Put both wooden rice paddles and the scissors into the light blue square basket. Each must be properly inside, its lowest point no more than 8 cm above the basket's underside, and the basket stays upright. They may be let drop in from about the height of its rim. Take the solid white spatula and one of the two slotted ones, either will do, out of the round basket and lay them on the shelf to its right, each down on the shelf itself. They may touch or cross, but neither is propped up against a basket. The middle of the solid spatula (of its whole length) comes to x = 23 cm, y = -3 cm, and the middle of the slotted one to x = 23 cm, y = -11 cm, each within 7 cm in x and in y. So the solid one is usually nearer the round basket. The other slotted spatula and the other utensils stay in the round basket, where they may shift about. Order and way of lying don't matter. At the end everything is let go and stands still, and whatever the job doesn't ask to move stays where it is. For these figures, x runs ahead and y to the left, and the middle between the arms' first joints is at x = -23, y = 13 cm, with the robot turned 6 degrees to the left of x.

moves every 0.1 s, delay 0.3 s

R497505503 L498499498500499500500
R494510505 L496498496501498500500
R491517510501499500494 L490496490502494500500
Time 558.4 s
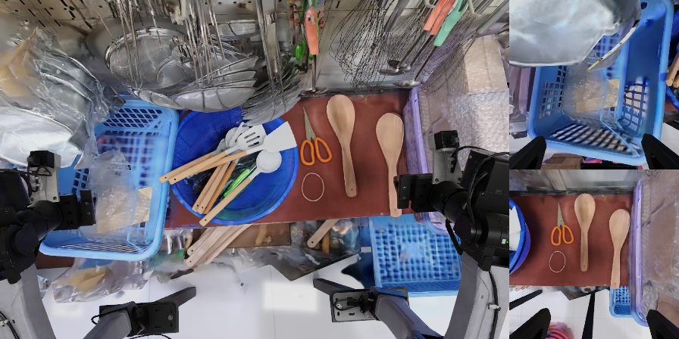C576 R587679292498586550600499506092 L408682282497589545600501505092

R489517514504499500494 L485494485503491500500
R486520518506500500489 L482491481505489500500
R484520521508500500492 L484488479506489501500
R482520524509500500495 L485487479507490501500
R483521527510501500491 L486488481506490500500
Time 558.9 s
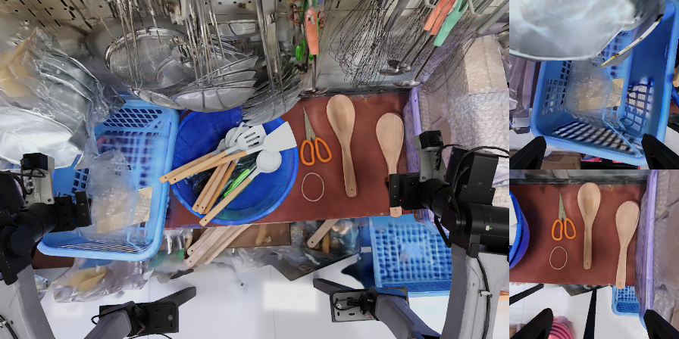C576 R583688294496589546600501508085 L405682280494589544599501511092

R483521528510501500492 L485490482506490500500
R483520529510501500500 L487490483506491500500
R483520530511501500492 L490491484506492499500
R482522531510501500492 L491490486506493499500
R482526532509501500495 L493490487506494499500
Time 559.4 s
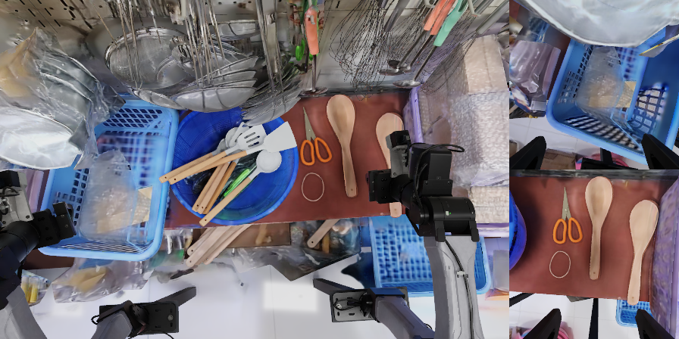C576 R576702299494588546599500512072 L397679272486587548597502526092

R481526533508501501491 L495492490505496499500
R481526534508501501492 L499493493505497499500
R481525534508501501500 L501493494504499500500
R480525535508501501492 L503494496504500500500
R480525536508500501492 L503494497504500500500
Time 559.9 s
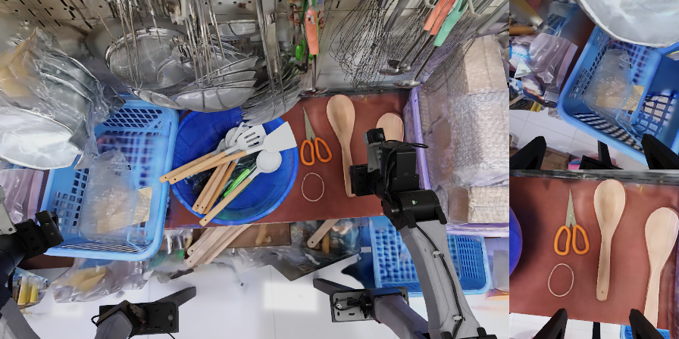C576 R569714306493587550599499514060 L392677268480585549593501536092

R480523536508500501495 L504495498503501500500
R480522537507500501500 L503495498503501500500
R479521539507500501500 L503495498503501500500
R479521539506500501500 L503495498503501500500
R479518542507500501500 L503496499
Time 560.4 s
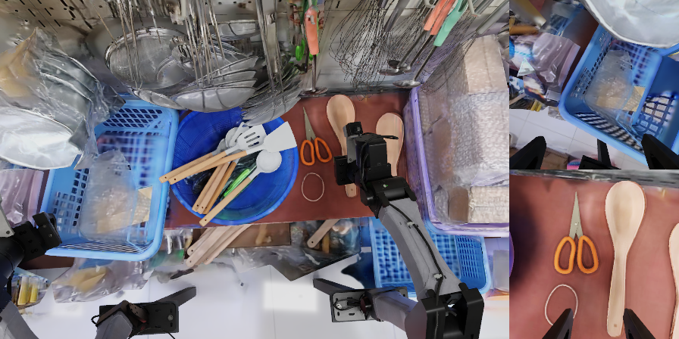C576 R561729317492585552599499517049 L391677267479584549593501538092

R478511546508500502500 L503497500
R478505548509501502500
R483498540509501502500
R485498534507501502500
R487498530506501502500
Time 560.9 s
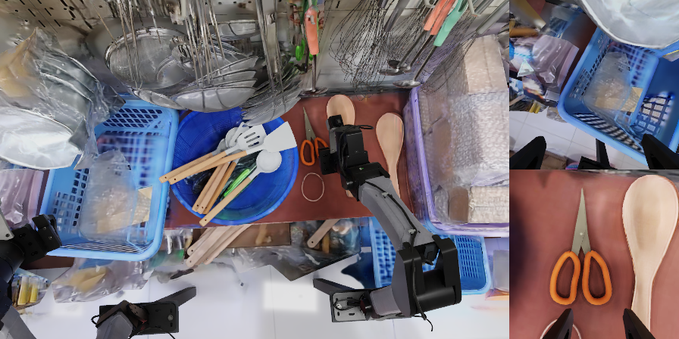C576 R554743327491586550598499519049 L392675266480583552593499537092

R487499530506501501500
R487500526505500501500
R489499522505500501500
R490497521505501501500
R491496520505501501500
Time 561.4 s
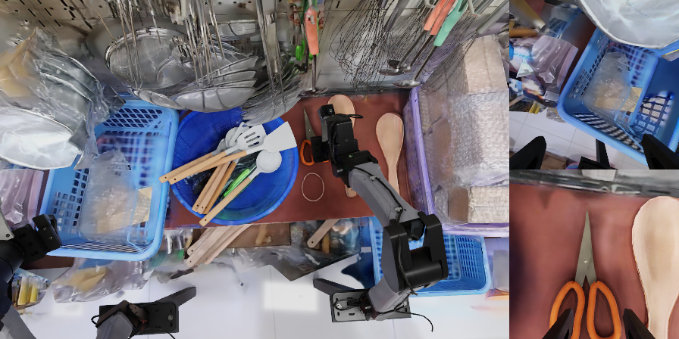C576 R550747336490585552598499520049 L392675266480583552593499537092

R490496520504500501500
R491497519504500501500
R491497518504500501500
R492497515504501501500
R493495513504501501500
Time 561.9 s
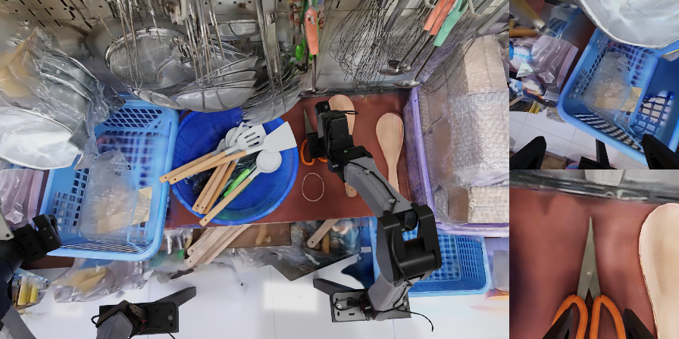C576 R549749339490584553598499520049 L392675266480583552593499537092

R494493513504501501500
R494492513504501501500
R495492513504501501500
R495494512504501501500
R496496509503501501500
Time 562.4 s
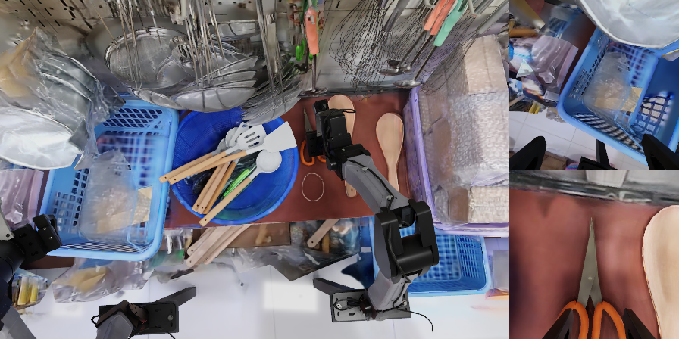C576 R548750340490584553598499521049 L392675266480583552593499537092

R497498505
R499498503
R500498502
hold
hold
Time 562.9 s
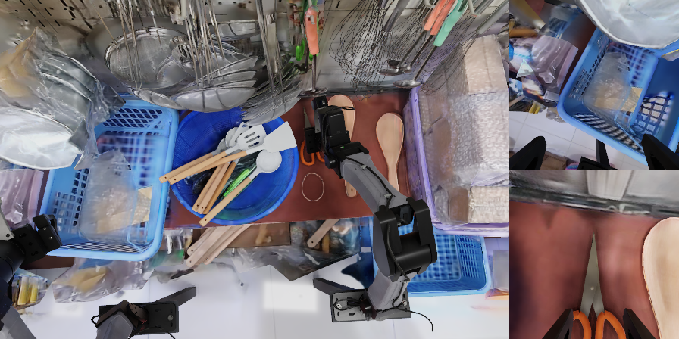C576 R547748343489583555598500520049 L392675266480583552593499537092

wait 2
R499503501
R499506502
R498508504
R497508504
R497507505
R496506505
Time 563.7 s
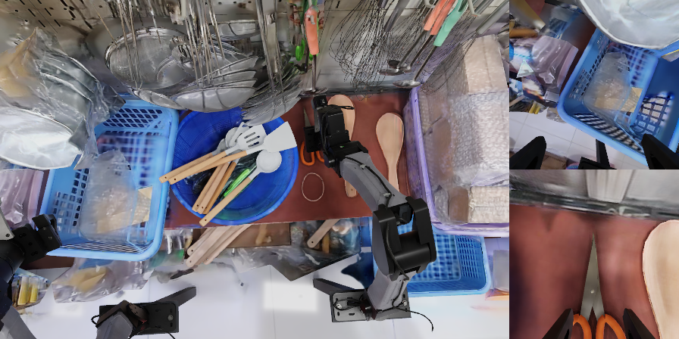C576 R546749344489582556598500520049 L392675266480583552593499537092

R497504503
R497505503
R497505503
R496507504
R497506503
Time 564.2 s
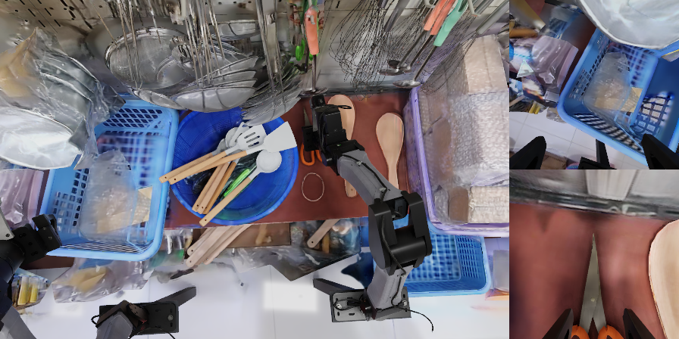C576 R546752345489583555598500520049 L392675266480583552593499537092

R497506503
R497506503
R497505503
R497506503
R497505503
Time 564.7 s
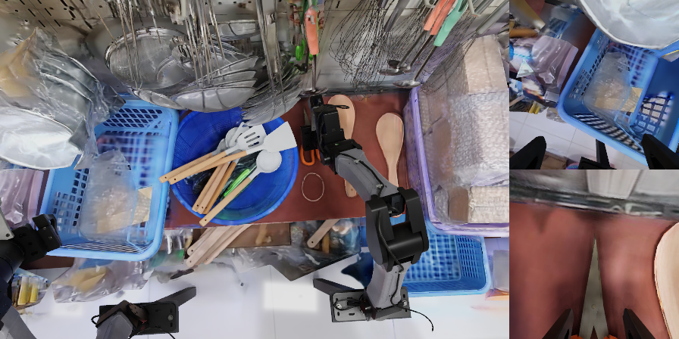C576 R545754347489583555598500520049 L392675266480583552593499537092

R497505503
R498505501
R498505500
R498505500
R499506499
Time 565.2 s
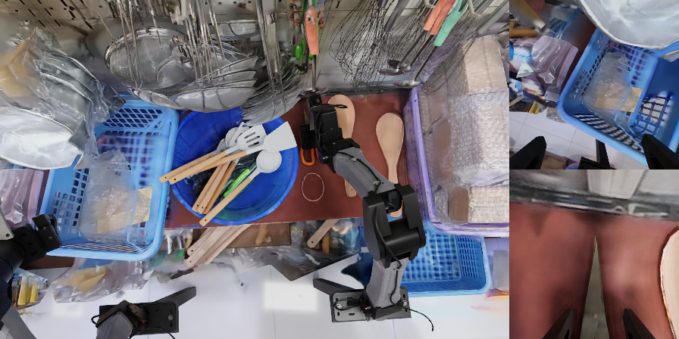C576 R545756348489582556598500520049 L392675266480583552593499537092

R499507499
R499507498
R499508498
R499509497
R500510496
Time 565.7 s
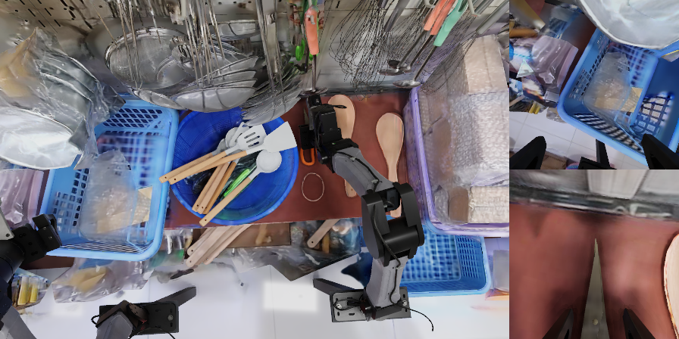C576 R544757349489582556598500520049 L392675266480583552593499537092

R500510496
R500512495
R500513494
R501515493497499499500
R501516492497499498500
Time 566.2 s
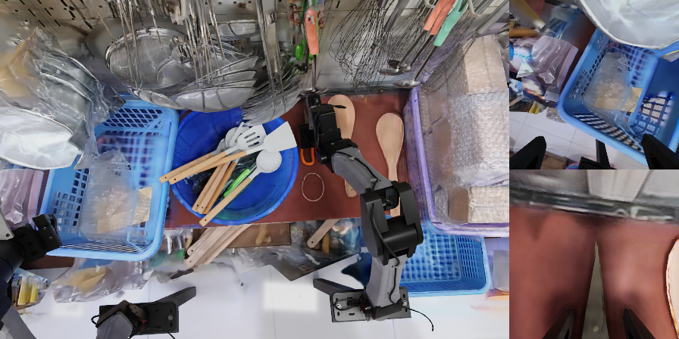C576 R544758350489581557598500519049 L392675266480583552593499537092

R501517491496499498500
R502519490496499498500
R502520489495499498500
R502522488495499498500
R503523487494499498500
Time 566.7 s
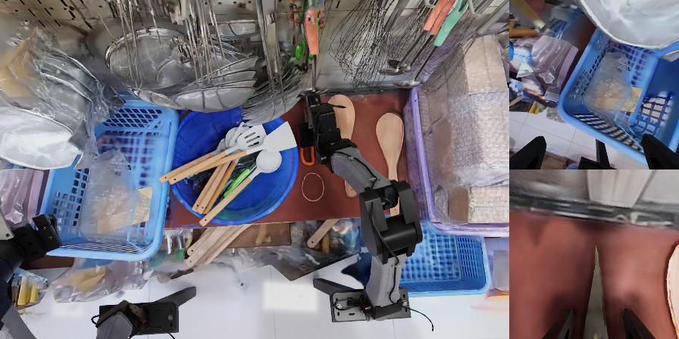C576 R544758351488580559598500519049 L392675266480583552593499537092

R503523486494499498500
R503522484493499497500
R500500500500500500500
hold
hold
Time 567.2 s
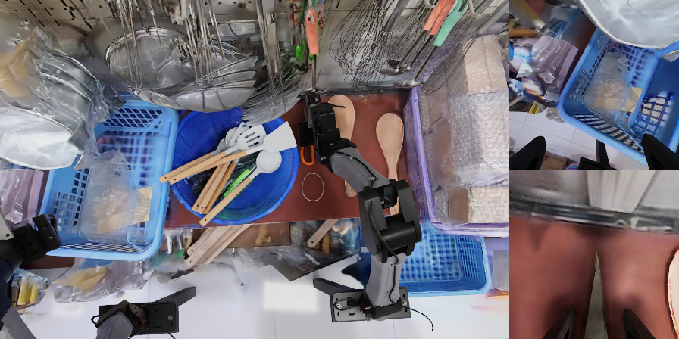C576 R543758352488578561598500519049 L392675266480583552593499537092

hold
R500500497
R501500494
R501500492
R502500490500500500492
R502501487500500500492
R503501485499500500495
R504501485
R504501485497500499500
R504501485497500498500
R504501485497500498500
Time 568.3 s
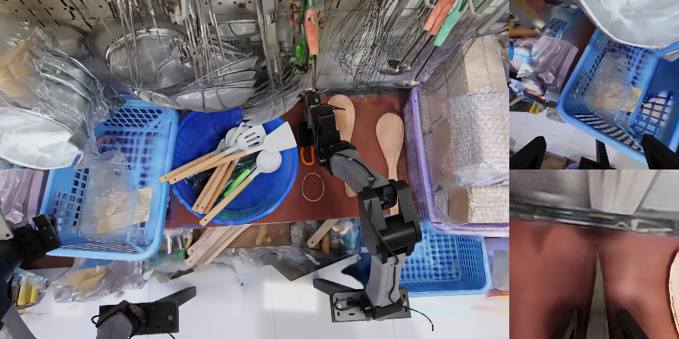C576 R543758352487577563598501519041 L392675266480583552593499537092

R504501485496500498500
R504501485496499499500
R503501488496499499500
R502501491497499499500
R501501494
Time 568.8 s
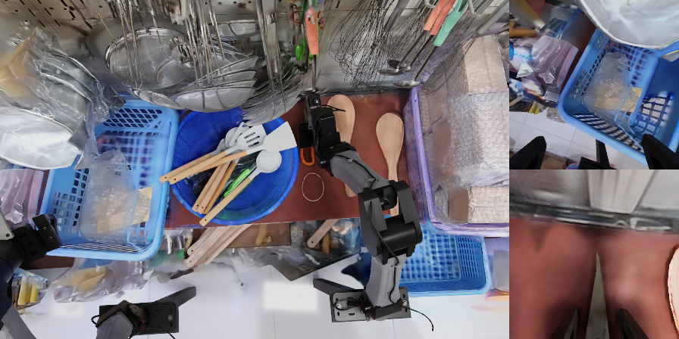C576 R543758351488577563598501519041 L392675266480583552593499537092

R500501496
R500501498
hold
hold
R499500500500500500460
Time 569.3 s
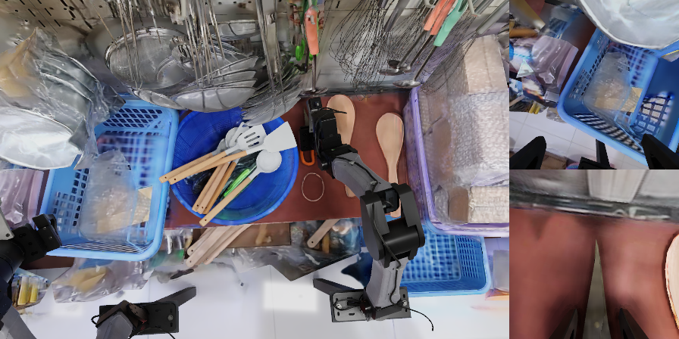C576 R544758349488578561598500519041 L392675266480583552593499537092

R499500500500499500460
R500501500500500500477
R500501500500500500477
R500500500500500500477
R501493499
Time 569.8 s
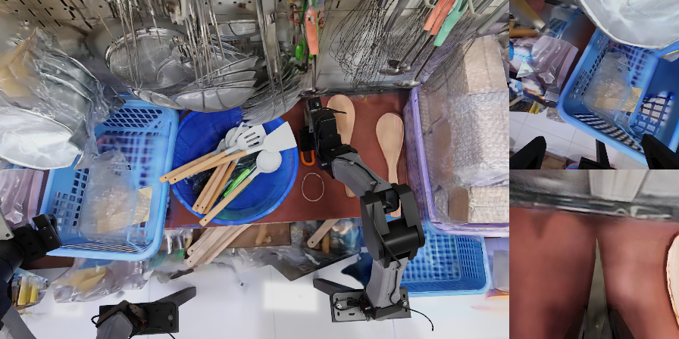C576 R544758348488578561598500519024 L392675266480583552593499537092

R501485497
R504469487
R507454480
R505456487503500501490
R501466499505500501490
R499484505504500501490
R499496505
R499496506
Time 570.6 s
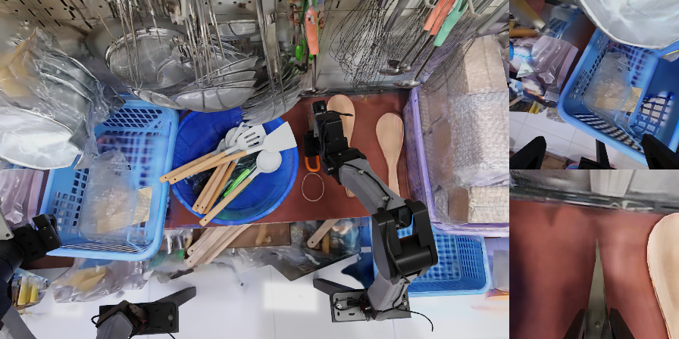C576 R546748341488580559598500519024 L392675266480583552593499537092

R498494507504500501490
R498494507504500501490
R498494507504500501490
R498494507504500501490
R498495507503500501490
R499496506
R499497504
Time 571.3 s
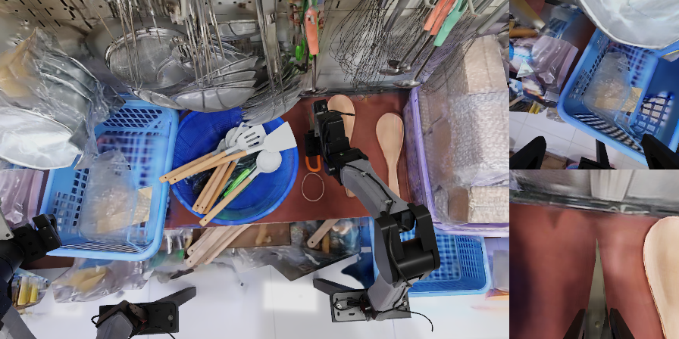C576 R546747341488580558598500519024 L392675266480583552593499537092

R499498503
R500498503
R500499502
hold
hold
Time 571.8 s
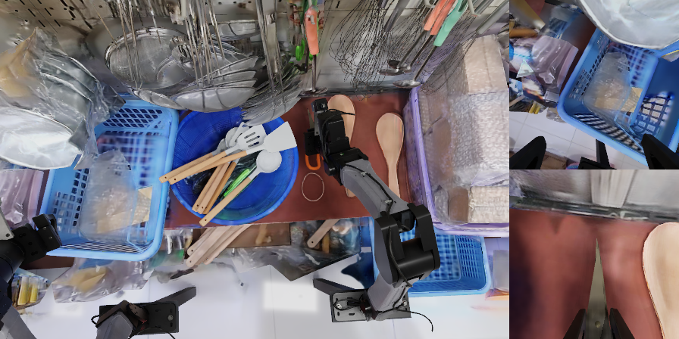C576 R545746342488579560598500519024 L392675266480583552593499537092

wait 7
R502496494499501501490
R504491489499501503490
R505483480499502505490
R506475471498502508490
R506463458497504512490
R506457449496506515490
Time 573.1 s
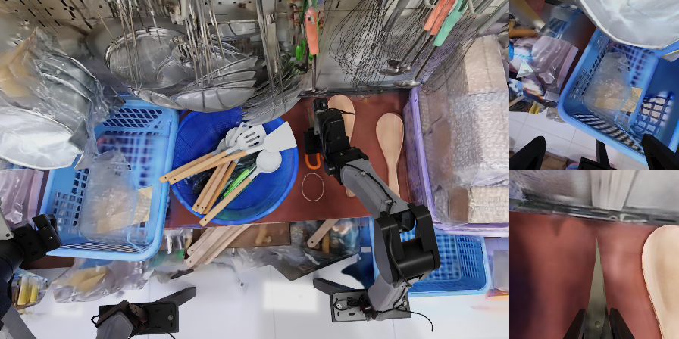C576 R545745342488578561598501519024 L392675266480583552593499537092

R500456442494508517490
R493458440492509517490
R481464443490509517490
R470470444488509517490
R460477449486509516490
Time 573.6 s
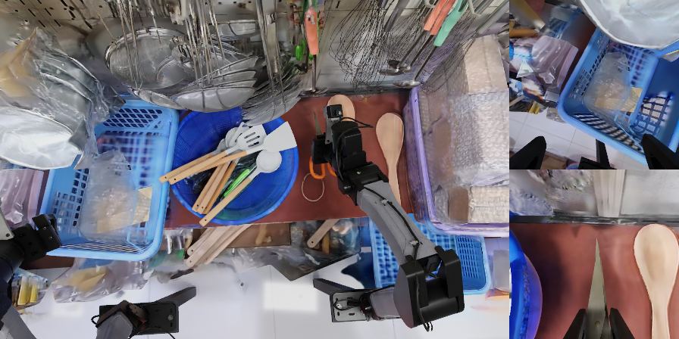C576 R546726331481573566598513515024 L392675266480583552593499537092

R457476456487511516490
R459476468490512514490
R465479474492513512490
R471484479493513510490
R471491482494512508490
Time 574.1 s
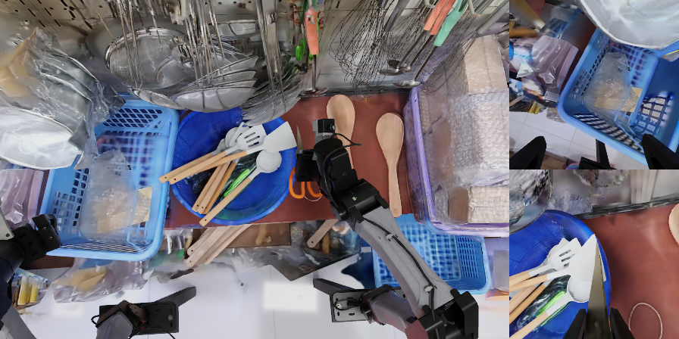C576 R529712315469573561594533509024 L392675266480583552593499537092

R468497485494511507490
R467502487493510506490
R467505488493509506490
R466503489494509507490
R466502490495509507490
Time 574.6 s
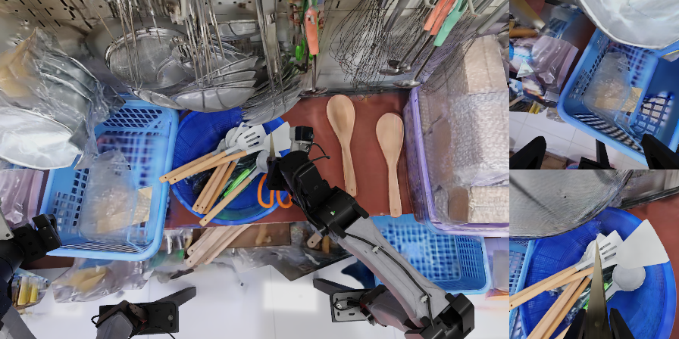C576 R512704308462570561589546502024 L392675266480583552593499537092

R464502491496509507490
R463501492497508507490
R463500493497508508490
R461498495498508508490
R460495497499508509490
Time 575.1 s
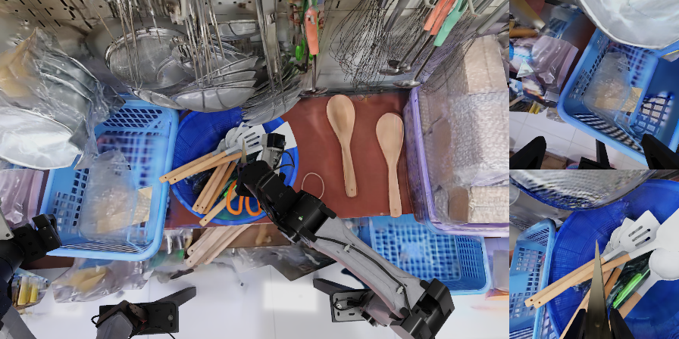C576 R495704304459570559585553497024 L392675266480583552593499537092

R459494498500508509490
R459495498500507509490
R459495498500507509490
R459495498500507509490
R458496499500507509490
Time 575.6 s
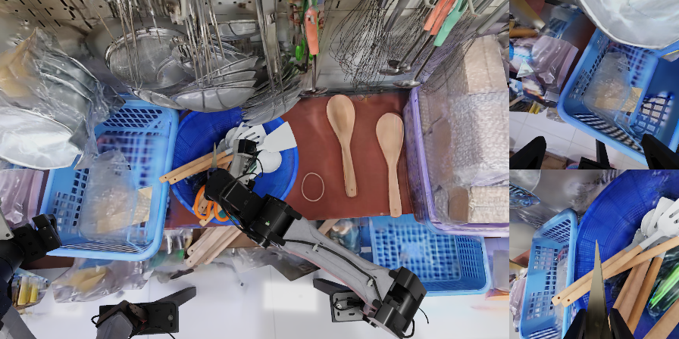C576 R477703301454567558580560494024 L392675266480583552593499537092

R458497499500506509490
R459499500500506509490
R458501500500506509490
R457503500500506509490
R457504500501505509490
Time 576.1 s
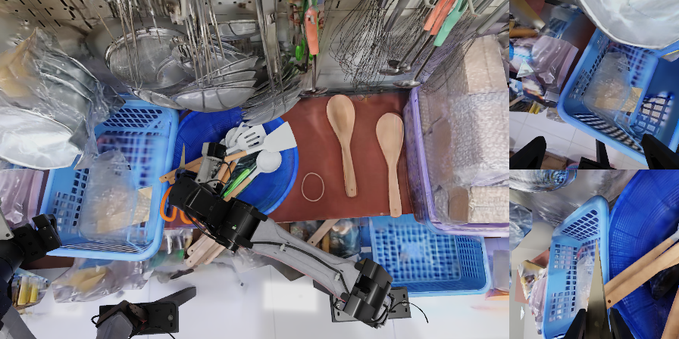C576 R459701300449562560573568492024 L392675266480583552593499537092

R458508500501505509490
R459510501501505509490
R461511501502504509490
R472509501501504507490
R478510501501504506490
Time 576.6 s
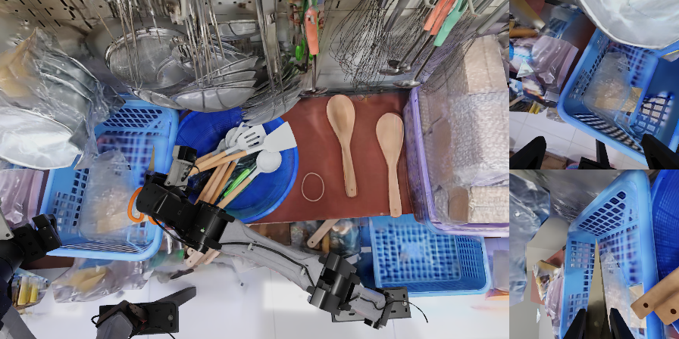C576 R441702299444556561566575493024 L392675266480583552593499537092

R481508502502504506490
R481508502502504507490
R483510501502504506490
R485509500501503505490
R487507500501503505490
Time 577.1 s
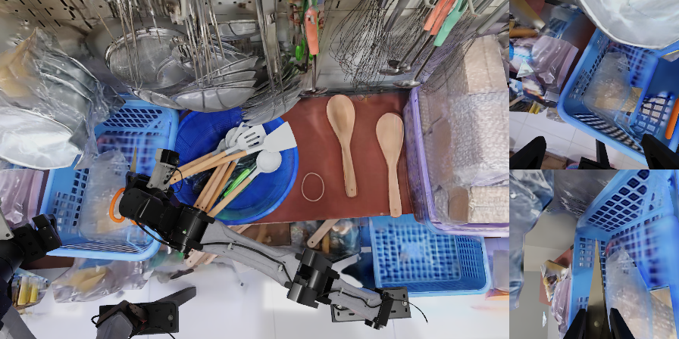C576 R430706300441550563561579494024 L392675266480583552593499537092

R489505501501503505490
R490505501501503505490
R489506500501503504490
R489507499501503504490
R492506499500503503490
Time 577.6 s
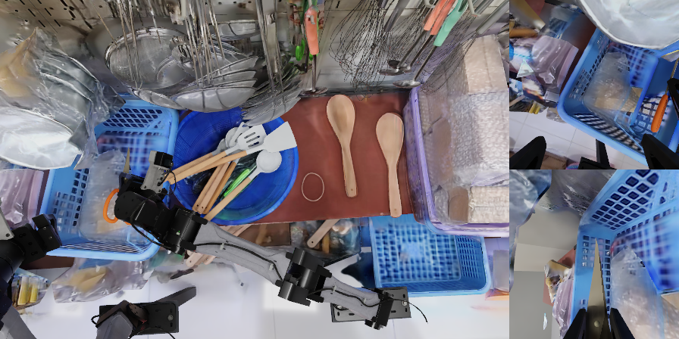C576 R425709300439547564558581496024 L392675266480583552593499537092

R496506499500503502490
R498504500500503502490
R498503501500503502490
R498504500500503502490
R498504500499503502490
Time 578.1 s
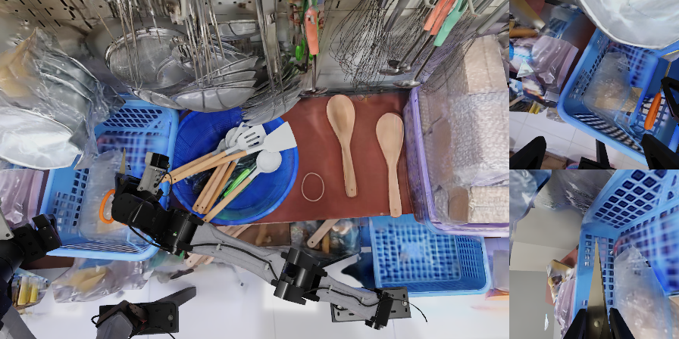C576 R422709300438545564557582497024 L392675266480583552593499537092

R498504500499503502490
R499505500
R500503500
hold
hold
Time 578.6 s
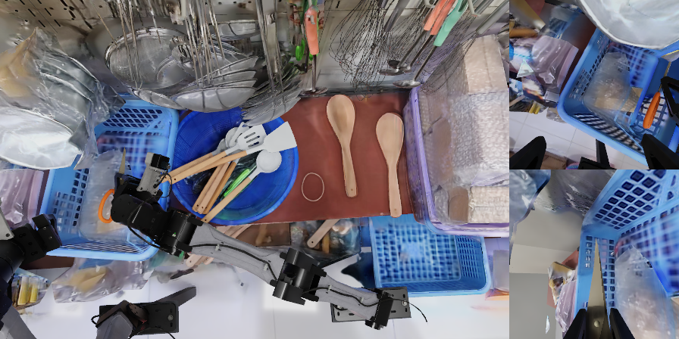C576 R422710300439544565555583495024 L392675266480583552593499537092

hold
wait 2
R501501500500499499514
R501501500500499499514
R501501500500500499512
R501503499
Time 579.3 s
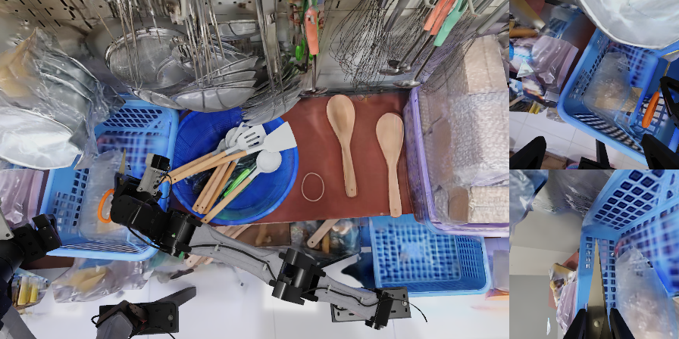C576 R422710300439544566554584494024 L392675266480583552593499537092

R501503499
R501503499
R501503499500500498513
R501503499500500498513
R501503499500500498507
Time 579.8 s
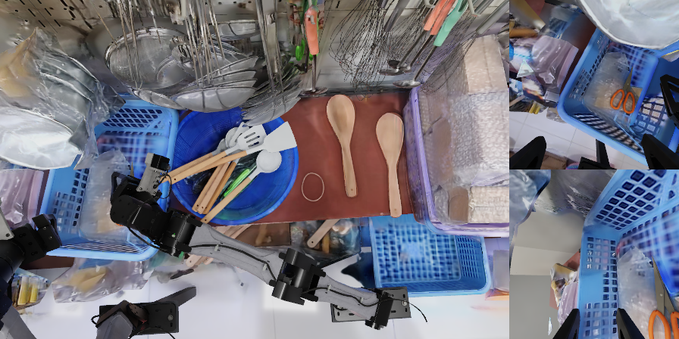C576 R422710300439543566553584495036 L392675266480583552593499537092

R501503499
R501503500
R501502500
R516488491498498494500
R531473483496497490500
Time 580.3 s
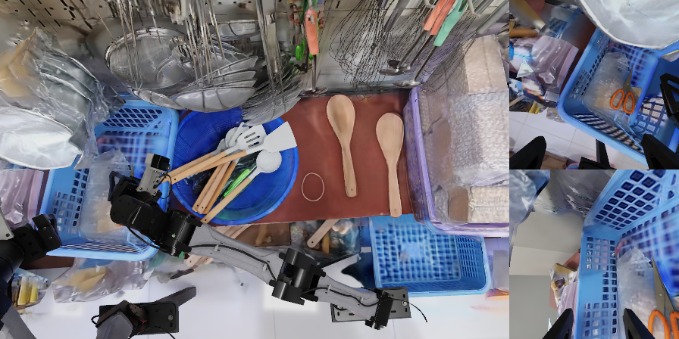C576 R422710300439543566554584495049 L392675266480583552593499537092

R543469480496496488500
R550458480497495490500
R549458482498494492500
R548471486498493492500
R548486489497492491500
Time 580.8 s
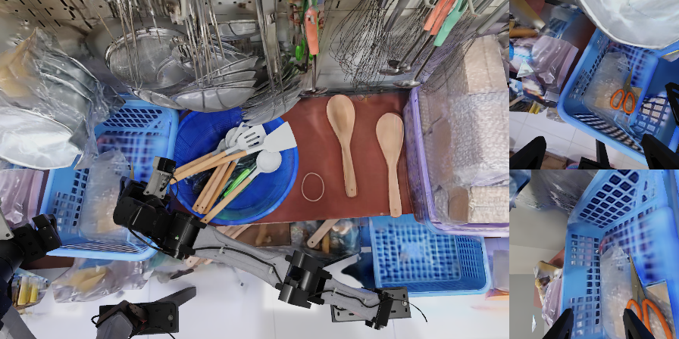C576 R430710296445554564564576491049 L392675266480583552593499537092

R549497491497492489500
R551497496497493490500
R551494498498494492500
R551492498498494493500
R550493498498494493500
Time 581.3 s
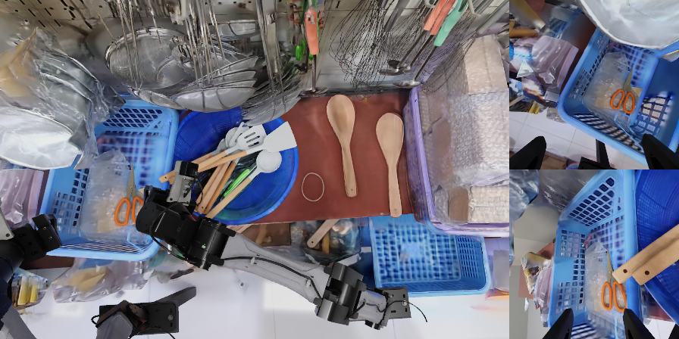C576 R447704290448562559574567493049 L392675266480583552593499537092

R550496498498493493500
R550499498498493493500
R551501497498494492505
R550500497498494493505
R549501497498494493500
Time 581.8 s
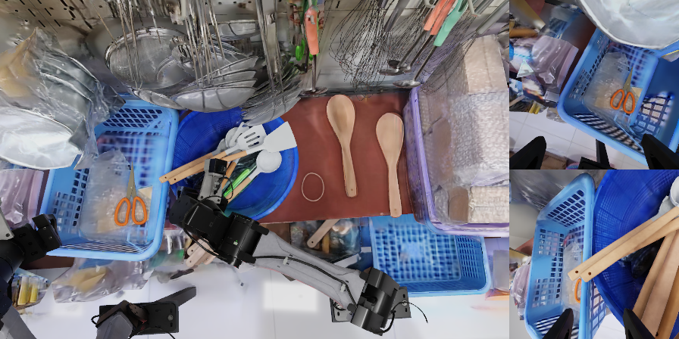C576 R466706290454570555581558494049 L392675266480583552593499537092

R550502497497494493500
R550503496497494493500
R550504495497494493500
R550505494497493492500
R550505494497493492500
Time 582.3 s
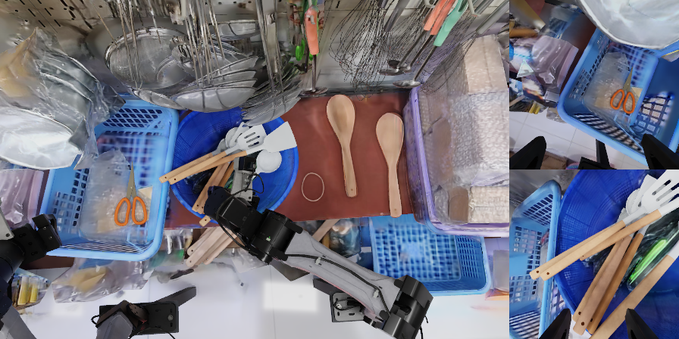C576 R484708291460575552587549496053 L392675266480583552593499537092

R549506494497494493500
R550508494497494493500
R550510494497494493500
R548510494497494493500
R547511494497494493500
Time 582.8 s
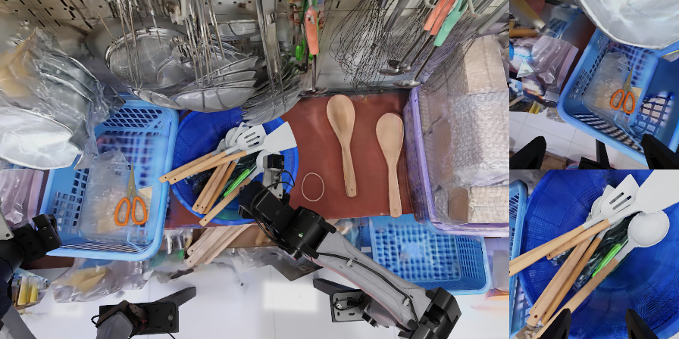C576 R502711291467580549592539498053 L392675266480583552593499537092

R546512494497493493500
R546514494497494493500
R546516494496494493500
R544517494496494493500
R543518495497493493500
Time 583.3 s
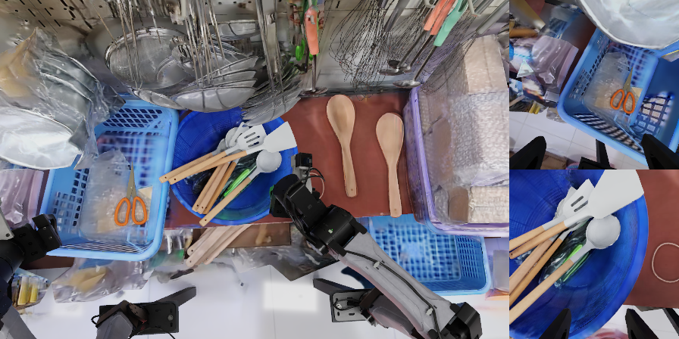C576 R521715292475585547596529499053 L392675266480583552593499537092

R541520496497493494500
R540521497497493494500
R537521499498494495500
R534522501499494496500
R532522504500494497500
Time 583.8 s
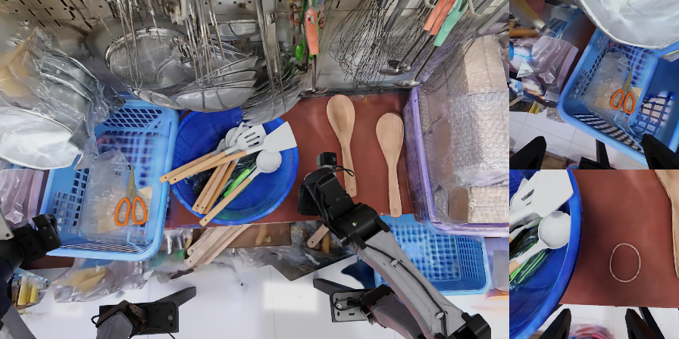C576 R539723293485589543598518499053 L392675266480583552593499537092

R530521507502494497500
R529521510502493498500
R527524511502493497500
R525525511502494498500
R515521508501494499500
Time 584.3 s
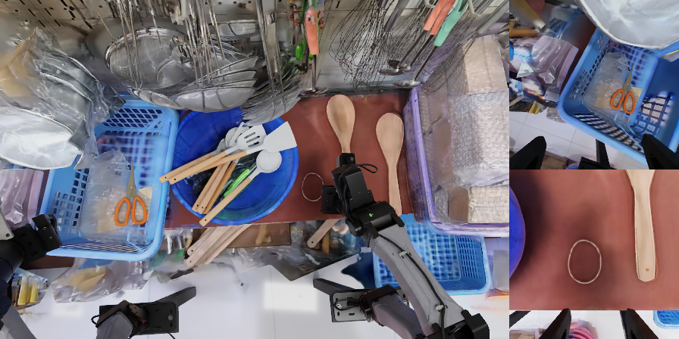C576 R555733294493592539600507500053 L392675266480583552593499537092

R513517506501495500500
R510513507502495500500
R512514505501496500500
R510515503501497501500
R508513502501497501500
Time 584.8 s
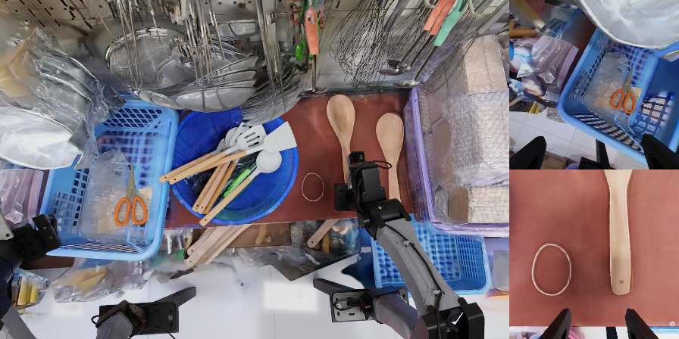C576 R565741297498592538600501503053 L392675266480583552593499537092

R506511502501497502500
R505509502501497502500
R504509501500498502500
R504510500
R504510499
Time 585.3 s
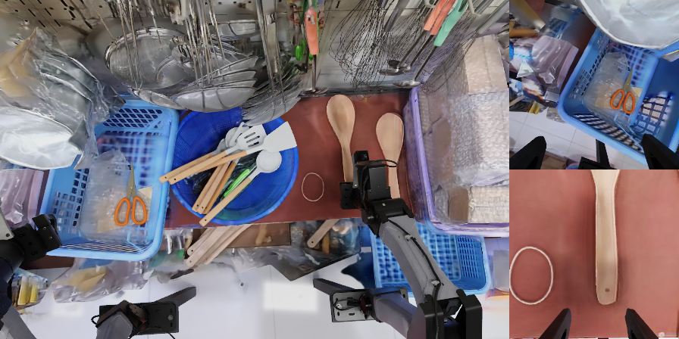C576 R570744299501592539600498504053 L392675266480583552593499537092

R503508499500498502500
R500506498500498503500
R498505498500498503500
R498505497500499503500
R498505497500499503500
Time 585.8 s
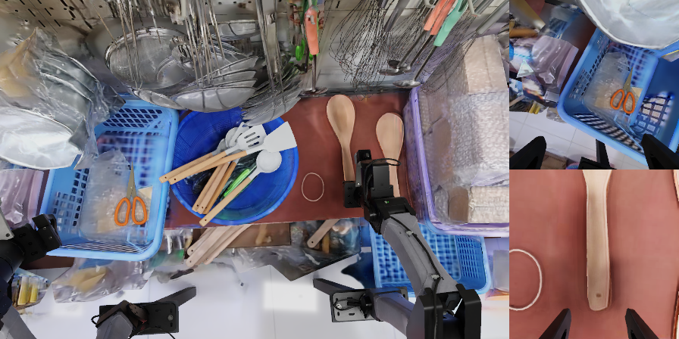C576 R573746300502592538600496505053 L392675266480583552593499537092

R498505497500499504500
R498504497500499503500
R498501499
R498500500
hold
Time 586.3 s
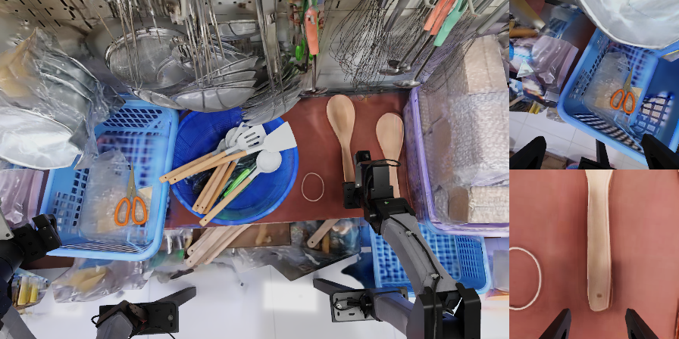C576 R572747300501592538600497505053 L392675266480583552593499537092

hold
hold
hold
hold
hold
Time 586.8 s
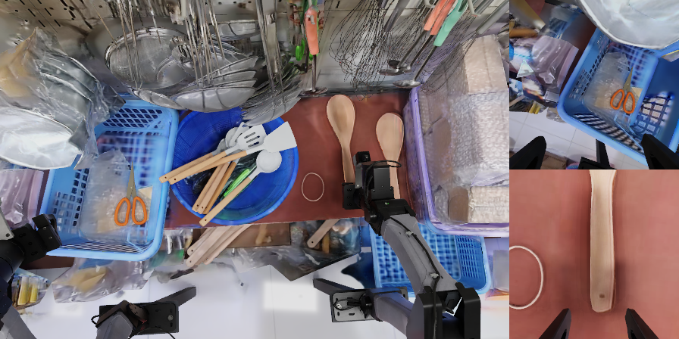C576 R572748299499592538600499506053 L392675266480583552593499537092

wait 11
R501502501
R502505503
R503507504
R503509505
R502512505
R501512504
R500513504
R499512506
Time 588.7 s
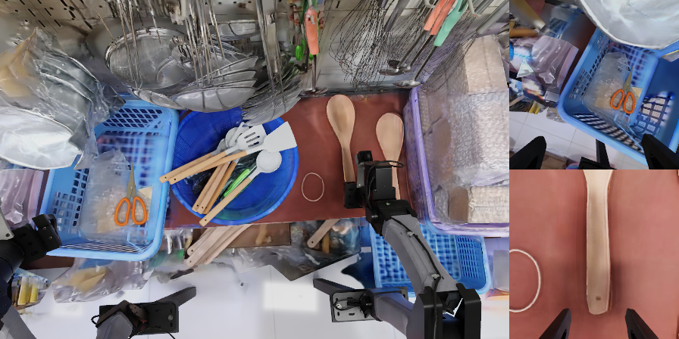C576 R573748300499592540600499505053 L392675266480583552593499537092

R498513507
R498513507
R498513507
R498512508
R498512507
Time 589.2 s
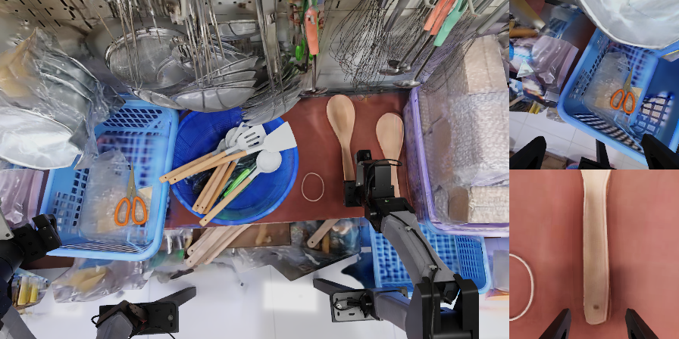C576 R573751302499592539600498505053 L392675266480583552593499537092

R498513505
R498513504
R498514502
R499515501
R499515500
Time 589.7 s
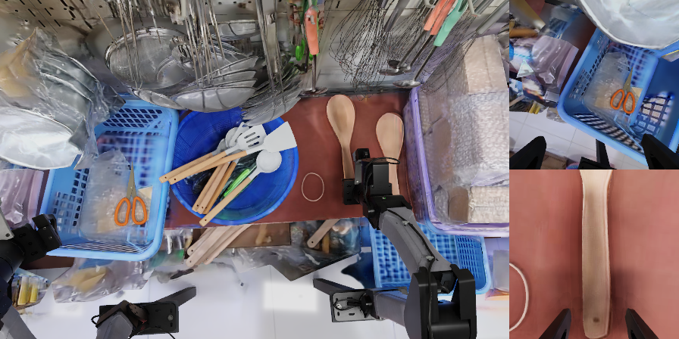C576 R573753303499592540600498505053 L392675266480583552593499537092

R499515501
R498515500
R498516500
R498516500
R498516500
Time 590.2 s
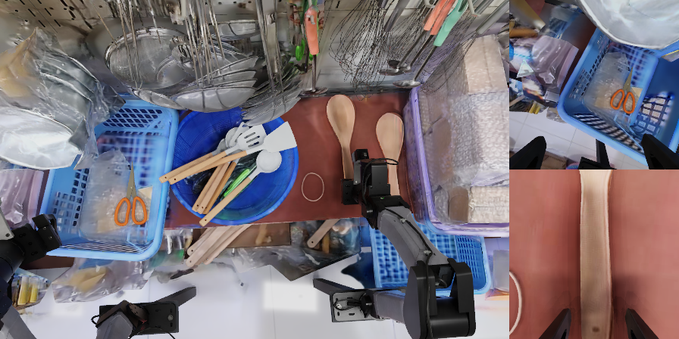C576 R573756304499592540600498505053 L392675266480583552593499537092

R498515501
R498515501
R498517499
R499520496497499501500
R499522494496499501500
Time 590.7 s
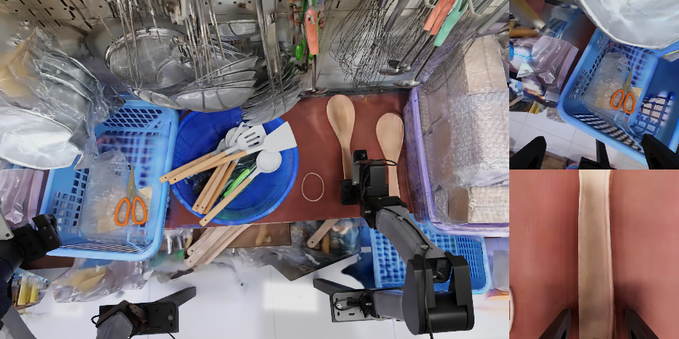C576 R573758304499591540600498505053 L392675266480583552593499537092

R500500500500500500500
R500500500500500500500
hold
hold
R500501499499500500460
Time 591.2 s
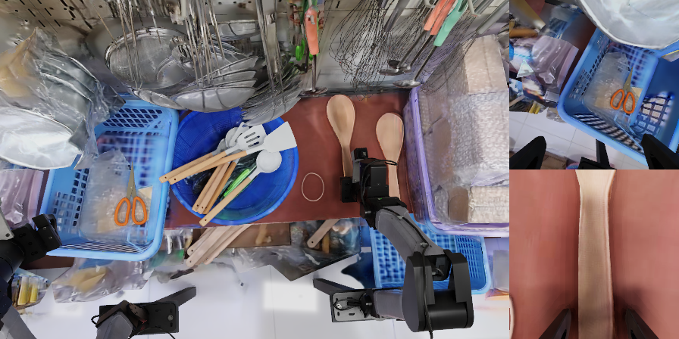C576 R573758307498589545600499505053 L392675266480583552593499537092

R500501499499500500460
R500501499499500500464
R500501498499500500464
R500501499499500500464
R500495496
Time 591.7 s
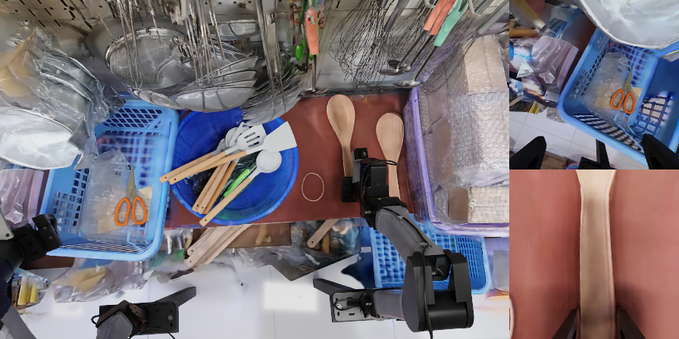C576 R573758307498589545600499505037 L392675266480583552593499537092

R500489493
R501470485
R502452479
R501459485
R501475494
R500492500
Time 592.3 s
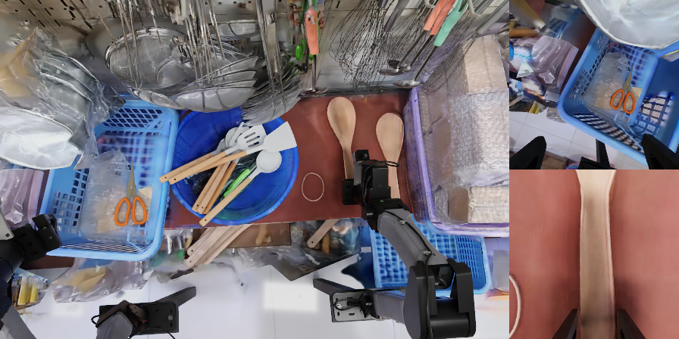C576 R573754303498590543600499505037 L392675266480583552593499537092

R500497502
R500495507
R499494509
R499494510
R499496508
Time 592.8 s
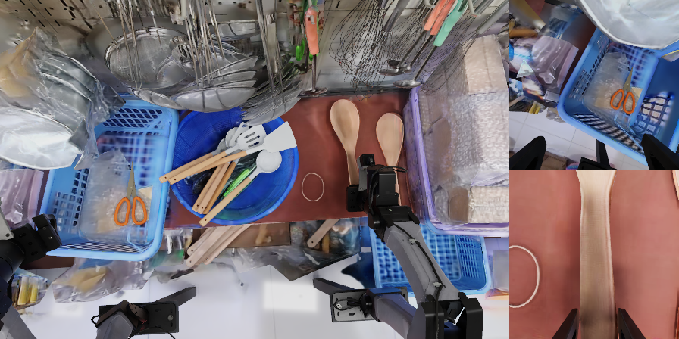C576 R574747298498591542600499506037 L392675266480583552593499537092

R500499505
R500500503
R500499502
R500498503
R500498503
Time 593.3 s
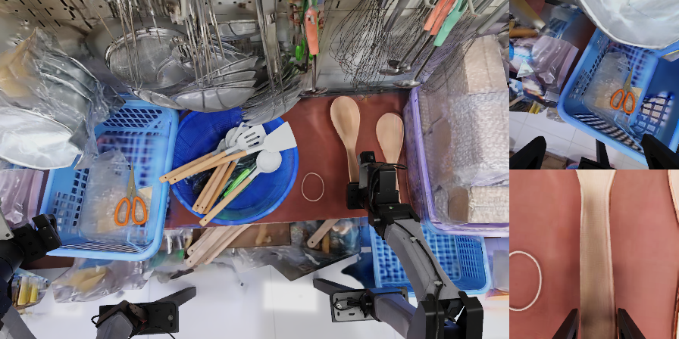C576 R574746300498590543600499505037 L392675266480583552593499537092

R500498503
R500499502
R500499502
hold
hold
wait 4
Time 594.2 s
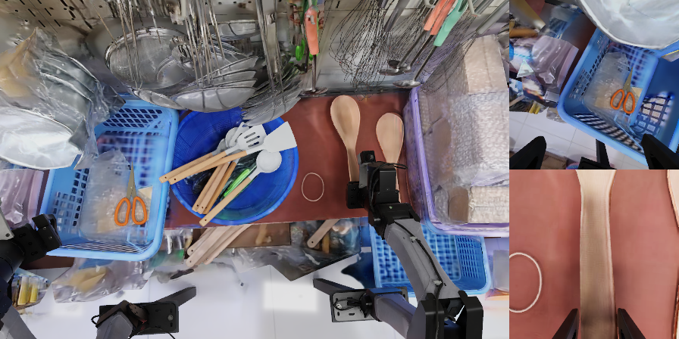C576 R574746301498590544600499505037 L392675266480583552593499537092

R498492493500498500490
R496483487501497501490
R493472479501495502490
R491464471500493502490
R487458461498490503490
R485455453496488504490
R480454446494486504490
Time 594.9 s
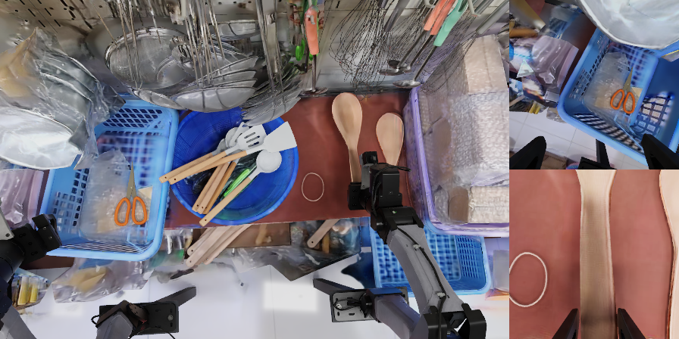C576 R574740299498588547600500506037 L392675266480583552593499537092

R477455441492485504490
R473460438490484504490
R471464436488483504490
R464470436487483503490
R459474438486483502490
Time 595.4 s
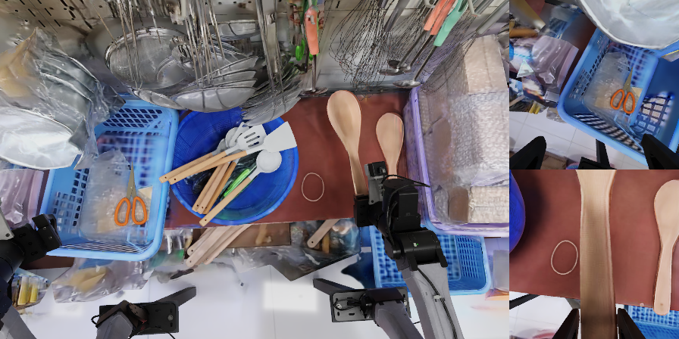C576 R568718288489585552599503516037 L392675266480583552593499537092

R459483445487486501490
R466490454488490499490
R472495463488494497490
R473497471490496496490
R472496476492496495490
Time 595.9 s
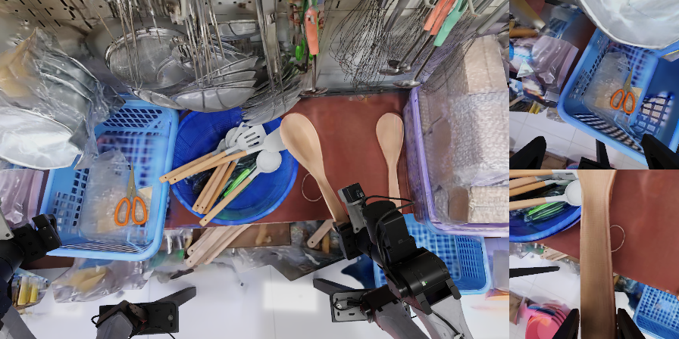C576 R550703271471586541590510542037 L392675266480583552593499537092

R472497478493496495490
R471495480494496496490
R470494483495496496490
R470496484495496496490
R469496485496496496490
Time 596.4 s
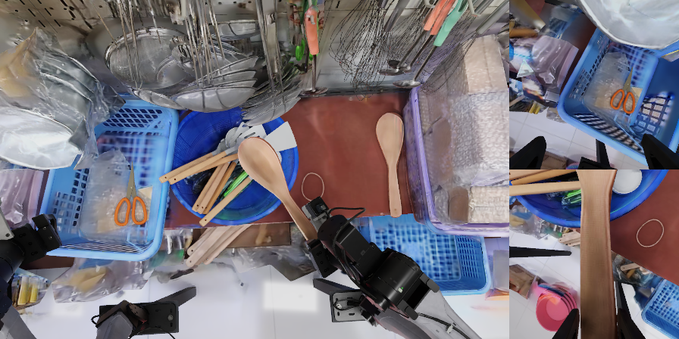C576 R533699262467590528584514553037 L392675266480583552593499537092

R469496486496496496490
R469495488496495497490
R468495489496495497490
R468496489496495497490
R467496487495495497490
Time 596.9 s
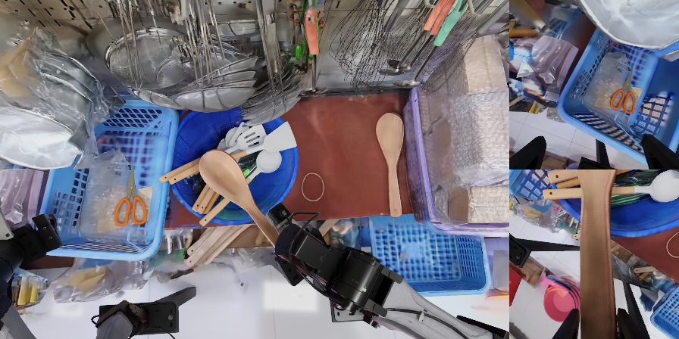C576 R516695258464591521578517560037 L392675266480583552593499537092

R466498486495495498490
R466499486494496498490
R466500486493496498490
R464502487492497499490
R464505487491498499490
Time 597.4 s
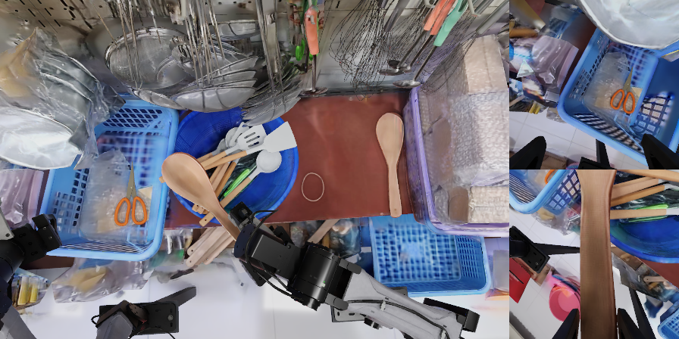C576 R498691257461590517574520565037 L392675266480583552593499537092

R465507486490498499490
R464510486489500499490
R464514487488502500490
R465516487487504500490
R464519489486506501490
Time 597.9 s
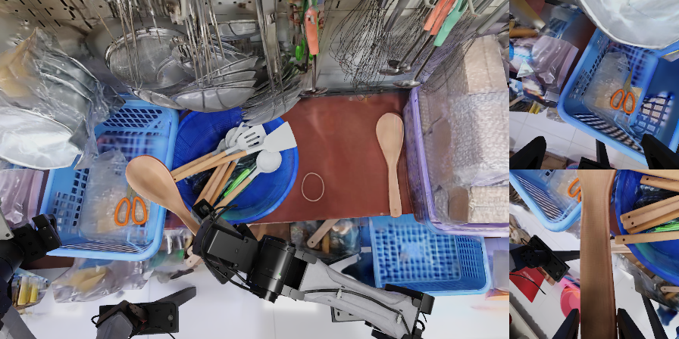C576 R480690257456589511571527565037 L392675266480583552593499537092

R461519492486508504490
R460520493486509505490
R457519497487510508490
R454517500488511510490
R454516502489512511490
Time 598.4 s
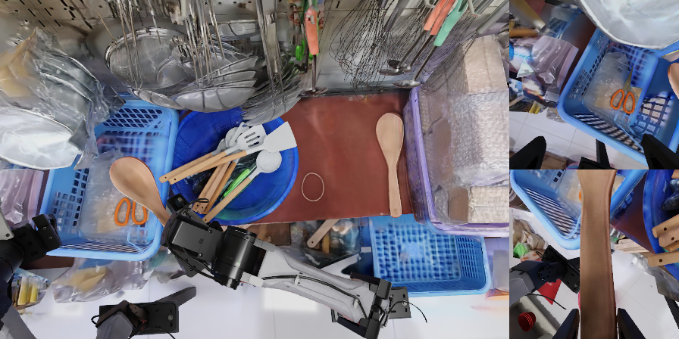C576 R465696257453588503575537555037 L392675266480583552593499537092

R453514506490512513490
R452512509491512514490
R452510510492512515490
R451510512494511515490
R451509513495511515490
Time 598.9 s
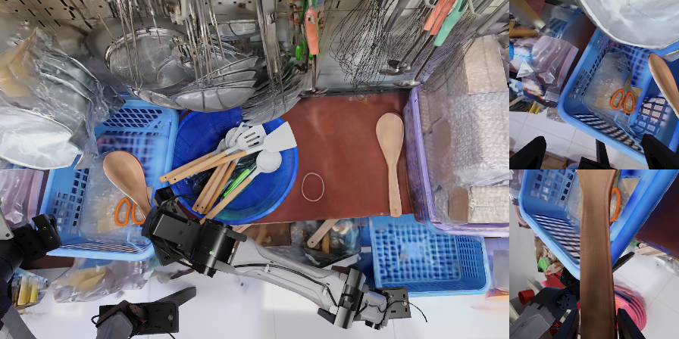C576 R450704261444583501577551538037 L392675266480583552593499537092

R453506514496510515490
R464503510497507512490
R469501508498506510490
R473501507498505509490
R474502507499505508490
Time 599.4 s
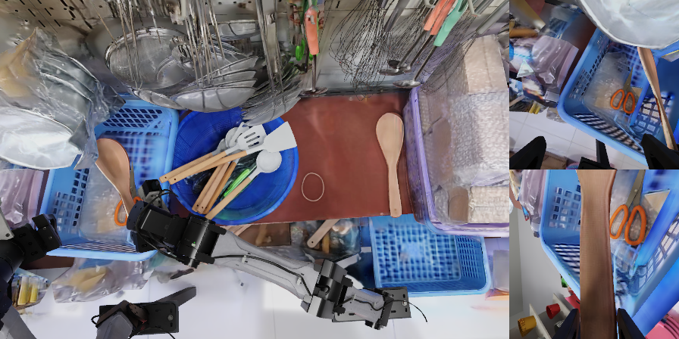C576 R434710266433574505573565523037 L392675266480583552593499537092

R477505506499504506490
R481506505499503505490
R484506503499503504490
R486505502500503504490
R486504503500502504490
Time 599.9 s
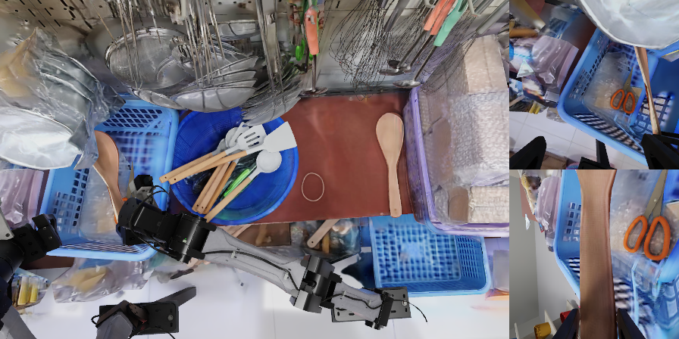C576 R426710270426567507567572517037 L392675266480583552593499537092

R486504503500502504490
R486505503501502503490
R489505501
R492504500
R495504500
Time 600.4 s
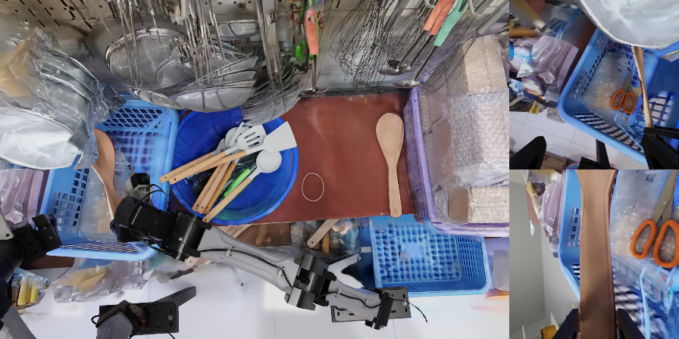C576 R423711271424565508565574515037 L392675266480583552593499537092

R495503500
R495503500
R495503499
R496504500
R498504500
R498502499
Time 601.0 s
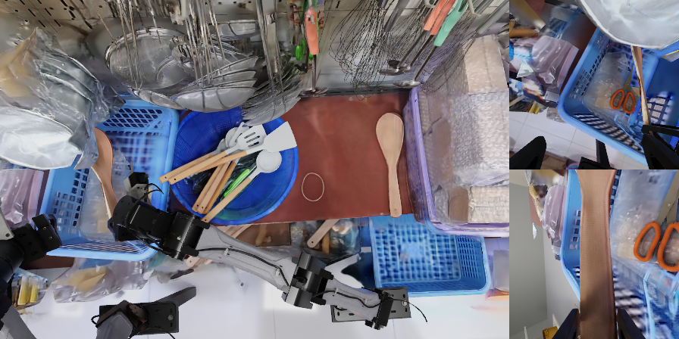C576 R421711272423564509564575514037 L392675266480583552593499537092

hold
R499500498
R499500498
R500500498
hold
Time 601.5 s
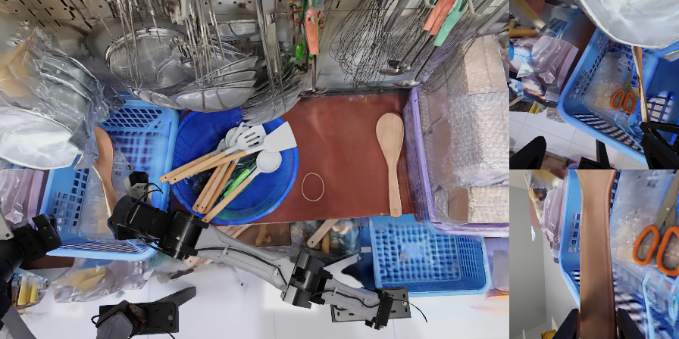C576 R420712273423563511564575514037 L392675266480583552593499537092

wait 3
R500500499499500500514
R500500499499500500514
R500500499499500500513
R501502499
R502503499
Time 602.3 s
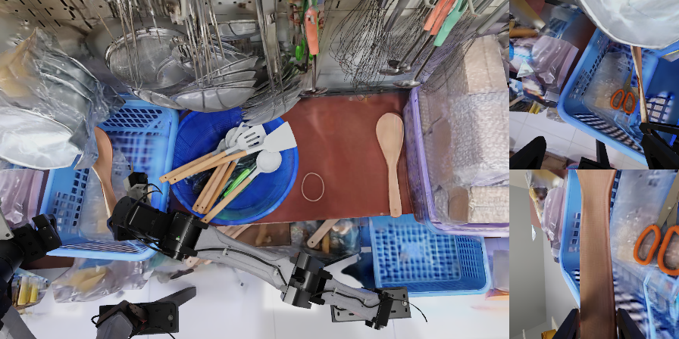C576 R420712272423563511564576514043 L392675266480583552593499537092

R502503499
R502503499499500499513
R502503499499500499513
R502503499499500499507
R502503499
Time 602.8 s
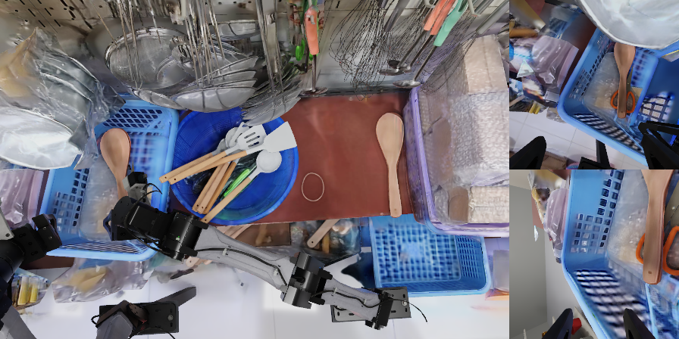C576 R420712272423562511563576514052 L392675266480583552593499537092

R502503499
R502503500
R507497499499501498500
R511489499498502498500
R519481500497504497496
R527474501497506496500
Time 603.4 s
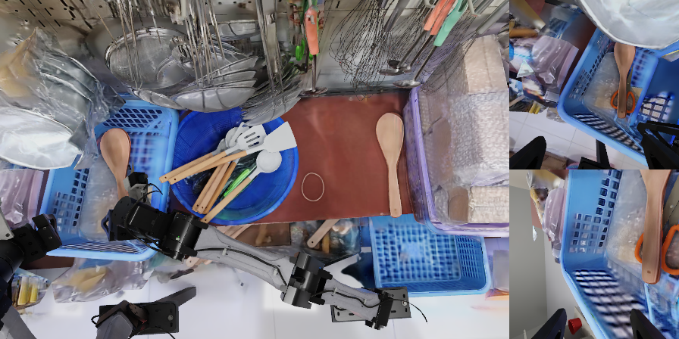C576 R420712272423563511564576513062 L392675266480583552593499537092

R539467503498507493492
R548463506500508492494
R552465508500509490500
R557475512500509487495
R559485516501509485495
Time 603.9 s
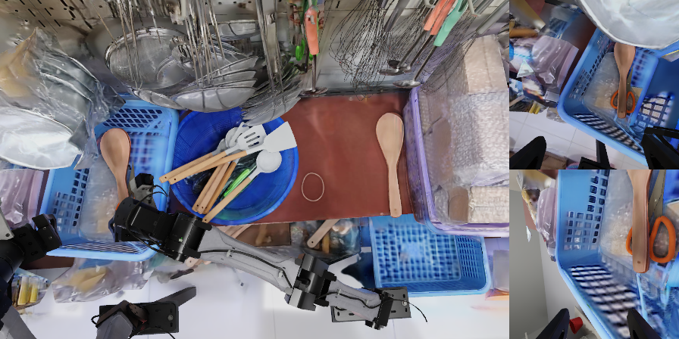C576 R425710271427567511568573508055 L392675266480583552593499537092

R561493515500508483500
R563497513500507482494
R563496511501505482494
R564497511501504481500
R564497510502503481495
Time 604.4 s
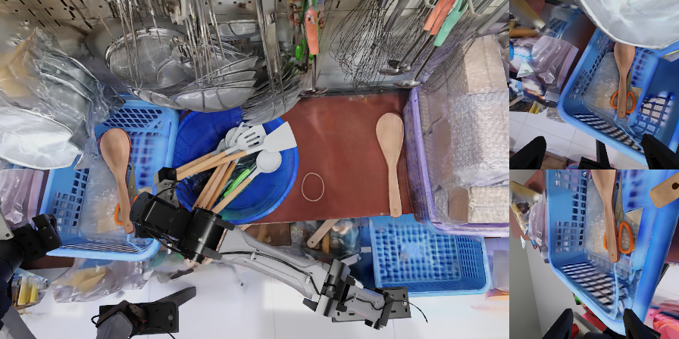C576 R441703273437576516577564502048 L392675266480583552593499537092

R564499509502502481495
R565501507501501480500
R565501507500499481494
R566502507500499481494
R567503505500498480500
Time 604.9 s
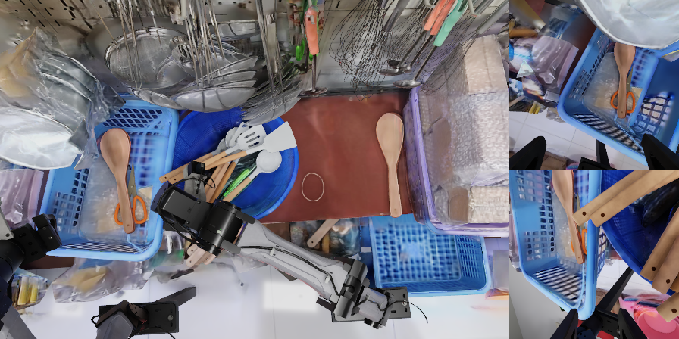C576 R460704277453586518587549496039 L392675266480583552593499537092

R566503503499498481494
R565504502499497481494
R565505502499497481500
R565505502499497481495
R565505501499497482495
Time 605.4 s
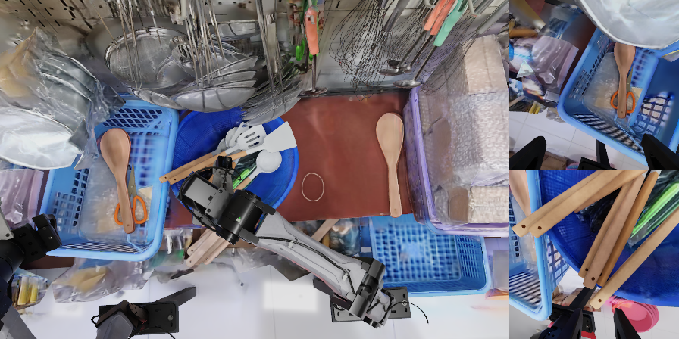C576 R478707279469594516595532495030 L392675266480583552593499537092

R564505501499497482500
R565505501499497482494
R564505501499497483494
R564506500499497483500
R564505500499497483495
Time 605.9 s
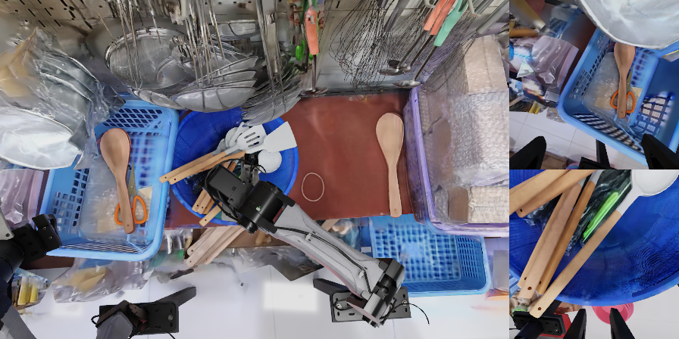C576 R496711281485598513599516495023 L392675266480583552593499537092

R563505500499497483495
R563505499499498483500
R563505498498498482495
R563504498498498482495
R562504498498498482500
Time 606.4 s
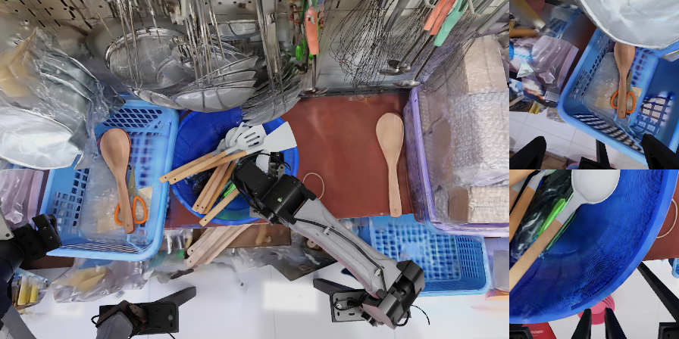C576 R514717283500599512600501494014 L392675266480583552593499537092

R564504497497497481500
R564503497496497481500
R563502497496497480500
R563503496495497480492
R563503495495497480492
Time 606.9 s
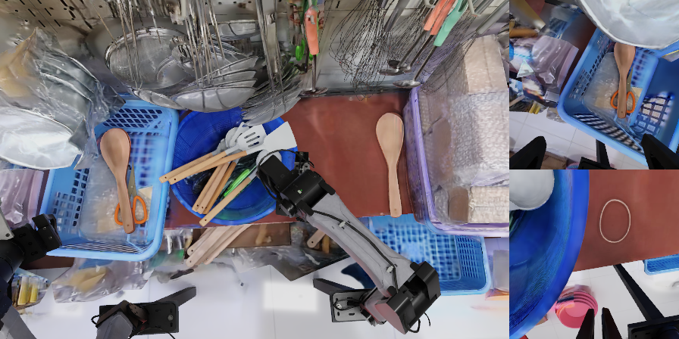C576 R533722285515598510599486493009 L392675266480583552593499537092

R562502495494497480500
R561502496495496481500
R560502497496496482500
R559503497496495482500
R556504500498495483500
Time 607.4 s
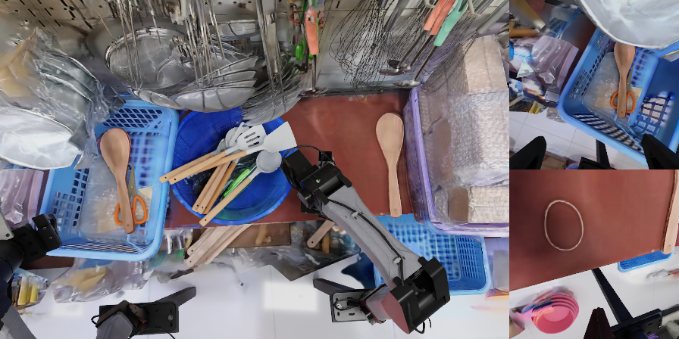C576 R551727286532595505594468493000 L392675266480583552593499537092

R555505501498494484500
R554506501499494485500
R553506503499494485500
R552506504500494485500
R551507505500494486500
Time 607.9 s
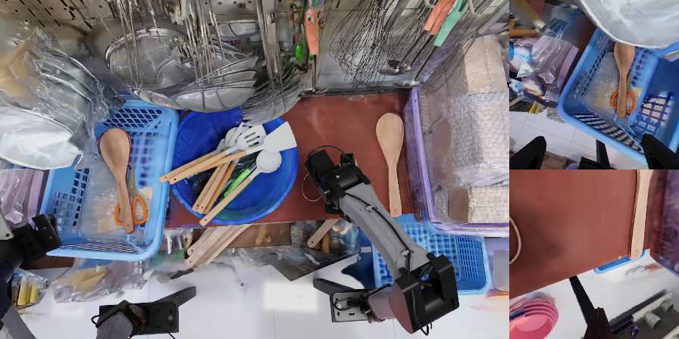C576 R570733286547588502588454495000 L392675266480583552593499537092

R550507505500494486500
R549507505500494487500
R546506506501494487500
R535502504500494489500
R530499505500494490500
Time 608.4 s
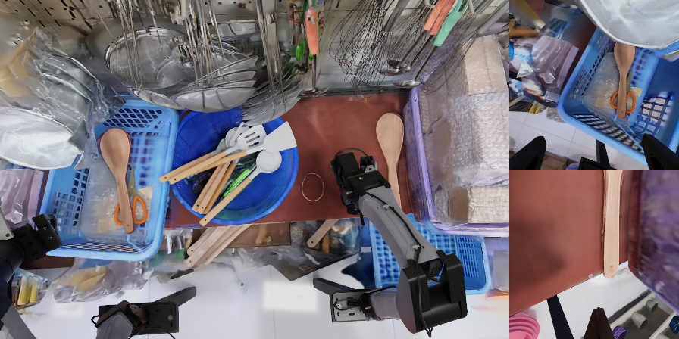C576 R588741287557582503582443496000 L392675266480583552593499537092

R527498505500495491500
R528499501500496491500
R525498499499497491500
R521497499499497492500
R519495500499498493500
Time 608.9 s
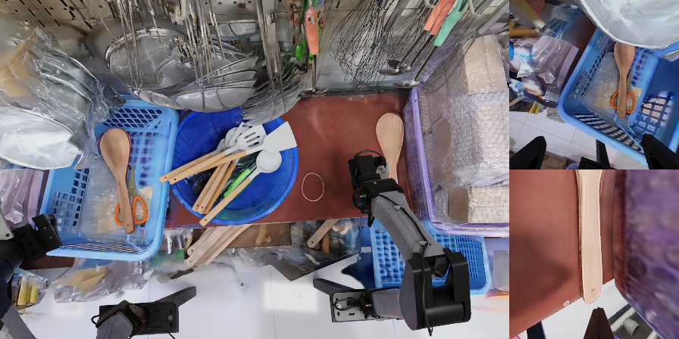C576 R598746289562578507578438498000 L392675266480583552593499537092

R518496498498498493500
R517496496497498493500
R517497495497498493500
R517497495497499494500
R514496494497499494500
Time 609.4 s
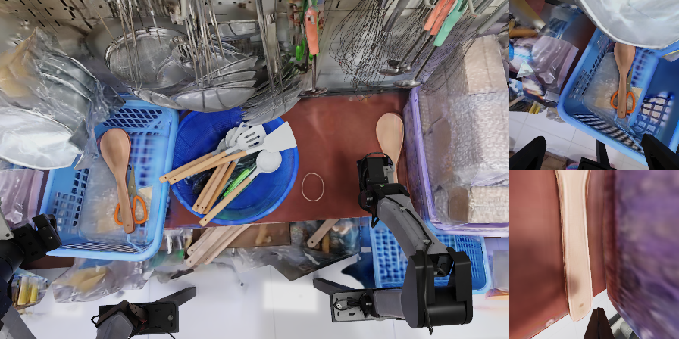C576 R603747290565576510576435499000 L392675266480583552593499537092

R511495494497500495500
R509494493496500495500
R509494493496500495500
R509494492496500495500
R508494492496500495500
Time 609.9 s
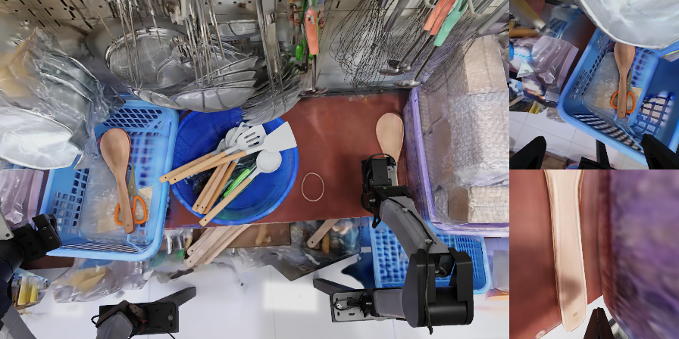C576 R606748291566574511575434499000 L392675266480583552593499537092

R507495493496500496500
R505496494497500497500
R503497495497500498500
R501498495
R500499496
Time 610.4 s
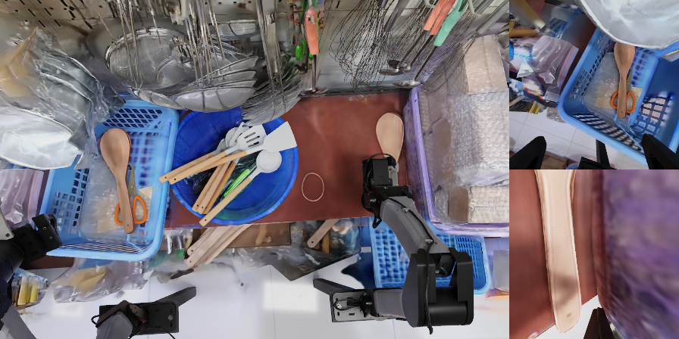C576 R607747291568572511573431500000 L392675266480583552593499537092

R500499498
hold
hold
hold
hold
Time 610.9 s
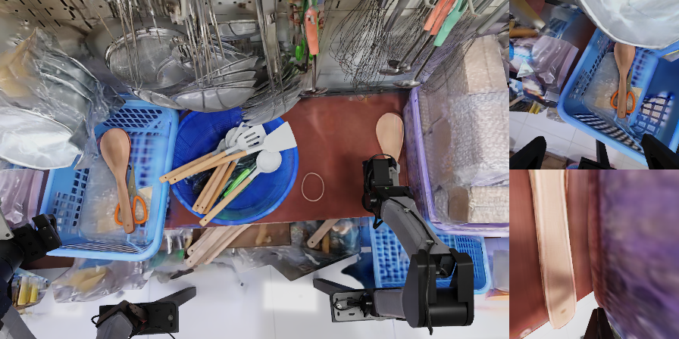C576 R608747289569571509572430501000 L392675266480583552593499537092

R502510502
R506519504
R508526505
R508530507501499501500
R505527509
R503522510503499502500
R501517511504499502500
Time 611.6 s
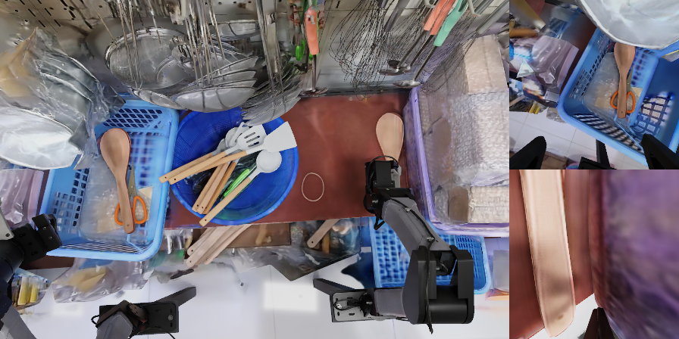C576 R610750288570571507572430502000 L392675266480583552593499537092

R500516509503499502500
R499515506
R499515505
R496514504
R494514504
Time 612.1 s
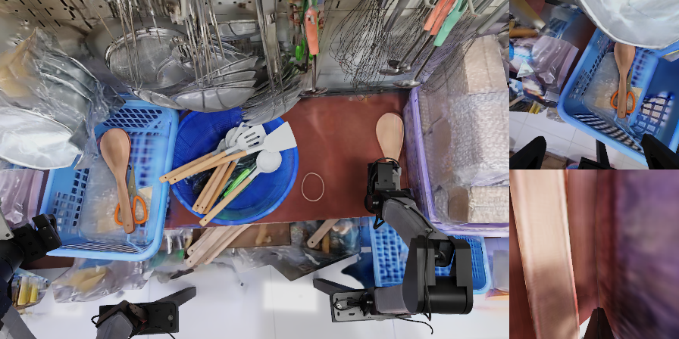C576 R612754289570571508571430502000 L392675266480583552593499537092

R488515504500500508500
R482515504501500514500
R475514505501500520500
R470511506501500523500
R466508507502501525500
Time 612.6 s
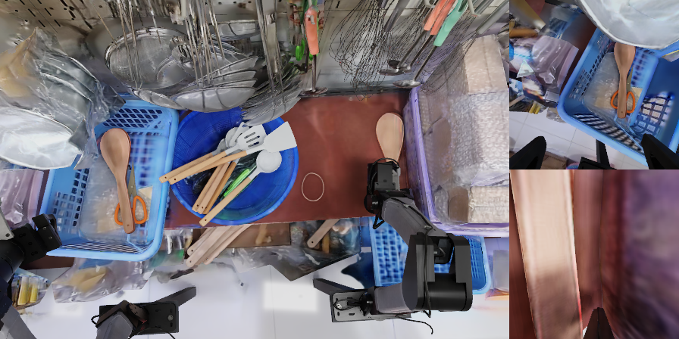C576 R612756290569572508572431502000 L392675266480583552593499537092

R463507506502501527500
R465506505501501528500
R468505505501501528500
R471495504507503527514
R474485503511505525508
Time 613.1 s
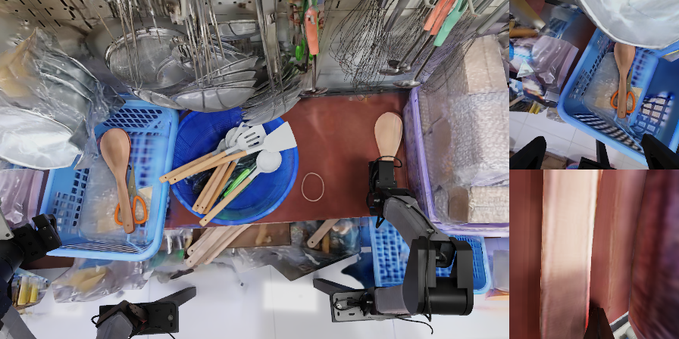C576 R604758290553585508585447503000 L392675266480583552593499537092

R474478502515507524519
R476480498516508523512
R476489493515508523537
R477493492514508522529
R478497495514507521528
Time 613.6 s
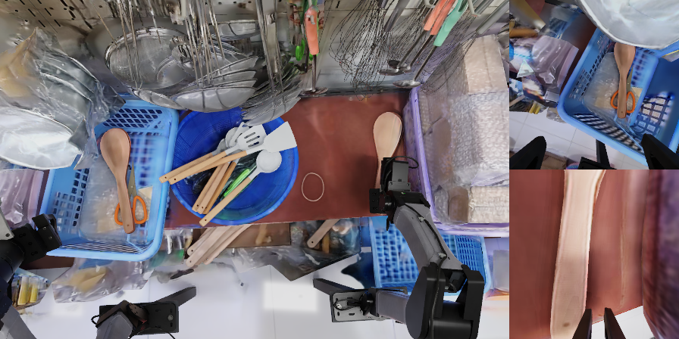C576 R598752292532593519595469494017 L392675266480583552593499537092

R479498500514506519514
R481499503514506518508
R484498509512504514500
R487497513510503511500
R489497516509501509500
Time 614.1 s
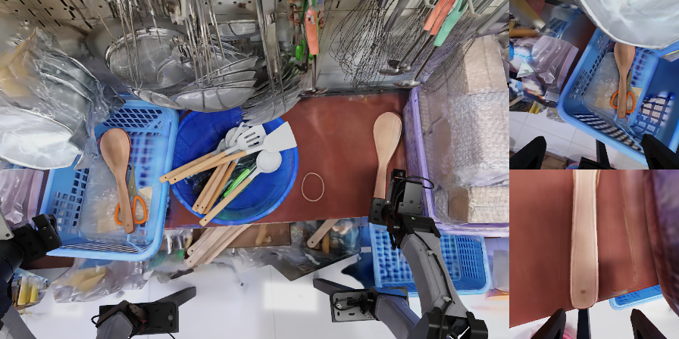C576 R594749285518594529598487482063 L392675266480583552593499537092

R491498514507501507500
R492498513507500506500
R492498513506500506500
R493498511506500505500
R495498508504500504500
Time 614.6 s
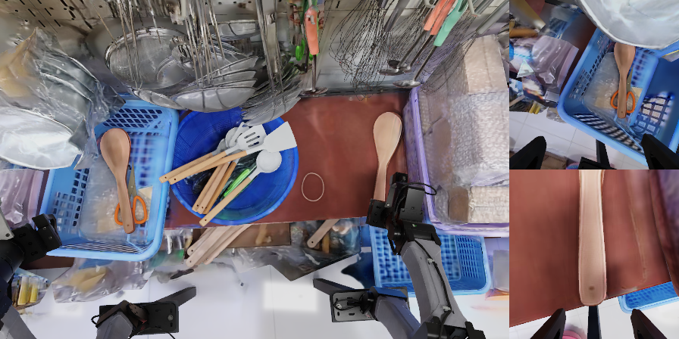C576 R592749284513594533598494479063 L392675266480583552593499537092

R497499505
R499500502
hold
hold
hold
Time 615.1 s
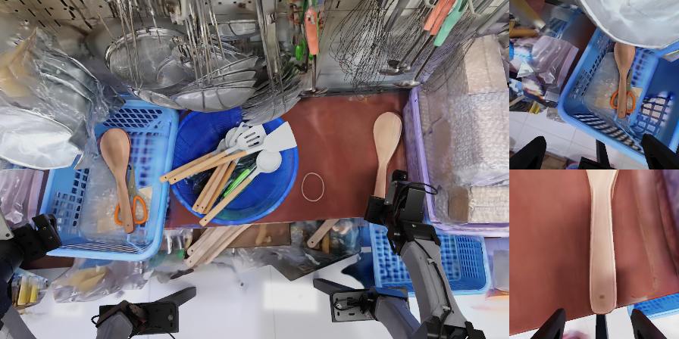C576 R590748288508592538598500479063 L392675266480583552593499537092

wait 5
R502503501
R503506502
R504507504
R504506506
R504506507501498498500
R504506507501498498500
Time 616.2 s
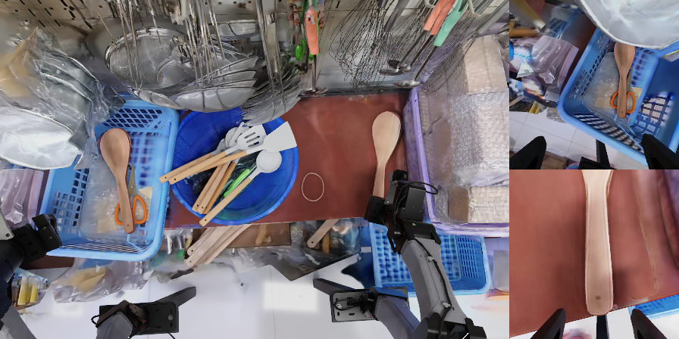C576 R591749288508592537597501478063 L392675266480583552593499537092

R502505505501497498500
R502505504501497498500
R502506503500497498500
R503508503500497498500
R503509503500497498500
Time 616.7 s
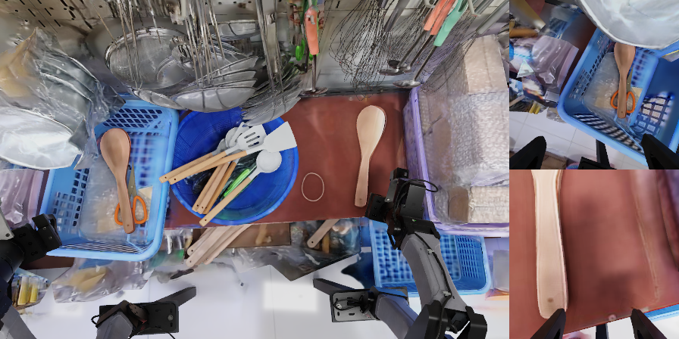C576 R592752289509592537597500477063 L392675266480583552593499537092

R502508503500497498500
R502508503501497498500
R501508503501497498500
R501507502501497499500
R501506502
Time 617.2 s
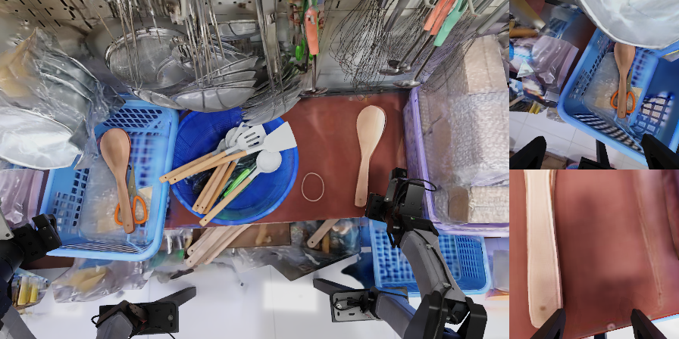C576 R593755290509593536597500478063 L392675266480583552593499537092

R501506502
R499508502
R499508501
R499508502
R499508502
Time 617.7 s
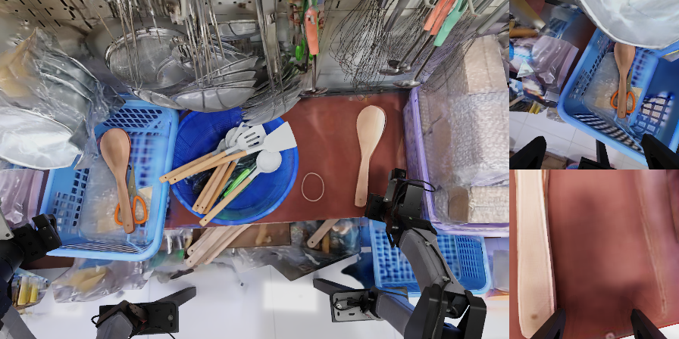C576 R593757290509593537598499478063 L392675266480583552593499537092

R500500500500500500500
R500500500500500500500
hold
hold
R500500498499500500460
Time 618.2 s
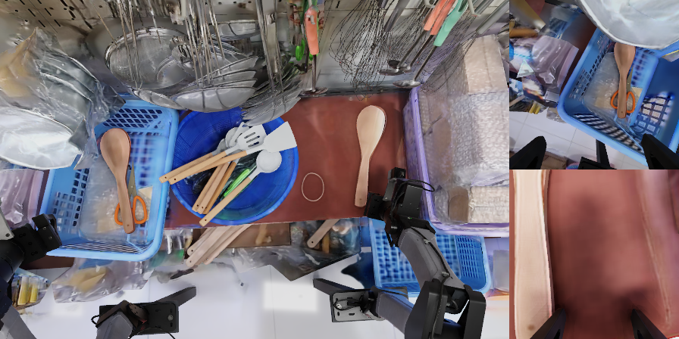C576 R594758292509592539598499478063 L392675266480583552593499537092

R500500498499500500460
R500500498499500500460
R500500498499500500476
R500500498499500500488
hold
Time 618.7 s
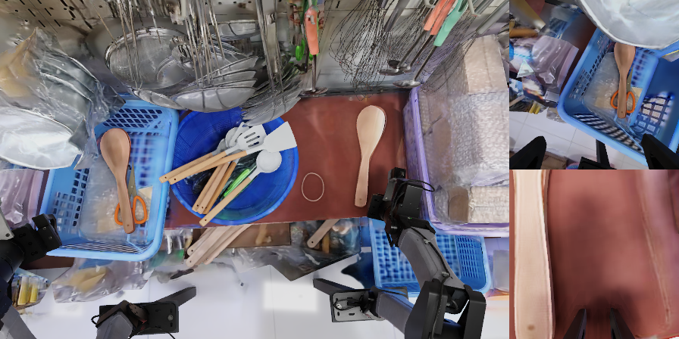C576 R594758292509592539598499478018 L392675266480583552593499537092

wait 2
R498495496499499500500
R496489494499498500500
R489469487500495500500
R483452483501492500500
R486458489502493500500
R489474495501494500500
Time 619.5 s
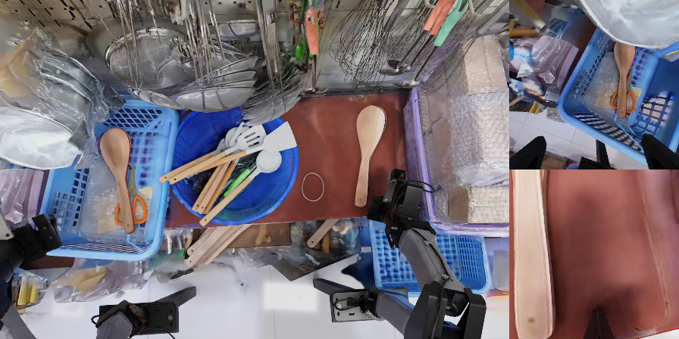C576 R593757290509593537598499478000 L392675266480583552593499537092

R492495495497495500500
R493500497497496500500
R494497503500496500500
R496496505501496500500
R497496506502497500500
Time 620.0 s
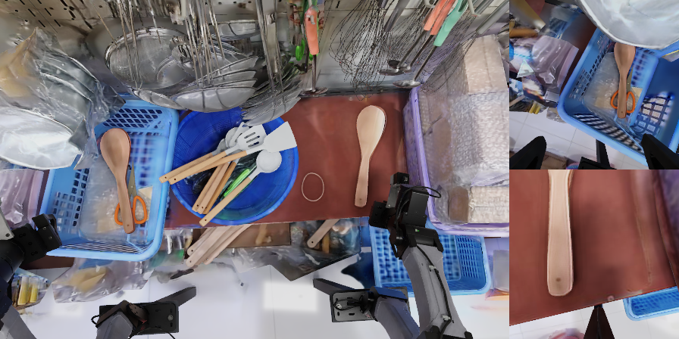C576 R591747285508592538598499481000 L392675266480583552593499537092

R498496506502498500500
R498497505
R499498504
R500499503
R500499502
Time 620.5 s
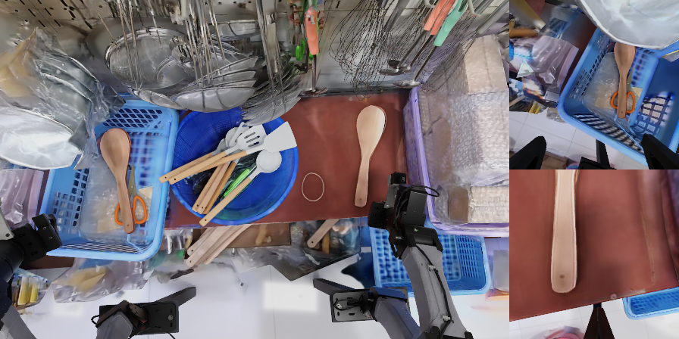C576 R589746285507592538599499484000 L392675266480583552593499537092

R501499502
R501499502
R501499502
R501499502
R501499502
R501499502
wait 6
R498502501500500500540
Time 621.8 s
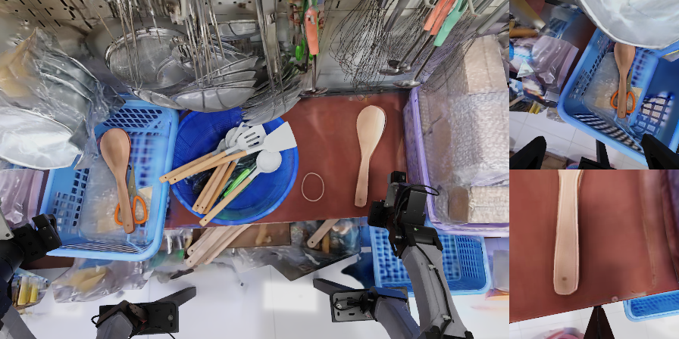C576 R589746286507592539599499484000 L392675266480583552593499537092

R496503503500500500540
R494504505500501500540
R493504505500502500525
R496502504500503500517
R497502505501504499505
R497502505501504499500
R496503506500504499500
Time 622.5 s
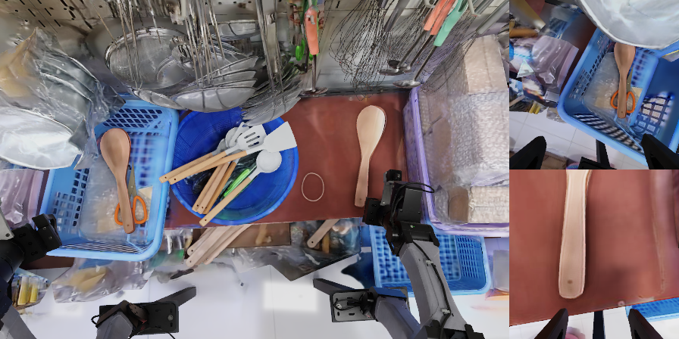C576 R587747288505592538599500487061 L392675266480583552593499537092

R498503505500505499500
R500502504500505498500
R500502504501505498500
R499503504500505498500
R499503505500505498500
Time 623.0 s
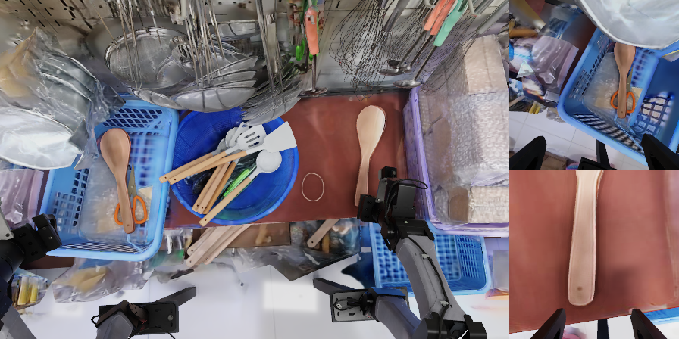C576 R584748290504592538599501487063 L392675266480583552593499537092

R499504505500505498500
R500502504501505498500
R500502504501505498500
R500503505500505498500
R499504505500505498500
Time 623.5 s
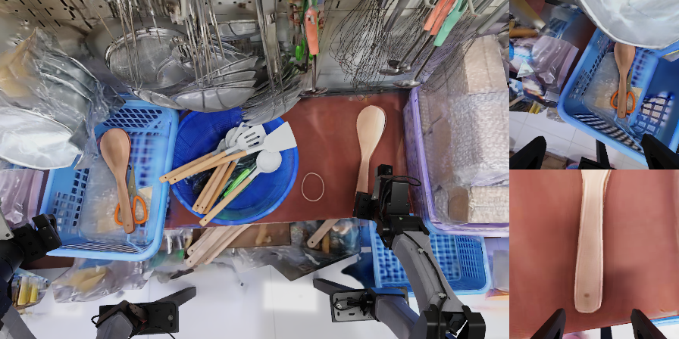C576 R582750291504592538599501486063 L392675266480583552593499537092

R498504506500505497500
R500502504501505497500
R502503504501505497500
R505504505501505498500
R505507505500505498500
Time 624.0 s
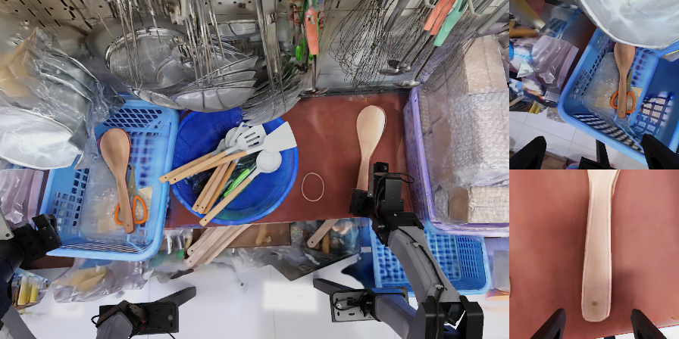C576 R580751293504592538599501485063 L392675266480583552593499537092

R505507505500504498500
R505507506500504498500
R505507505501504498500
R505507504501504498500
R505507502501504498500
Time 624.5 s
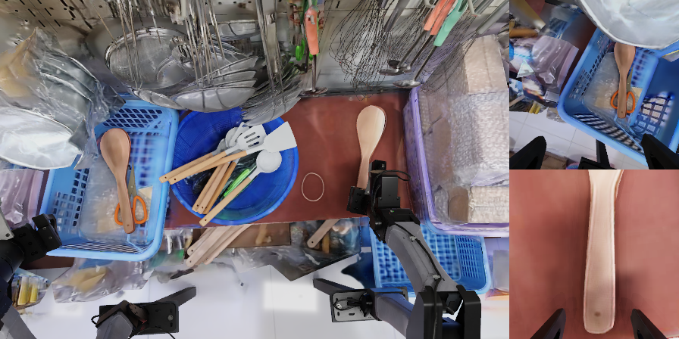C576 R580753295505592538599501484063 L392675266480583552593499537092

R505508500500504498500
R505510498499504498500
R505512496499504498500
R505512495499504498500
R505513493499504498500
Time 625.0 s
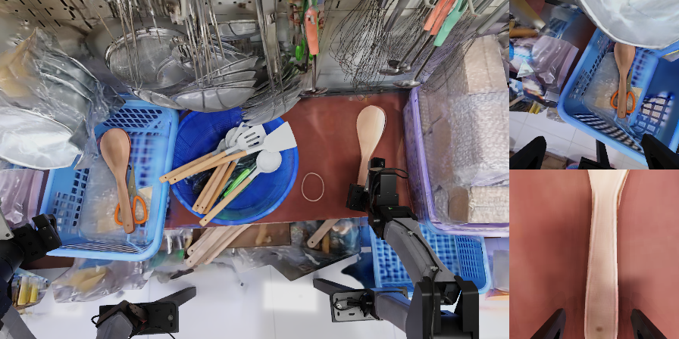C576 R580755298505592539599502484063 L392675266480583552593499537092

R505515491498504498500
R505518489497504498500
R505518488496504498500
R506518488497504498500
R505517488497504498500
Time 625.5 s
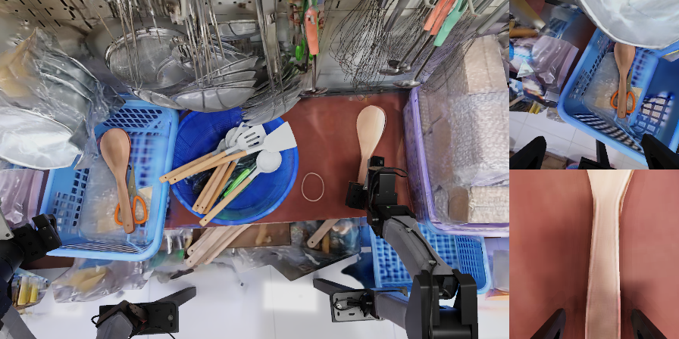C576 R580756300505591541599502484063 L392675266480583552593499537092

R505518487497504498500
R500500500500500500500
R500500500500500500500
hold
R501501498
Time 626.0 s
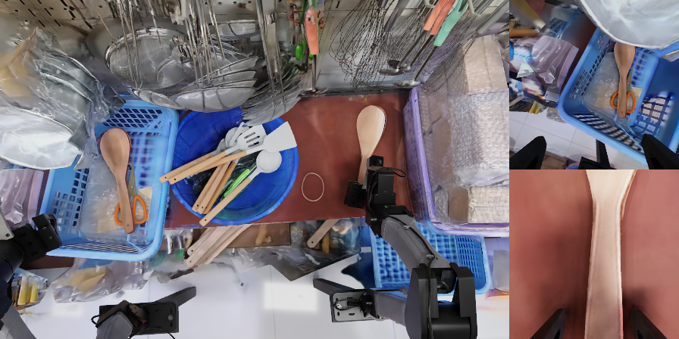C576 R580758301505590543599502484063 L392675266480583552593499537092

R501501497499500500460
R501501497499500500460
R500501497499500500460
R500501497499500499461
R500501497499500500461
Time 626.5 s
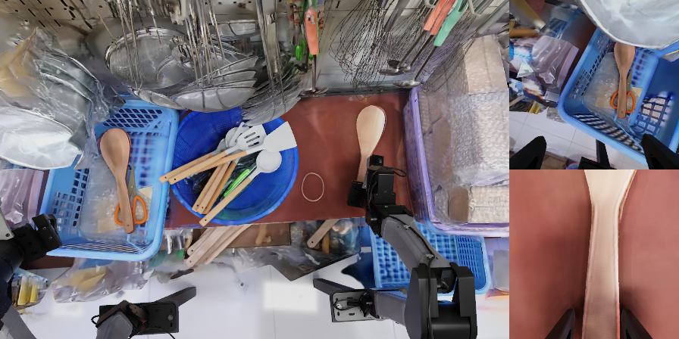C576 R580758302505590544599502484043 L392675266480583552593499537092

R501501497499501500461
R501495495
R500489492
R501470483
R501452476
R501457483
R501474490
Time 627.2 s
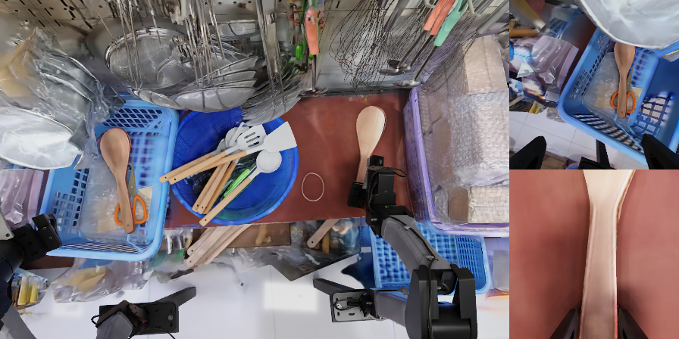C576 R580757300505590543599502484040 L392675266480583552593499537092

R501496491497501499490
R501504491495501499490
R500502495
R500500498
hold
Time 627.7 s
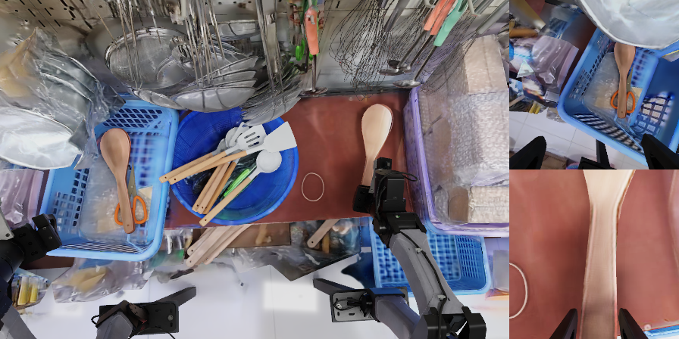C576 R580745296505589544599502484040 L392675266480583552593499537092

R500498501
R500498502
R501498502
R501498502
R502498502
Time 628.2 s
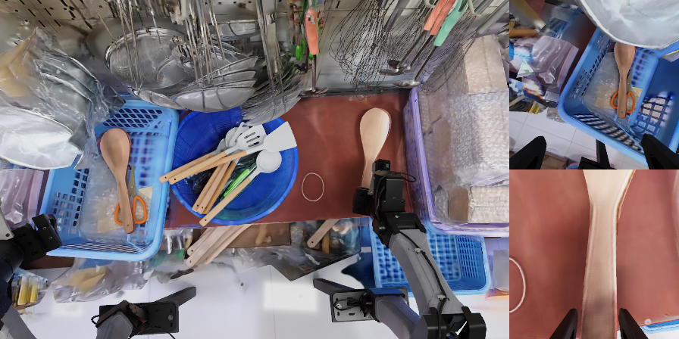C576 R579746295505591542599502484040 L392675266480583552593499537092

R502499502
R502499501
hold
hold
hold
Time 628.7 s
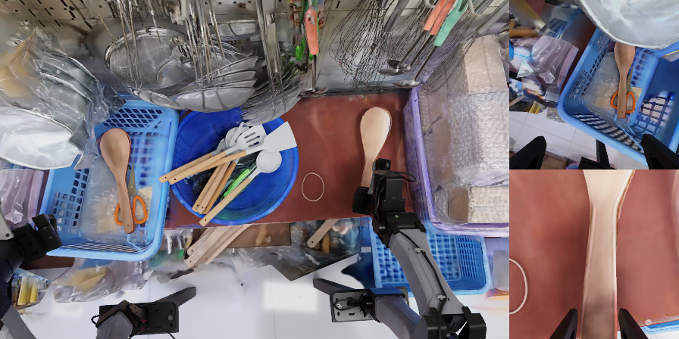C576 R579745295505590543599502484040 L392675266480583552593499537092

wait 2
R497495495501498500490
R493490490502496500490
R484475477503490501490
R476462466504485501490
R470457457502481501490
R466458453499478501490
R464460454496477500490
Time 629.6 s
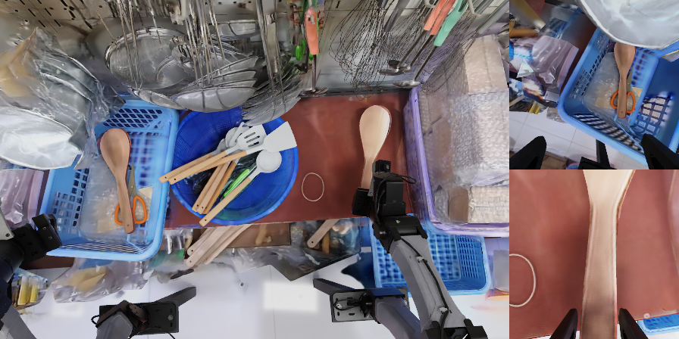C576 R577740293504588546599502487040 L392675266480583552593499537092

R462461455494477500490
R458465456492477499490
R456469457490479498490
R459479462489484498490
R465488470488489496490
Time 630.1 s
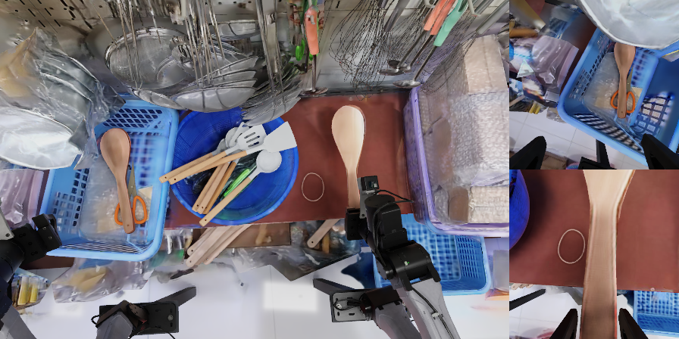C576 R563720281491586551599503514040 L392675266480583552593499537092

R470494476489493495490
R469495480490494495490
R467494482492494497490
R467492485493495497490
R466492486493495498490
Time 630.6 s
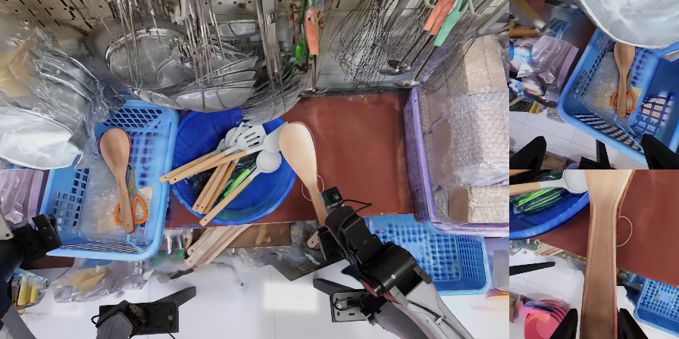C576 R543710270481591538592504538040 L392675266480583552593499537092

R465492486494494499490
R465492486494494500490
R464491486494493501490
R463489486494492502490
R462489484494491503490
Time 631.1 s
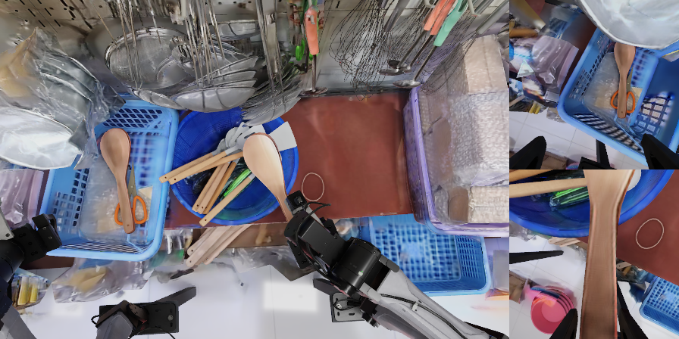C576 R526705266478593529588506548040 L392675266480583552593499537092

R462489482494491504490
R461490482493491504490
R461490482493491504490
R460491483493492505490
R459491482493492505490
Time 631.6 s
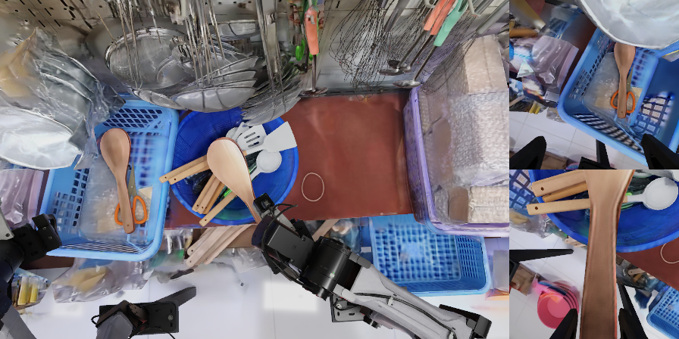C576 R510699263471592525582510556040 L392675266480583552593499537092

R459492482493492505490
R458493483493493505490
R457495483492495505490
R457497483492496505490
R456501483490498505490
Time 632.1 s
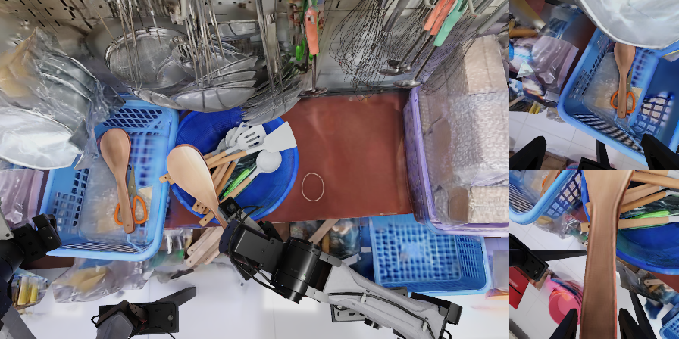C576 R493693260462590519575518563040 L392675266480583552593499537092

R456505484489500505490
R456507486489502505490
R455511488488505506490
R453513491487507507490
R452514493487509508490
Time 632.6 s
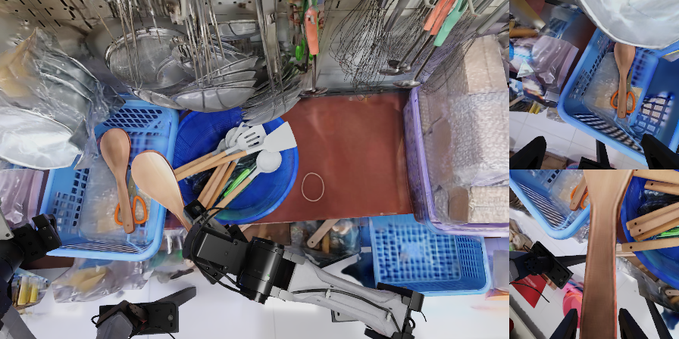C576 R476692257455588513573528563040 L392675266480583552593499537092

R449515499487510510490
R449516502487511511490
R449516504487511512490
R450515509487511514490
R450513514488510515490
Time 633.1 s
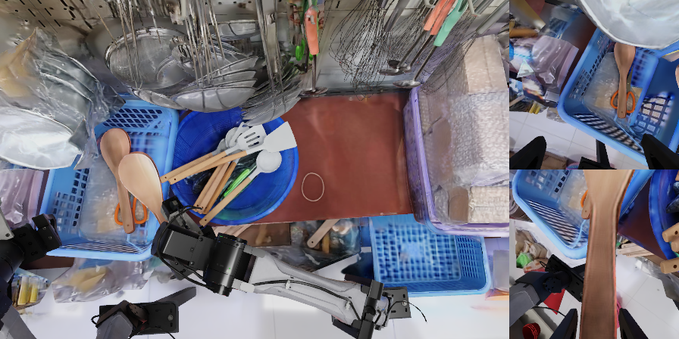C576 R460698257452587508578538550040 L392675266480583552593499537092

R450511517489509517490
R449509522490508518490
R451509524491508518490
R452507523493507518490
R462503516495504515490
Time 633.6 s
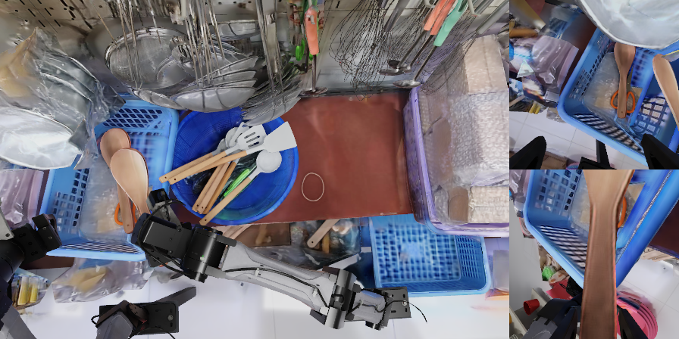C576 R445705261443582506579553532040 L392675266480583552593499537092

R466500513496503514490
R469498511497502514490
R470498512498502513490
R473501511498501511490
R476502510499501510490
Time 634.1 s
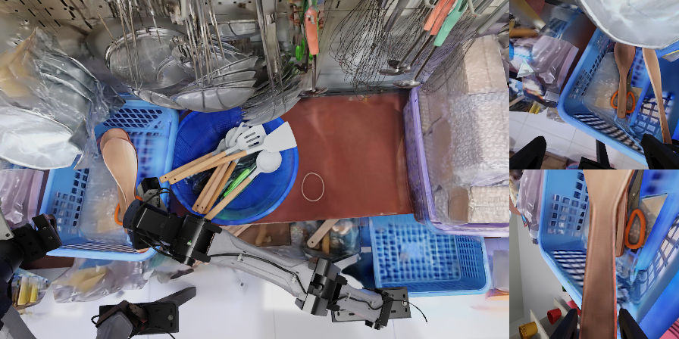C576 R433710268433574507574564521040 L392675266480583552593499537092

R480501509499500509490
R482500508499500508490
R482501508499500508490
R482502508499499508490
R483503508499499507490
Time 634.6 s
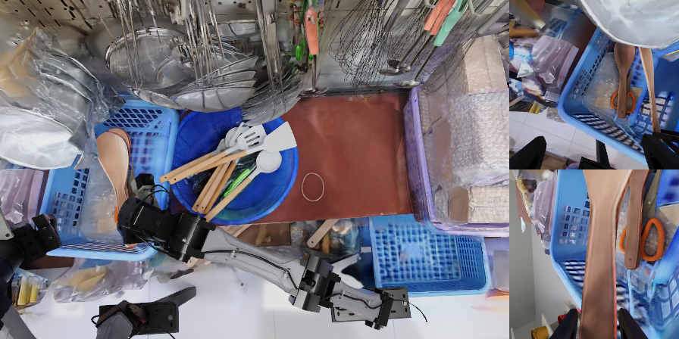C576 R427711271428569509569570517040 L392675266480583552593499537092

R486501507500499507490
R488499506500498506490
R490498504500498505490
R492500503500498505490
R492500503500498504490
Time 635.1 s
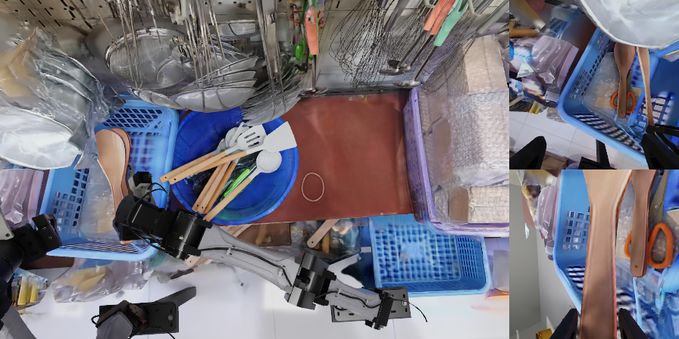C576 R424712272426567510567572515040 L392675266480583552593499537092

R493502503500498504490
R494504502500498503490
R496505501
R498507500
R500508498
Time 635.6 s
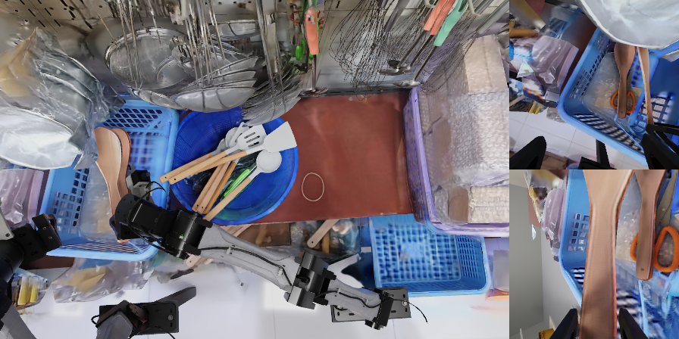C576 R422710273424564511565575516040 L392675266480583552593499537092

R500504499
R500502499
hold
hold
hold
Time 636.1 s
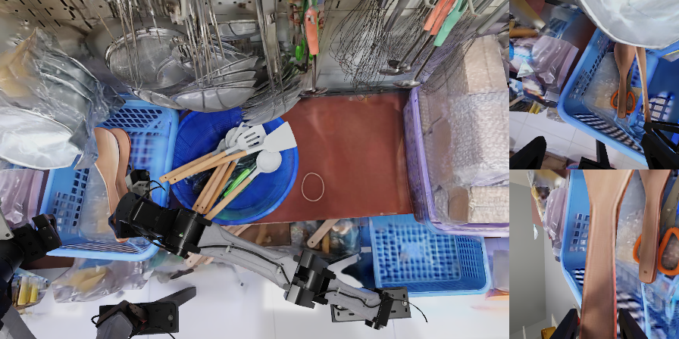C576 R422711273423563509563576516040 L392675266480583552593499537092

R500500500500499499514
R500500500500499499514
R501499500500500499513
R502497499
R502497499
R502498499
R503500499499500499513
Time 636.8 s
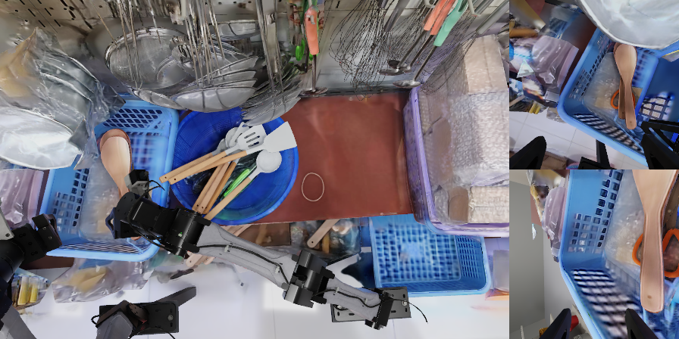C576 R421712274423563509563575517052 L392675266480583552593499537092

R504505499499500498513
R503505499499500498507
R503505499
R503504499
R502504499
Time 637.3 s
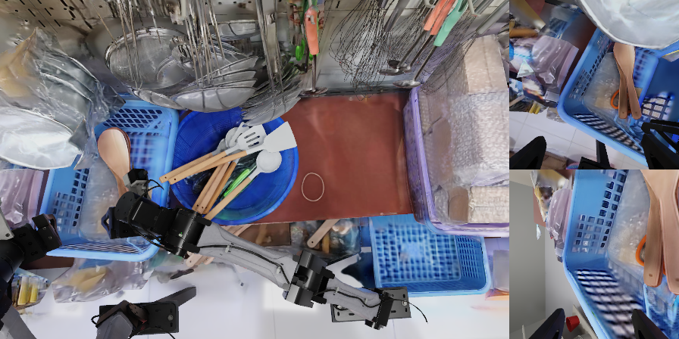C576 R421710274422562510563576517065 L392675266480583552593499537092

R504499499496507498500
R506491499494513498500
R512483503491520499493
R517475509491525500493
R524464513491526502492
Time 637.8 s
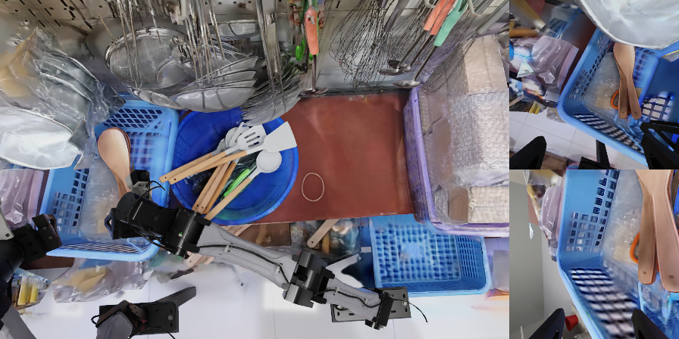C576 R422713273424565509565574514065 L392675266480583552593499537092

R531454516492526504500
R538451520492526505494
R541455524492525505495
R544471530491526502493
R545486532490527500500
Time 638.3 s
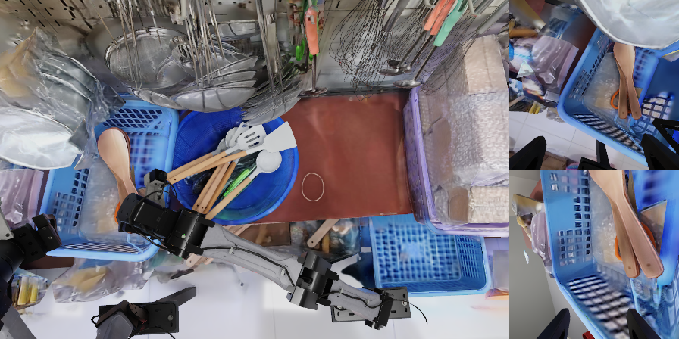C576 R429712276431570518569572489054 L392675266480583552593499537092

R543499530488528499494
R541504527488528499500
R537502529488528500495
R535499533488529501500
R534497535489528501500
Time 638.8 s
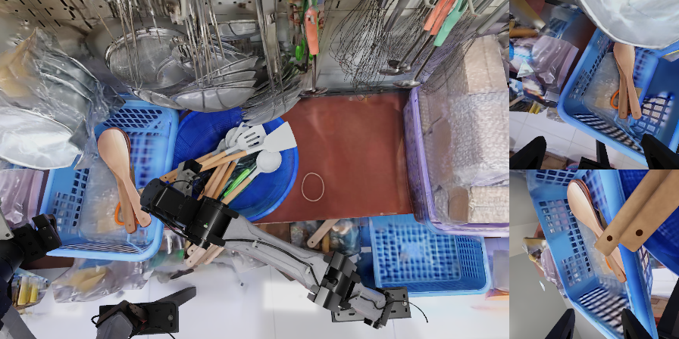C576 R444709285438574527563567461045 L392675266480583552593499537092

R533498533491525501500
R525497524494519500500
R522499518496515500500
R520501514496512499500
R520503513497511499500
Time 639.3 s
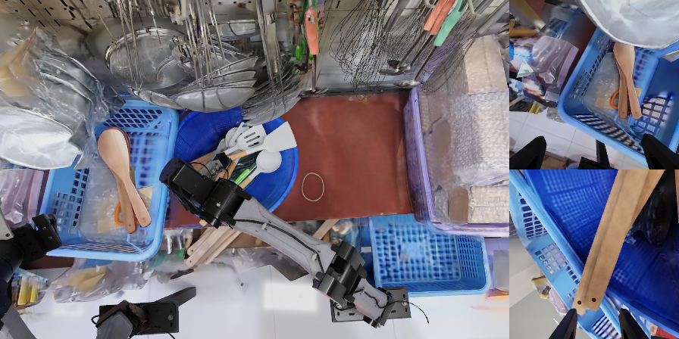C576 R455714297448579531549558435041 L392675266480583552593499537092

R519500513498510499500
R517500510498509499500
R513494508499508500500
R512494507500507500500
R513496507499507499500
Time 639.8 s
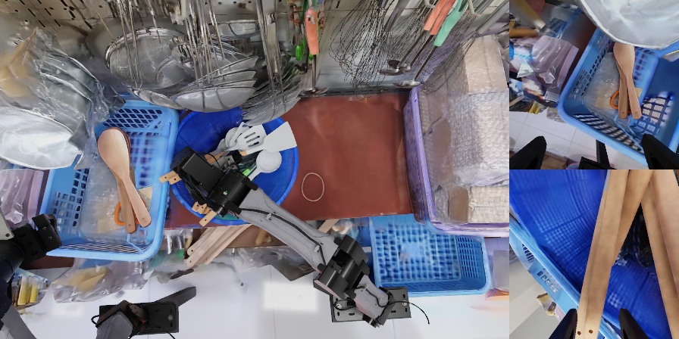C576 R461718302452582532542553427041 L392675266480583552593499537092

R514497507499507499500
R513496507499507499500
R511495505500506499500
R509495502500505499500
R507494501501504499500
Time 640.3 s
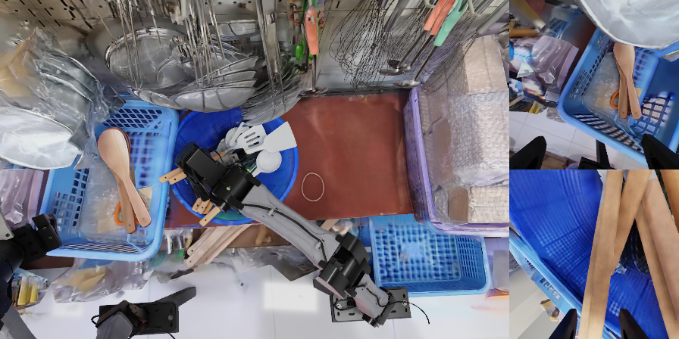C576 R463719304454583533539552424041 L392675266480583552593499537092

R507494501501504499500
R507494501501504499500
R507494501501504499500
R507494501501504499500
R505493500
R504492500
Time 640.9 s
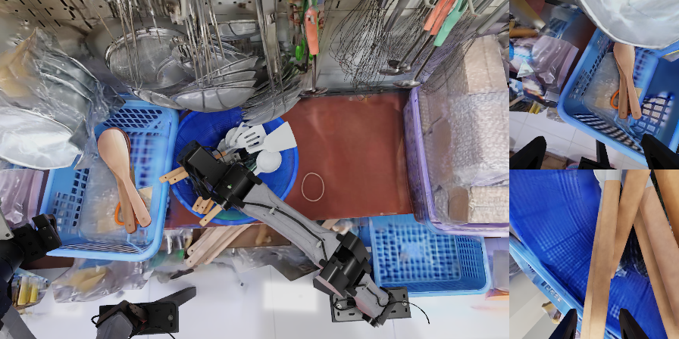C576 R464719305455583533538551423041 L392675266480583552593499537092

R502492500
R500494500
hold
R499501500
R498501500
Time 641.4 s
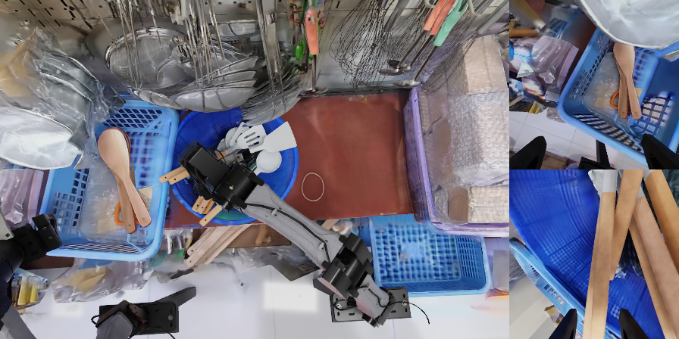C576 R466717305457583535536551422041 L392675266480583552593499537092

R498501500
R498501500
R498501500
R498501500
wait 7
R495507502
R493513503499500501500
R491517504
R492517505
R490519504
R490517504
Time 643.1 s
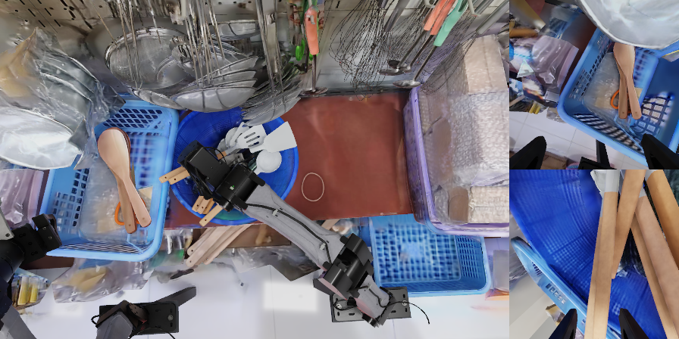C576 R466717305457583535535552422041 L392675266480583552593499537092

R489517504
R489517505
R491516505
R491516505
R491514504
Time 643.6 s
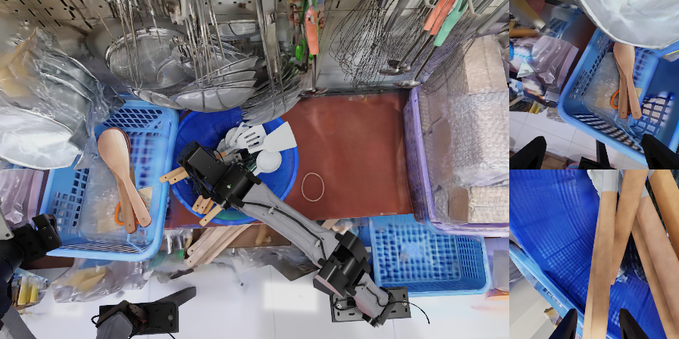C576 R465720306457583535535551422041 L392675266480583552593499537092

R491513503
R492512503
R493511503
R494510503
R494510503
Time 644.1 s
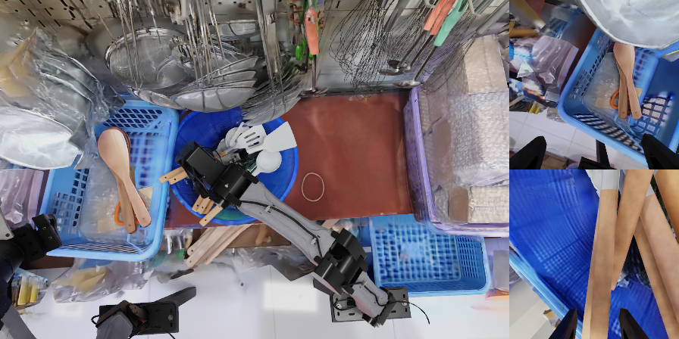C576 R464723307457583535535551422041 L392675266480583552593499537092

R494509502
R495508502
R496506500
R498503500
hold
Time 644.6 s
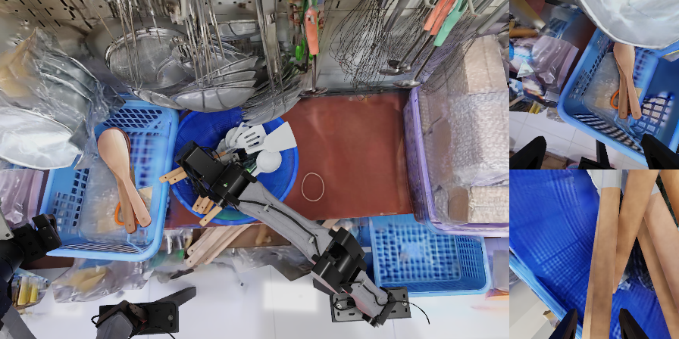C576 R463724308457583535535551422041 L392675266480583552593499537092

hold
R501501498
R501502498
R501502499
R501502499
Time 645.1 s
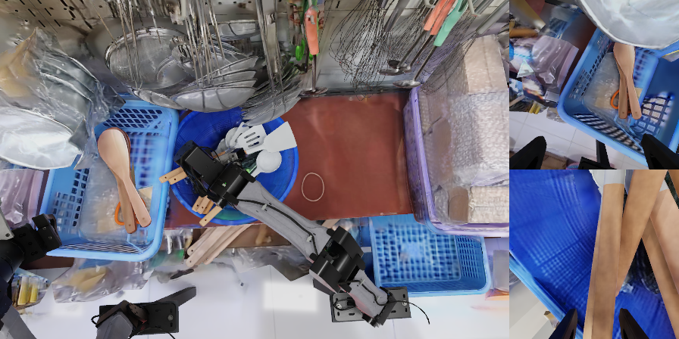C576 R462725308456583536534552422041 L392675266480583552593499537092

R501502499
R501501499
R501501499
R501501499
R501501499
R501501499
R501501499
R501501499
R501502499
R501501499
R501501499500500500460
R501501499500500500460
R501500500500500501482
R500498501501500501483
R500498501501500501483
R501497500501499500483
R498494498501498500490
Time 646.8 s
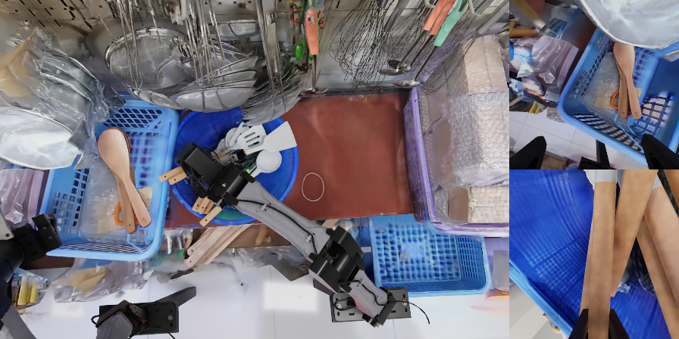C576 R462726308456583535534551421018 L392675266480583552593499537092

R496491496502496501490
R492487493502494501490
R488483490503492502490
R485474486508489500490
R483464482512487499490
R488455483519488496490
R494448487525489494490
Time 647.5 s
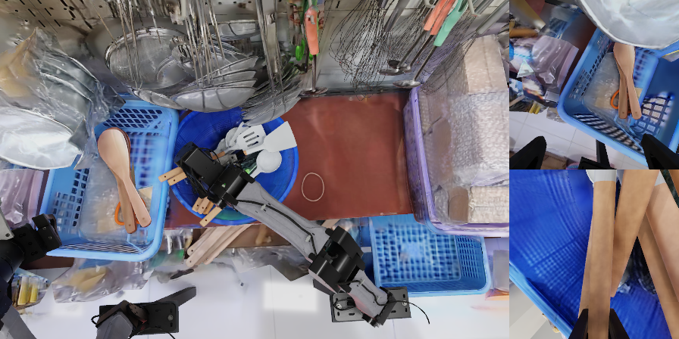C576 R462726307456583534536551422018 L392675266480583552593499537092

R500451496522494496490
R503457501517497499490
R506466506511500500490
R506473507509501500490
R505475507508501501490
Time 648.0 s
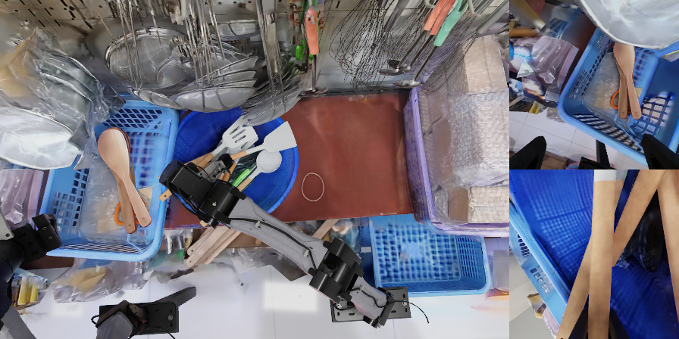C576 R456720299455580539550559436018 L392675266480583552593499537092

R505475507507501501490
R504476506506501502490
R502480503504500502490
R500486502503500502490
R499494501
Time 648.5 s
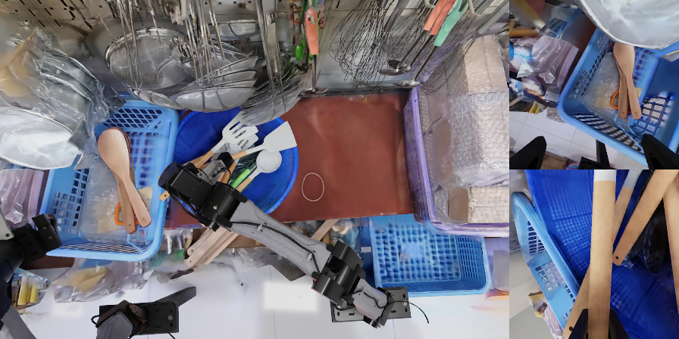C576 R457717300456579544551562440018 L392675266480583552593499537092

R498498501
R498499501
R498499500
R497499500
R498499500
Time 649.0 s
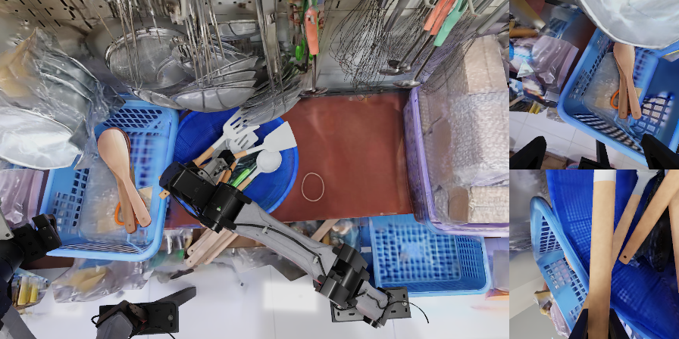C576 R458712301455577546550564442018 L392675266480583552593499537092

R498499501
hold
R498500500
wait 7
R501498494497499499490
R503496487495498498490
R508494477491497495490
R513498468487496492490
R519500457483494489490
R524503449480493487490
R527507448479494485490
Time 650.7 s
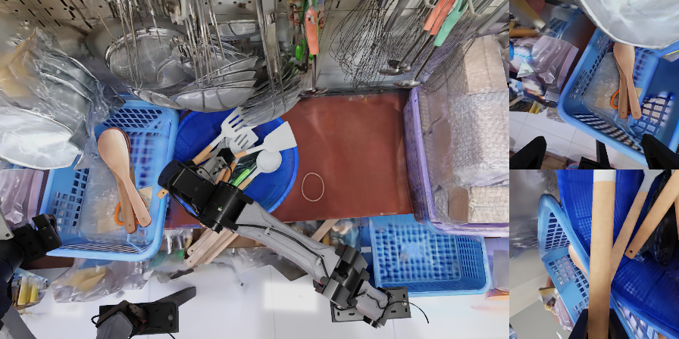C576 R458709301454576546549565442018 L392675266480583552593499537092

R536509451480494484490
R544511454481494483490
R549514457482493482490
R556513464486492482490
R560513472490491483490
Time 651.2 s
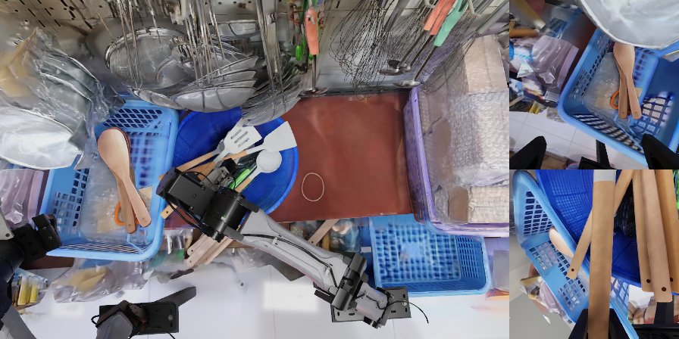C576 R463704287458586529559551437018 L392675266480583552593499537092

R561515477492491483490
R561515487494491484490
R560515493496491485490
R560517495497490486490
R559517497497489486490
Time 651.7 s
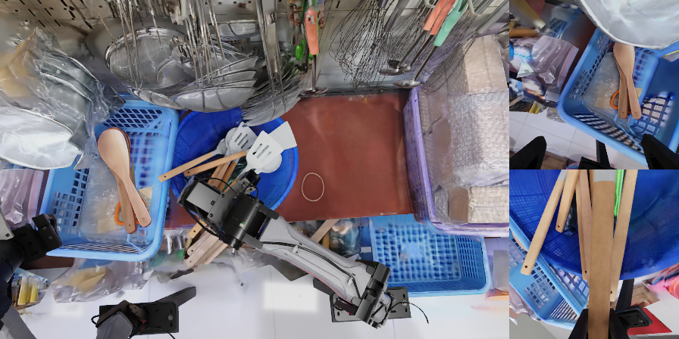C576 R477705278467593518570536438018 L392675266480583552593499537092

R557515499498489487490
R555514501499489488490
R555516502499488488490
R554516505499488489490
R552516507500487490490
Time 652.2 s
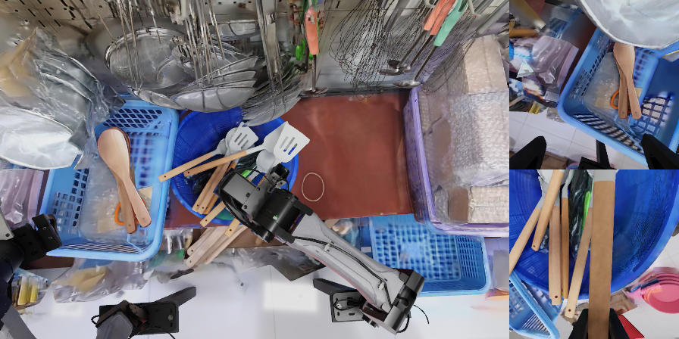C576 R498707279477596516579528446018 L392675266480583552593499537092

R549519508500487491490
R547522508500486492490
R545523508500486493490
R542526509499485494490
R540528509499485496490
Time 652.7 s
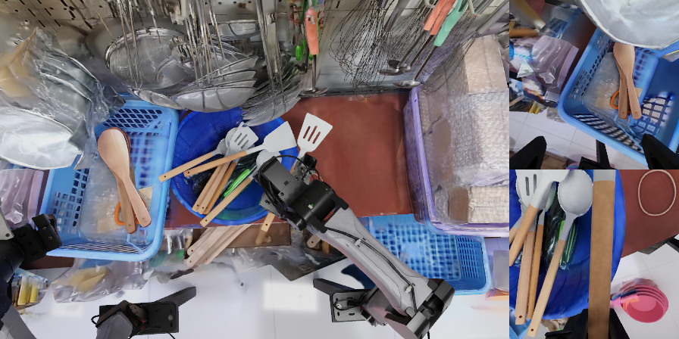C576 R517711284483597517587523456018 L392675266480583552593499537092

R536530508498485497490
R534531507498485498490
R532532508498485499490
R530532508499485500490
R530532508499485501490
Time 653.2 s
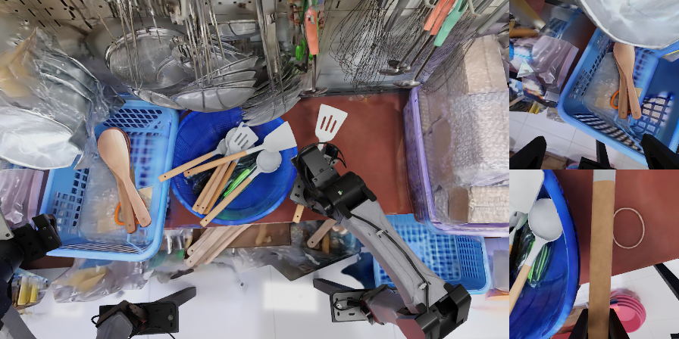C576 R534719291487598518593518468018 L392675266480583552593499537092

R528532508499485502490
R527532508499485502490
R526534508499485502490
R526537508498485502490
R526540508496485502490
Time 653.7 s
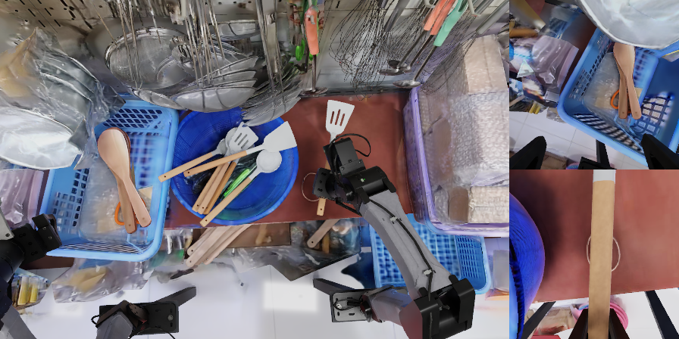C576 R549729297486597518596517480018 L392675266480583552593499537092

R525544507495485502490
R524545505495485502490
R521543503495486503490
R513534499495489503490
R509531497495490504490
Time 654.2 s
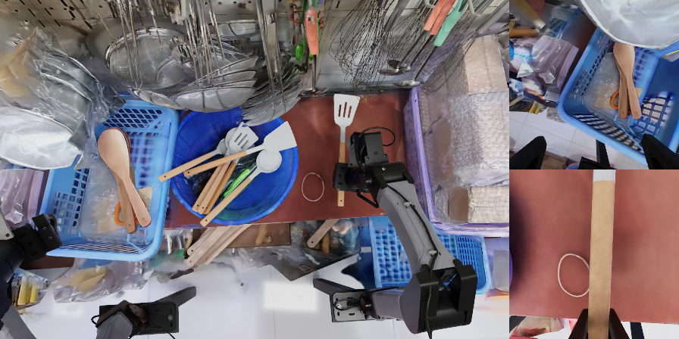C576 R562739304484597519598517493018 L392675266480583552593499537092

R506529495495491504490
R507530493494492504490
R506530491493494504490
R503527489493495504490
R501525488493496505490
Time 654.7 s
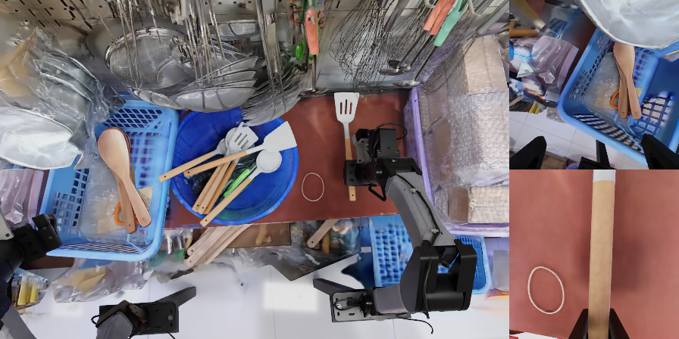C576 R569746309483597519599516503018 L392675266480583552593499537092

R500524488492496505490
R500524487492496505490
R500524487492497505490
R500522488493497505490
R498519488493498505490
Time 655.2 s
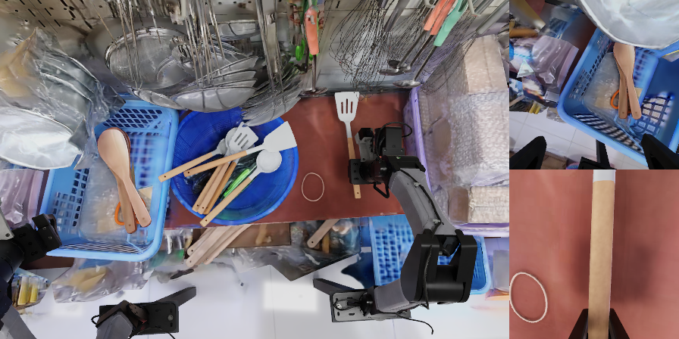C576 R573750311483597519598516508018 L392675266480583552593499537092

R496518486493498505490
R494516486492499505490
R494516485492499505490
R493515485492499505490
R493515485492499505490
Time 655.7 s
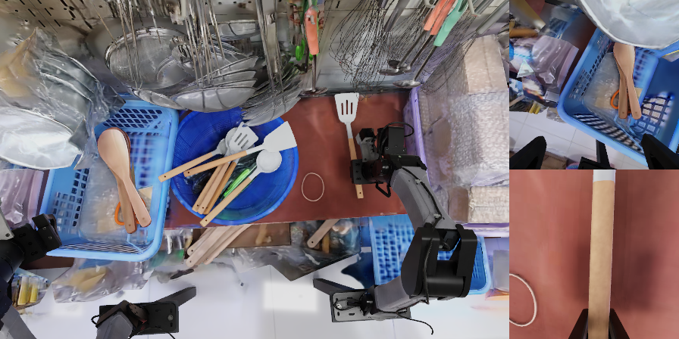C576 R575752312483597518598515510018 L392675266480583552593499537092

R495513486493500505490
R496509487494500503490
R498506490496500502490
R499503493497500501490
R499502495
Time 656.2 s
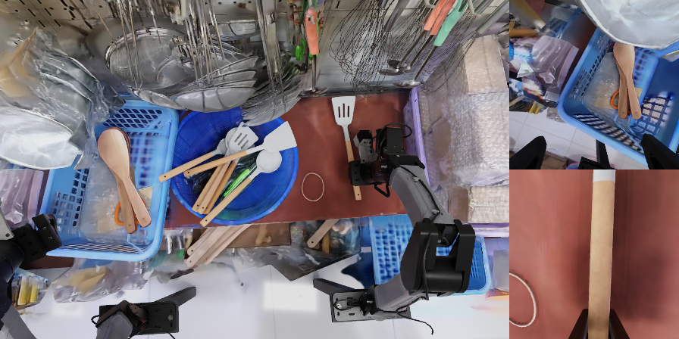C576 R574755310480597515598519510018 L392675266480583552593499537092

R500501496
R500501497
R501501498
hold
hold
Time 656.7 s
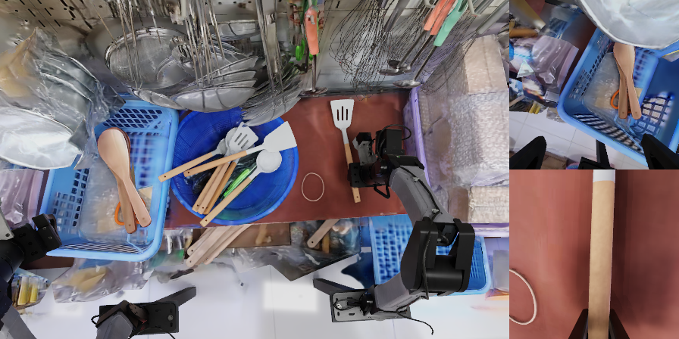C576 R573756309478597513597521510018 L392675266480583552593499537092

R501500500500500500516
R500500500500500500516
R500500500500500500514
hold
hold
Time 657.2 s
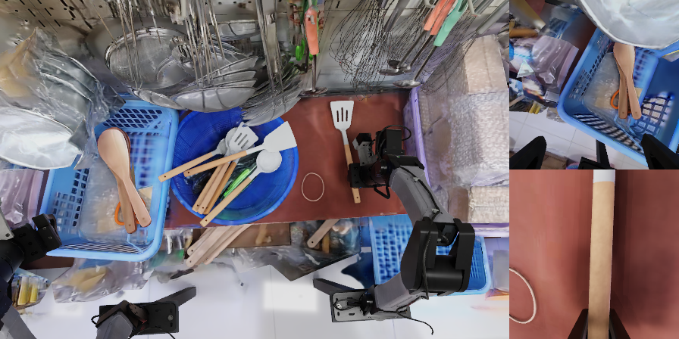C576 R573756309478597513597521510025 L392675266480583552593499537092

hold
R503491498
R505482497
R499471496501504501500
R492460499504508502500
R479451505507513503500
R470450507508518505500
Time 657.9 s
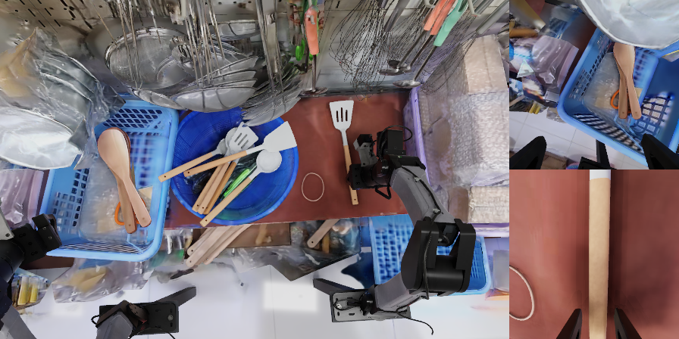C576 R574756308478597511597521509032 L392675266480583552593499537092

R463453507507521506500
R462455507507524507500
R464455508507526507500
R465454510507527507500
R467454512508527506505
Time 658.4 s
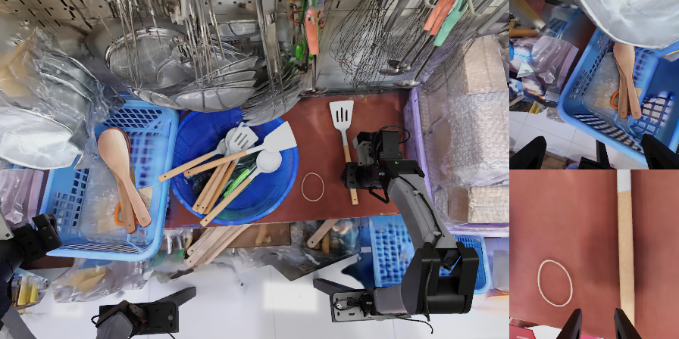C576 R566744306476596518597524497032 L392675266480583552593499537092

R469454514508528505505
R469454515508528504500
R469453516509528504500
R468454516509528504500
R469456516508528504500
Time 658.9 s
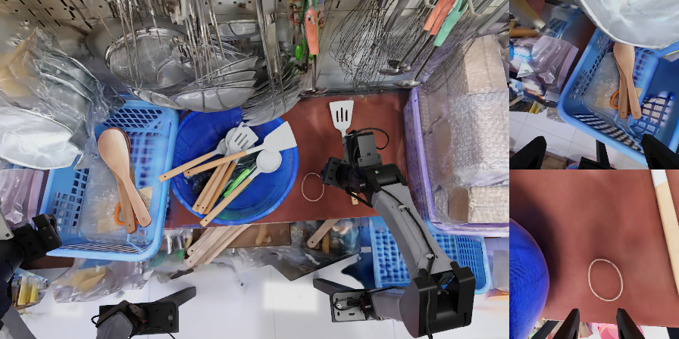C576 R550734307474593526591532475037 L392675266480583552593499537092

R468460516508529504500
R467465517507530505500
R466478516506531505500
R465485516506532505500
R465491516508532505500
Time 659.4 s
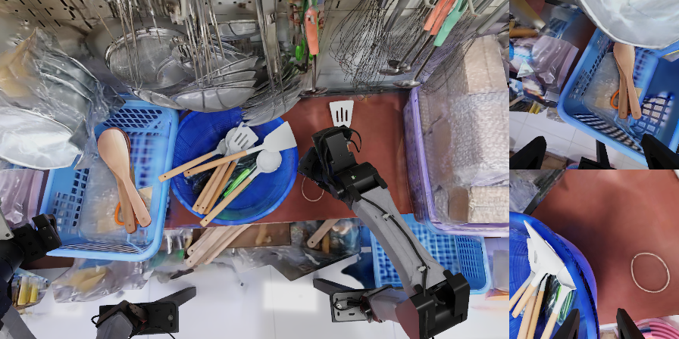C576 R536722310476590536582539457037 L392675266480583552593499537092

R463493517509532506500
R464497519511531506500
R463498523512530507500
R464497524513528507500
R474492523513522507500
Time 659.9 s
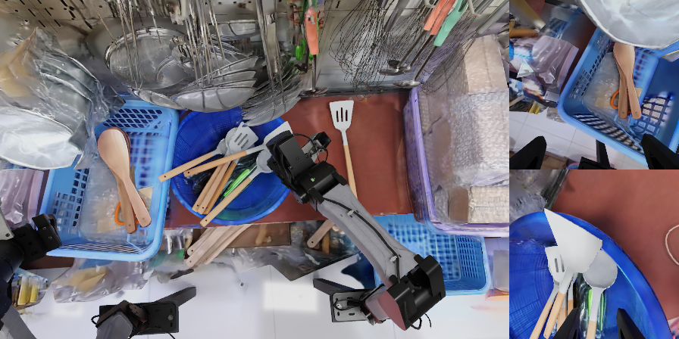C576 R520721311484589542565542437037 L392675266480583552593499537092

R478490521513519506500
R481488520512517506500
R478489519512515505500
R479491516511513505500
R483490514510511504500
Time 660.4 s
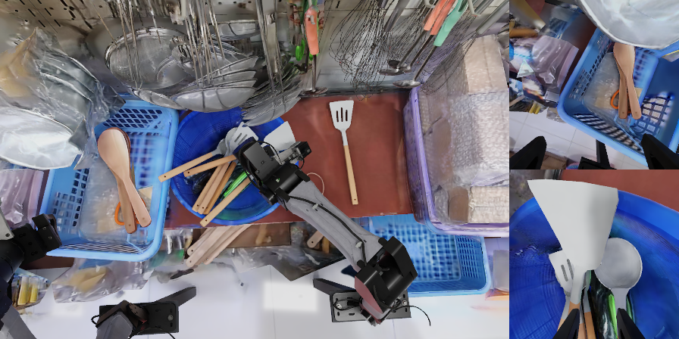C576 R507727314493587548547546424037 L392675266480583552593499537092

R486488514510510504500
R487487515510509504500
R487488514510509503500
R486489513509509503500
R486489512509508503500
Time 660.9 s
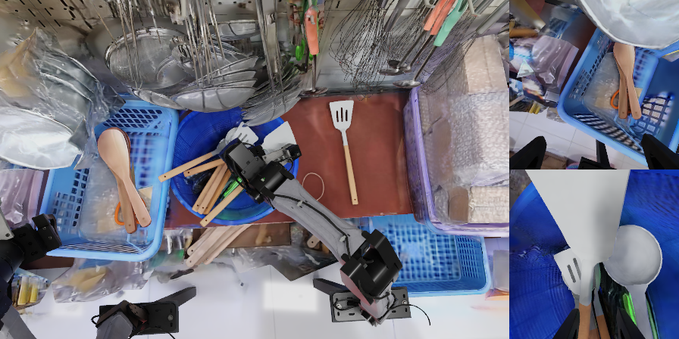C576 R502730316496586551538549422037 L392675266480583552593499537092

R490488510509507502500
R494487509508506502500
R495486510508505502500
R495486510508505501500
R495486510508504501500
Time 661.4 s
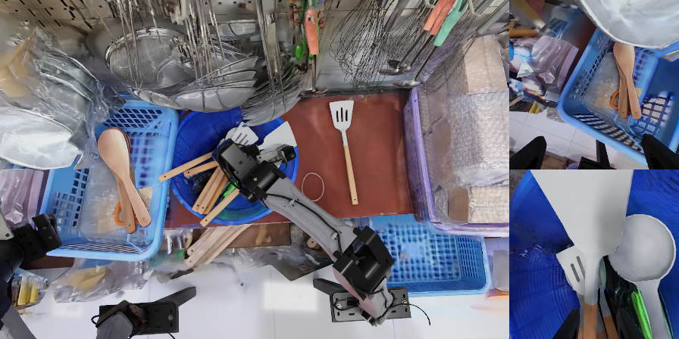C576 R499731317497585553534551421037 L392675266480583552593499537092

R495486510508504501500
R496489507507504501500
R497492506505503501500
R498496504503502501500
R499498503
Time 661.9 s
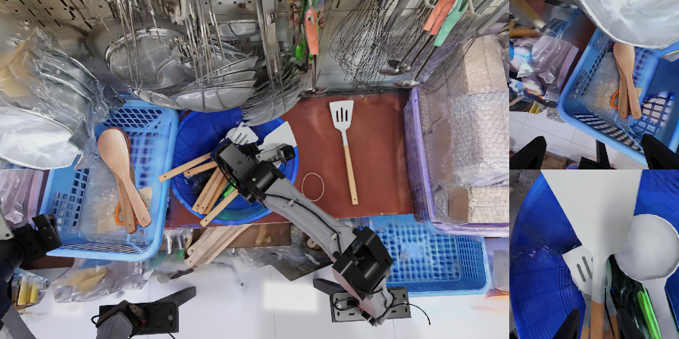C576 R498729319497583556532554422037 L392675266480583552593499537092

hold
hold
hold
hold
R497508501
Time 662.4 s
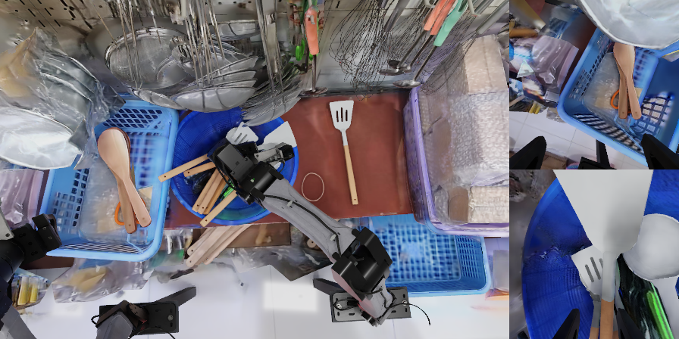C576 R498727320498581559530557423037 L392675266480583552593499537092

R494514502
R492518503
R494514501
R494511501
R494507500
R494508500
R494510500
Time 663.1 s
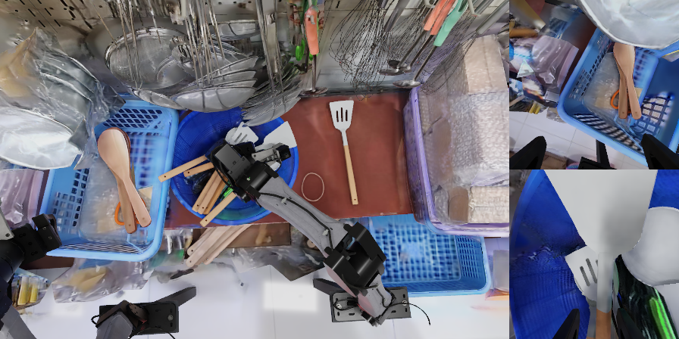C576 R496732321499581559530556423037 L392675266480583552593499537092

R495508500
R495508500
R495507500500499500500
R496505500
R497503499
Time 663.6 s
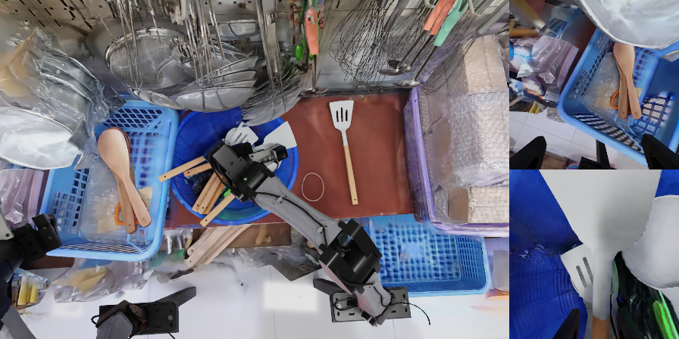C576 R495735322499581559530556423037 L392675266480583552593499537092

R498501499
R498500499
R498500498
R499500499
hold
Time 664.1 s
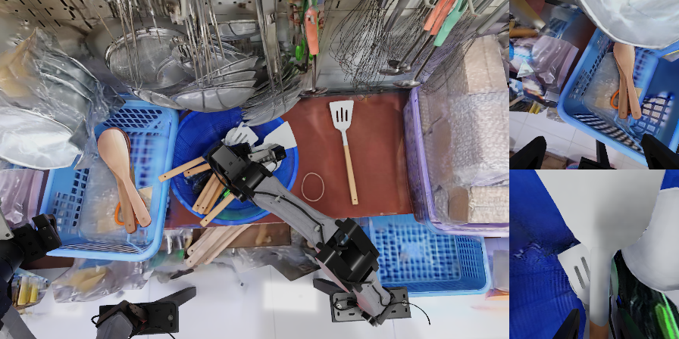C576 R494737322498581559530556423037 L392675266480583552593499537092

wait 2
R500500499500499500463
R500500499500499500463
R500500499500500500485
R500500499500499500485
R500500499500499500485
R503495496
R505490493
R511474485
R516458478
R515459479
R513466485
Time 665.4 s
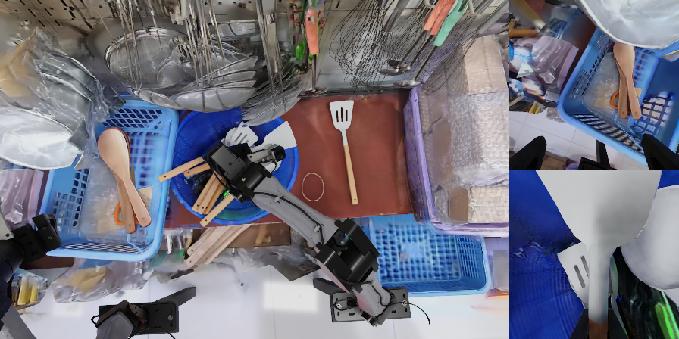C576 R494737322498581559530557423016 L392675266480583552593499537092

R511481491
R511492493498501498490
R510493493498502498490
R509492494
R508491496
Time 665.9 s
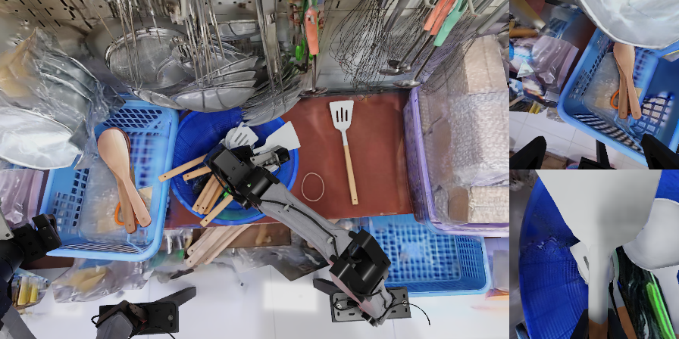C576 R495728318496580560531558424016 L392675266480583552593499537092

R505489498
R503489500
R501492501
R500497502
hold
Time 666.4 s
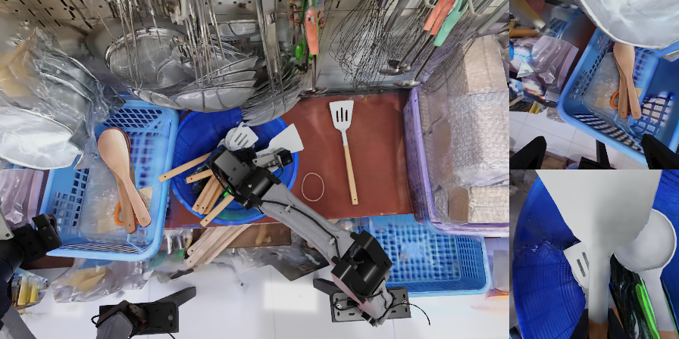C576 R497728316499582558532555423016 L392675266480583552593499537092

R500500502
R500500502
R499500502
R499500502
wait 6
R500502500
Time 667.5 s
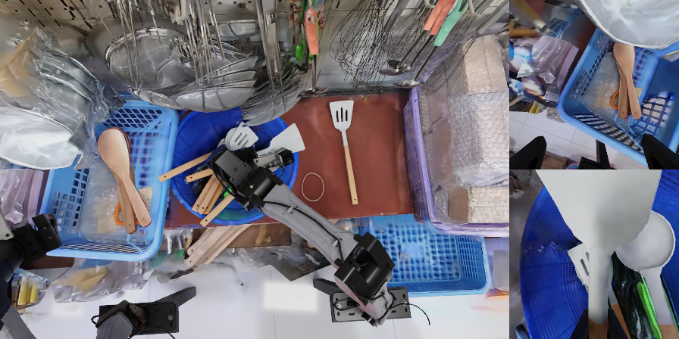C576 R497726316498581558531556423016 L392675266480583552593499537092

R500502500
R500502500
R504495501500498501490
R508489501500496502490
R514480500500492503490
R521471501500488505490
R528467501500483505490
R530467500500478505490
R531478497501472502490
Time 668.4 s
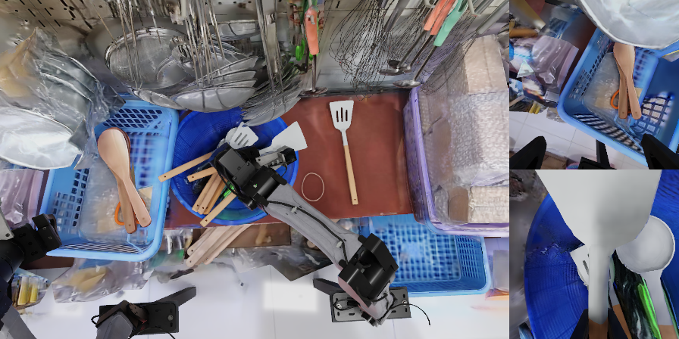C576 R500723317497581559531556424016 L392675266480583552593499537092

R529486495501467500490
R527496491502464499490
R524499490503463498490
R522504488504462498490
R519505489504461498490
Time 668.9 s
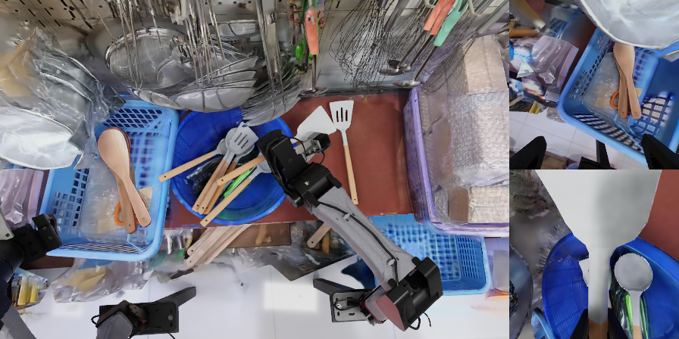C576 R517713318484581557545557431016 L392675266480583552593499537092

R518509490505461499490
R517512492505461499490
R515516492505461500490
R513518494505460500490
R510523494505460500490
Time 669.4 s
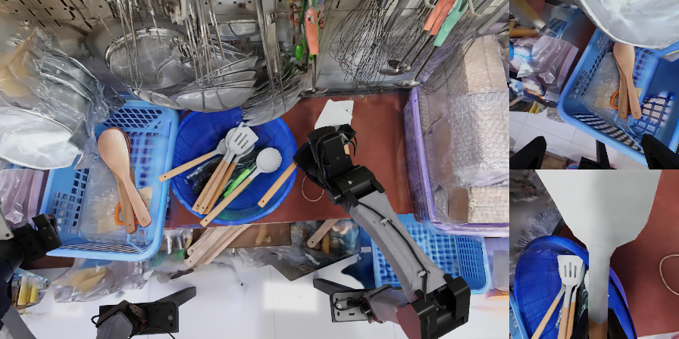C576 R533717315472583548569552450016 L392675266480583552593499537092

R508530493504461500490
R505542491501463499490
R503550489499465499490
R502551491498467500490
R502548494499469501490
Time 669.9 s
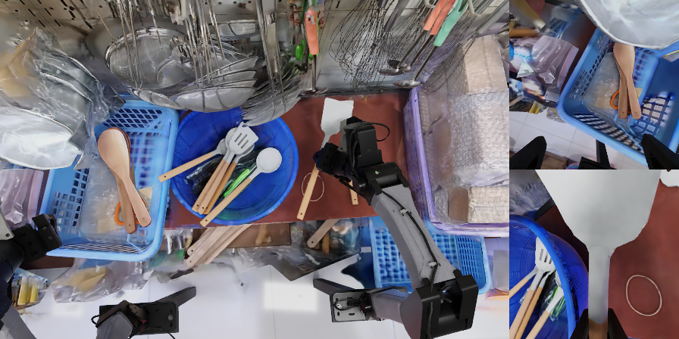C576 R544725315462584538585548479016 L392675266480583552593499537092

R503544504499471501490
R504540511499473501490
R502531517499475502490
R499518512500480504490
R496512509499484504490
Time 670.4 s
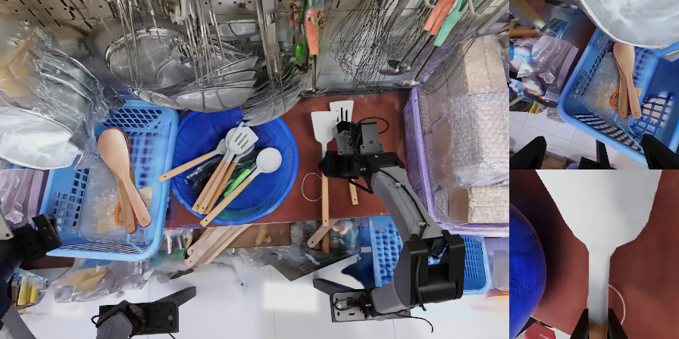C576 R550744315460590520592540503016 L392675266480583552593499537092

R494510506497486504490
R493511507496488504490
R494512505495490504490
R495511500494491504490
R496510498494493503490
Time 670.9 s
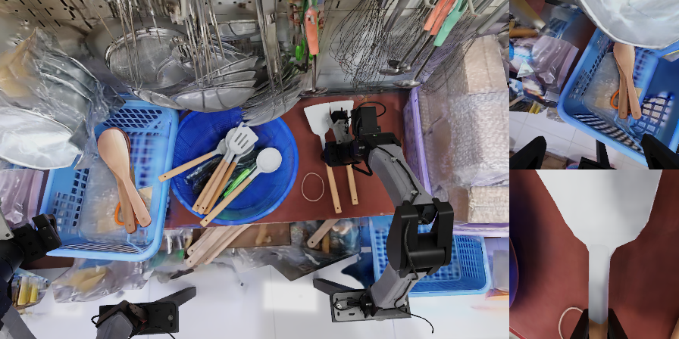C576 R553751325462591515591535520016 L392675266480583552593499537092

R497510497494493503490
R497511496494494503490
R497511497494494503490
R498512496494495503490
R498510494494495503490
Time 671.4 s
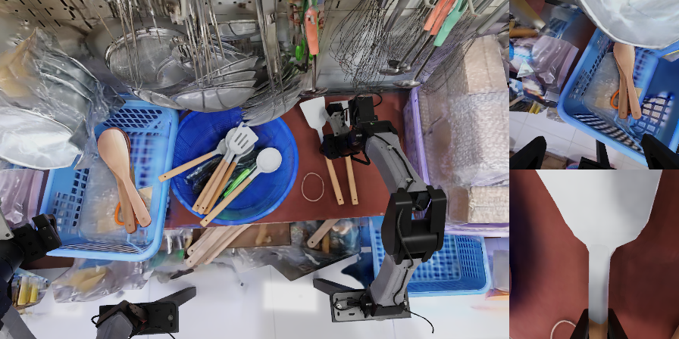C576 R552753329462592512590534526016 L392675266480583552593499537092

R497509492495496504490
R497508490495497504490
R497507490495497504490
R497507490495497504490
R497507491495497505490
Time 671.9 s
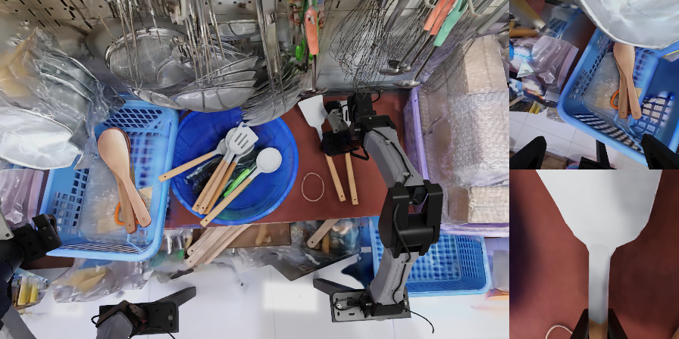C576 R553754331463592510590533528016 L392675266480583552593499537092

R496506492496498505490
R495504494497499505490
R494500496498499504490
R495499497499499503490
R497500498
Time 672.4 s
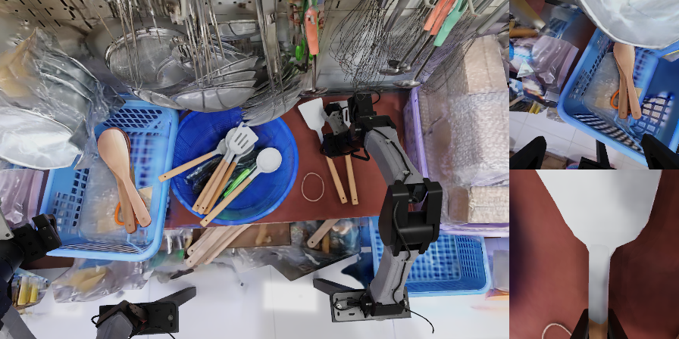C576 R553756330462592506589535528016 L392675266480583552593499537092

R498501499
hold
hold
R500501499500500499516
R500501500500500499516
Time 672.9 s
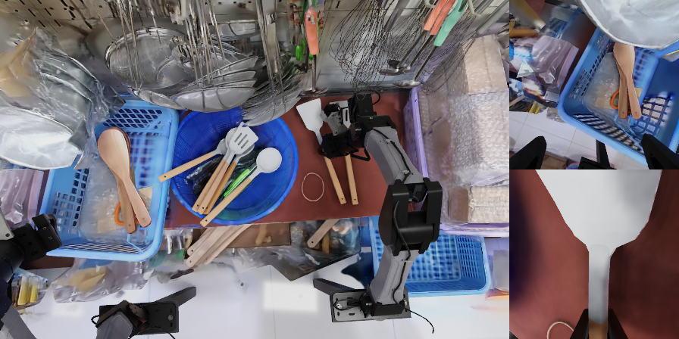C576 R552755329459591505588538529016 L392675266480583552593499537092

R500501500500500499514
hold
hold
hold
R505494496
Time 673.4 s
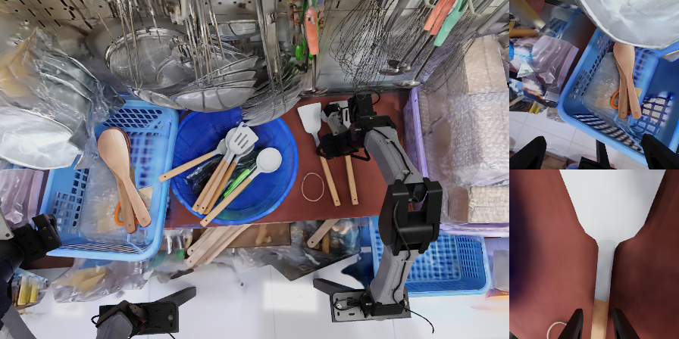C576 R552755329459591505588538529030 L392675266480583552593499537092

R509487492499501499500
R513482484501504498507
R516477477502508497507
R514478474506515495509
R511479481512521492505
R507482485514525490508
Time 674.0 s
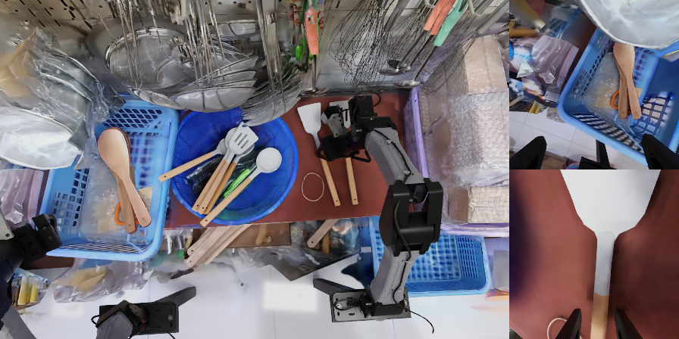C576 R553756325459591502588539527035 L392675266480583552593499537092

R505482489516528489505
R503473491516527490507
R506465490516528491500
R513449490515528491500
R519440487514529491500
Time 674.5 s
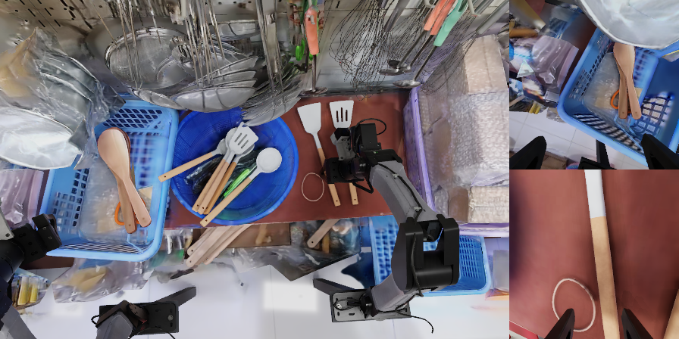C576 R555752310469594513595530509047 L392675266480583552593499537092

R518455491510523493500
R516476492504516495500
R513496494500510496500
R509500496500507496500
R508499499501506496500
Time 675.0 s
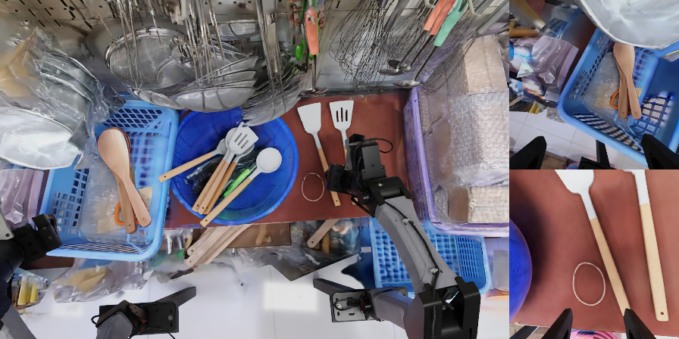C576 R557734305482592534597523488050 L392675266480583552593499537092

R507499500502505497500
R505498499502503497500
R503498499
R501496501
R500495502
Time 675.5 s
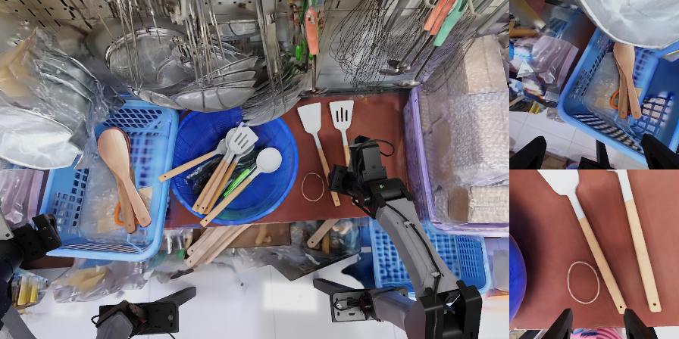C576 R559735304487593533596520482050 L392675266480583552593499537092

R499496502
R499498501
R499499501
hold
R499499502
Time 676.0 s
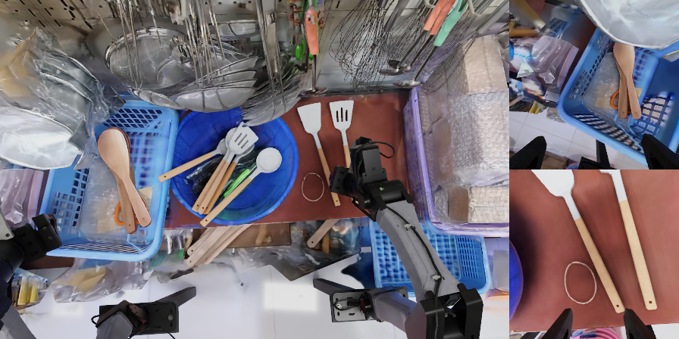C576 R560734303489593534596519481050 L392675266480583552593499537092

R499499502
R499499502
R499499502
R499499502
R499499502
R499499502
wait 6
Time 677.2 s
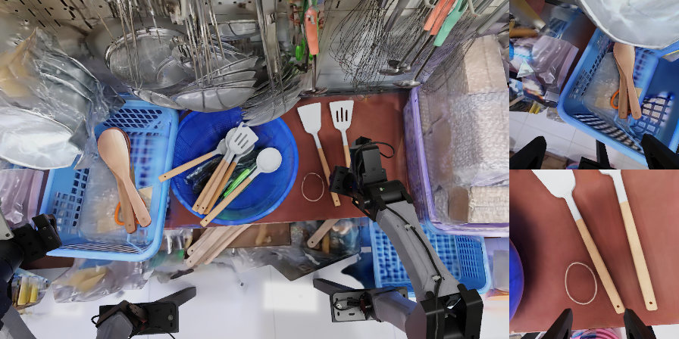C576 R560734304489593535596519481050 L392675266480583552593499537092

hold
hold
hold
hold
hold
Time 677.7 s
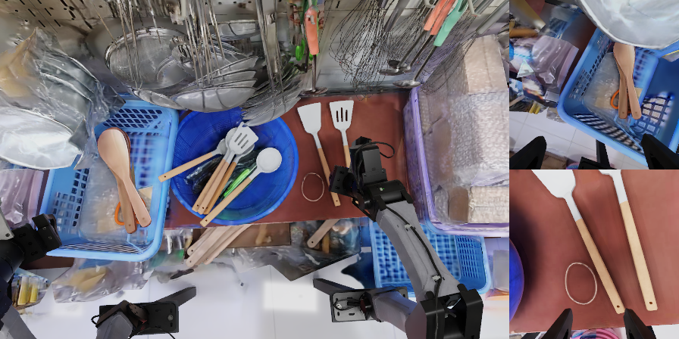C576 R560734304489593535596519481050 L392675266480583552593499537092

hold
hold
hold
hold
hold
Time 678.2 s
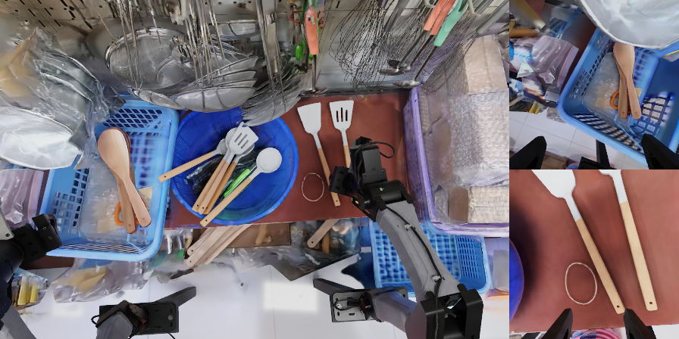C576 R560734304489593535596519481050 L392675266480583552593499537092

done
